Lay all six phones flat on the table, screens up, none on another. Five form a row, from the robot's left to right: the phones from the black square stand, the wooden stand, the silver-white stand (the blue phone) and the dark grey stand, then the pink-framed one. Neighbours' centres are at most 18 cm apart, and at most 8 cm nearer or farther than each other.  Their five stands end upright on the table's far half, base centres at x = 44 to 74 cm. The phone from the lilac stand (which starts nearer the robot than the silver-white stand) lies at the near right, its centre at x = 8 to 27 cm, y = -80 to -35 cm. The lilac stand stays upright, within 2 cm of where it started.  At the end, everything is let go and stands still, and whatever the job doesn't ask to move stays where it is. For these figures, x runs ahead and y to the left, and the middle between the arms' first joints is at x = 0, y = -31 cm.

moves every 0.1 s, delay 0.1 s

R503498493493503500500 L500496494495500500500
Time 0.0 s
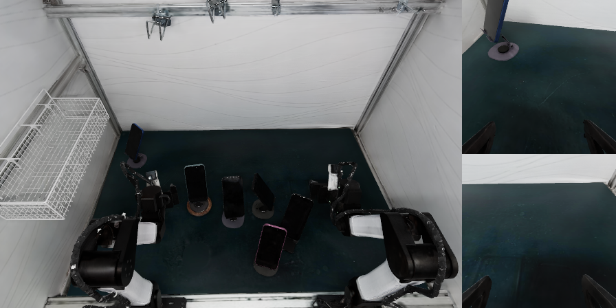C550 R588704388495547588600501506094 L436701380482543589598497522094

R505497486486505499500 L499493487490499500500
R506473487488509499500 L500468486492498500500
R505451492493513499500 L501444490498497501500
R497440489495516499500 L504434486501495501500
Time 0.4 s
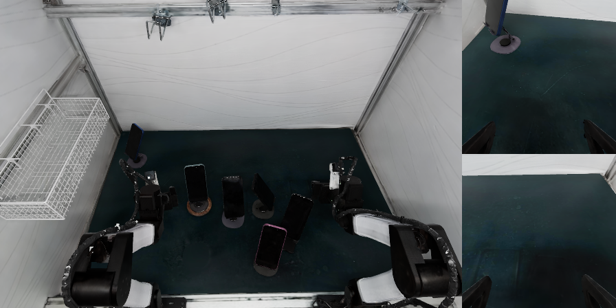C550 R589700385499554584600500502094 L436697377481548586598498522094

R491441483494519499500 L508439477500493501500
R485458476492517499500 L514462470495494500500
R484472473491516499500 L517479469493494499500
R486483471491514499500 L518490470492494499500
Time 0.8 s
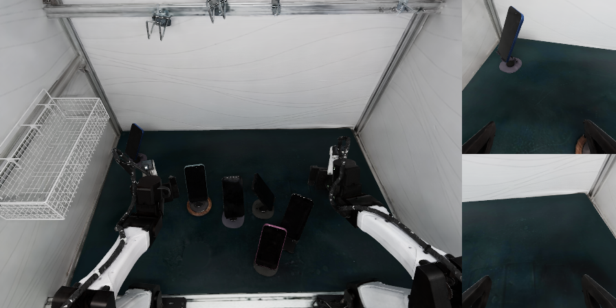C550 R581678384507553584600499492094 L441677372481544588597497523094

R492489476493512499500 L511494476494494499500
R491483475495511499500 L516491484495495499500
R487479474497510500500 L522487491495496498500
R480474472498508500500 L532485495494497498500
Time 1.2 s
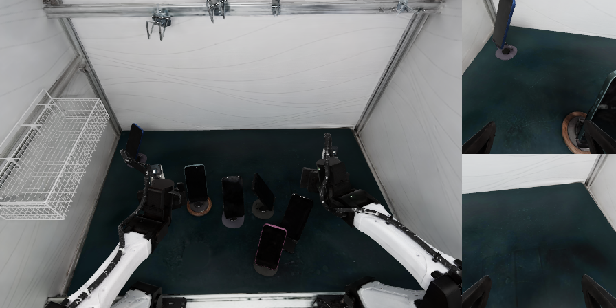C550 R574676376512560579599497487094 L449677365482551584597497523094

R488478478499507500500 L523488497495496498500
R491482475498508500500 L519494498495495499500
R489484472497508500500 L520497498494495500500
R482482467497506501500 L527496501494496500500
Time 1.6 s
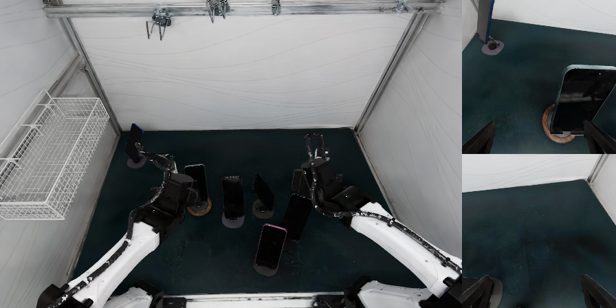C550 R567671371513562578599497486094 L459674365485556582598496521094

R489485476498506501500 L520494501497497500500
R493492475497507500500 L513494501498496500500
R491496472496508499500 L510495501498496500500
R483494466496506499500 L515494504498496500500
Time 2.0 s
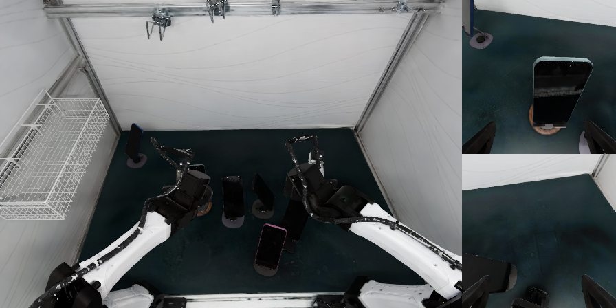C550 R558666361510565576599500486094 L469675366487561578598496520094

R490493475498506499500 L511493503499497500500
R494496475498508499500 L505495503499497501500
R494499472498508499500 L500497504499496502500
R486500466498507499500 L502499505499497502500
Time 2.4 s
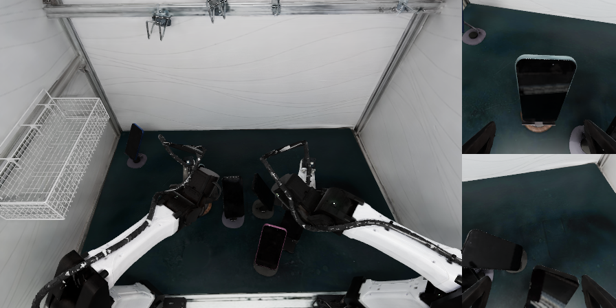C550 R550665354509568573599501487094 L474676366487564576598495520094

R486502463498507499500 L501497505500497502500
R490505464499510499500 L499495502501497502500
R495505467499510498500 L498492502502498501500
R496507468500511498500 L498491502502498502500
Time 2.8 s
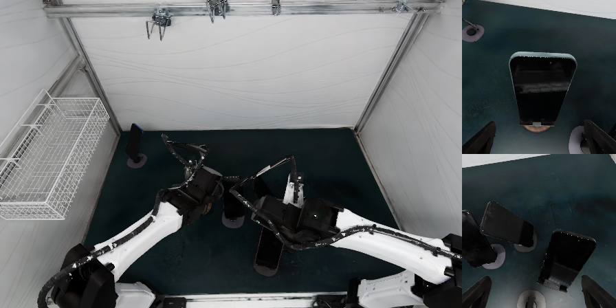C550 R540668340508572569599503486094 L475678367486565574598496521094

R496508468500511498500 L498491502502498502500
R495508468501510498500 L498491502502498502500
R495511468501509497500 L497491502502498502500
R497511471501508497500 L497491502502498502500
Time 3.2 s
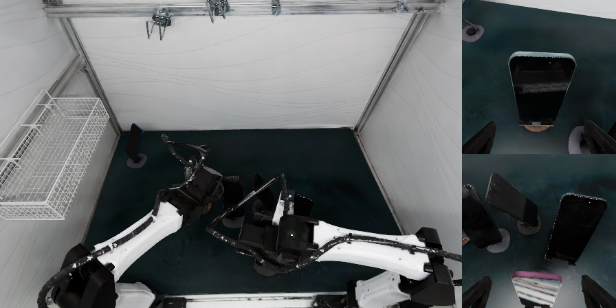C550 R533672329510575566598504481094 L475678367487565574598496521094

R499511474501507496500 L497491502502498502500
R502507482501506496500 L497491502502498502500
R504505485501506496500 L497491502502498502500
R505504487501505496500 L498493502502498501500
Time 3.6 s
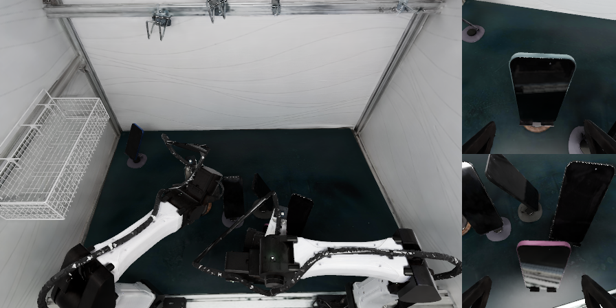C550 R529677321512575565597504478094 L475677368486565575598496522094

R505505488501504495500 L498496501
R505505489501503495500
R507503492501503494500
R508502494501502494500
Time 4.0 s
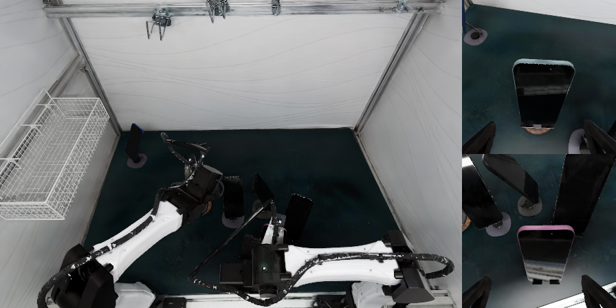C550 R527679318513575565597505475094 L474675368485564576597496522094

R509502495501502493500
R509504495502502492500
R509505495502502491500
R510503497502501491500
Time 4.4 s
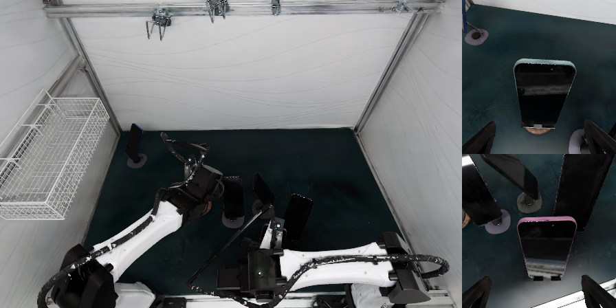C550 R526681316514575565596505474094 L474675368485564575597497523094

R512499499501501492500
R513497500501501493500
R513496500501501493500
R513496500502501493500
R513496500502501493500
R513496500502500493500
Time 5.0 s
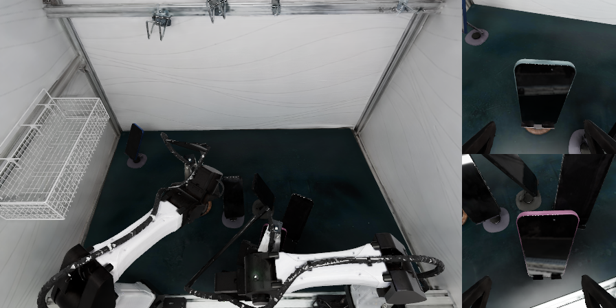C550 R526683315515575564596504473094 L474675368484564576597497523094

R513496500502500492500
R513496500502500492500
R513496500502500492500
R513496500502500492500
R513496500502500492500
R511496501501500493500
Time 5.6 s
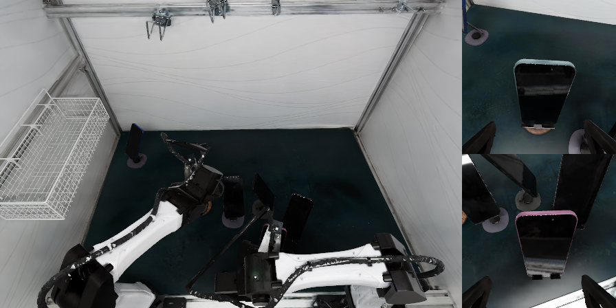C550 R526682315515575564596504473094 L474675368484564576597497523094

R509497502501500494500
R506498502501500496500
R504498502501500497500
R503498502
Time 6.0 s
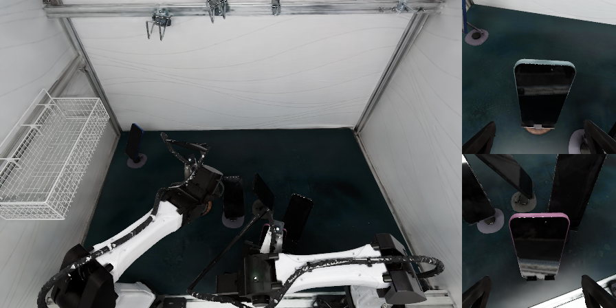C550 R528682314518574564596500473094 L474675368484564576597497523094

R503498502
R503498502
R503498502
R503498502
R503498502
R503498502
R502498502
R501499502
R500499502
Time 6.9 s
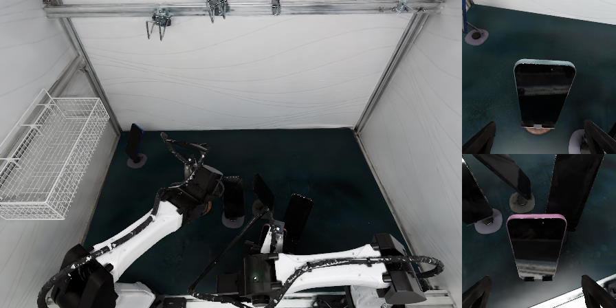C550 R529682315519574564596498473094 L474675368484564575597497523094

R500499502
R500499502
R496505512503499503500 L502503511503503500500
R492512523505497505500 L505507522506505499500
R496518528505497504500 L504513527505506499500
R501519529505498503500 L502522525503506499500
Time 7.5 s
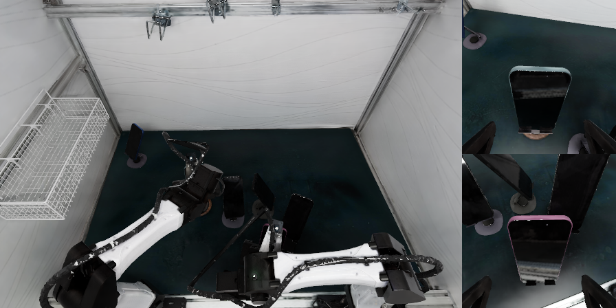C550 R529685317519573565596499473094 L475676371485561577598496522094

R502512524504498504500 L500524521501505499500
R501508521504498504500 L500522519501504499500
R500505518503498504500 L500518517501503499500
R501505515503498503500 L499516515500503499500
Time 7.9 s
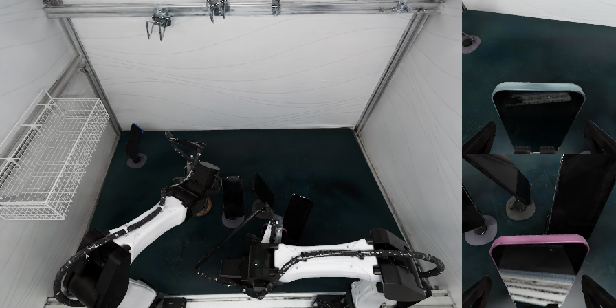C550 R531691324520572566596499472094 L474682378486561578598497520094

R502503512503498502500 L499514511500503499500
R502502510503499502500 L498513508
R501499508503499502460 L500509505500502498460
R501497507503499502460 L501508502500502498460
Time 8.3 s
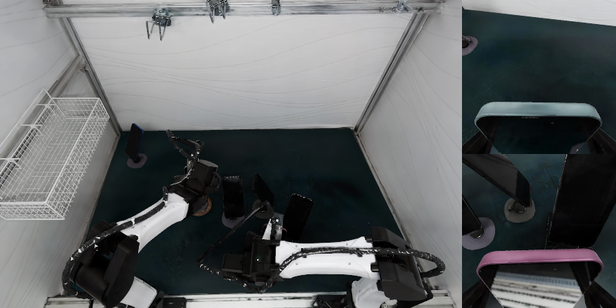C550 R532693326520572566596499472085 L473684381485561578598498520085

R500497506503499502476 L501508500499502498476
R500497506503499503481 L502508500499503498482
R500497505503499503481 L502508500499503498482
R500497505503499503481 L502508500499503498482
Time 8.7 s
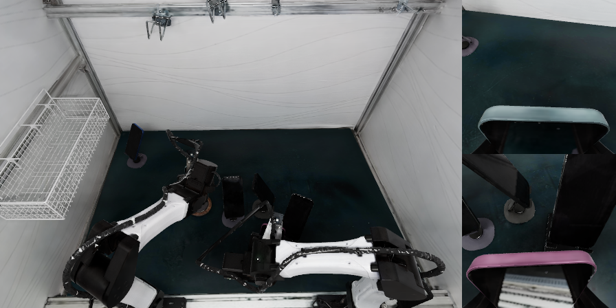C550 R532693326520572566596498473071 L472684382485561578598498520071

R505486507503498499490 L501498498499502499490
R510476508504498496490 L499489496
R514467509503499494490 L498481495497502500490
R516459510503500495490 L496473494496501500490
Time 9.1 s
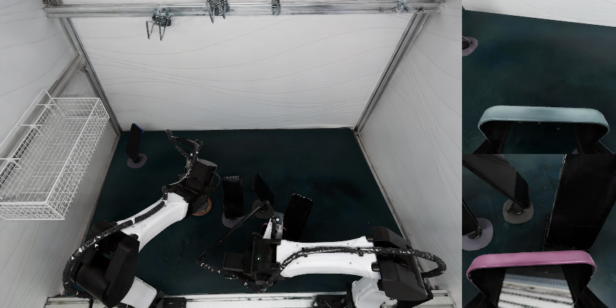C550 R533692326522572566596496473071 L472684381485562577598498520071

R506450507504499501490 L500454496500501499490
R497445503504498505490 L503439499505501496490
R496457502504498505490 L503447499506501496490
R500472503504499503490 L501463498505501496490
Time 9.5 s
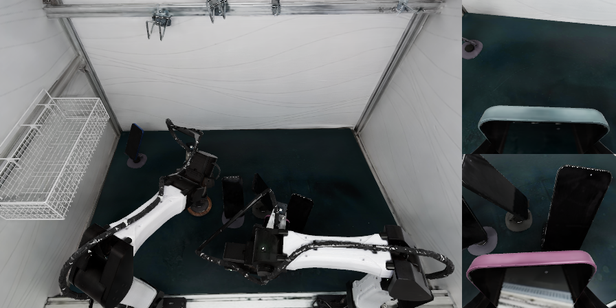C550 R533680328521572566596497472071 L473675381485564576598499519071

R505487502503499500490 L500482496503501498490
R504490502503499500490 L500490496
R502490502504498501490 L500488498503500498490
R501491503504498502490 L501488499503500498490
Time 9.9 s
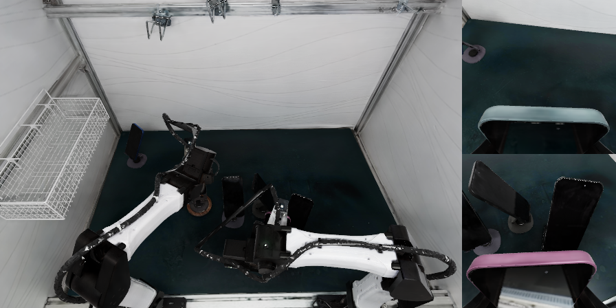C550 R533677328522572566596497472071 L472671381486563576598499519071

R500491503504499502490 L501487499504500498490
R500491503504499502490 L501486500504501498490
R500491503504499502490 L501486500504501497490
R500491503504499502490 L501486500504500497490
R500491503504499502490 L501486500504500497490
R500491503504499502490 L501486500504500497490
R500491503503499502490 L501486500504500498490
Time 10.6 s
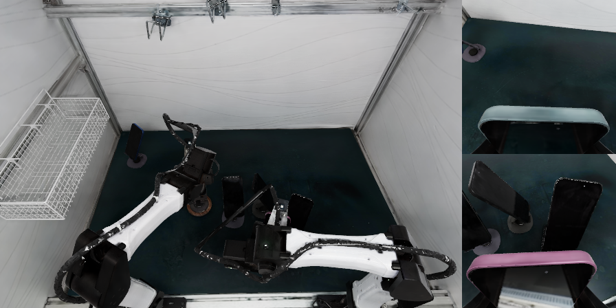C550 R533677327522572566596496472071 L472672381486564576598499519071

R500492503503499502490 L501486501504500498490
R500494502502499502490 L501485501505500497490
R500495502 L502485501505500497490
R500497501 L502485501505500497490
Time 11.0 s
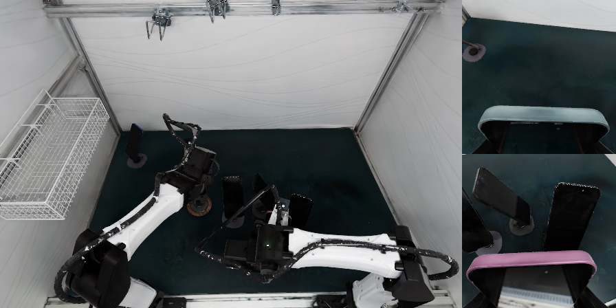C550 R533676328521571568596498473071 L472672380486564575598499519071

R500497501 L502485501505500497490
R499497501 L501485501505500497490
R499497501 L502485501505500497490
R499498501 L502485501505500497490
R499498501 L501485501505500497490
R499498501 L501486501505500497490
R499498501 L502486501505500497490
R499498501 L501486501505500497490
R505498498495497501490 L503494488499501496490
R511499495490494502490 L504503475493501494490
R515502492486493502490 L505509466488502494490
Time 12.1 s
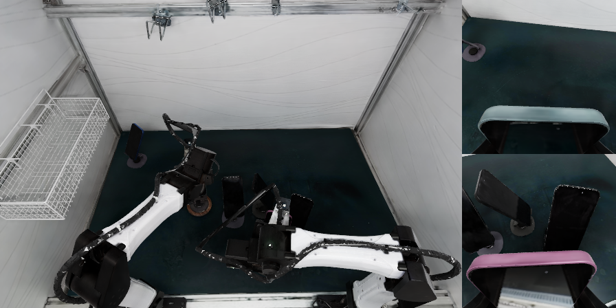C550 R534674328519571568597499474071 L472672379486565575598499519071

R525507491482491502490 L506516460485502494490
R531511492480489502490 L506523456482502494490
R535513492479488502490 L506526454481502494490
R534513494481487504490 L505527452480502495490
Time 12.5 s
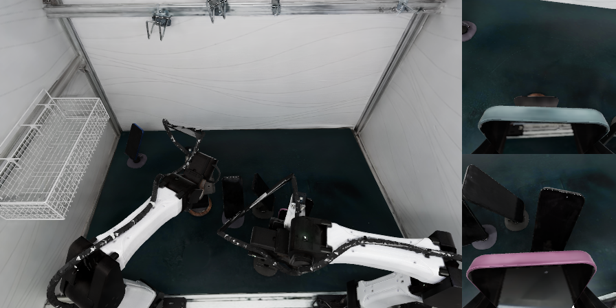C550 R544672327512578561598500481071 L475676370492575566599496517071

R531516496482486505490 L504527452480502495490
R528519497484486505490 L504525454481502496490
R522520500485485505490 L504528454479502497490
R517522502486484505490 L504530453477502497490
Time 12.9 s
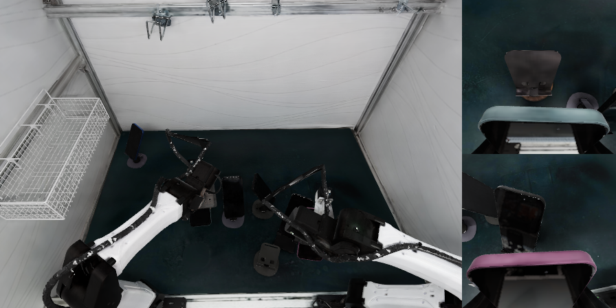C550 R560674327506586551599501486071 L477683358496585552599495515071

R508520503488485505490 L503527458479501498490
R505523505488484506490 L502529455477501499490
R505524507489483508490 L503531452475501499490
R500521507491485508490 L501529459477501500490
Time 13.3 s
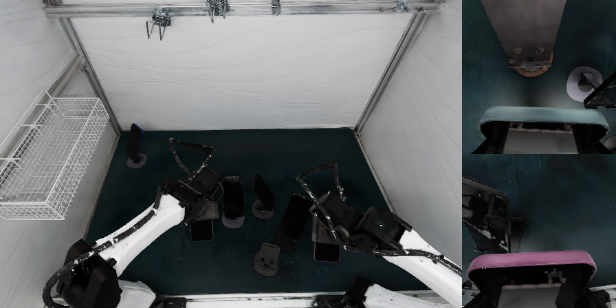C550 R571680328504591542600499492071 L480689349500593537599494513071

R500523507490486508490 L501530458477501500490
R499526509489487509490 L501529457477501500490
R504529511488490509490 L501527456478502500490
R503535508486490508490 L500530453476502501490
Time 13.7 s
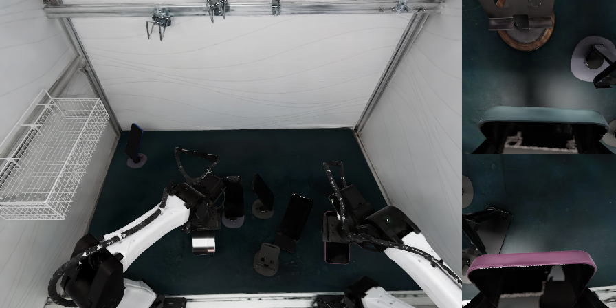C550 R579687328503595532600499494071 L482696340503598521599495512071

R500537507485489509490 L500532451475502501490
R497532506487491510490 L499530455476501502490
R496535504486492510490 L498529457477501502490
R495538502484492510490 L498528460478502502490
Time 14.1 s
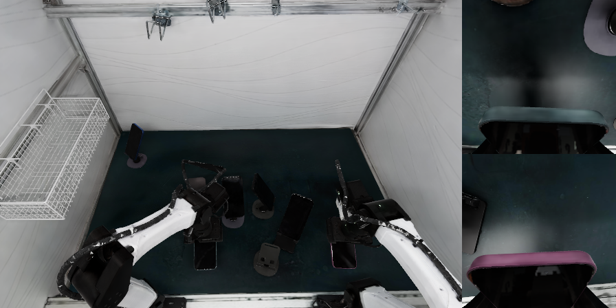C550 R585697327503599514600497497071 L484705331504600504599496510071

R493533501487493510490 L496523465482501502490
R492536498486494510490 L496522472484502501490
R491538495485495510490 L497521478486503500490
R491541493485496509490 L497522483488502500490
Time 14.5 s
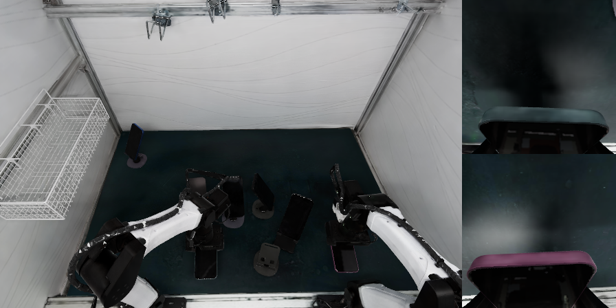C550 R588706325503600499600497501071 L484711326503600494600497509071

R490540493486497509490 L495522484490502500490
R489532494492498509490 L493519484491501501490
R488527496495499509490 L492515484492500502490
R488522496497500509490 L492513484492500502490
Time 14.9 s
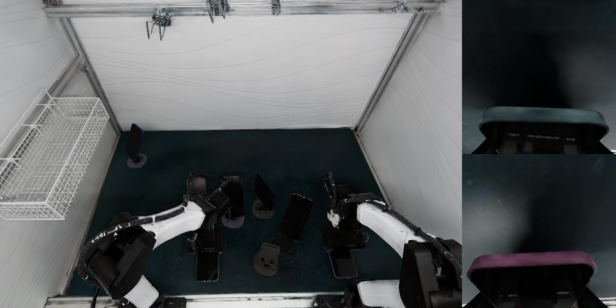C550 R589718323503599485600498505071 L486716325505599490600496506071

R488520496497500509490 L491512483491500503490
R488517495497500509490 L490510482491500503522
R488515494497501509490 L489508481490500503522
R488511493496501509522 L487503478490500504517
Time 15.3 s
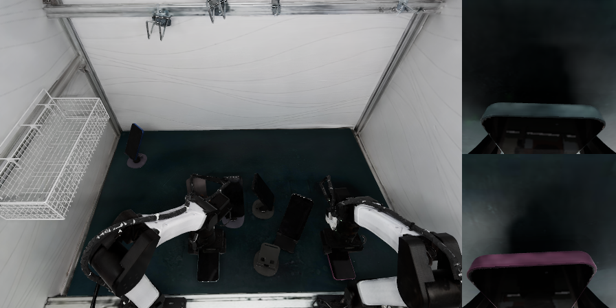C550 R589722323503599484600498506071 L486719325505599490600495506082

R488509493496501508522 L484500475488499505500
R489505490494501508517 L482489475489499507500
R489502487493501508500 L480478475489499508500
R489492485492502508500 L486467485497499509500
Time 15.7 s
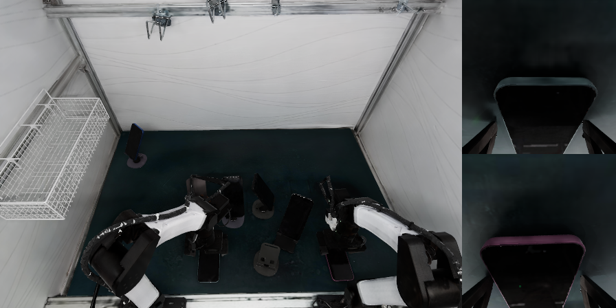C550 R589723322503599484600498507092 L485718324503599487600497506091

R489482484492502508500 L493460495505500509500
R491478492496502508500 L502461498509502508500
R492477499500503507500 L507465498509503508500
R494481501501503507500 L511468499509504507500
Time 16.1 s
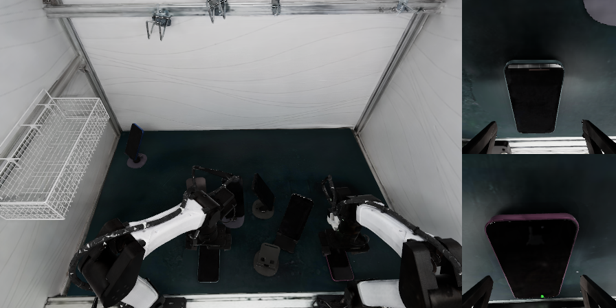C550 R589717320503598482600498506092 L489706326502600497600498503091

R494487500500503507500 L505476498506502507500
R500487505502506506500 L507478500506502506500
R506486511505508506500 L509479502506503505500
R511483517508510505500 L516476504508505505500
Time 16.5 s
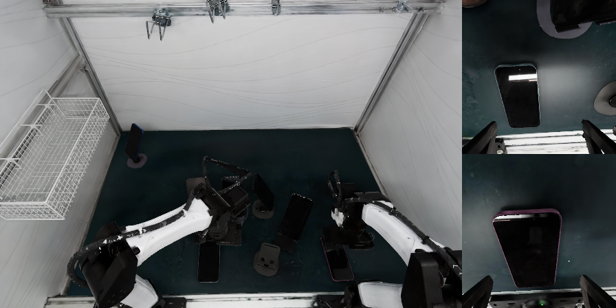C550 R591712322503599486600498502092 L496696328503600509600498497091

R508487515507507505500 L512483503506504505500
R508488516507507504500 L513485504506504505500
R510488517508507504500 L514486505507504505500
R514485520510509504500 L520482507510505504500
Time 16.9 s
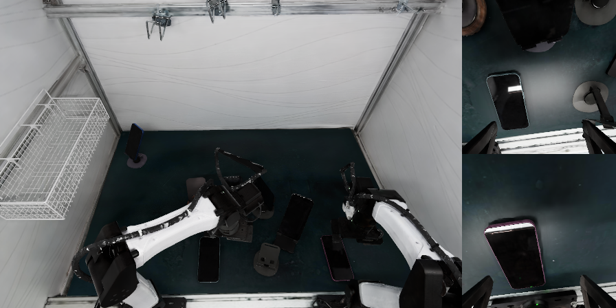C550 R597707327503600494600496492092 L505688331506598519599496490091

R510487519509507504500 L515486505508504504500
R509489519509506504500 L517488506508504504500
R508491519508506505500 L522490507509504504500
R511489521510507505500 L529489507511506503500
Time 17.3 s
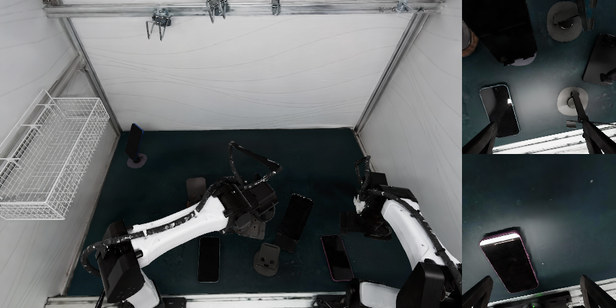C550 R602703331505600501599495484092 L513682333509595528599495484091

R507491520509505505500 L523492506509505503500
R505494519508504505500 L524493507510504502500
R504496519508503505500 L528492508511504501500
R506495521509503504500 L536492507512506500500
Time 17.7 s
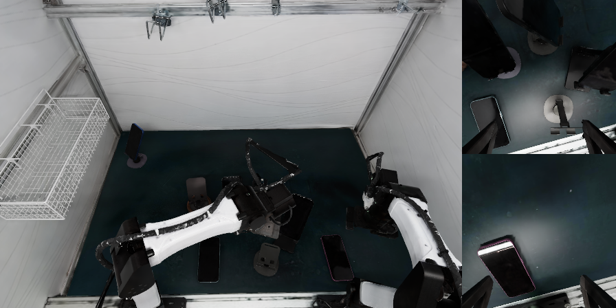C550 R607700333507600505597495476092 L523678334513592537597496477091

R504496520508502504500 L529494506510505500500
R502498519507501505500 L530494507510505500500
R502501517506501505500 L531494507511505500500
R502502516505501505500 L535494506511505500500
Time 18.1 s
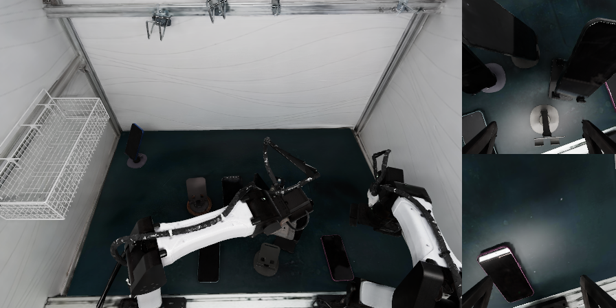C550 R610698336508599509596495472092 L536674335519587546595495470091

R501502516505501505500 L531496505510505500500
R499502515505500505500 L519498505508503501500
R498501515505500505500 L514499506507502501500
R497501514505500505500 L513500506506502501500
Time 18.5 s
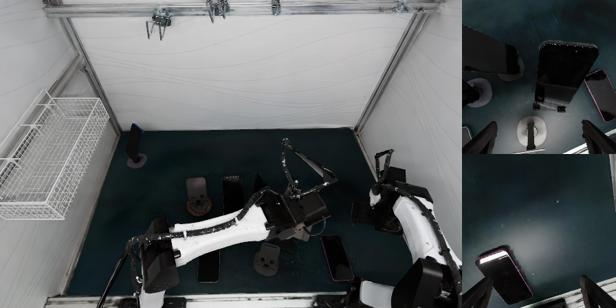C550 R611698336509599510595495471092 L546672335524582552593495465091

R497501513505499505500 L515500505506503500500
R497502513505499505500 L514502504505503501500
R497502513504499506500 L512502503505502501500
R496502513504499506500 L510502503504502501500
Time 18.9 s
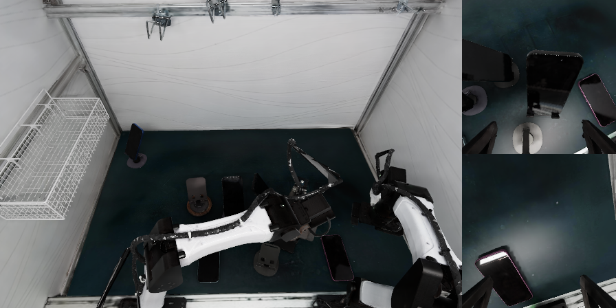C550 R611698337509599510595494471092 L550671336527580554592494462091

R496502513504499506500 L508504503504502502500
R495501513504499506500 L507507504503502502500
R495501513504499506500 L507509504503501502500
R495501513504499506500 L505508504503501502500
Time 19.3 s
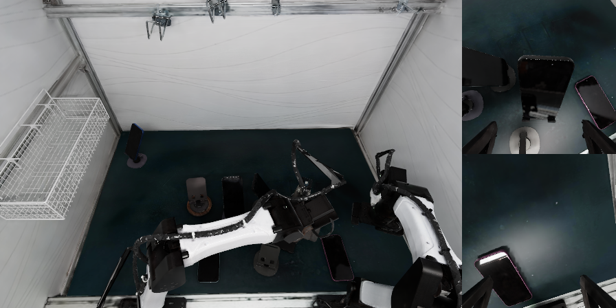C550 R612698337509599510595494471092 L553671336529578555592494460091

R495502512504499506500 L503507503502501503500
R495502512504499506500 L500506502502500503500
R495501511504499505500 L499506502502500503500
R495501510504499505500 L499506502502500503500
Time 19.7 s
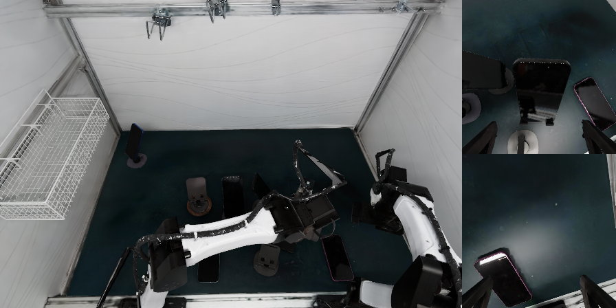C550 R612699337509599510595494471092 L554672336529578556591494460091

R495501510504500505500 L499506501501500503500
R494501510504500505500 L499507501501500504500
R494501510504499505500 L499507501501500504500
R494501509504499505500 L499507501501500504500
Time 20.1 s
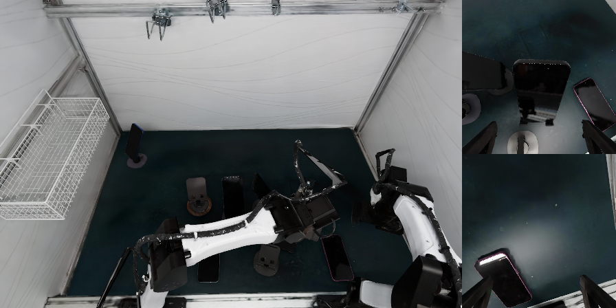C550 R612699337509599510595494471092 L554672336530577556591494460091

R494501509504499505500 L498506501501500503500
R494501509504499505500 L498505501501500503500
R494501509504499505500 L498504501501500503500
R494501509504500505500 L498504501
R494501509504500505500 L498504501
R494501509504499505500 L498504500
R494501509504499505500 L498504500
R494501509504499506500 L498504500
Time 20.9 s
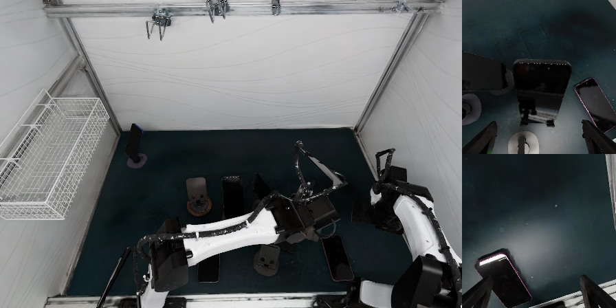C550 R612698338509599511595494471092 L554673337529577557591495460091

R494501509504499506500 L498503500
R494501508503499505500 L498503500
R494501509503499505500 L498503500
R494501509503499505500 L498503500
R493501509503499505500 L498503500
R493501509503499506500 L498503500
R494501509504500506500 L498502500
R494501508504500506500
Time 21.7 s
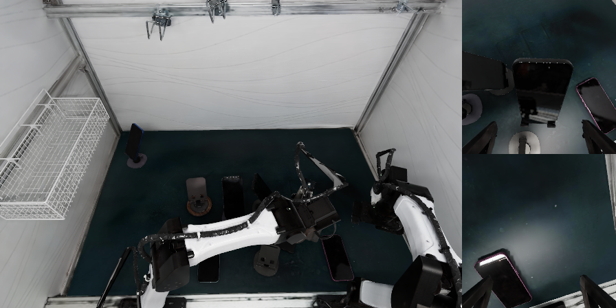C550 R612698338509599511595494470092 L554673337528577557591497460091

R494501508503499505500
R494501508503499505500
R494501508503499505500 L505508509501500499500
R493501508503499505500 L512516519502500498500
R493501508503499505500 L514523522
R494501508503499505500 L513528523500500498500
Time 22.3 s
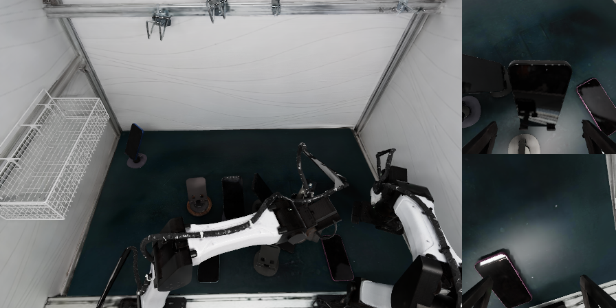C550 R612698338509599511595495471092 L556675338528577557591498459091

R495501508503500504500 L509525519
R495501508503500504500 L508523515498501498500
R495501507503500504500 L507520510498502498500
R496501507503499504500 L507519508497502498500
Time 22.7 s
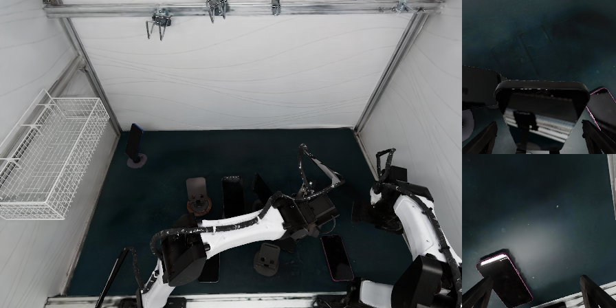C550 R612699338508599511595495471092 L558681343527577558591499460091

R496501507503499504500 L505517506497501498500
R495501507503499504500 L504516505496501498500
R496501506502500504500 L503513503497501498460
R496501506502500504500 L502510502497501498460
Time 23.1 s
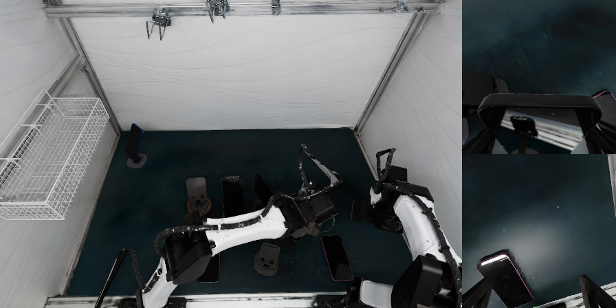C550 R612698338508599511596496471092 L559685346527577558591498459082

R496501506502500504500 L501509501497501499479
R496501506502500504500 L501509501497501499482
R496501506503500504500 L501509501497501499482
R497500506502500503500 L501509500497501499481
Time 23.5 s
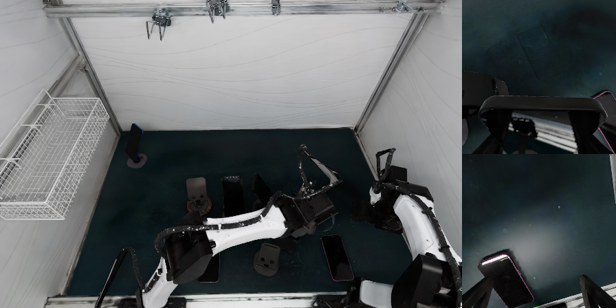C550 R611699339507599511596497471092 L559685346527577558591498459071

R497500505502500502500 L498501501497501501490
R497500504502500502500 L494493501496501502490
R497500504502500502500 L492486502496500504490
R497500504502500502500 L491479503496500505490
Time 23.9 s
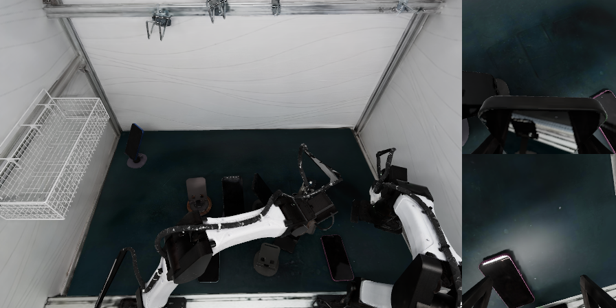C550 R611699339507599512596497471092 L559685346527578557591499459071

R497500504 L499462503498500500490
R497500504 L505448502500500496490
R497500504 L504458501500500495490
R498500503 L501475499500500497490
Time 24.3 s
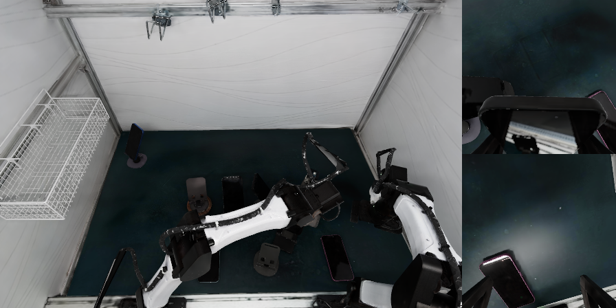C550 R611699339506599512596498471092 L560675347526579556591499459071

R498500503 L496495497
R499501501 L496499498
L499497499
L500495499
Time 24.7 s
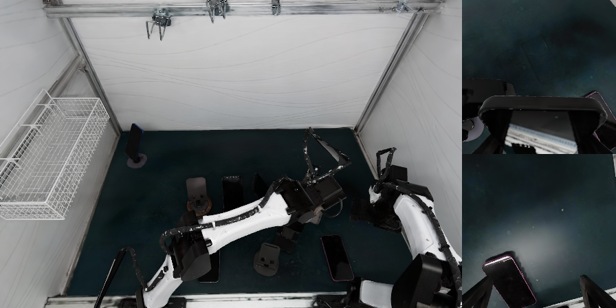C550 R611699340505599513596499471092 L559672347526579556591499459071

L501495499
L501495499
L501495500
L501495500
L501495500
L501495500
L501495500
L501495500
L501495500
L501495500
L501495500
L501495500
L501495501
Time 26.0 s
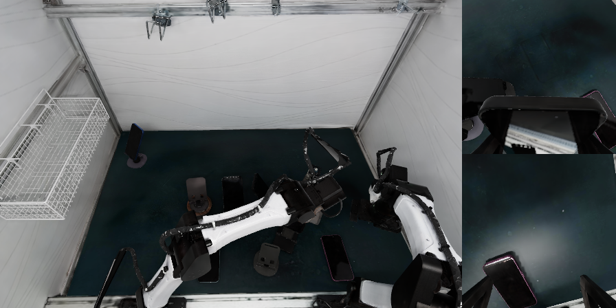C550 R611698340505599514596499471092 L559672347526579555591499458071

L501495501
L500495501
L500495501
L500495501
L500495501
L500495501
R491495492499504500500 L486495498497497500490
R481490484497508501500 L471494495493495501490
R476487477496510500500 L459494492490494502490
R469485475497509500500 L450491490490494503490
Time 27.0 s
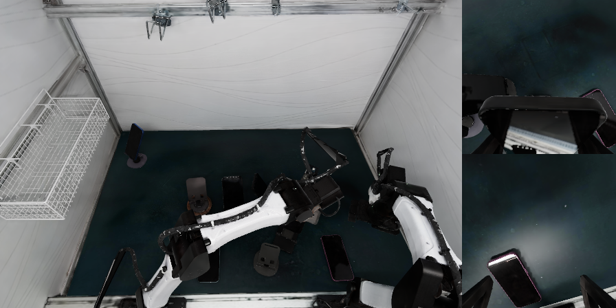C550 R607697338504599514595501467092 L556673347524581553592498460071

R468484475498508498500 L448489489490494503490
R466484475499507497500 L448492488490495503490
R479489481498506497500 L463496489492497503490
R481490482498507497500 L462501489491498504490
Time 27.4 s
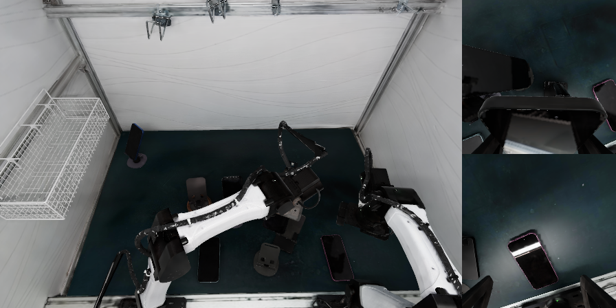C550 R595692333504599515594502466092 L542670346520586547594496466071

R479489484499506497500 L461504488490498504490
R470485484501504497500 L452506486489498505490
R468481487504504497500 L448506485488498506490
R470480490505505497500 L449507484488498505490
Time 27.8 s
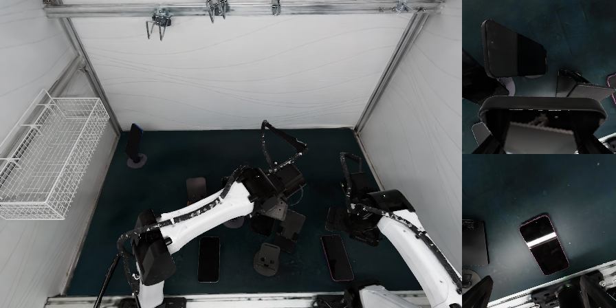C550 R587691328504599513594501465092 L532671345517589542595496470071

R472481493505506497500 L452510482488499505490
R471483493505506497500 L454517480486499506490
R470486494506506496500 L456521479486499506490
R469488495506506496500 L457522478486499506490
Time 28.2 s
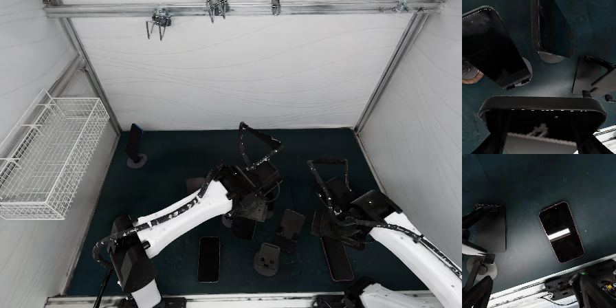C550 R573687324504599516594502467092 L516674342513594532597496475071

R468489494507506496500 L458524477486499505490
R467489493509505496500 L459524477486499504490
R466490493510504497500 L461524477486498504490
R466490493510504497500 L464524479487498503490
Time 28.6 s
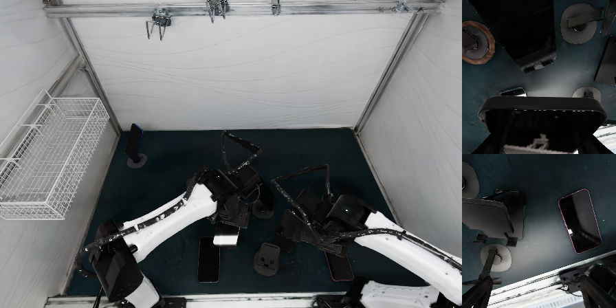C550 R560686320505598519595501469092 L503681338508597522598496480071

R465490493510504497500 L466524479488499502490
R463490492511502496500 L466525480489499502490
R475490496510503497500 L476518483492500501490
R477491497510502497500 L475518484492500501490
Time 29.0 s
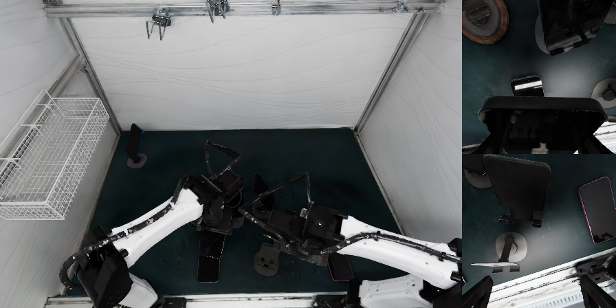C550 R546685315507597524596501472092 L492688334506599513599496484071

R475491496510501497500 L472520483491499501490
R469491494510499496500 L465524481490498502490
R470493494509499496500 L462526478489499502490
R477493498509500497500 L463525477488500502490
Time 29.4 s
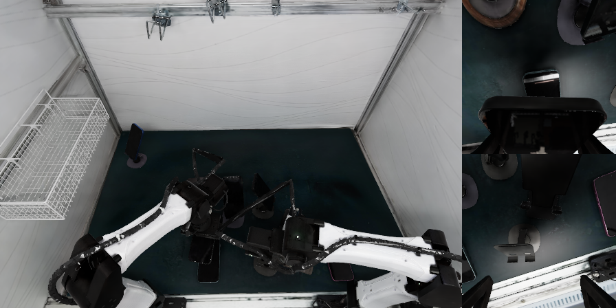C550 R536685312507595529596501473092 L483694332505600508599496489071

R482493499509500497500 L462525477488500502490
R490493501508499497500 L474518480490501502490
R493494502508499497500 L474518479490501501490
R495496503507499496500 L472519478490499501490
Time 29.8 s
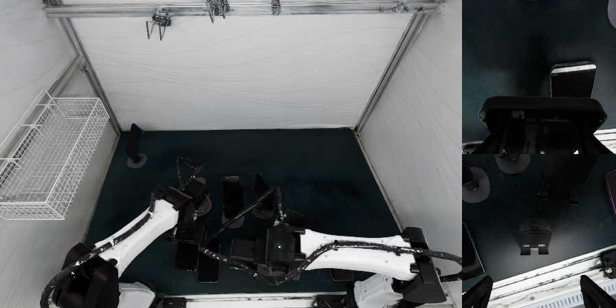C550 R530686309508594532596501473092 L472701329503600503600497493071

R493497502507498496500 L464524475488497502490
R495496503507498496500 L472519477489499502490
R498495504506498497500 L474519477489499502490
R500492505506499498500 L472520477489498501490
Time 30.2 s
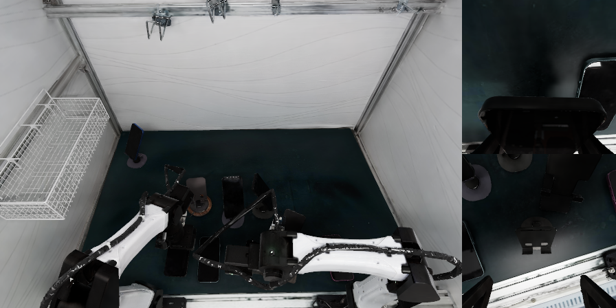C550 R528687309510594534596500474092 L463707326503600498600497498071

R500492506506499498500 L472520476488497501490
R500492506506499498500 L474521475487497501490
R500492505505499498500 L478522476487497501490
R500492505505498498500 L484523477487498501490
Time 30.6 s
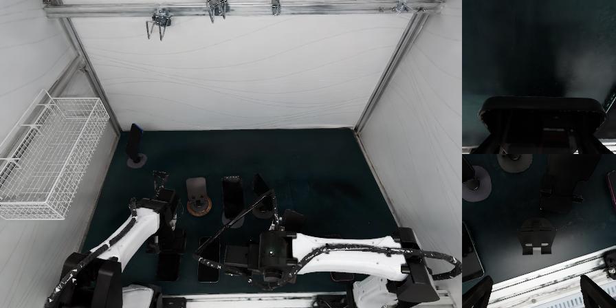C550 R528687309510594534596500473092 L454712324503600494600497505071

R501493505505498498500 L491523476487499501490
R501493505505498498500 L497518478489501501490
R501493505505498498500 L499515480490501500490
R501493505505498498500 L499512480490501500490
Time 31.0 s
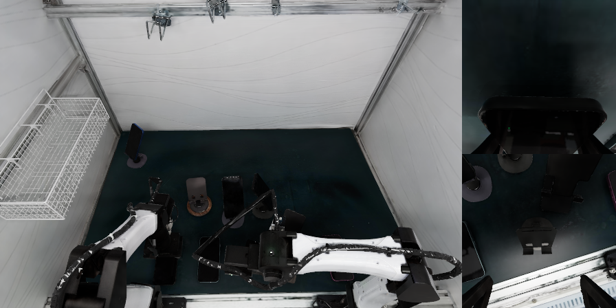C550 R528687309509594534596500473092 L451718322504599491600497508071

R501493505505498498500 L498511480490501501490
R501493505505498498500 L498509478489501501521
R501493504504498498500 L498508477489501501521
R501495503503499498500 L498505472487501501517
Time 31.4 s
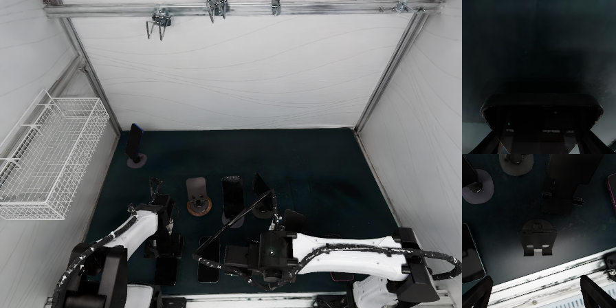C550 R528686310509593536596501474092 L452719322504600491600497508082

R502498501502499498500 L496502467484501502500
R502499500 L494492468485500503500
L492481469486500504500
L488475486493499509460
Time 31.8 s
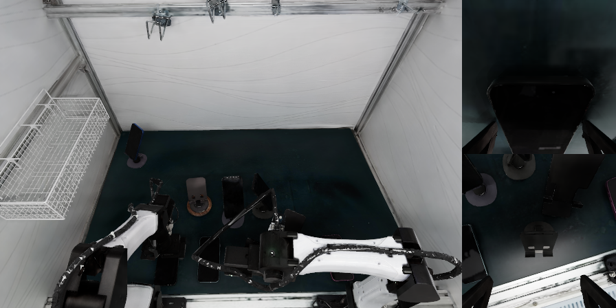C550 R527685310509592538597501474092 L451719321504599489600497508091

L485472505500499513460
L486480506500499513477
L485487510500498513500
L484491514501497512500
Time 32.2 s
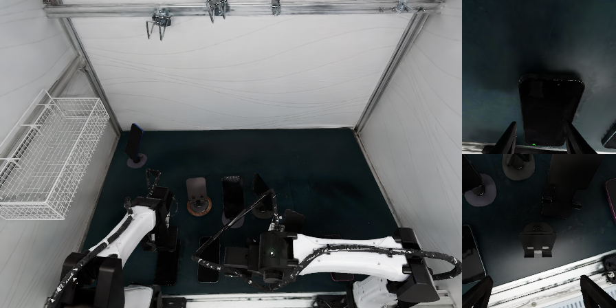C550 R528685310510592538597500475092 L448711327496600496600505509050

L483491524503497512500
L486494520502497510500
L485494523503497511500
L483493525504496511500
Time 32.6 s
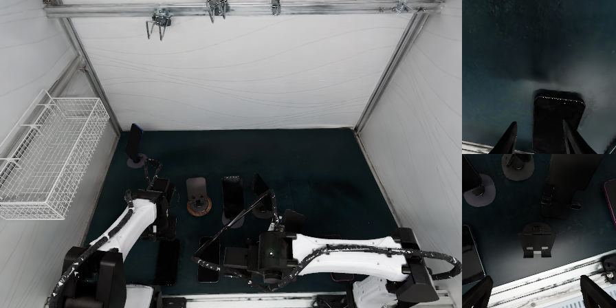C550 R528685310511592538597499475092 L445708335487599505599513511050

L481490532505495512500
L483493526504496511500
L482493526505495512500
L480493527505494513500
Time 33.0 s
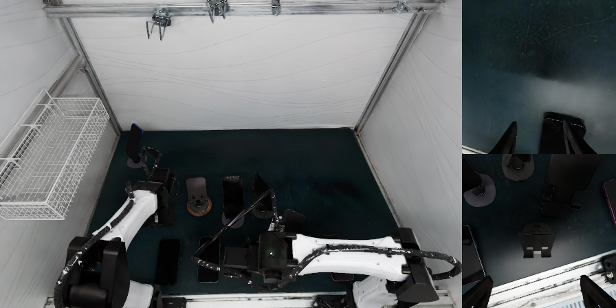C550 R528685310511592538597499475092 L441704347478597514597519516050

L478491533506493514500
L482494525504494511500
L481493525505494512500
L480493527505494514500
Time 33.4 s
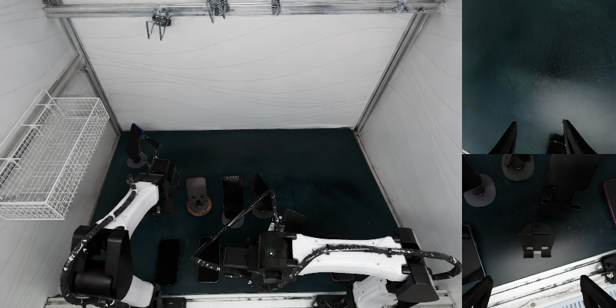C550 R528685310511592538597499475092 L437701357469592522594527522050

L478491534507493515500
L477490538509493517500
L477489539510493518500
L478489536509493517500
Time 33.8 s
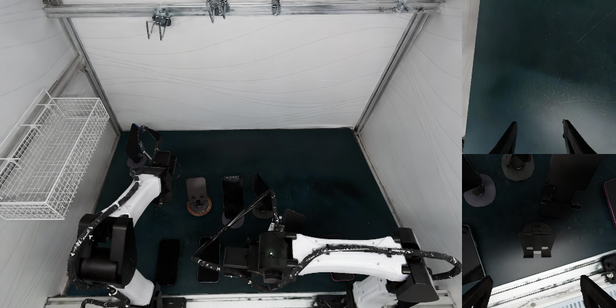C550 R528685310511592538597499475092 L432697368457585529589535529050

L479488538509493518500
L480487539510493519500
L482489536509494518500
L485489537510494518500
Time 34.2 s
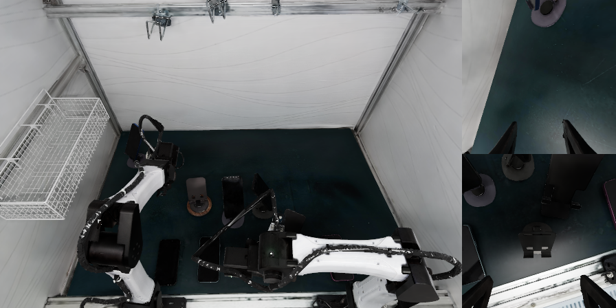C550 R528685310511592538597499475092 L427693381444574536582543538050

L487489539510494518500
L488489538509494517500
L490490540509494517500
L492491540509494517500
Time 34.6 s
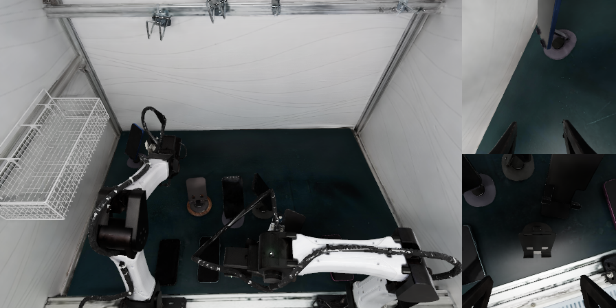C550 R528685310511592538597499475092 L423690393432561541573548548050

L494492540509495516500
L495495539509495515500
L496496535508495513500
L497497531507495512500
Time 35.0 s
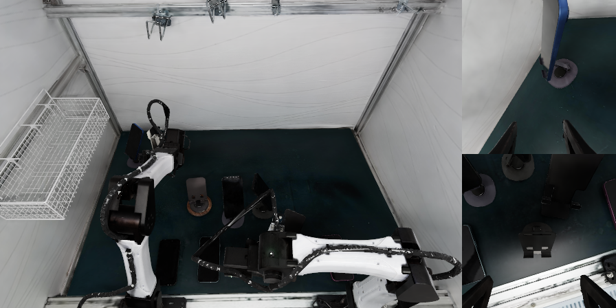C550 R528685310511592538597499475092 L421688405425549544566551556050

L498499524505495510500
L498501519503495509500
L498503515502496508500
L499506513501496507500
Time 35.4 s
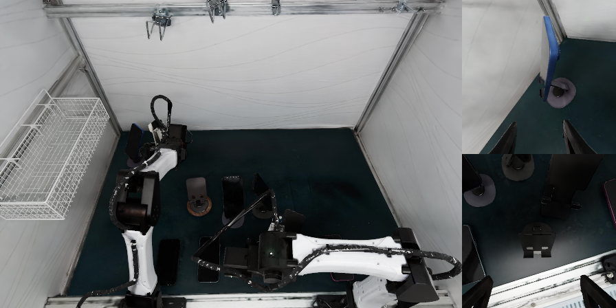C550 R528685310511592538597499475092 L419685415420539545559550563050

L499507510500496506500
L499507509500497506500
L499509507499497505500
L498511506499497505500
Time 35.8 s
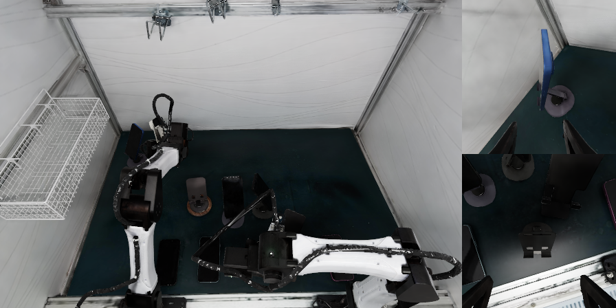C550 R528685310511592538597499475092 L419685418418535545557550566050

L497513507499496505500
L498513504498497504500
L499511502497497504500
L500509500497498503500
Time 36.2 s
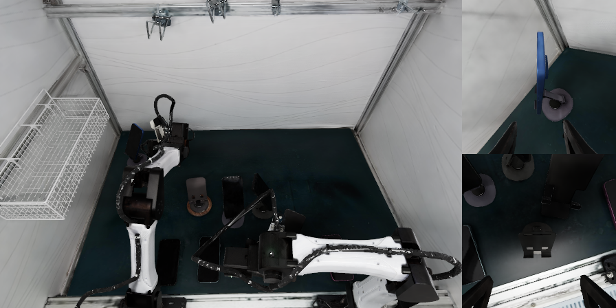C550 R528685310511592538597499475092 L418686420416533544555550567050

L500508500497498503500
L500509499497498503500
L500510499497498503500
L500510499497498503500
L500510499497498503500
L500510499496498503500
L500511499496498503500
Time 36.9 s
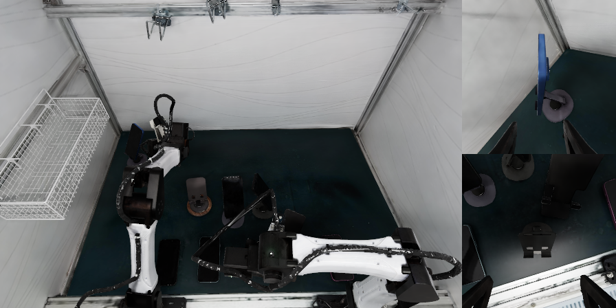C550 R528685310511592538597499475092 L418686420416532544554549568050

L499510499496499502500
L499507499497499502500
L500506499497499502500
L501506499497499502500
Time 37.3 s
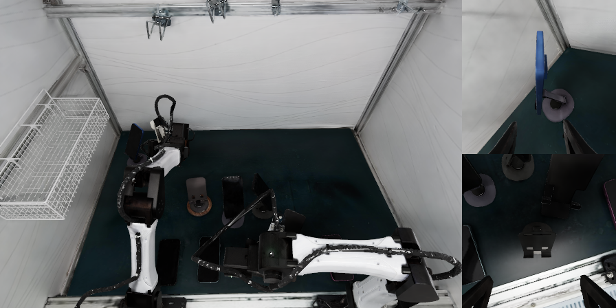C550 R528685310511592538597499475092 L418687420415532543553551568050

L500506499497499502500
L500506499497499502500
L500506499497499502500
L500506499498499502500
L500506499498499502500
L500506499
L500506499
L500506499
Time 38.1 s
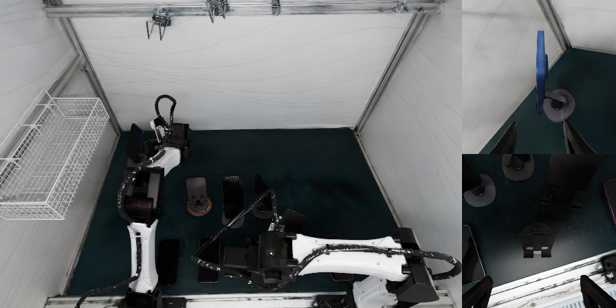C550 R528685310511592538597499475092 L418687420415531543553551568050

L500507499
L500507499
L500507499
R495511509501498503500 L490512508499501499500
R490522517501496506500 L479517518501503498500
R492521516501496505500 L482516517501503497500
R498524517501497504500 L476516517501503497500
R501523516502498503500 L476513517501503497500
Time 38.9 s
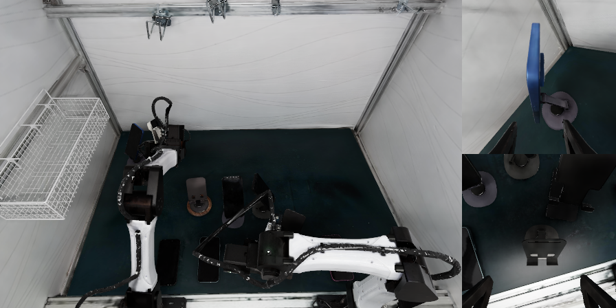C550 R526691313508592539597502476092 L412691423415531542552552568050

R507528517 L476512518501503498500
R508528517501499500500 L476515518500503498500
R506522514501499500500 L480514515500502498500
R504519512 L485511514500503498500
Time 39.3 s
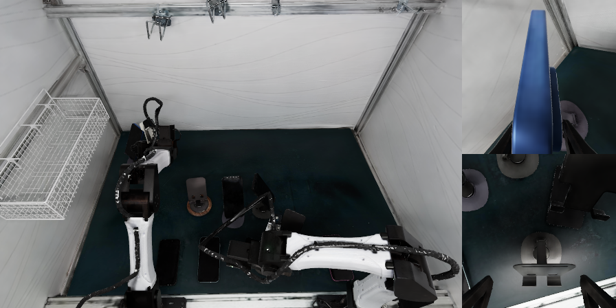C550 R528699317509592539597501476092 L404695426415532541552551568050

R505516509501499499500 L490508511500503498500
R507516508 L489510508499502498500
R506511506501500498460 L491511505499502498460
R506508505501500497460 L492511503498502498460
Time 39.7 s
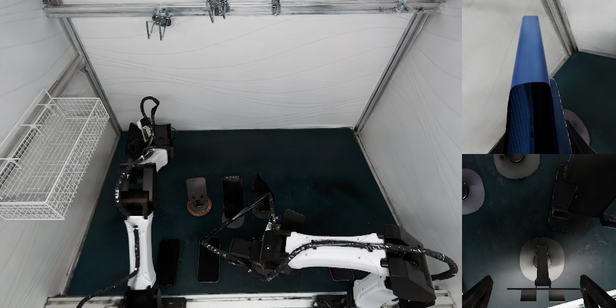C550 R528703319508592539597502476092 L402695429415531542553550569050

R505506504501500498467 L494512501498502498469
R504505504501500498483 L497514502498502497489
R503505504501500499483 L499515502497503497491
R503505504501500499483 L499515502497503497491
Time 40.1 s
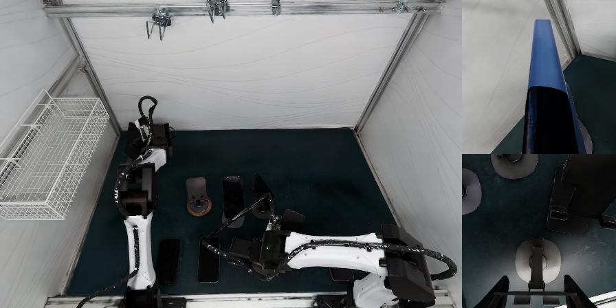C550 R529704319509592539597501476058 L400694429414530542551550570009

R503505504 L500515502497503497492
R509497503500500496490 L499502502499502498492
R515489502500500494490 L498489501501501499493
R516480501500500494490 L499485500
R515474501500500494490 L499483499500501499493
R510472501501499497490 L499482499
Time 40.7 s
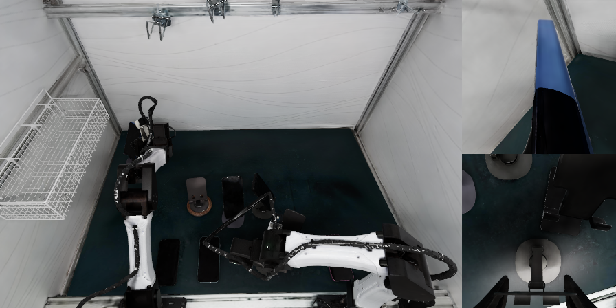C550 R531702319512592538597497476058 L400694429414530542551550570008

R506474502 L500483499499501498493
R505477502501499500490 L500484499
R503478503502500501490 L500484499
R502479503 L501485499500502498493
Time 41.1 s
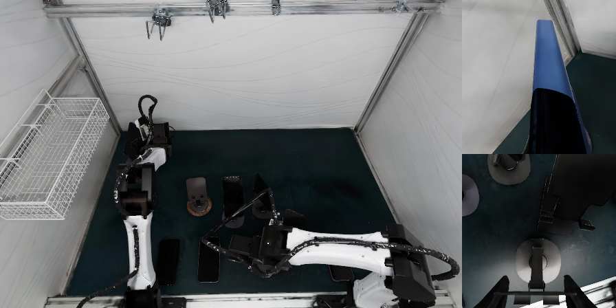C550 R532698319514592538597495476058 L399694429414531541552551569008

R502479503502500503490 L501486499
R502479503502500503490 L501486499
R502479503502499503490 L502487499499502498492
R502482502 L502487499
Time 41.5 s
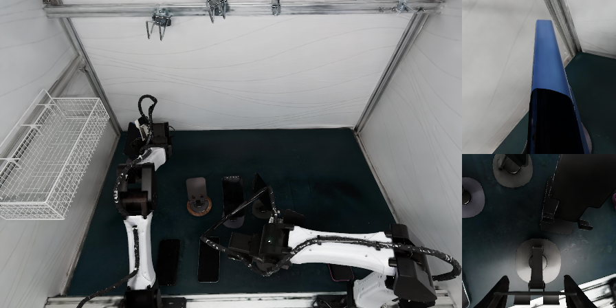C550 R531695319513592538597496476058 L399694429414531541552551569008

R503485502 L502487499
R504488502 L502487499
R503488502 L502487499
R503488502 L502487499
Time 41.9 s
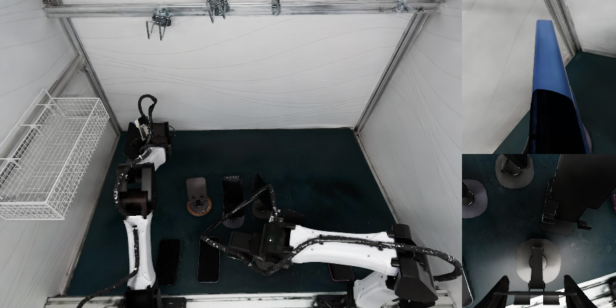C550 R531694319512592538597497477058 L399694429415532541552552568008

R503488502 L501487499
R503488502 L501487499
R503488502 L502487499
R503488502 L502487499
R502489502 L502487499
R501493502 L502487499
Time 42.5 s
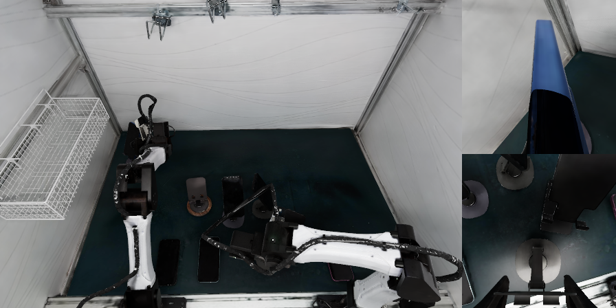C550 R531692319511592539597498477058 L399694429415532541552552568009

R501498502 L502487499
R501500502 L501488499
L500489500
L500489502503500501493
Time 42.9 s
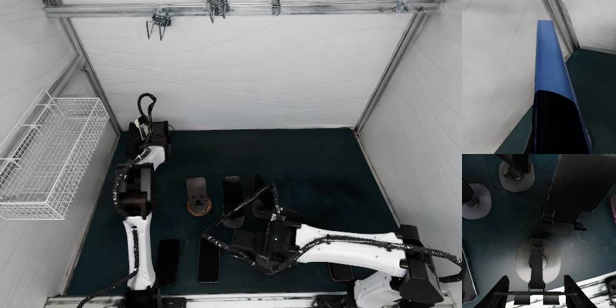C550 R531691319510591539597499477058 L400693428416535541554553565008

L499489502504499501493
L499489502504499501492
L499489502505499501493
L499489502505499501493
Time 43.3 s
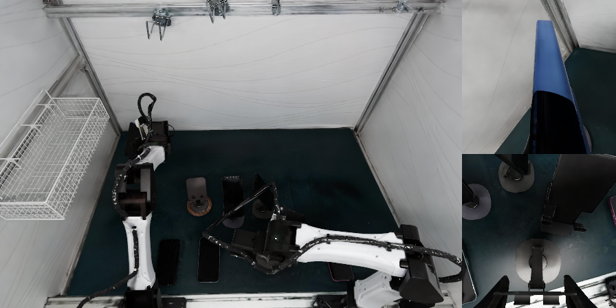C550 R531691319510591539597499477058 L400693428416536542555553565008

L499489502505499501493
L499489502505499501493
L499489502505499501493
L498489502505499501493
L498489502505499501493
L498489502505498501493
L513487498505498502493
L527485495505498502493
L533483492505497502493
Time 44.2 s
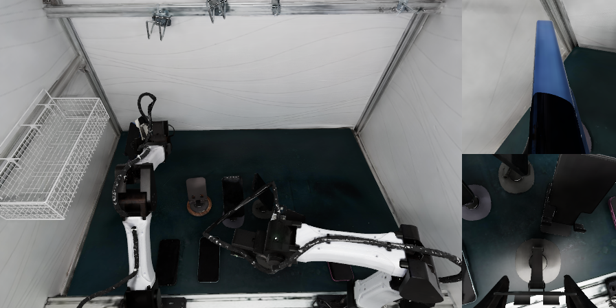C550 R531691320510591540597499477058 L400693428417536542555553564008

L542482493506498502493
L543480495508498503493
L542479495509498503493
L526479496509497503493
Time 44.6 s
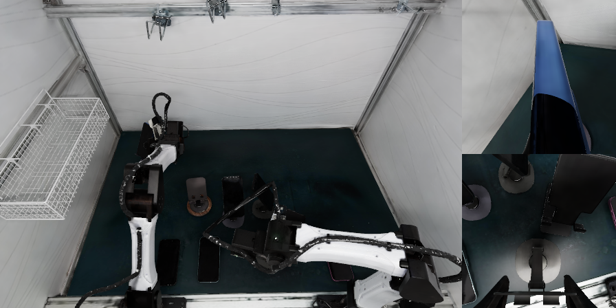C550 R531691320510591540597499477058 L416693427419538545558554560008

L526480496509496504493
L529482497509497504493
L535484497508497505493
L529484499508497504493
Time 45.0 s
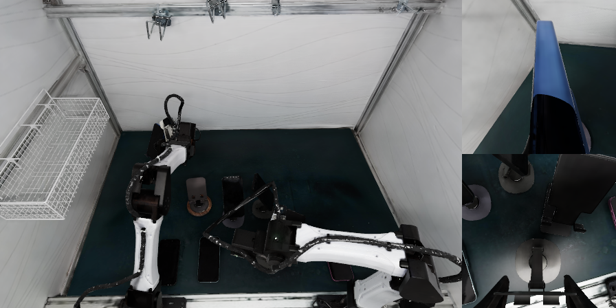C550 R531691320510591540597499477058 L426693426420537547559555559008

L532483500509498504493
L531485500509497504493
L534487499508497505493
L524489500507496505493
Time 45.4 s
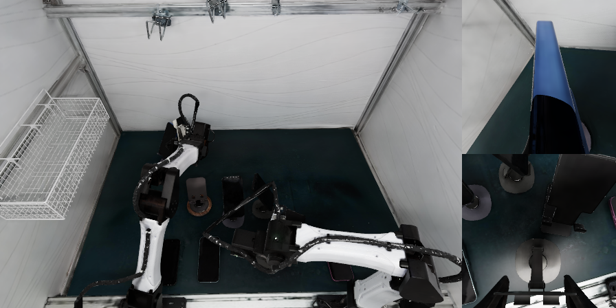C550 R531691320510591540597499477058 L439690426422537551563553557008

L529494501507497505493
L531502501505497506493
L532505502505498506493
R505486499499498497490 L531506502505498506493
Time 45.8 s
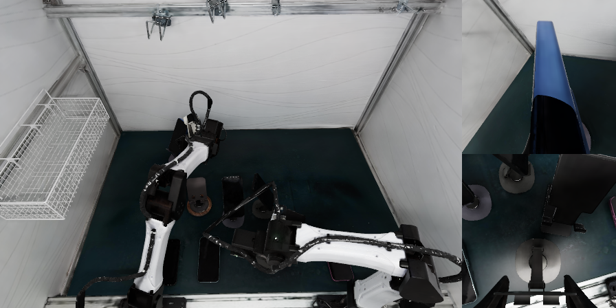C550 R531691320510591540597499477058 L451686426424535555565551556008

R509472499498495494490 L527505502506498505493
R513463499498494492490 L521504503507496505493
R513460505501492493490 L510507503507495505493
R514462512504491493490 L503511502507495505493
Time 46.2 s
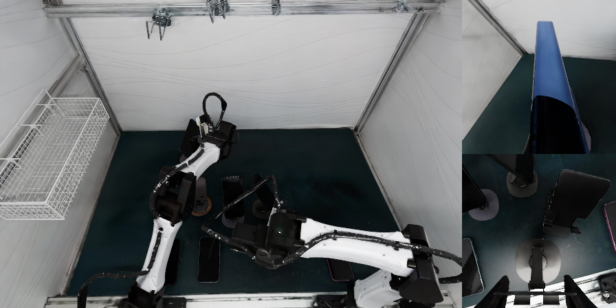C550 R531684320509591540598499480058 L461687427427535558568550554008

R511461518508491494490 L499515501506495505493
R509467516507492496490 L498515501506494505493
R507468520509492498490 L499516501506495505493
R508468525510492499490 L498516501506495505493
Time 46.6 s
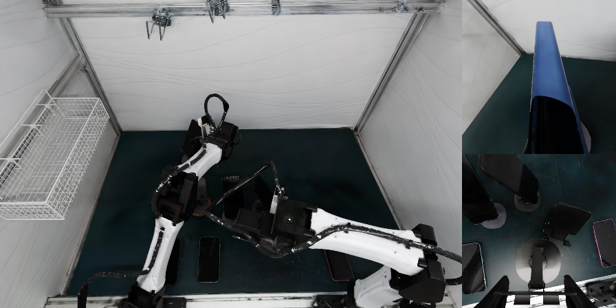C550 R532672325509588546599496488058 L462689427427535559568549555008

R507464531512491500490 L499515501507495505493
R504468527511492501490 L499513501506495505493
R504471529511494502490 L498513501506495505493
R503474534510496503490 L498514500505495506493
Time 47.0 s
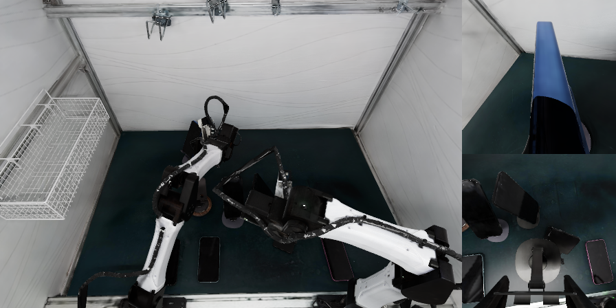C550 R535663334507584554600496493058 L462690428427535559568548556008

R504473540511497505490 L498514500505495506493
R501475532510497505490 L498514500505495506493
R500480533509499505490 L498514499504495506540
R501485537507501504490 L497513499504495506540
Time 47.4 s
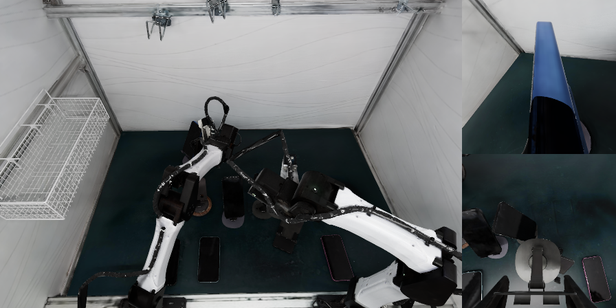C550 R538659344507581559600497493058 L462691428427534559568548556008

R502488545506503504490 L498514498503496505535
R499492535504502503490 L498517498502497504509
R493498535502501504490 L498519497500497504500
R492502537500502506490 L498518495499497505500
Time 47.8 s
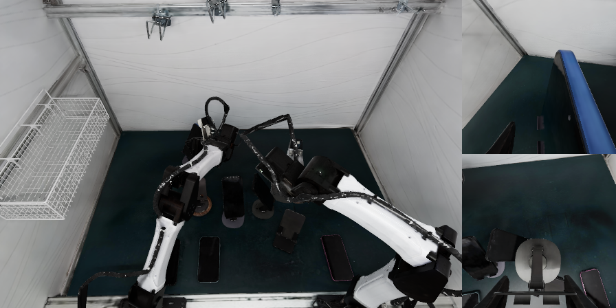C550 R542656356510578562599497488058 L462689428425531559566547559054

R493503544499504508490 L497517493499496505500
R493507547498505508490 L501515489497496505500
R490511545498503508490 L504513484496496506500
R487513544498502508490 L508510482496497506500
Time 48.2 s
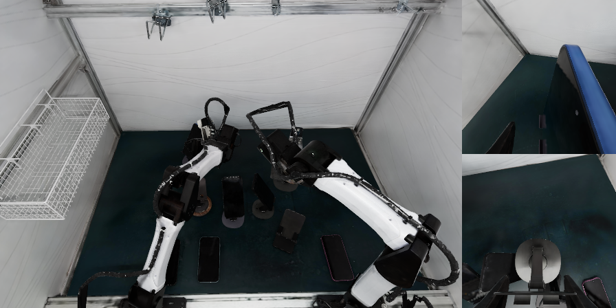C550 R545657367515579559598496480058 L461690427424531558565547560054

R487509533499501508490 L507509486497497506500
R485511533499500509490 L512507489498499504500
R483514533498500509490 L517505492499501503500
R483519540498500509490 L523506493498502502500
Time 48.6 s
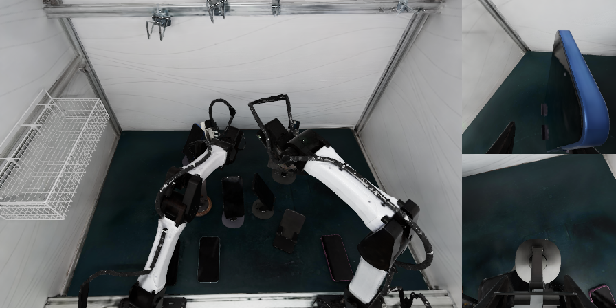C550 R545663379517582555597497475058 L465689423424532557564550558054

R484516533499500508490 L519508494498502502500
R482520530498498508490 L519506497497505500540
R480520529498497508490 L517512499494508498540
R478523535498497509490 L519510500492511496521
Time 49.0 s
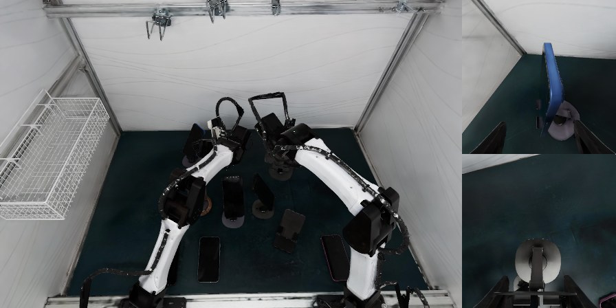C550 R545671388517585550596497473058 L472686422427533560567550555083

R481519529498498508490 L516506501494510496500
R481523527497497508490 L514495502497512494500
R479524526497496508490 L511489502498513493500
R478528530497496508490 L509486503498515492500
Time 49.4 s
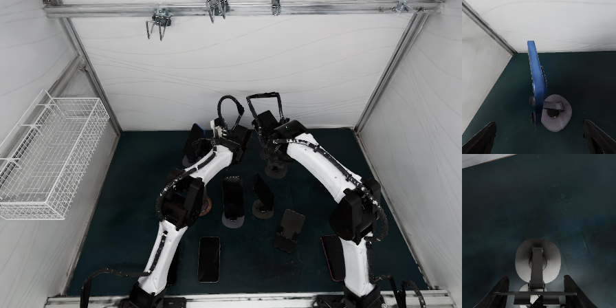C550 R542679396516587546596497473058 L475686421434540564574550545093

R481523524498496508490 L508490506500512493500
R481526523497496507490 L507490507501513492500
R480527523497496508490 L504491508501515492500
R479526524497496508490 L503492507501515492500
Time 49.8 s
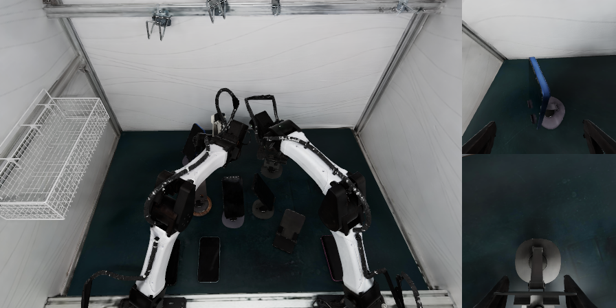C550 R540688403514590542597497474058 L478679420446545572583544534093

R480529523497496507490 L502485508504519490500
R481528522498496507490 L504481509506522488500
R483523514499497507490 L502484507506525487500
R486519508500497507490 L502486508507527487500
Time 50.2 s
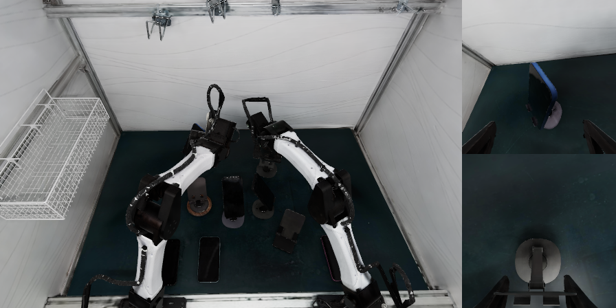C550 R537697409512591539597498475058 L476673419463549579591537520093

R488511504501498507490 L502492507508529487500
R489508503501498507490 L503496506508530487500
R490502503502498507490 L504499506508531488500
R490499503502498507490 L504498505508531488500
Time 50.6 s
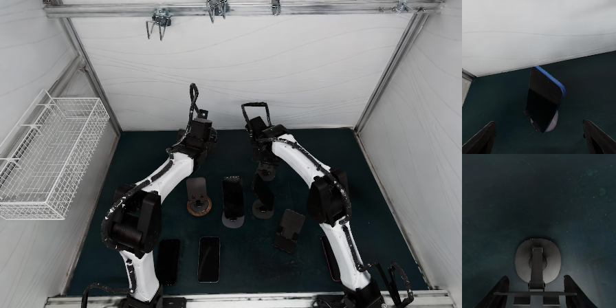C550 R537703409512592538597497476058 L471671416488551585597524499093

R490498502502498506537 L503499504508531488500
R490496501502498506537 L502500502508532488500
R491494498501498506526 L501502502508532488500
R493493495499499505500 L501505501508532488500
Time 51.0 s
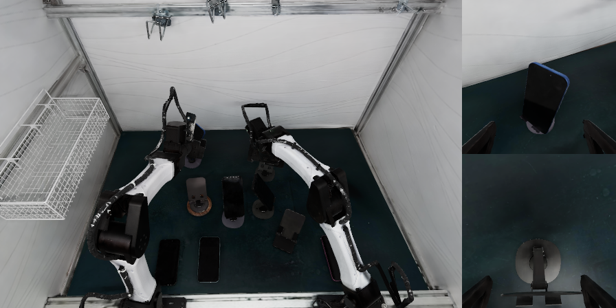C550 R536704410512592538597498476093 L466673415514550585596513476093

R491484484498499504500 L501507500507532488500
R490477474496500503500 L501510500507532489500
R489463471498502503500 L499516502505532489500
R488451470501504504500 L498525504503531490500
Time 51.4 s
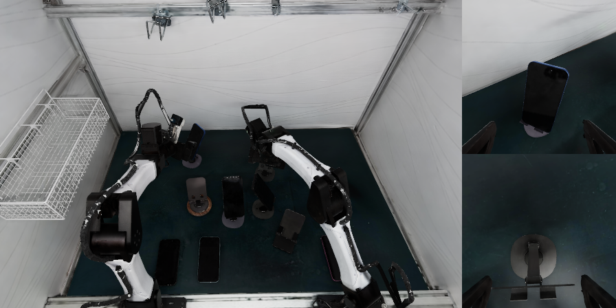C550 R537704408513593536597496476093 L461672413537545581590504457093

R488457479503504505500 L503521505503524492500
R497459475502505504500 L505516505503520493500
R507465470501506503500 L506512505503518494500
R512466464499507502500 L502513508503517494500
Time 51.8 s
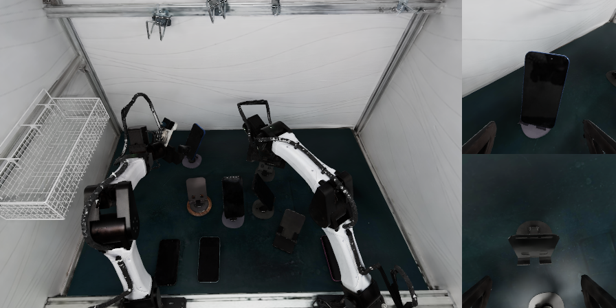C550 R536693401514592536596496473093 L457676413557541572579497439093

R508475470499506502500 L500516506502513495500
R505475471500506503500 L500520504500511495500
R507478467500507503500 L503519504500511495500
R510477462499507503500 L504518507501511495500
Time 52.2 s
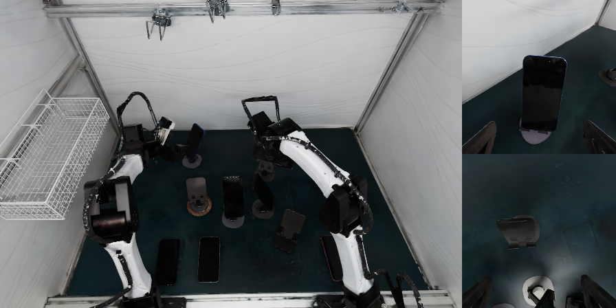C550 R541684393516592536594496467093 L455676414565537567573495432093

R509474458501507503500 L502518507501510496500
R507473456503507504500 L502520506500508496500
R505478453502507503500 L503519505500507497500
R503486452501506503500 L504518504500506497500
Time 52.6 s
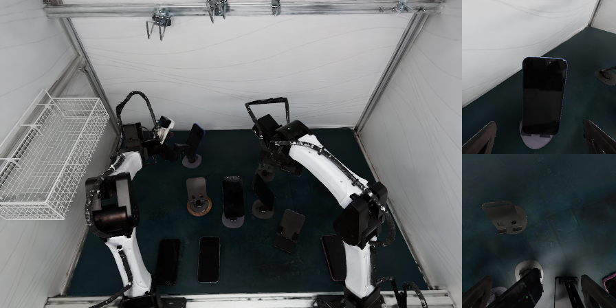C550 R545676381518592536593497462093 L455677416569535563569495428093

R503494452501505503500 L503517503500505497500
R504500450499505502500 L503517503500505497500
R501501462500504502500 L502516503500504497500
R500501464500504503500 L502516503500504498500
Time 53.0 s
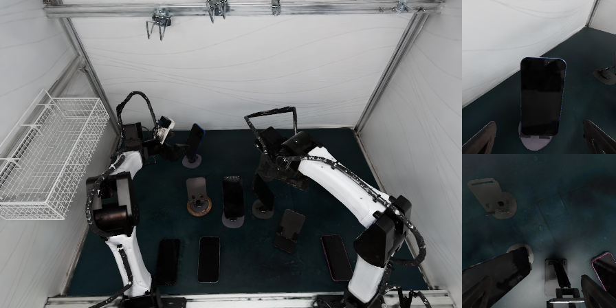C550 R547673367519591536591497460093 L456677416570535562568494427093

R502505460499503503500 L501517503500504498500
R503507453499503502500 L502517503500504498500
R501504462499503503500 L502516503500504497500
R501504463499502503500 L502516503499504497500
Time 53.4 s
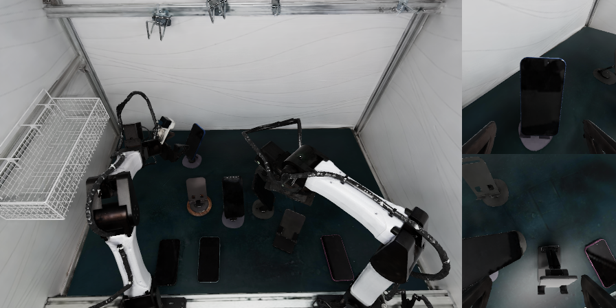C550 R548673355518591536591498459093 L456677416570535562568495427093

R502508464499502502500 L501517503499504497500
R503511461 L501517503499503498500
R501508469 L501518503500503498500
R502507475 L502518503500503498500
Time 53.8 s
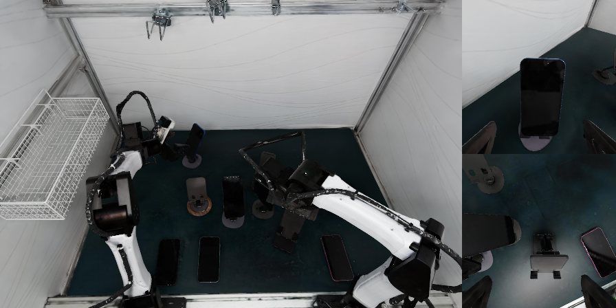C550 R548674345517591537592500460093 L456677416570535562567495426093

R502509478 L502518503500503498500
R502510478498501500500 L501518503500503498500
R502509480 L502518503500503498500
R503507485 L501518503500503498500
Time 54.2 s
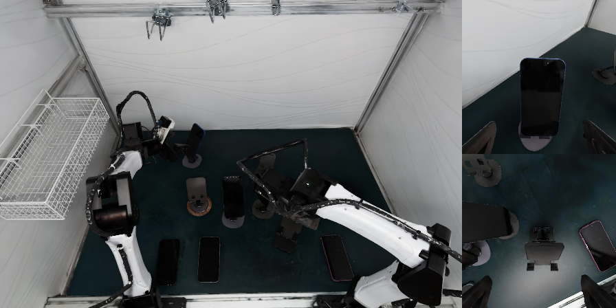C550 R547675340516591538592501460093 L456677416570535562567495426093

R503508487 L502518503500503498500
R504510487 L502518503500503498500
R504511486 L502518503500503498500
R503511486498500499500 L502518503500503498500
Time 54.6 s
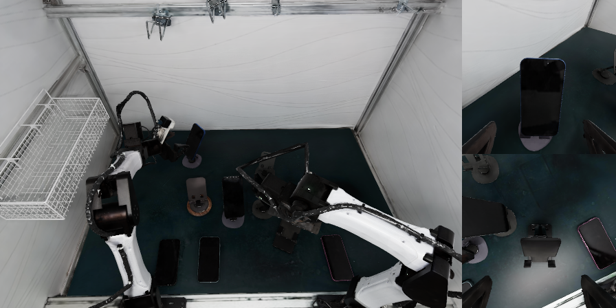C550 R548676338516591537591500460093 L456677416570535562567495426093

R502509488 L502518503500503498500
R501508491 L501516502500503498500
R501507493 L501510501
R501506494 L500502500
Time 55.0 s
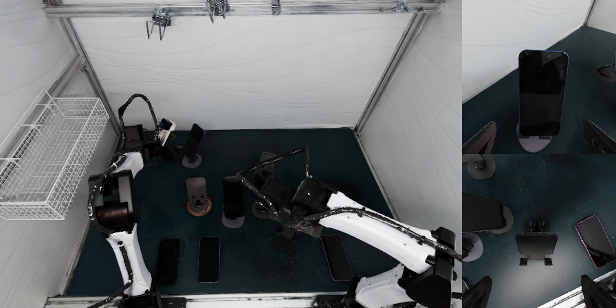C550 R549677336517591537592499460093 L456681417572535560566492425093

R500506494
R500505494
R500505494
R500505494
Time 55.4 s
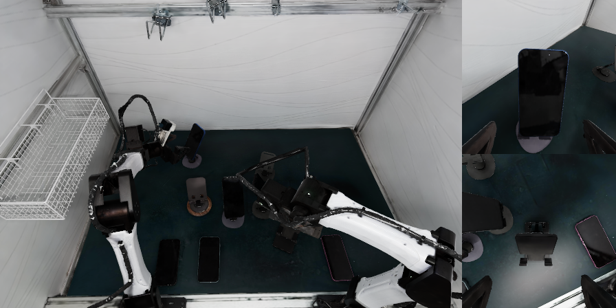C550 R549677336517591537592499460093 L456682417572534560566493425093

R500505494
R500505494
R500505495
R500504496
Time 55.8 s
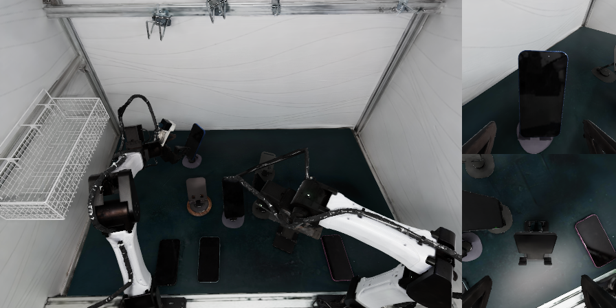C550 R549678335517591537592499460093 L456681417573533560565494425093

R500502498
R499501498
R499501498
R499502498
R499502498
R499502498
R499501498
R499501498
R500501498
R500501498
R500501498
R499502499
R499502499
R499502499
R495513507500499503500 L509505509498498501500
R490524516502498505500 L517510517496497501500
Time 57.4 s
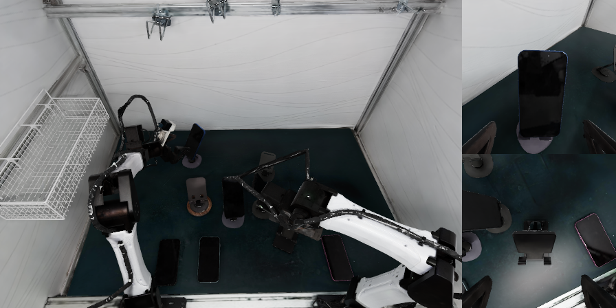C550 R549678335517591537591499459093 L456681416573533560565493424093

R489524517502497505500 L516509519496496502500
R491527518501498504500 L521503524499497502500
R494531517499498503500 L522495526502497503500
R499536514497498501500 L520492528504497502500
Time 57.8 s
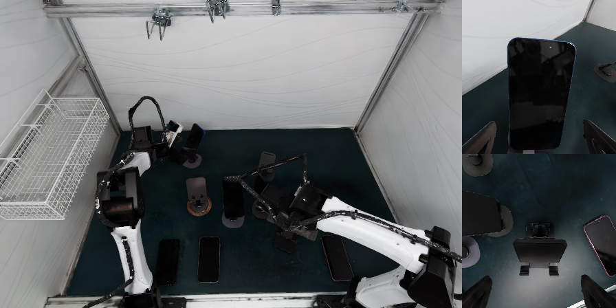C550 R548686338515591539592502460093 L462687420573537558565489425093

R502536512497498500500 L520493527505497502500
R500529511497498501500 L516495523504497501500
R499524510498498501500 L512494520504497501500
R498519508497498501500 L509492518504497501500
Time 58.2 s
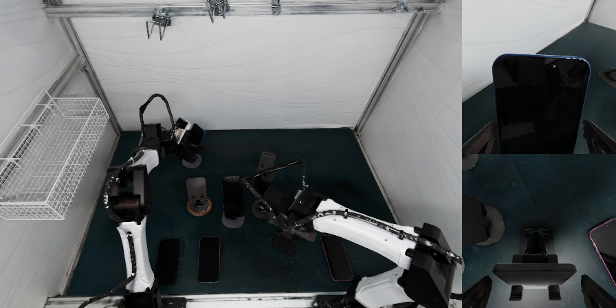C550 R551696341517591537591500459093 L468689425573537558565491424093

R499517505497498500500 L508490516504497501500
R499512503497498500460 L506488514504497501460
R498509502497498500460 L504488511504498501460
R498507501497499500477 L502487510504498502477
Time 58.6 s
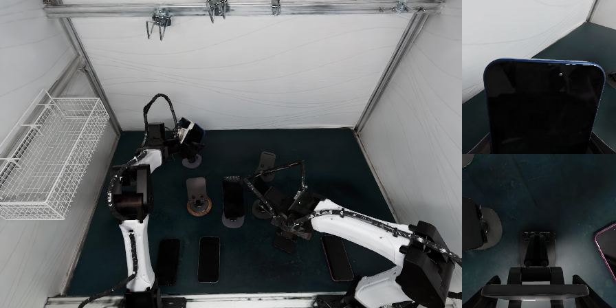C550 R551699342516592537591500459071 L470690427573536558565491425073

R498506501497499500485 L502487510504498501482
R498506501497499500485 L502488509504498501482
R498506501497499500485 L502487509504498501482
R503499498496499498490 L503479507502498501490
R507492494495499496490 L504469505501499501490
R508482494495499496490 L506460504500499501490
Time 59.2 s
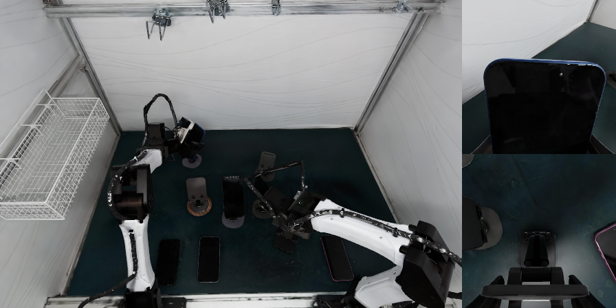C550 R551699342516592537591500460068 L470690427572536558565491425071

R507473494496499497490 L509452504
R500464500499499501490 L506438505504499501490
R495459504501499503490 L501425505507498501490
R496468503501499503490 L500430505509498501490
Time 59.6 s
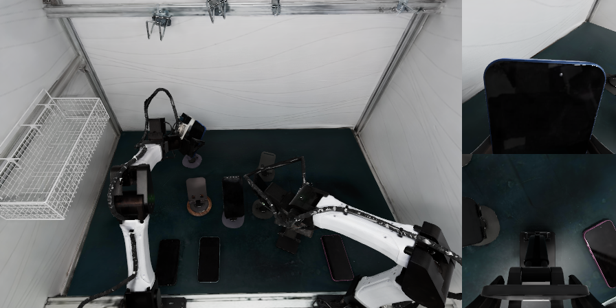C550 R552693341518592533592496460068 L471686428572540556565487425071

R499479502 L500440503509498501490
R502489499 L500451500508498501490
R502491499 L500456501507498501490
R501491501 L500455502508498501490
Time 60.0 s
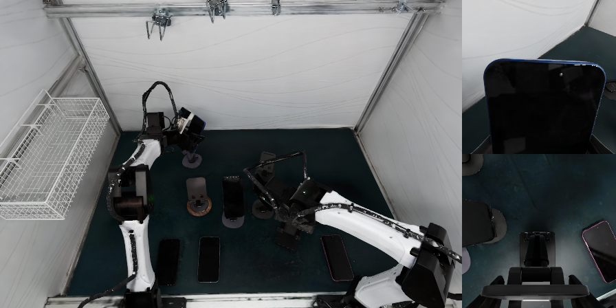C550 R552689341517593534592497460068 L471681429572540556565487425071

R500491502 L501454502509499501490
R499491502 L501453503510499501490
R499491502 L501452504510499501490
R499491502 L501452504510499501490
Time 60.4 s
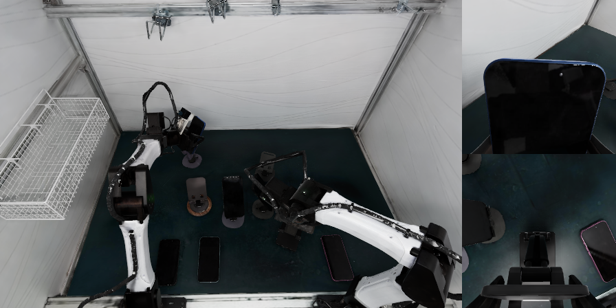C550 R552689341518593533592497460068 L471682428572541556565486426071

R499491502 L501452504510499501490
R499491502 L501454503510498501490
R499491502 L500456503510498501490
R498492502 L501456503510499501490
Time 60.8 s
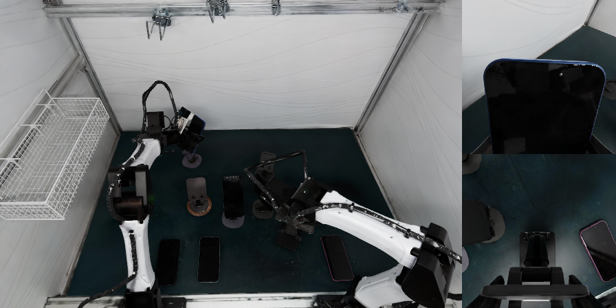C550 R552688341517593533592497460068 L470681428572541556566486426071

R499495501 L501456503510499501490
L501456503510499501490
L501456503510499501490
L501456503510499501490
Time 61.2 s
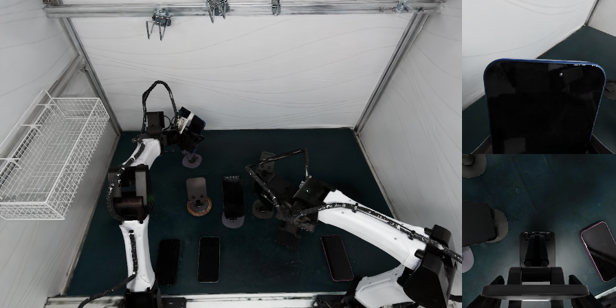C550 R552686341516593534592498461068 L470681429572541556566486426071

L501455503510499501490
L501456503510499501490
L501456503510499501490
L501456503510499501490
L501456503510499501490
L501455503510499501490
L501457502509499501490
L501463502508499500490
L501475501506499500490
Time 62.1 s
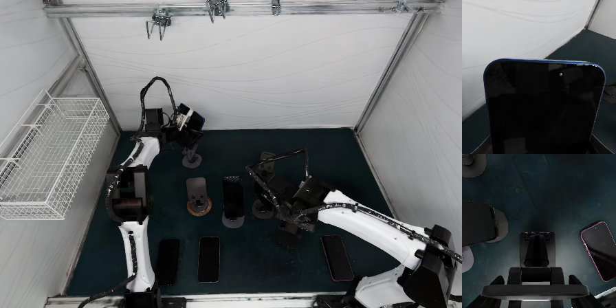C550 R552686341516593534592498461068 L470675429572538558566490425071

L501484501504499500490
L501486501503499500490
L501486501503499500490
R500499516501498501490 L502487494500496503490
R501498530501495502490 L502487487496492506490
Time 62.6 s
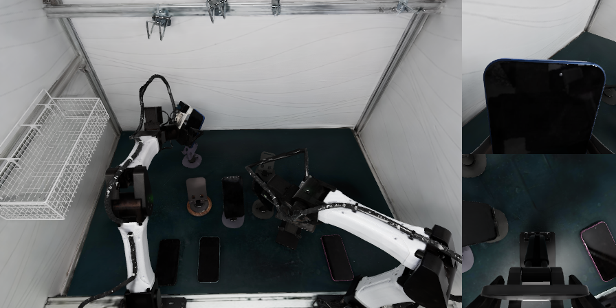C550 R552686341516593534592498461068 L470673429571538559566491426071

R500497541501493502490 L502488481493490508490
R502500544501493501490 L506484471491489509490
R503502544500494501490 L508485464490488509490
R508502544500496500490 L508487458488487510490
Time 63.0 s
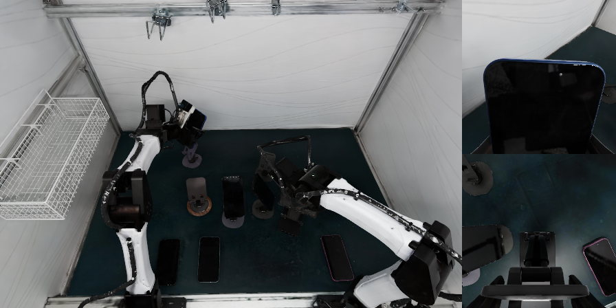C550 R555684353514593535592500462068 L472669424564546562572492431071

R505502535501496500490 L505491467490489508490
R505502535501496501490 L504492467491489507490
R506502537501497501490 L502496465491488507490
R507501544 L503497458489487508490
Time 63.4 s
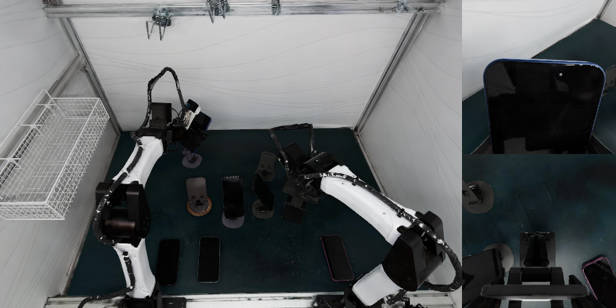C550 R559684364515593534593500462068 L476663413555555563578493438071

R506502538 L504495466492489506490
R504503537502497501490 L504493465494488506490
R504503538502497501490 L501498463493487505490
R506503545502497501490 L501502457492485506490
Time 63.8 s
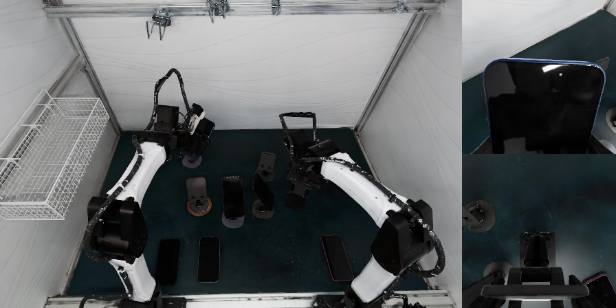C550 R563684375515593534592500461068 L479660402546562563583494445071

R505503539503498501490 L501501465493487505490
R505506537502498501490 L500503465494486504490
R504508538502497501490 L498507464494485504490
R505510544 L499512458493483505490
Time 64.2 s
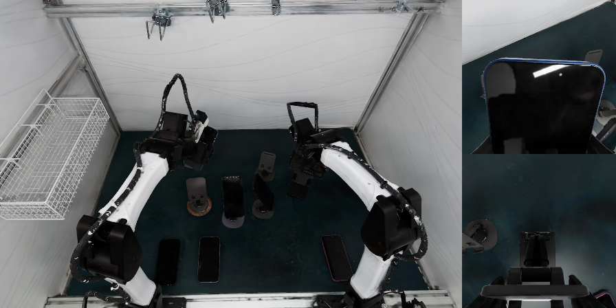C550 R567685386515592535592500461068 L482658390538567564588495453071

R505510537 L499509466494485504490
R505511535502499501490 L499510468495485504490
R503510535 L498514467495484503490
R504511539502499501490 L498520461494483504490
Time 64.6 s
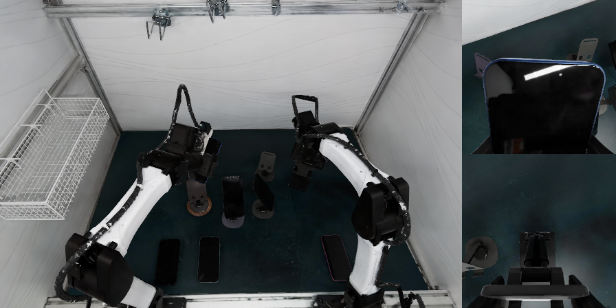C550 R570687397515592535592500461068 L485659378530571564592495462071

R504511532 L499517468495485504490
R503512527501500501490 L499518471495485504490
R501511524502499501490 L500521472495484504490
R500510527503499501490 L502528466493484504490
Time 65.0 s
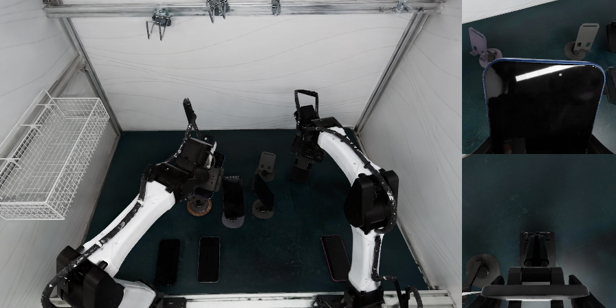C550 R573689406516592536592500460068 L489663367524574563595495470071

R500509523503499501490 L499523473494486504490
R499513517 L498524476495486504490
R498516510 L500526476495486505490
R497519508501500501490 L503532471493486506490
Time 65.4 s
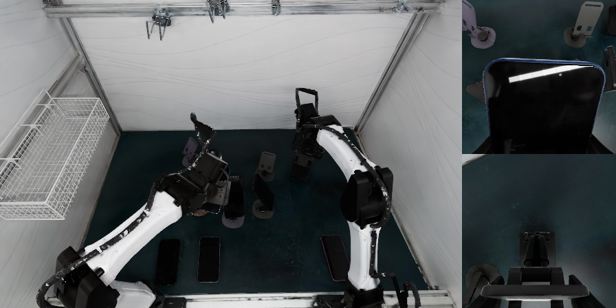C550 R574691411516592537592500460068 L493669358518578559597494478071

R497520506 L502528475494489505490
R497517505 L500531478494488506490
R498518504 L501536478493488507490
R498519503 L504541475492488508490
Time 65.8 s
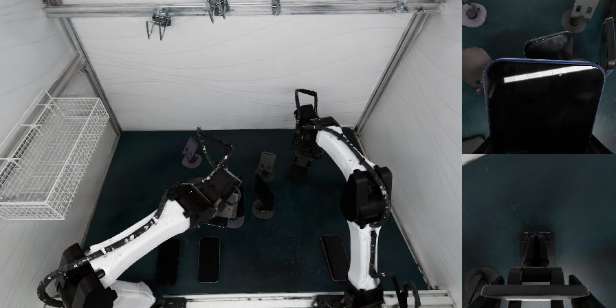C550 R574693412516591537592501460068 L498674350516581556598492483071

R498517503 L502538479492490509490
R498514504 L500538479492489509490
R498512504 L501538478493489509490
R498513503 L504541474492489509490
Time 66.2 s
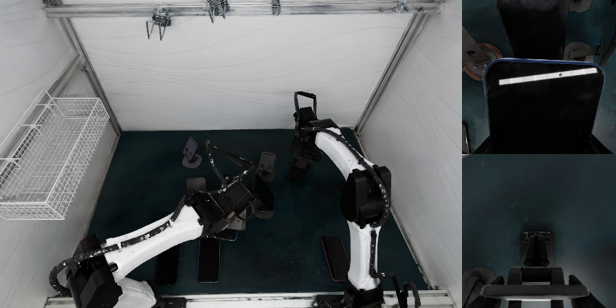C550 R574696411516592537592500460068 L504683342513586549599491489071

R498512503 L499537479493491509490
R498510503501500501527 L498537479493491509490
R498508503501500501527 L500538477491491508490
R498508503500500501520 L505542472489492507490
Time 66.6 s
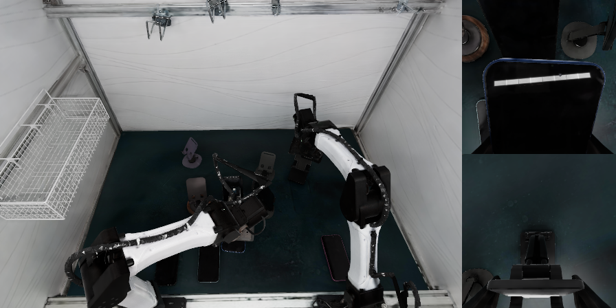C550 R574697411516592537592500460084 L509690335510589544600491495071

R498509501 L503539475490494507490
R499508500 L505538477491494506490
R499507498 L508538478492493505490
R499506497498500500500 L513543476491493505490
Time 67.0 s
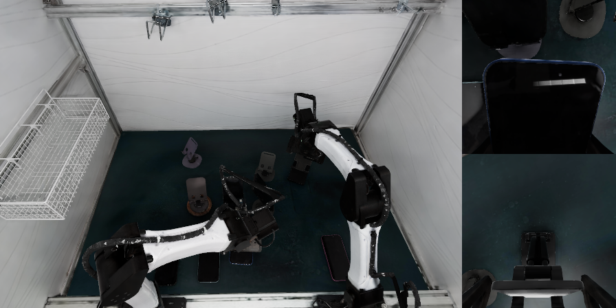C550 R574697412516592537592500460093 L514699329508593536600491499071

R499506497 L507535482493494505490
R495496486496501500500 L503532485494495505490
R491486477495501500500 L502530487495495505490
R487471480500499500500 L497533489495495507490
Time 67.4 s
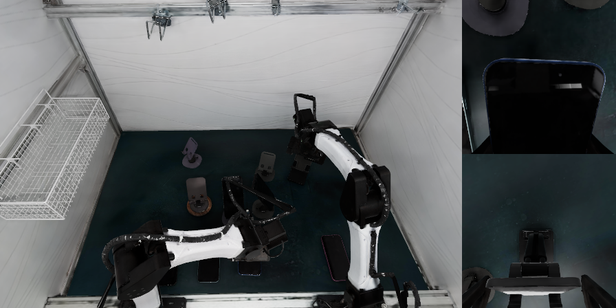C550 R574697410516593534592498460093 L520707323509595529599490503071

R483457487505496501500 L491535490496496509490
R483456494508496501500 L486528493497497509490
R485465496509489500500 L483525495498498509490
R487479493507482499500 L481525495498498510490
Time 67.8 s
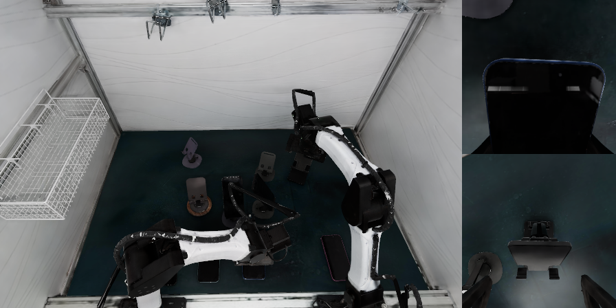C550 R571688406515592537593500463093 L522712322509596526599490506071

R487490486506476497500 L480526495499498511490
R484494483505473498500 L480526494499499511490
R478493483506471499500 L479522494499499511522
R474490486508470501500 L479520495499499511522
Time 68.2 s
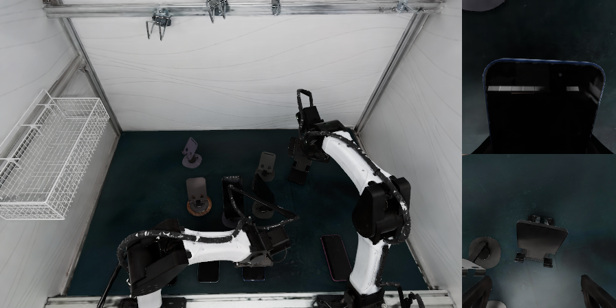C550 R570684401511591541598498478093 L522715322508596526599490507071

R472490485509469501500 L477516495498499512517
R472492485509468502500 L473514494498499514500
R471493484509468503500 L470503493498499515500
R471493485508468503500 L468492492498499516500
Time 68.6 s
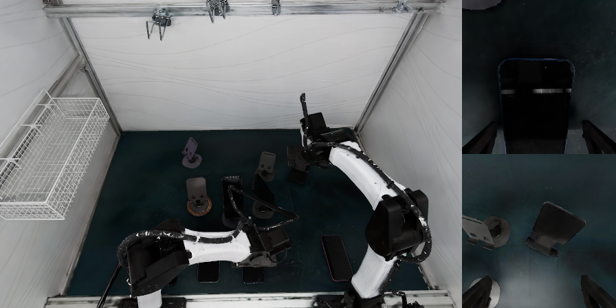C550 R564681394498588547600498509093 L522715321508596526599490506091

R471494484508468504500 L469481502500500514500
R471494483508468504500 L472471513503500512500
R472496483508470505500 L465471521505500511500
R473496484507472505500 L456475526506499513500
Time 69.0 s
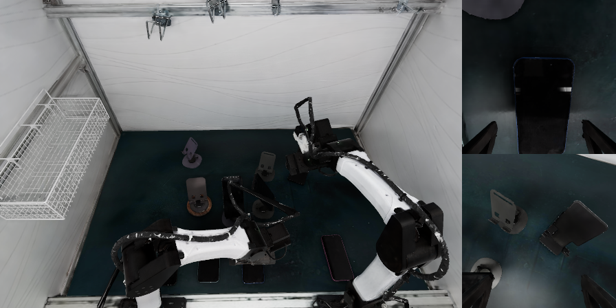C550 R560680388486586549595498532093 L520710321505597525600493506091

R476497487507476505500 L452483523505500514500
R477498487506476505500 L453484523504500513500
R477500485506476505500 L455483524504499512500
R478499486505478505500 L459484521503499511500
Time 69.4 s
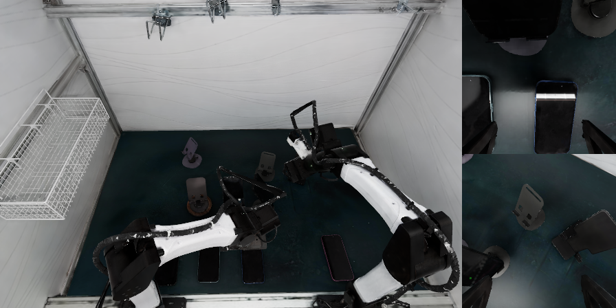C550 R554678383471583547584498555093 L512700331505595530599493509091

R478499485505478506500 L459483521504499511500
R478499484505478506500 L458482521503499511500
R478501483505479506500 L456482521503499511500
R478501482504478506500 L456482523503498511500
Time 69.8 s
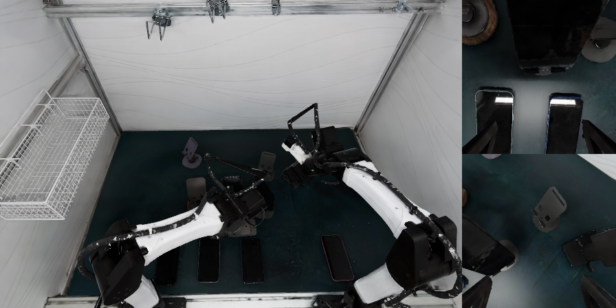C550 R549678378461581543572498570093 L504693339504594534599492511091

R477501482504478506500 L457482523503498511500
R477501482504478507500 L458484523502498511500
R477503479503478507500 L458485524502498511500
R476503479503478507500 L458485525501497510500
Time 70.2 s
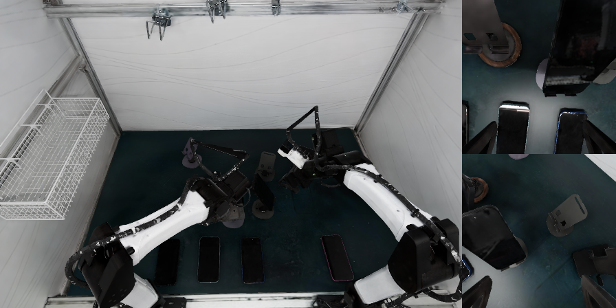C550 R545678374452579537559497581093 L495685349502592538598491515091

R476503480503479507500 L460486524501497510500
R477505480502479507500 L462487523501497509500
R477506480501480507500 L465490519500497509500
R478507481501482506500 L468494515499497509500
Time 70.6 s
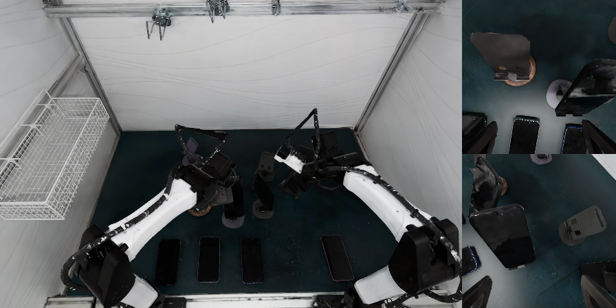C550 R541678370444576531545496589093 L486679359500590543598491520091

R482508483499486505500 L475499509497498509500
R484510485498488505500 L479503506496499509500
R485511487497489505500 L481506505496499508500
R486512488497490505500 L481508506495498508500
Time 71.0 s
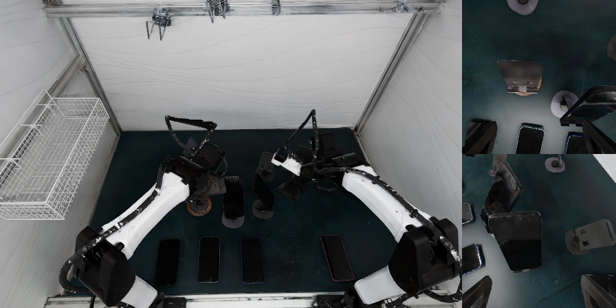C550 R538677367439574527535494594093 L481674363499589546597490522091

R486514488496490504500 L482510505495498508500
R487515489496492504500 L486510504495498507500
R488515490495492503500 L487513502494498507500
R489515490495493503500 L487514503494498507500
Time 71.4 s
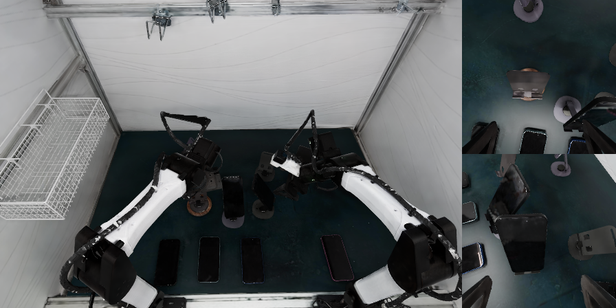C550 R537677367437573525530494595093 L478673366497588547597491523091

R489515491495493503500 L486515503493498507500
R489514491495494504500 L486515503493498507500
R490512491495494504500 L489514500494498506500
R490511491495495504500 L491514498494499506500
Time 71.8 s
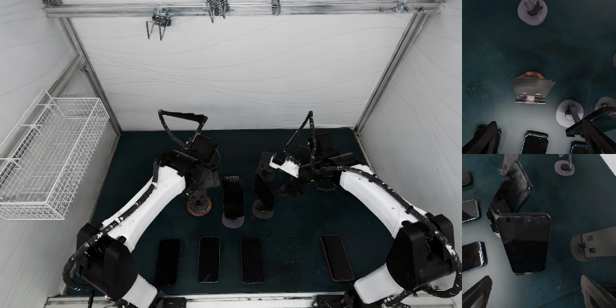C550 R537679366436574523528494596093 L476673368496589546596491525091

R491511492496495503500 L493513496494499506500
R491511492496496503500 L493513496494500506500
R491511492495496503500 L493513496494499506500
R491511492495496503500 L493514496494499506500
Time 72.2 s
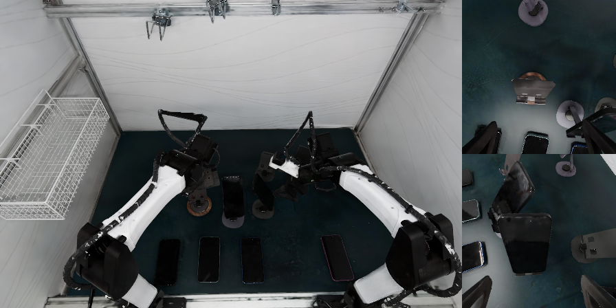C550 R536679366436573522527495596093 L476673369495589546596492525091

R491511492495496503500 L493513496494499506500
R491510492496496503500 L493513496494499506500
R491510492496496503500 L493513496494499506500
R491510492496496503500 L493513496494499506500
R491510492496496503500 L493513496494499506500
R491510492496496503500 L493512496495499505500
R491510492495496503500 L493507497497499504500
R493509493496497503500 L494503498499499503500
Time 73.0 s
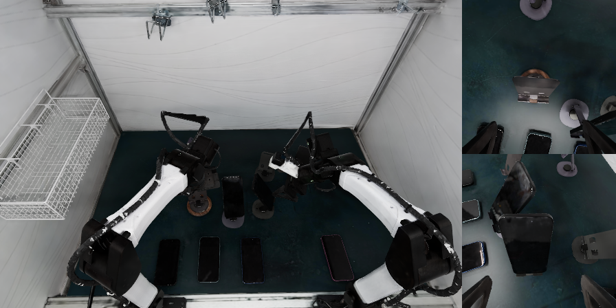C550 R536679366435573521526496596093 L476676368493590542597495526091

R495507495497498502500 L495502499499499503500
R497504496 L495502499499500503500
R497503497 L495502500
R497503498 L495501500
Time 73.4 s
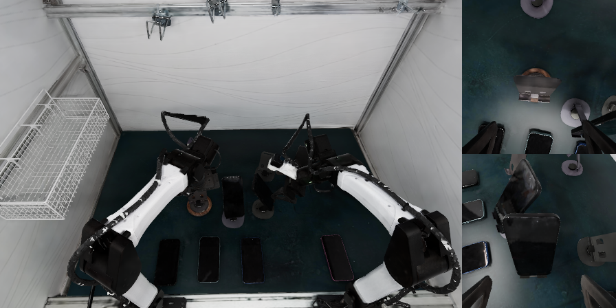C550 R535681365434573518525498597093 L475676368493591542597496526091

R497503498 L495501500
R497503498 L496501500
R497503498 L496501500
R497503498 L496501501
R498503498 L496501501
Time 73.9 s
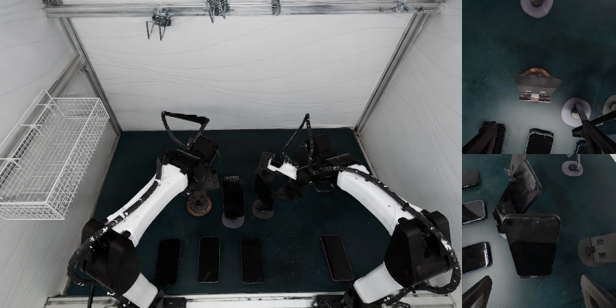C550 R535681364434573518524498597093 L475676367493591542597496525091

R498503498 L496501501
R499502499 L496501500
L496501500
L496501500
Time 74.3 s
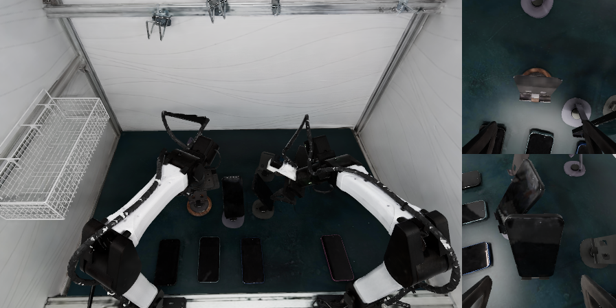C550 R534681364433572517524499597093 L475676367493591541597496525091

L496501500
R491507507501503501500 L497501500
R482514513503505502500 L497501500
R478521514502505501500 L497501500
R480523514502506500500 L497501500
R484519515502506499500 L497501500
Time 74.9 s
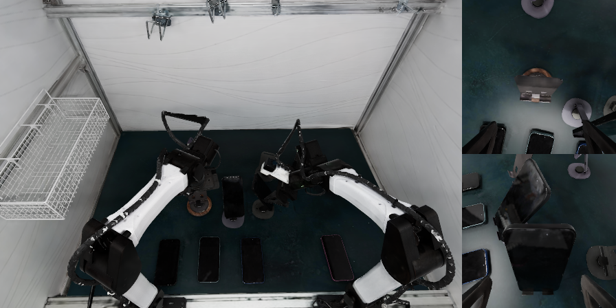C550 R528687364432571516523499597093 L475676367492591542597497525091

R487516514502506499500 L497501500
R490512513502505499500 L498501500
R493510512502505498500
R495508510502504498500
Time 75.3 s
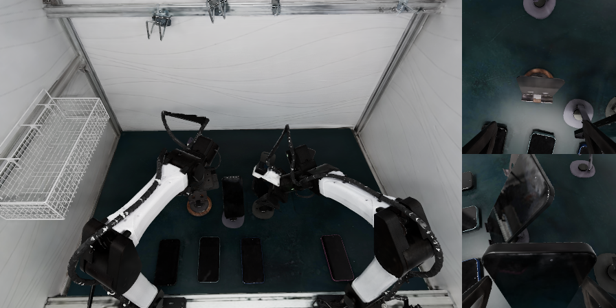C550 R523692366431571517524500597093 L474677368491591541597498526091

R496508508501504498500
R499505507501504498460
R502504507501504498460
R503502507501504498477
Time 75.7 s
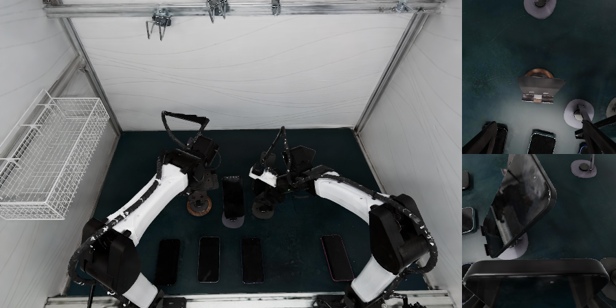C550 R521694366432571517524499597073 L474677368491591541597498526091

R503502505500504498481
R503502505500504498481
R503502505500504498481
R503493502499504498490
R503483500498503498490
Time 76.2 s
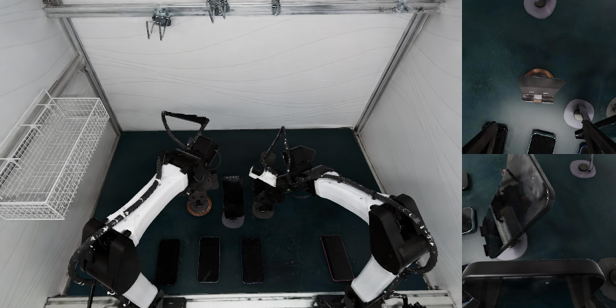C550 R521694367432571518524499597071 L474677368491591541597498526091

R503474497497503497490
R502465495497502497490
R501448502502502500490
R502434509507502502490
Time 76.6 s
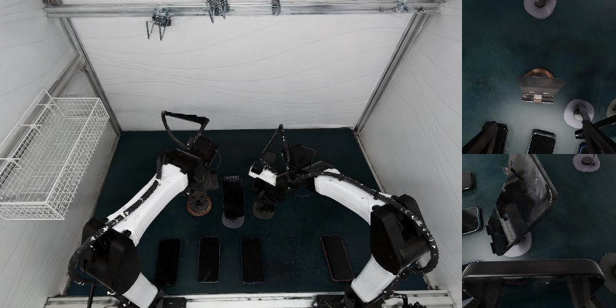C550 R521693365434574514525503597071 L474677368491591541597498526091

R503443509508502502490
R504456506507502502490
R505473502505502501490
R505481502504502500490
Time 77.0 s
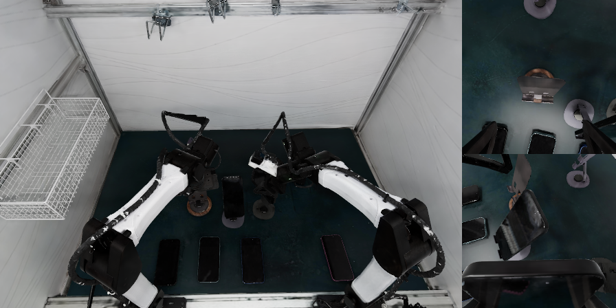C550 R520681366433573516525502597071 L474677368491591541597498526091

R504480504505502501490
R504479506506502502490
R503479506506502502490
R503479506506502502490
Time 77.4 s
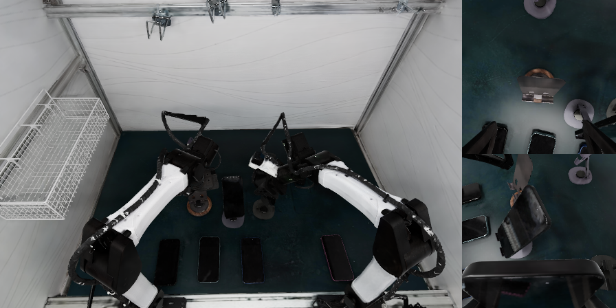C550 R521681366434574515525503597071 L474677368491591541597498526091

R502479505506502502490
R502479506506502502490
R502479505506502502490
R503478506506502502490
R503479506506502502490
R503479506506502502490
R502479505506502502490
R502479506506502502490
R503479506506502502490
R503479506506502502490
R503479506506502502490
R502479505506502502490
R502479506506502502490
R502479506506502502490
R503479506506502502490
R503479506506502502490
R503478506506502502490
R509481503505509498490
R515483500504516494490
R523487491502523490490
R528491482501526489490
R532497476499528488490
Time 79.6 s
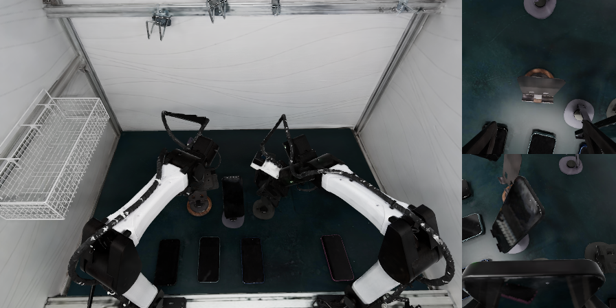C550 R524682364442578522537501593071 L474677368491591541597498526091

R536501476498529487490
R527498487500523491490
R526502487499522491490
R527506484498523491490
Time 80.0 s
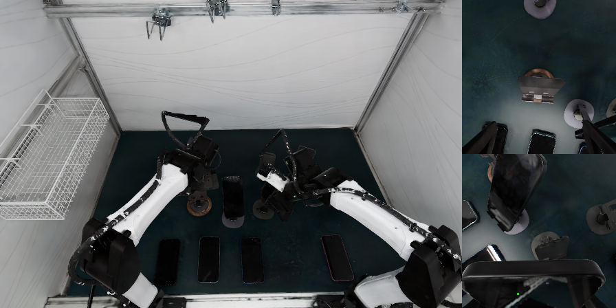C550 R532685355457586529555499584071 L474677368491591541597498526091

R524504485498520492490
R524505482496521491490
R525505482495523491490
R525511478492525489490
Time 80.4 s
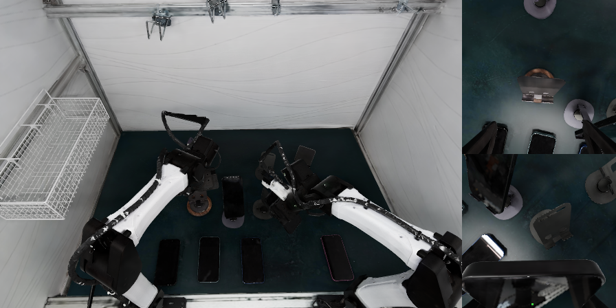C550 R538690348470591529568499574071 L474677368491591541597498526091

R526515476490526488490
R525515477489526488490
R524517477488527488490
R523521475486526489490
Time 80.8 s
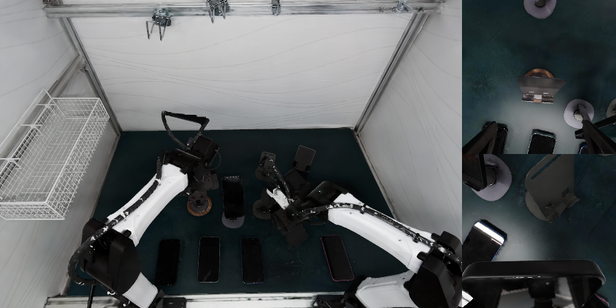C550 R542695340484596521581501559071 L474677368491591541597498526091

R523522474486525490490
R520522470484524492490
R517521468482524494490
R516522469481524495490
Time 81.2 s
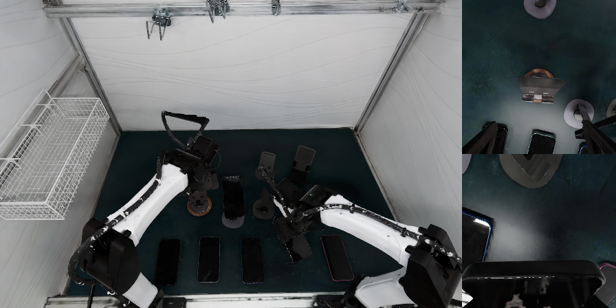C550 R547703332495600508592501539071 L474677368491591541597498526091

R518523470481524495490
R518523474484523496490
R516522478486521496490
R511519487490518498490
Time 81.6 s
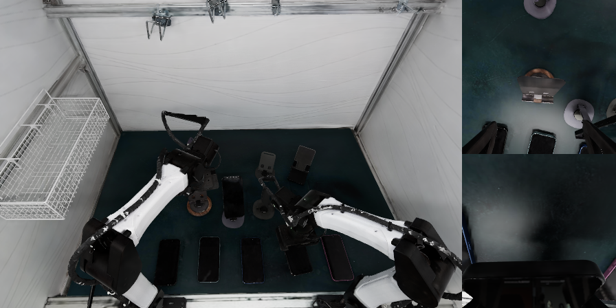C550 R551712323498600491598504519071 L474677368491591541597498526091

R506516495493515500490
R504514499496511500490
R504513500498507500490
R504512499498505499490
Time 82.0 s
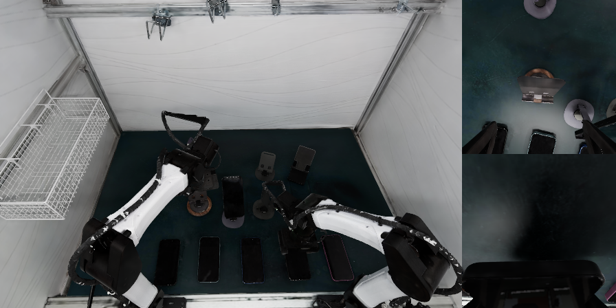C550 R552717321496599485600505507071 L474677368491591541597498526091

R506510498498503498490
R506507498498503498490
R507506497498502497490
R508503497498502497521
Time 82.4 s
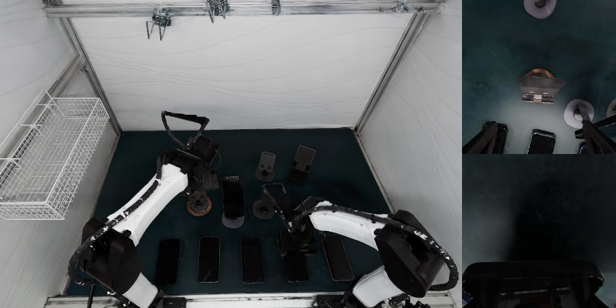C550 R551722321495599484600505505071 L474677368491591541597498526091

R508502496498502497521
R510497494497502496517
R513494491495502495500
R514483491496501494500
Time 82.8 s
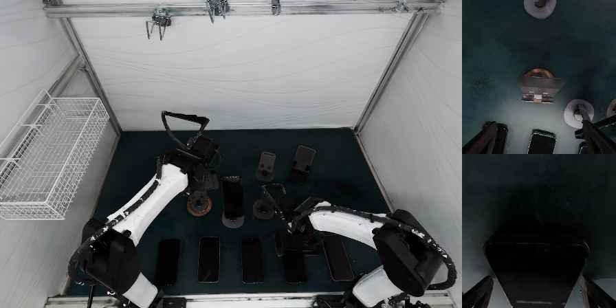C550 R551722321495599484600506505091 L474677368491591541597498526091

R515473491496500494500
R511468500502493495500
R507466508507486496500
R504471514509481496500
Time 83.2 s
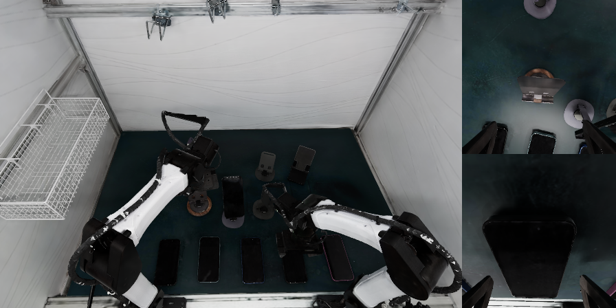C550 R553717319497598482600504506091 L474677368491591541597498526091

R503475518511478496500
R501476523512476497500
R500476526512475499500
R500472528513475500500
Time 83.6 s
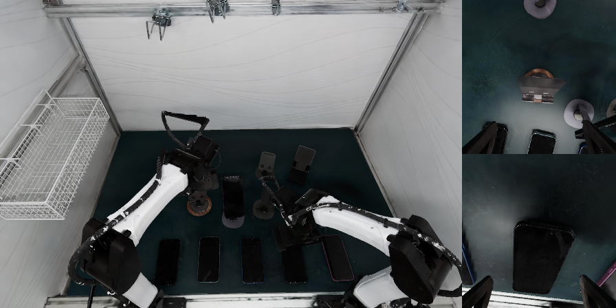C550 R550712325498600491597504525091 L474677368491591541597498526091

R500470529514474501500
R501468529515474503500
R501466531515474504500
R501465532516475505500
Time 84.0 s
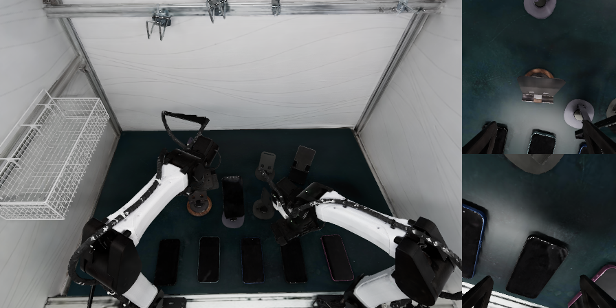C550 R548705332495600501588504548091 L474677368491591541597498526091

R499465532516474506500
R497466530515474508500
R495466529515474509500
R492466528515474511500
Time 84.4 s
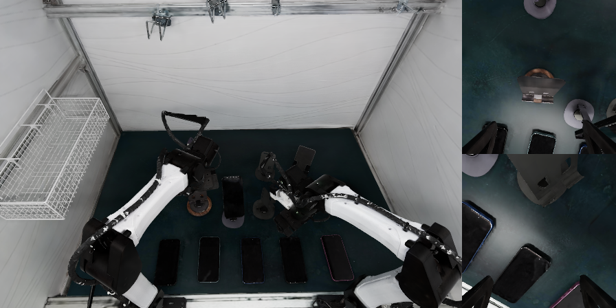C550 R548699339488599510576503564091 L474677368491591541597498526091

R491467527515474512500
R490468527514474513500
R488468527514474514500
R487471528514474514500
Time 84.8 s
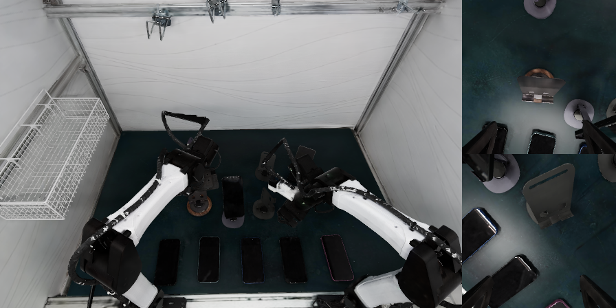C550 R545692348473595516558503582091 L474677368491591541597498526091

R486476527512476513500
R489483520509481510500
R490486518507484508500
R492487517507487508500
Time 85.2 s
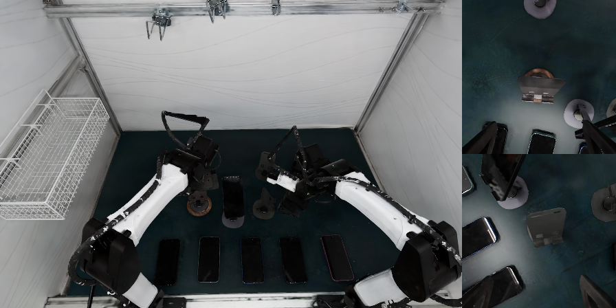C550 R542688354460590516542502591091 L474677368491591541597498526091

R493487518507489507500
R496488514506492506500
R496489512505492505500
R496490513505493505500
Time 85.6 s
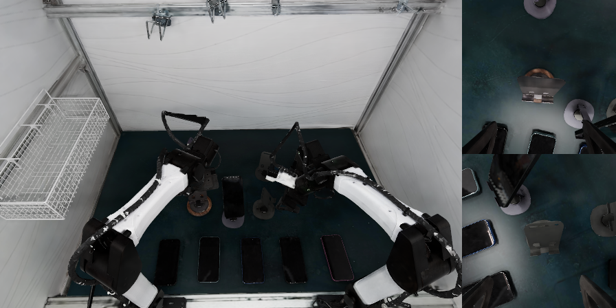C550 R540688357453587514531501595091 L474677368491591541597498526091

R496491513504493505500
R497494511503494504500
R498495509503495504500
R499494507503497503500
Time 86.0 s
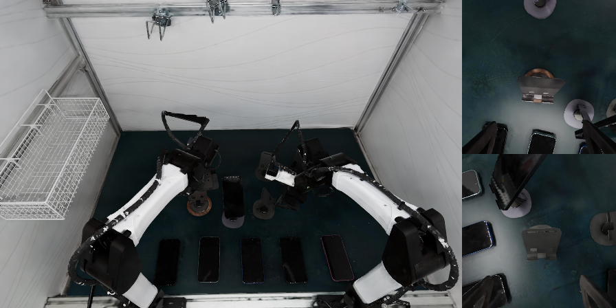C550 R539688359450586512526501597091 L474677368491591541597498526091

R499492506503498503500
R500492505503499502500
R501493504
R501493504
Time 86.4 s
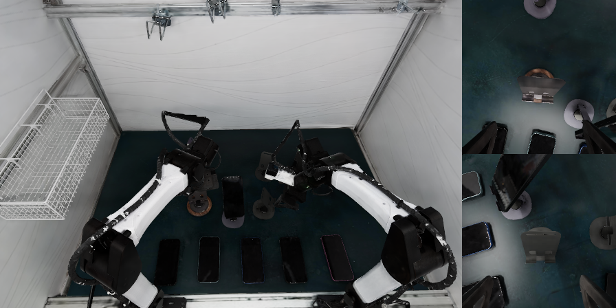C550 R538688360448585512524501597091 L474677368491591541597498526091

R501493504
R502493503
R502494503
R502494503
R502494503
R502494503
R502494503
R501494503
R500494502
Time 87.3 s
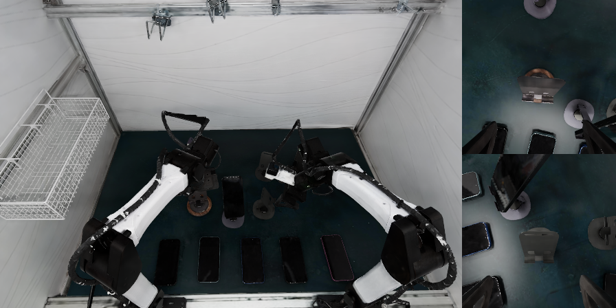C550 R539688361448584513524500597091 L474677368491591541597498526091

R500494501
R500495501
R500495501
R500495501
R500495501
R500495501
R500495501
R500496501
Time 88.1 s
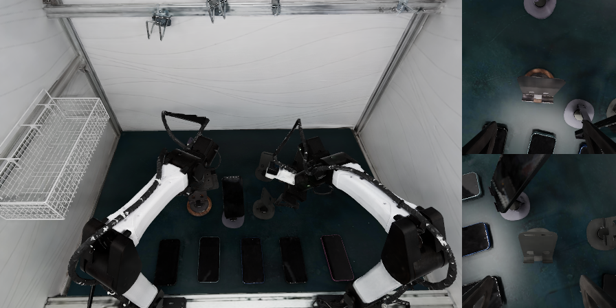C550 R539688361448584513524500597091 L474677368491591541597498526091

R500497500
hold
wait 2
R493511505501502500500 L503511510503504498500
R486522511502505500500 L506522520505509496500
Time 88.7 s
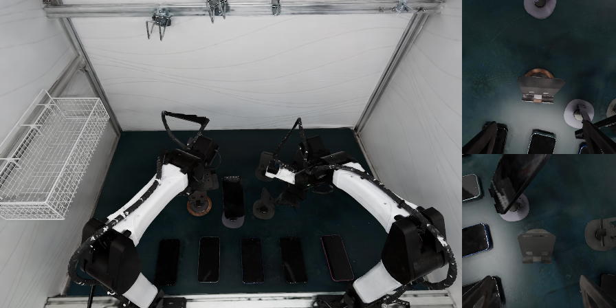C550 R538687361447584514524499597091 L474677368491591542597498525091

R487523511502505500500 L506520519505509496500
R486534507499505498500 L504521519504507497500
R487538506499504497500 L504523519504506498500
R486539504499504496500 L501531517502504499500
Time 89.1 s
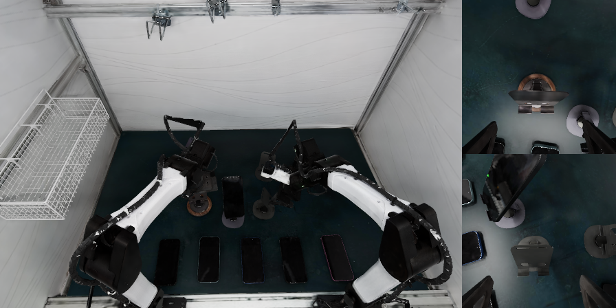C550 R535690364446582516525497597091 L474683370495590543598496521091

R486539503498503496500 L500533515
R489533503499503496500 L501525515501502499500
R491528504499503497500 L502518514
R495525502499503497500 L502513511502501499500
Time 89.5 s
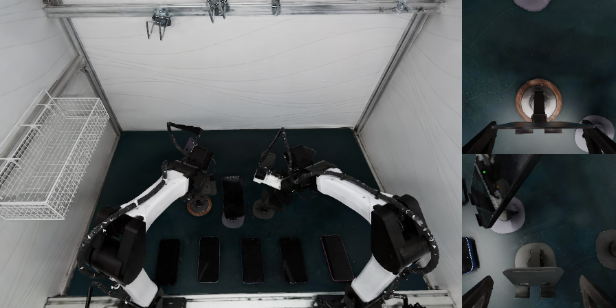C550 R529699364447583515525499597091 L473694374495591542598497519091

R496523500499503497500 L501513508
R499520498498503497460 L502509506500501499460
R500517497498502497460 L501506504500501499460
R501515498499502497467 L502503503500501499479
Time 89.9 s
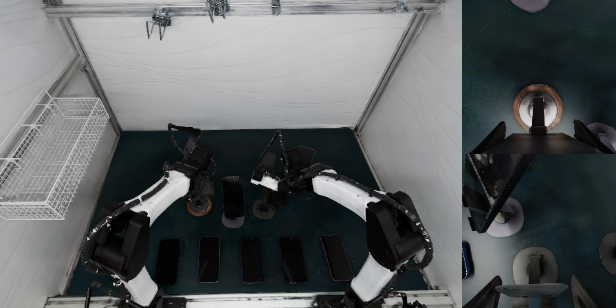C550 R528702365446583515525499597065 L473697375495591542598496519071

R503515499499503496483 L502503503501501500485
R503515499499503496483 L502503503501501500485
R503515499499503496483 L502503503501501500485
R504508496498502495490 L500496499499501500490
R506499492496502495490 L498489494497501501490
R506490491496502495490 L498479493497501501490
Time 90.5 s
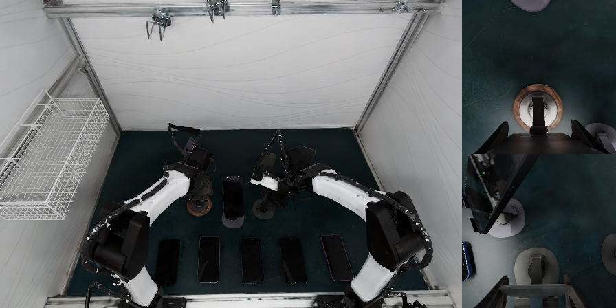C550 R527702365446583514525500597057 L473697375495591542598496519068

R507482490496502495490 L497470492
R504470494499502497490 L500459500502500499490
R501459501502502499490 L503451506505500498490
R498462503505501501490 L503458506506500498490
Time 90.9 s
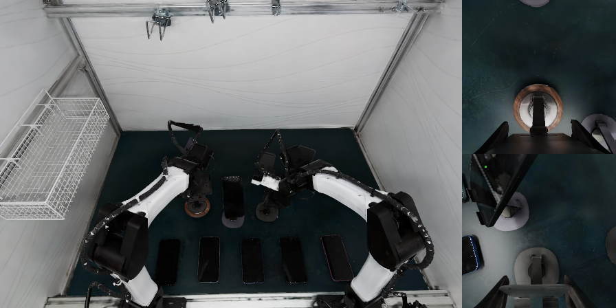C550 R529700362451586511526503596057 L472693374494592538598499518068

R498470503505501502490 L502468504505500498490
R499483499503501501490 L501479500504500499490
R500488498 L500482499503500499490
R499488500 L501481501504500498490
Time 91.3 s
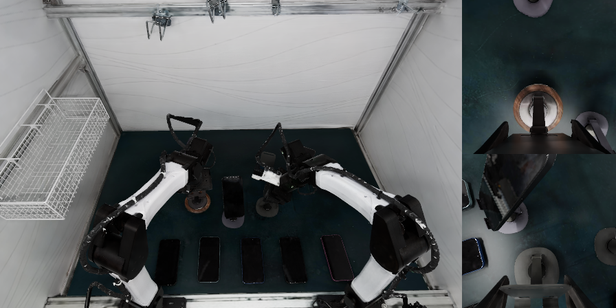C550 R529694363450586513527501596057 L472688375494592539598499518068

R498488501 L501481503505500498490
R498487501503501501490 L502480503505500498490
R498487502503501501490 L502480504505500498490
R498487502503500501490 L502480504505500498490
R498487502504500501490 L502480504506500498490
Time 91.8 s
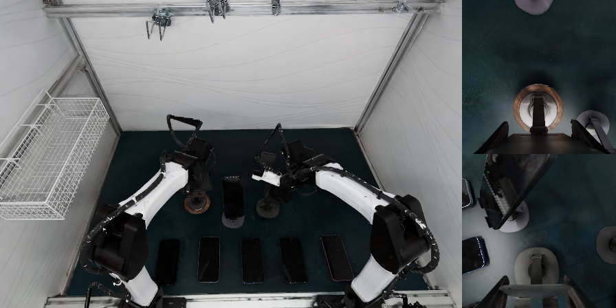C550 R530694363450586512527502596057 L472688374494592538598499518068

R497487502504500501490 L502480504506500498490
R497487503504500501490 L503480504506500498490
R497487503504500501490 L502480504506500498490
R497487503504500501490 L502480504506500498490
R497487503504500501490 L502480505506500498490
R497487503504500501490 L502480504506500498490
R497487503504500502490 L502480504506500498490
R498489502503501502490 L502480504506500498490
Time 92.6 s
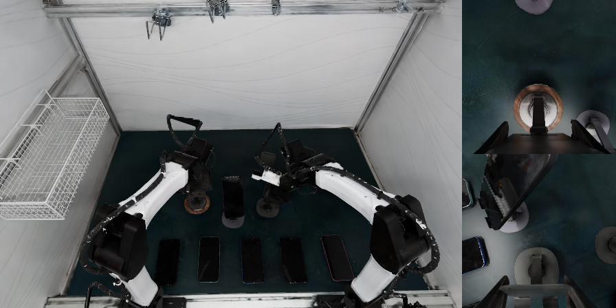C550 R529693363451586512527501596057 L472688374494592538598499518068

R499493501 L502480504506500498490
R499495501 L502480504506500498490
R499497501 L501481505505500498490
R499497501 L501485504504500498490
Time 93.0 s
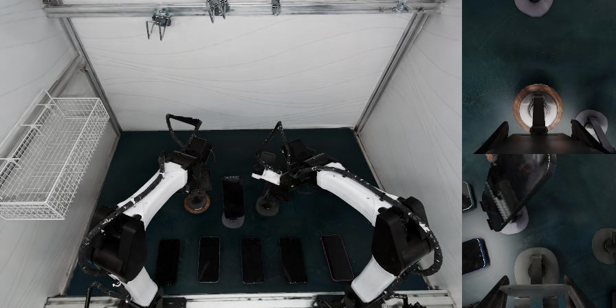C550 R529692363450586514527501596057 L472686374494592539598498518068

R499497501 L501492503
R499497501 L501498500
R499497501
R499497501
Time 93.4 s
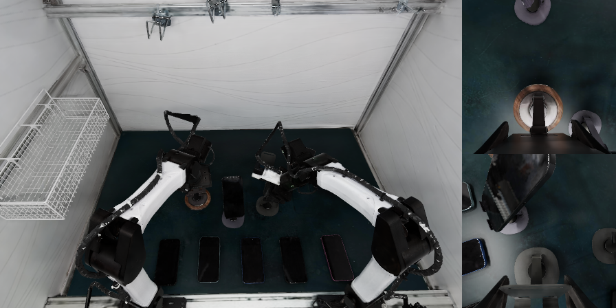C550 R529692363450586514527501596057 L473684375496591542598496518068

R499498501
hold
hold
hold
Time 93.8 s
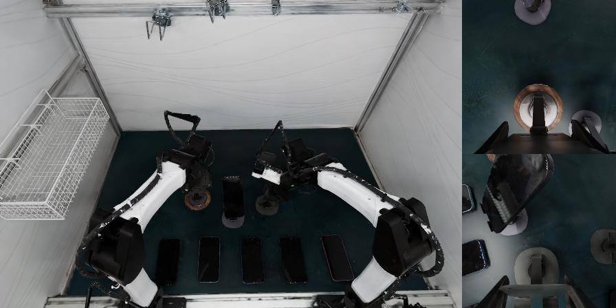C550 R529691364449585515528500596057 L472684375495591542598497518068

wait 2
R501502499
R501502499
R501502499
R501502499
R515498499499500498490 L503499509499497502490
R530494499498501497490 L505497517497494503490
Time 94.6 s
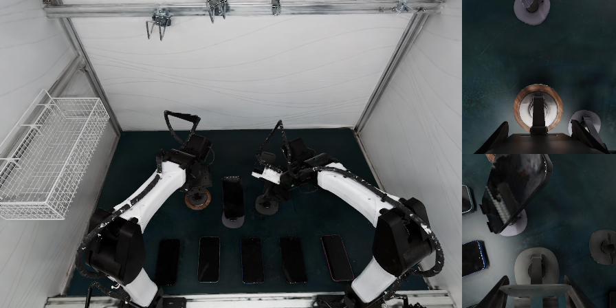C550 R529691364449585515528499596057 L473683375496591542598496518068

R537491498498500496490 L506499522496492504490
R542489501497501497490 L510508527496492505490
R539488502497500499490 L511515527495492506490
R538487503497500501490 L514515532496492506490
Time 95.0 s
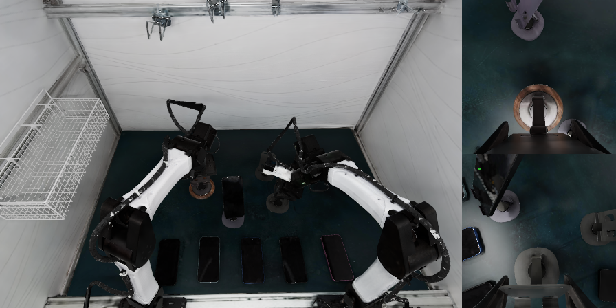C550 R540689365453587516532500595057 L477678384494590542597496522068

R539489504497500501490 L517518534498493505490
R538490504496500501490 L518521532498494505490
R537492504496500501490 L518526530498495505490
R524496501495498502490 L511524520497495505490
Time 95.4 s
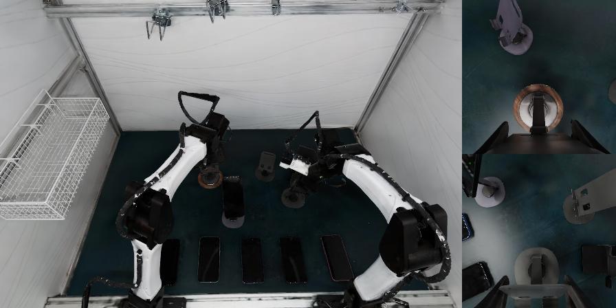C550 R554686369455587519537499593057 L484680396492590543597496526068

R525499501495499502490 L509524517497496505490
R528501502494499502490 L507524517497496505490
R535500505494501503490 L511524522499496505490
R540499509495503503490 L510527521499496504490
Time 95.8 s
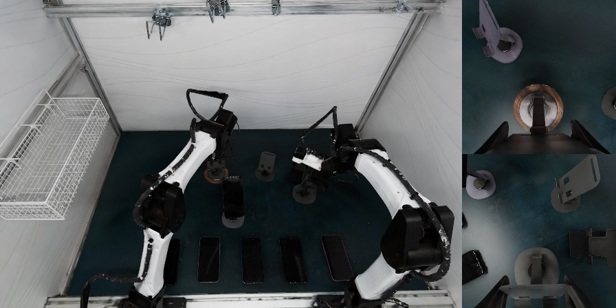C550 R564683372456587520540499592057 L489683404491590543596496527068

R539499510496503503490 L508529516498497504490
R536500510496502503490 L506527513498497503490
R524502506496500504490 L502522509498497503490
R523506509496502504490 L501519507499497503490
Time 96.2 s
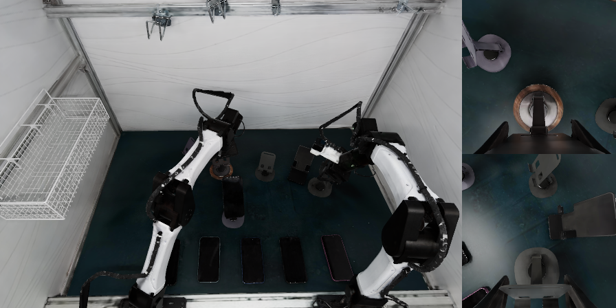C550 R578680378458587525547497588057 L493687410491589544596496528068

R524509512496503505490 L499518504500497503490
R529510519497505506490 L500519504501497502490
R525509516497504506490 L500520504501498502490
R521511521499505506490 L499519503501498502490
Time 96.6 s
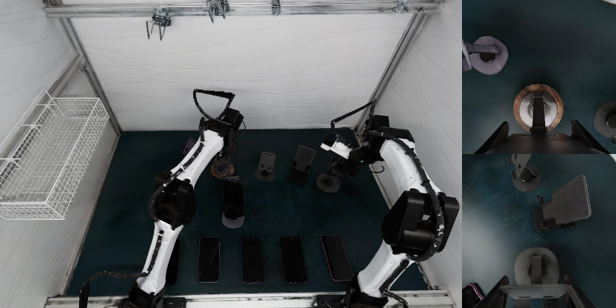C550 R586681382459587527552497586057 L493688411491589545596495529068

R517512526500506506490 L499514502501498502490
R519513534502507506490 L499510502502498502490
R515512530501507506490 L498507502502498502490
R519515531500508507490 L498508501501498502490
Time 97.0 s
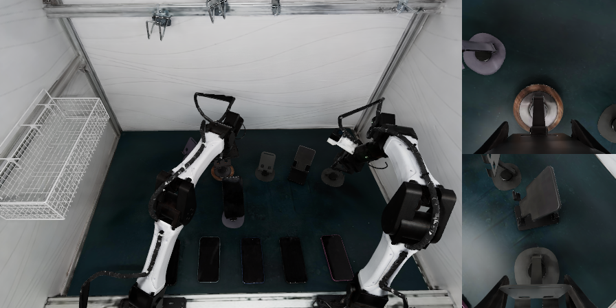C550 R594684391460586533558496581057 L494692411491589544596495529068

R519517532500508507490 L497506500501498502490
R521520537500509507490 L497507500501498502490
R517519529499507507490 L497507499501498502490
R516520529499507506490 L497506499501498502527
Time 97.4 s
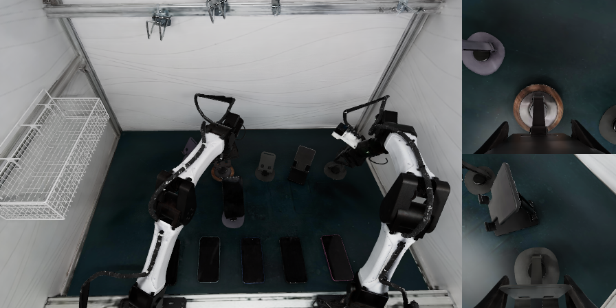C550 R600687400461584537564496577057 L494693412491589544596495529068

R516521531500508506490 L497504499501498502527
R515519529500507506490 L497503499501498502520
R515522527500507505490 L495503495499498503500
R516524525499507503490 L494502493498497503500
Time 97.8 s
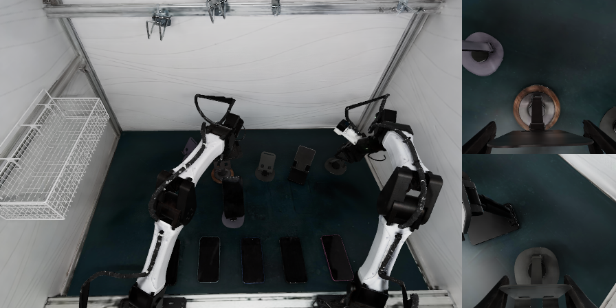C550 R605692411463583542570496571057 L494694412491589544596495529093

R511527516498505503490 L492495483496497505500
R507531508496504502490 L490489473494497506500
R505530500496503502490 L498475473496501504500
R504529497495502502490 L506463477500504501500
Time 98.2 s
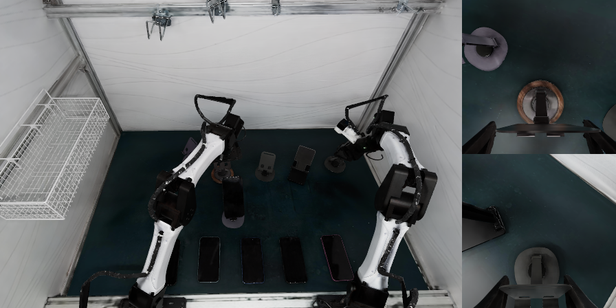C550 R608696416464582544573496568057 L493693409490590542596498529093

R503527496495501502490 L508467484502505501500
R503522497496501501490 L491478484500507501500
R503523496495501501490 L472489483497508501500
R503524495495501502490 L461497481495509501500
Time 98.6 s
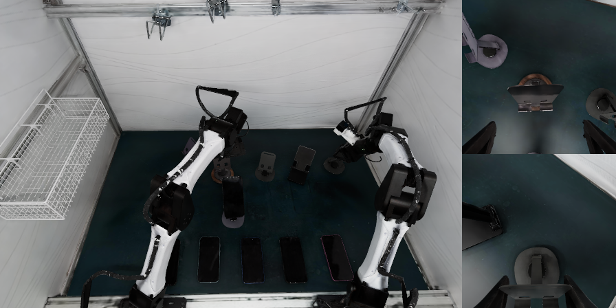C550 R608699416464582544573496568057 L496681405493588546597495524093

R502522495495501502537 L455498487496509501500
R502522495495501502537 L457499491498509501500
R502521494494501502526 L460501491499510501500
R501521492493501502500 L473506492498508501500
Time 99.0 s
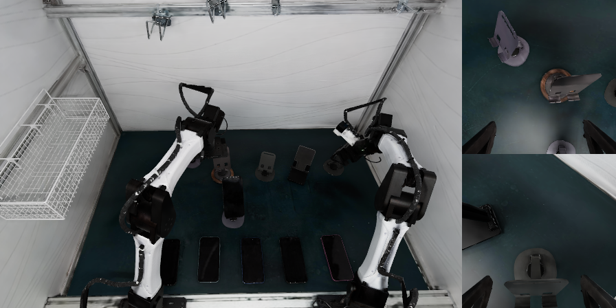C550 R608700417464582545573495568093 L480676400496590544598496517093

R501521490492501503500 L472506492500508501500
R501520489492500503500 L469507492501508501500
R501519487492500503500 L462509489501508501500
R501519487492500503500 L467506493501506501500
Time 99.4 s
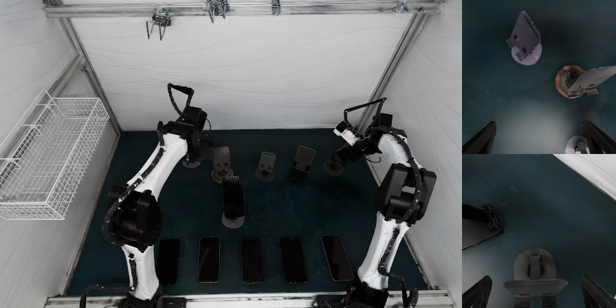C550 R608700417464582545573495568093 L472675397498589545599496512093

R502512482491499503500 L469505494502505500500
R502505476491497503500 L469508491502505500500
R503498471491496503500 L465512486501505500500
R503496476494496503500 L473511490501504500500
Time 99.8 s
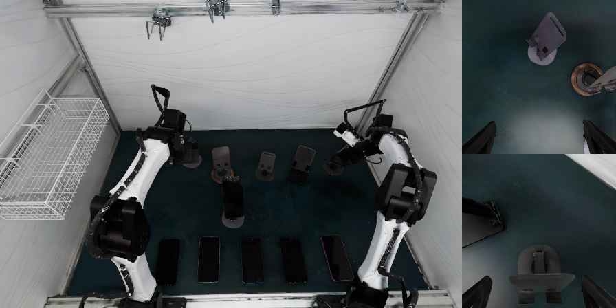C550 R608701414463583541573498568093 L458674393499588548600496508093

R511482482498501502500 L478509493502503500500
R519471488501505501500 L481510494502504500500
R521470490502506501500 L482513493500503500500
R503473486500509500500 L481513493
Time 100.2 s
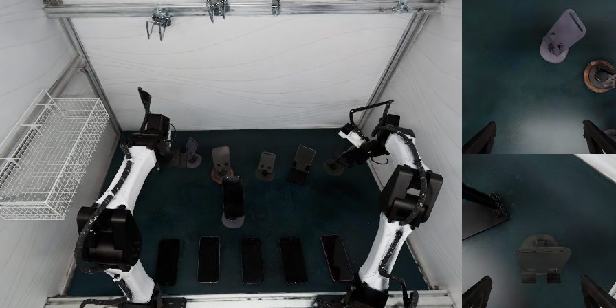C550 R612696411465584542574498567093 L449674390500587550600497506093

R483479480497511500500 L484513494
R470485476495512500500 L488515493
R463489477495511500500 L493515495
R465493479495511500500 L497513497
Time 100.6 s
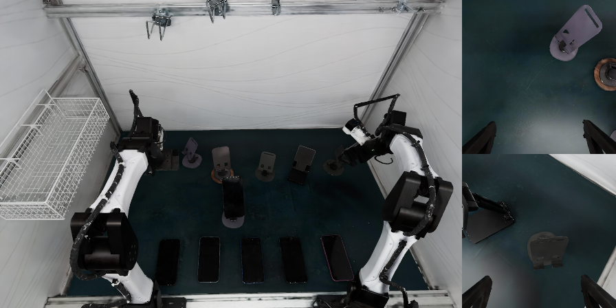C550 R608687406469583546580496560093 L443674388499586551600498506093

R468497478495512501500 L501512498
R479501484495511501500 L501512498
R478501485496511501500 L501513498
R476500486497512500500 L501513498
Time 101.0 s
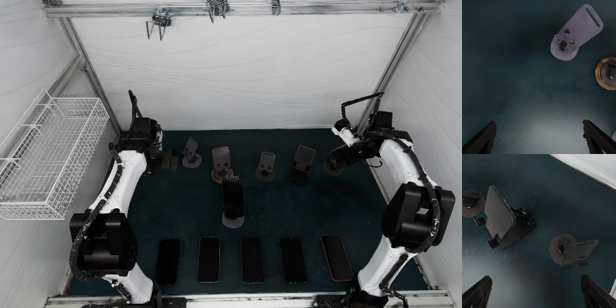C550 R596682400472583547584498554093 L443674388499586551600498506093

R469500481497512500500 L500513498
R477499487498510500500 L500513497
R478499488499510500500 L500513497
R477503488499512500500 L500513497
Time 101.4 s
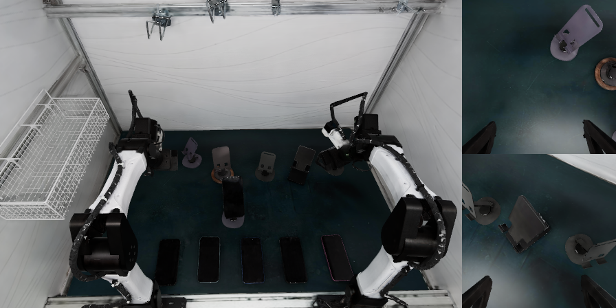C550 R585679395474583549587498549093 L443674388499586551600498505093

R471507483497513500500 L500512498
R476506487498510500500 L500512498
R478506489499510499500 L500510498
R478509488499511499500 L500509499
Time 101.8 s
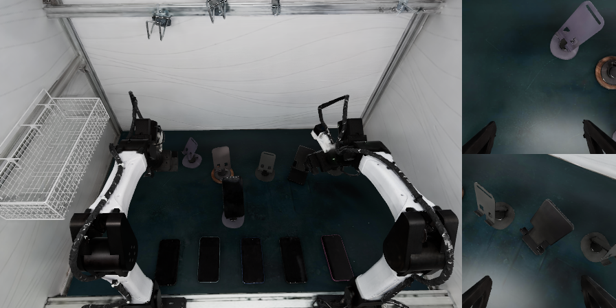C550 R575679390476583551590499544093 L443675388500586551600497505093

R473511484498512499500 L500509499
R477510487498509499500 L500508499
R479508488499510499500 L500508499
R478508488499511498500 L500508499
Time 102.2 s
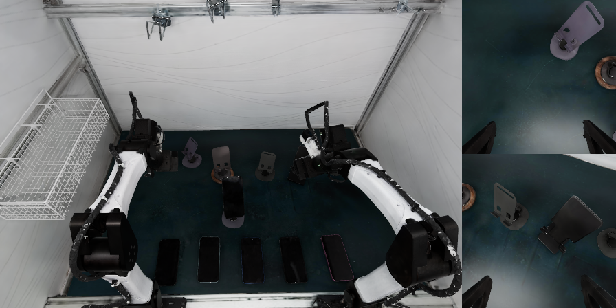C550 R563679385478583552592500539093 L443675388500586551600497505093

R473509484499511498500 L500508499
R478508487499509498500 L500508499
R481507488499510498500 L500507499
R480507488499511498500 L500505499
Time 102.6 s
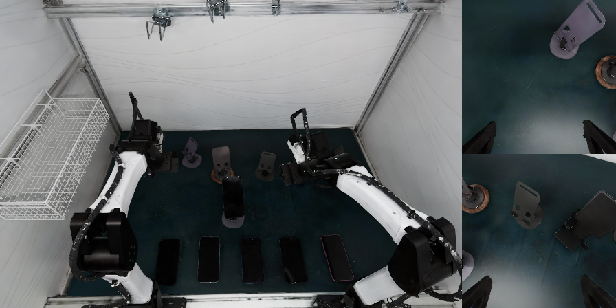C550 R552680380480583552594500535093 L443676388500586550600497505093

R475507485499511497500 L499504500
R479507487499509497500 L500503500
R482507488499510497500
R481507489498510496500
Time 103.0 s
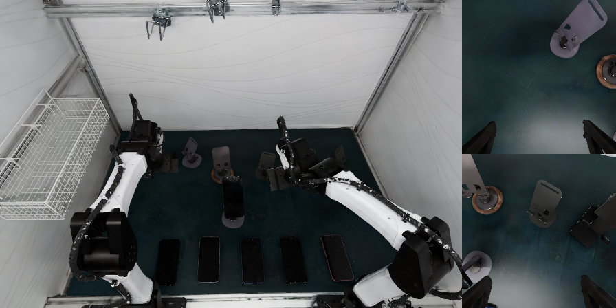C550 R541679374481582554595501531093 L443677388500587550600497505093

R475507487498510496500
R479507491498508496500
R480509492499509495500
R479509491499510494500
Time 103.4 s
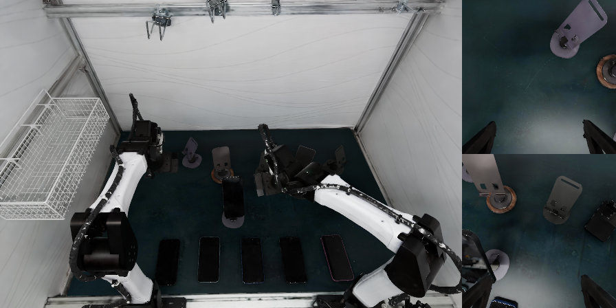C550 R531678369482582554596502528093 L443677388500587550600497505093

R472508489499510494500
R478508491499508495500
R480509493500508495500
R481509494500508494500
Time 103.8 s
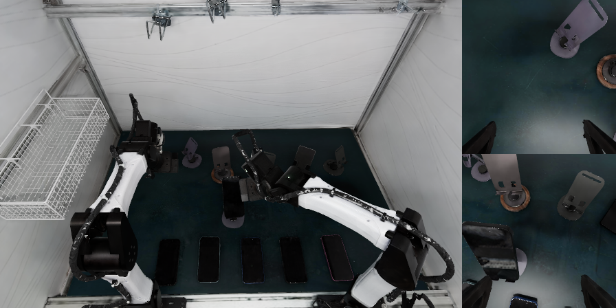C550 R520678364483582554597503525093 L443677388500587550600497505093

R476508494501507494500
R480509494500506494500
R487510496500506494500
R492510500501507494500
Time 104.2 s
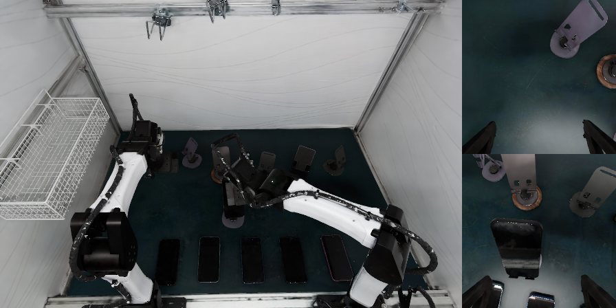C550 R510678360484582555597504523093 L443677388500587550600497505093

R492510501501506493500
R492511500501505493500
R496511502501504493500
R500512503501504493500
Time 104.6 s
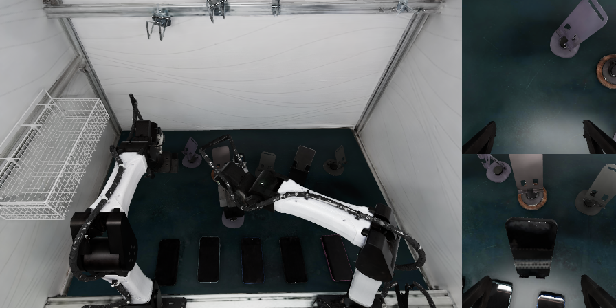C550 R505678359485582555598504520093 L443677388500587550600497505093

R500512504501504493500
R498512504501504493500
R497513503501503493500
R497514503501503493500
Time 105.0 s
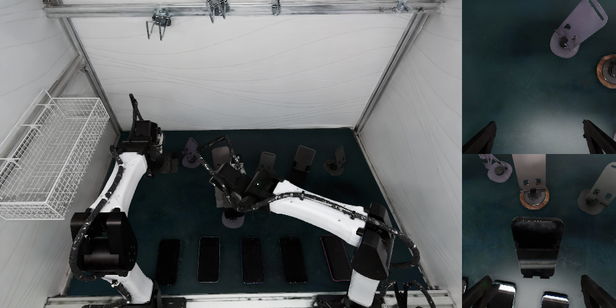C550 R503678358486582556598504519093 L443677388500587550600497505093

R501513503501503493500
R503512504502503493500
R505511505502503493500
R505511505502503493500
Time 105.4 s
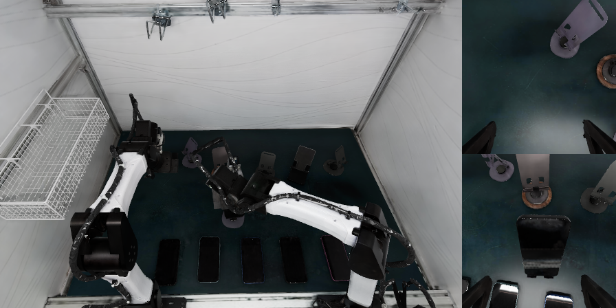C550 R501679358486582556598504519093 L443677388500587550600497505093

R505511505501502493500
R505511505501502493500
R505511505501502493500
R505511505501502493500
R505511505501502493500
R505511505501502493500
R505510504501502494500
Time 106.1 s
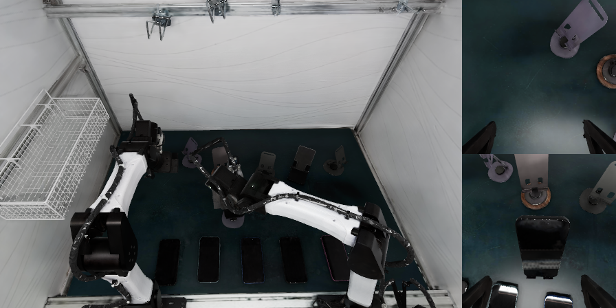C550 R501679358487582556598503518093 L443677388500587550600497505093

R504506503501501495500
R503501502
R502499501
hold
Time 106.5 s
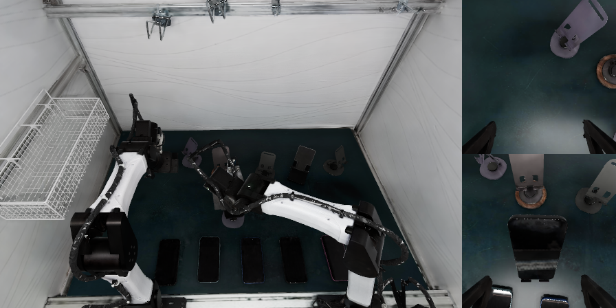C550 R502681359491582557599499517093 L443677388500587550600497505093

hold
hold
R497509512502502501500
R493518522503505503500
R492525526502504503500
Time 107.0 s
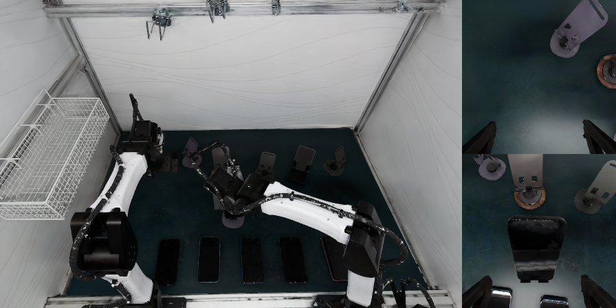C550 R502682360492582557599498516093 L443677388500587550600497505093

R495529526501502501500
R499525522
R500523517500498500500
R500522512
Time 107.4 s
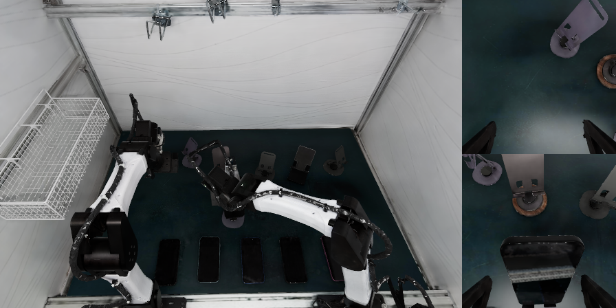C550 R500689366493581559599499513093 L443677388500587550600497505093

R500522510498497499500
R500520507497498499500
R501519505497498500500
R501515503497498500460
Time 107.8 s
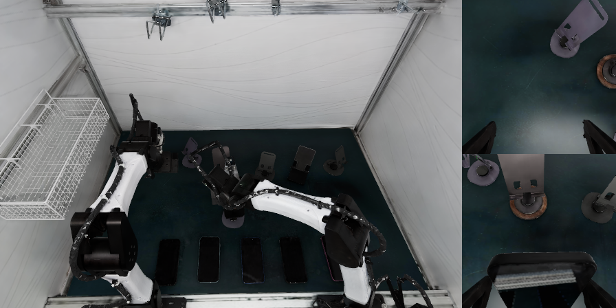C550 R500692369493580559599498514093 L443677388500587550600497505093

R501512501497498500460
R501511500497498500477
R500511499497498500481
R500511499497498500481
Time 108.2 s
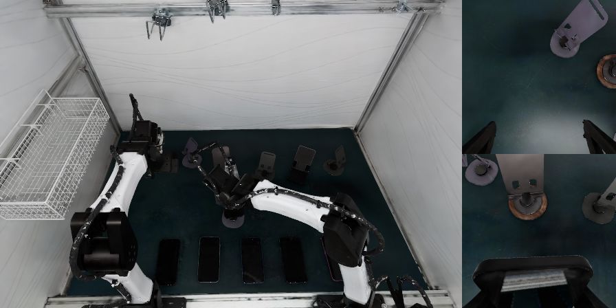C550 R500693370494580559599498514072 L443677388500587550600497505093

R500511499497498500481
R504503499496498499490
R507495499495498497490
R509488500494498496490
R510481501494499495490
R502465503497499499490
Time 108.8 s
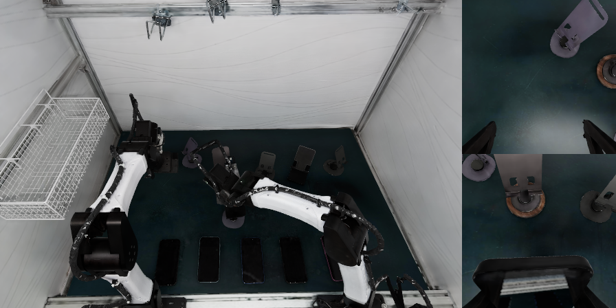C550 R502693370496583556599495515072 L443677388500587550600497505093

R496451503500499503490
R495461501500499504490
R499478499
R503496497
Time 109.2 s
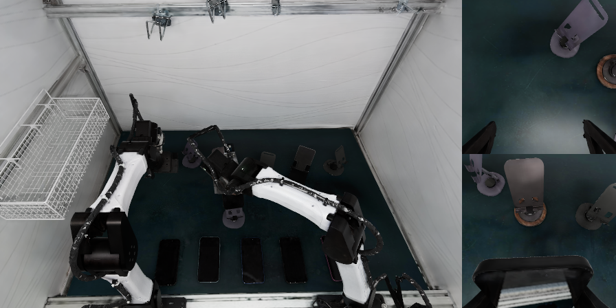C550 R500680372493582557599498515072 L443677388500587550600497505093

R503500497
R501498499
R500497500
R500497500
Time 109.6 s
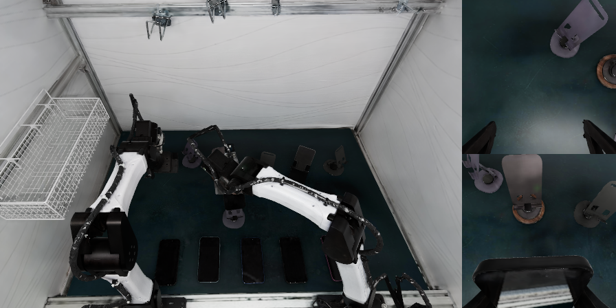C550 R501681371495583556599497515072 L443677388500587550600497505093

R499496500
R500496501
R500496501
R500496501
R500496501
R500496501
R500496501
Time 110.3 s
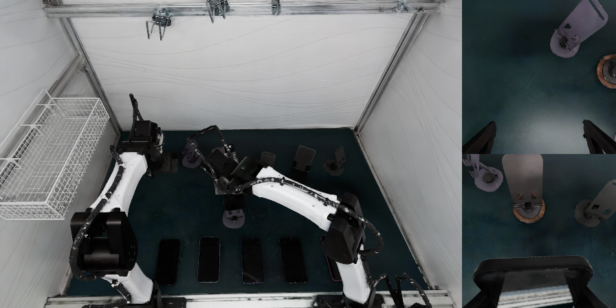C550 R501681370494583555599497515072 L443677388500587550600497505093

R500496501
R500496501
R500496501
R500496501
R500496501
R499496500
R499496500
R499496500
R499496500
R499496500
R499496500
R513499494496498500490
R527502489491496500490
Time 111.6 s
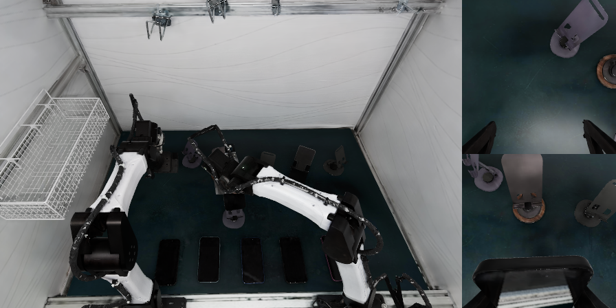C550 R501681371494584554599497516072 L443677388500587550600497505093

R534504486489495499490
R540503485489496499490
R540505484489496499490
R543510481488496498490
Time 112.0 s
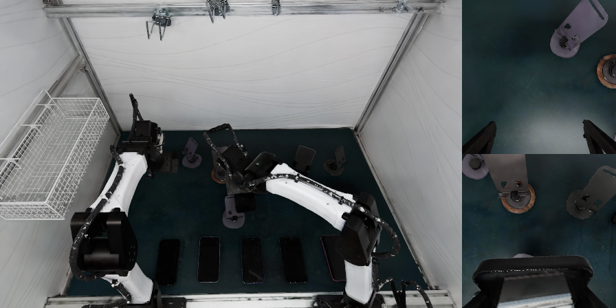C550 R509682369493588548598498517072 L443677388500587550600497505093

R532509485490496498490
R533510485490496498490
R534511484489496498490
R542514480488496498490
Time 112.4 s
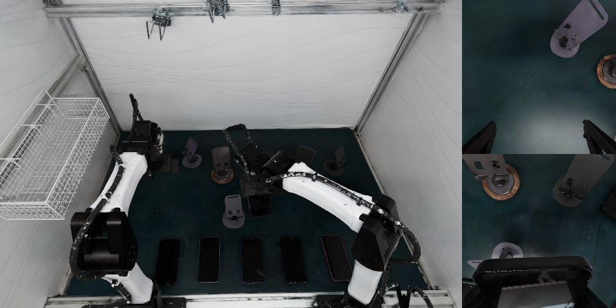C550 R522684365493592539598499519072 L443677388500587550600497505093

R533510484490497498490
R532510483490497498490
R533512483489496499490
R541517479487496498490
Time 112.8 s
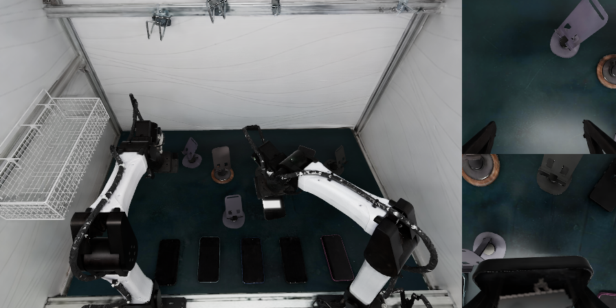C550 R533686363494595532598500520072 L443677388500587550600497505093

R533514483490497498490
R532513482490496498490
R533515481490495499490
R540518478488495499490
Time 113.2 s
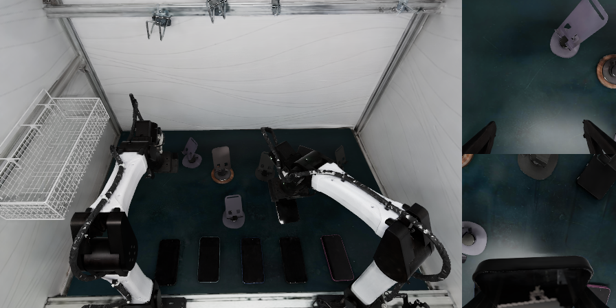C550 R544689360495597525598500521072 L443677388500587550600497505093

R531514482490497498490
R528514480490496498490
R529517478489495499490
R538521473488495499490
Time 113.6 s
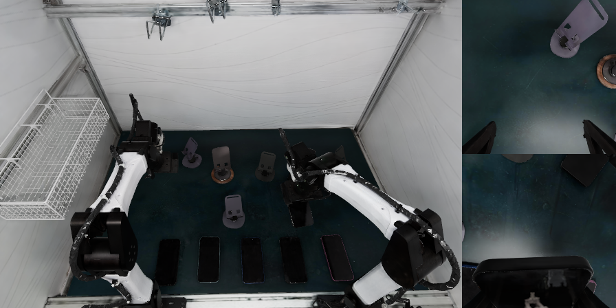C550 R555692358496598519598500521072 L443677388500587550600497505093

R531516478490497499490
R529515477490496499490
R529517477489495499490
R536521473487496499490
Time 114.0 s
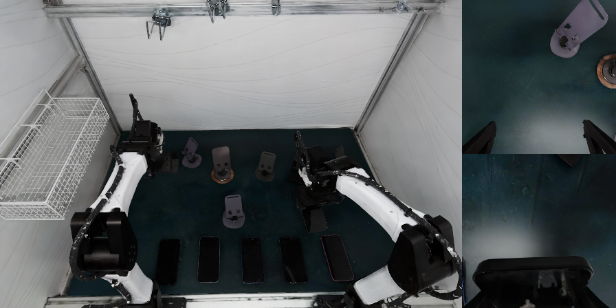C550 R566695354497599513598500522072 L443677388500587550600497505093

R529518476489497499490
R528517475488496499490
R529517474488495500490
R536520471487496500490
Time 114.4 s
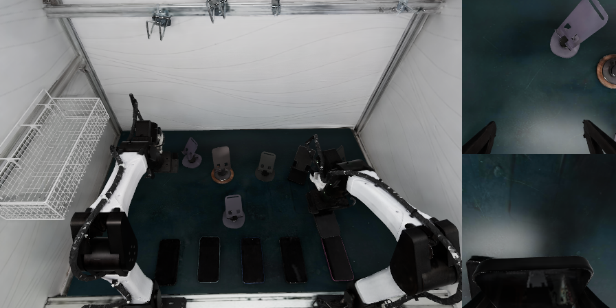C550 R577699352498600508598500522072 L443677388500587550600497505093

R527517473488497500490
R525517473487496499490
R527518473487495499490
R535523470484496499490
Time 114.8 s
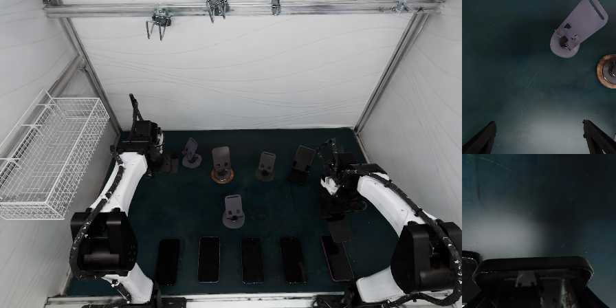C550 R587703349500600502598500522072 L443677388500587550600497505093

R529522471485497499490
R528522473485497498490
R530523473485497498490
R536525472485497497490
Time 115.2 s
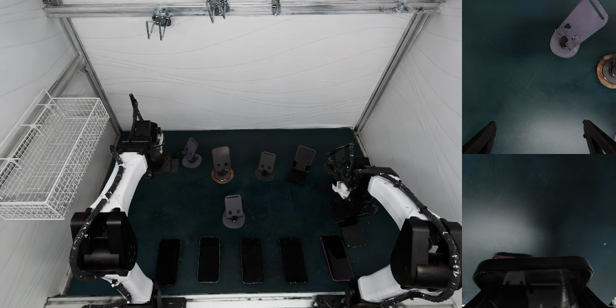C550 R598706345502600497598499521072 L443677388500587550600497505093

R531523474485498498490
R529523475486498499490
R530524477487498500490
R528524478488499501490
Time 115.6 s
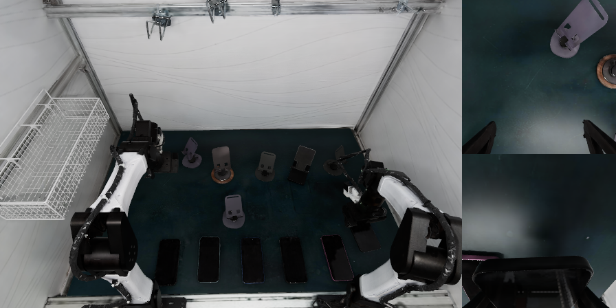C550 R610711343505599491598497519072 L443677388500587550600497505093

R526525476488500501490
R520525476489499502490
R511526476489499503490
R503526476489499503490
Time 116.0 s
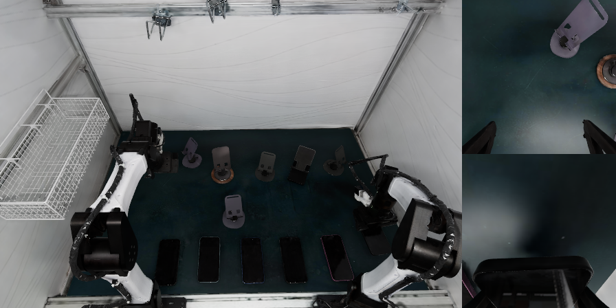C550 R621716341507599489599495516072 L443677388500587550600497505093

R495525478489498504490
R492522478490498504490
R491519479490499504490
R491517478490499504490
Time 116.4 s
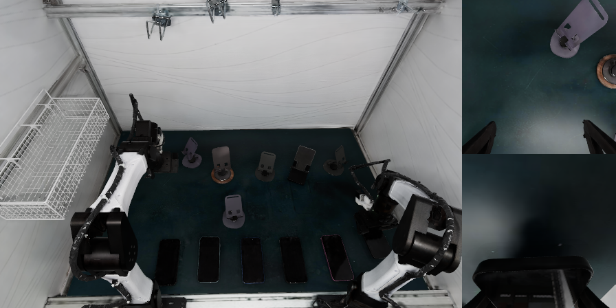C550 R623720340507599487598495517072 L443677388500587550600497505093

R491515478490499504521
R491513477489499504521
R490509475488499505517
R488506473487500505500
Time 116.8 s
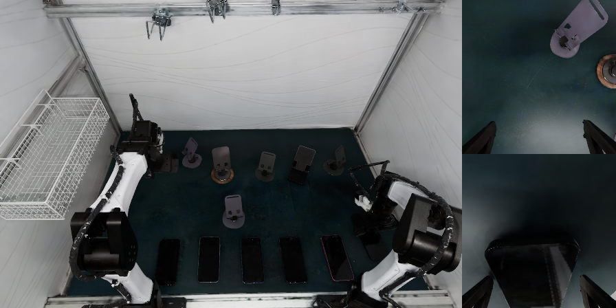C550 R623722340507599487598495517091 L443677388500587550600497505093

R487496471487499506500
R486487469486499507500
R487478479491499507500
R489471490497499507500
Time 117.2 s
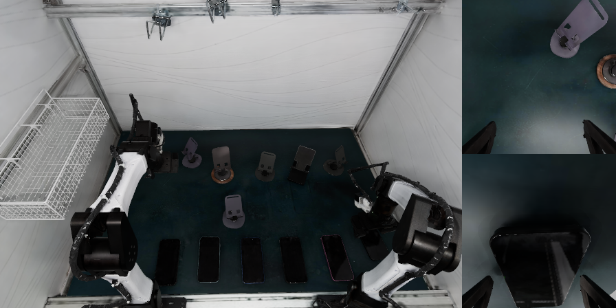C550 R622720337506598483598497518091 L443677388500587550600497505093

R488471490502500507500
R485473484505500508500
R485479479504500508500
R486485480503500508500
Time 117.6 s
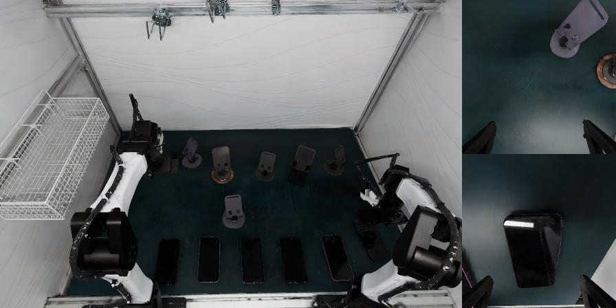C550 R623709340507600494598494517091 L443677388500587550600497505093

R486494479499500508500
R485499478497499508500
R485503479495499508500
R485506481494499507500
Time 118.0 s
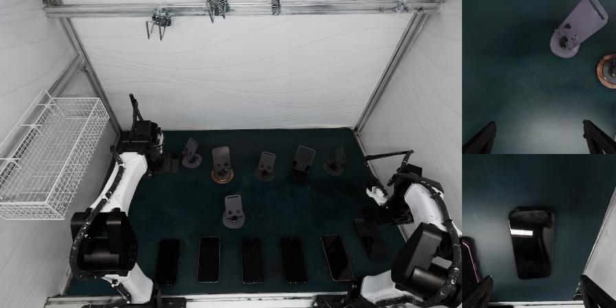C550 R623702339507600503598493517091 L443677388500587550600497505093

R485509483493499507500
R486511483493499507500
R486511483493499507500
R486511484493500507500
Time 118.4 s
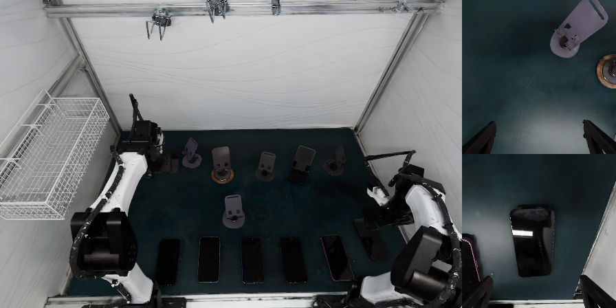C550 R623702339507600504598493517091 L443677388500587550600497505093

R486510484493500507500
R487510485493500507500
R487510484493500507500
R487510484493500507500
R487510484493500507500
R487510484493500507500
R487510485493500507500
R488508486494500506500
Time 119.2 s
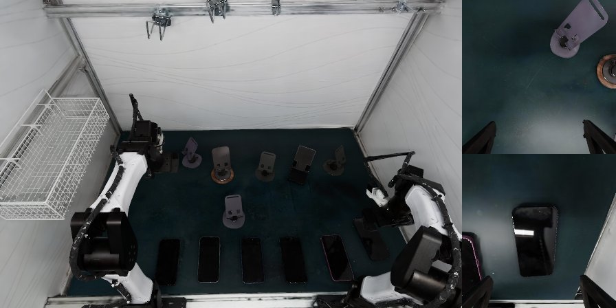C550 R622702338506600503598494517091 L443677388500587550600497505093

R492506491495500504500
R494505493496500503500
R495504494497500503500
R495504495497500503500
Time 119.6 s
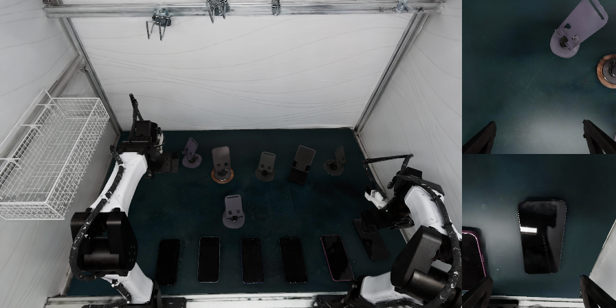C550 R620703336502600500598498517091 L443677388500587550600497505093

R495504495497500503500
R496504495497500502500
R496504495497500502500
R496504495497500502500
R496504495497500502500
R496504495497500502500
R496504495497500502500
R497504496498500502500
R498503498
R498503499
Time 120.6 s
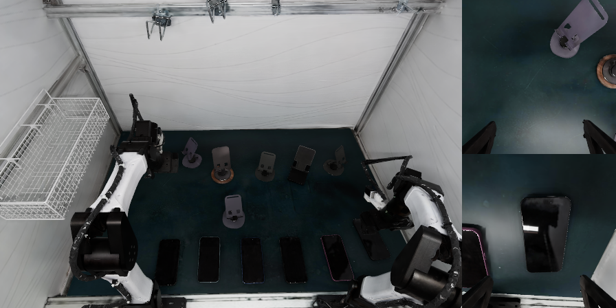C550 R619704335501600498598499517091 L443677388500587550600497505093

R499502499
R499502499
R499502500
R499502500
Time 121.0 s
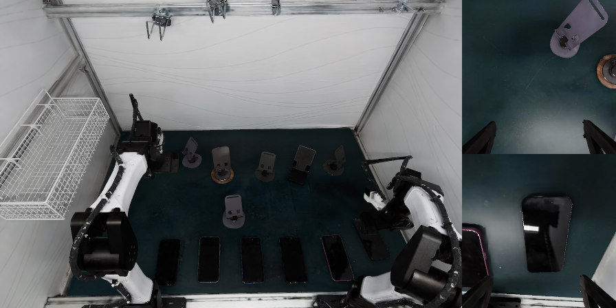C550 R619704335501600498599499517091 L443677388500587550600497505093

R499502499
R499502499
R499502499
hold
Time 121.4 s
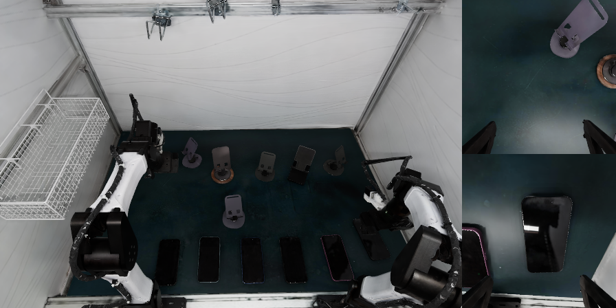C550 R619704335501600498599499517091 L443677388500587550600497505093

hold
hold
hold
hold
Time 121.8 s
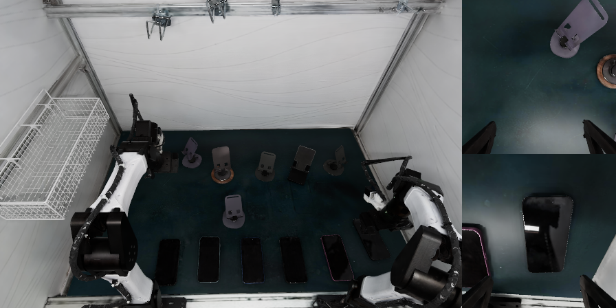C550 R619704334501600498599500517091 L443677388500587550600497505093

done
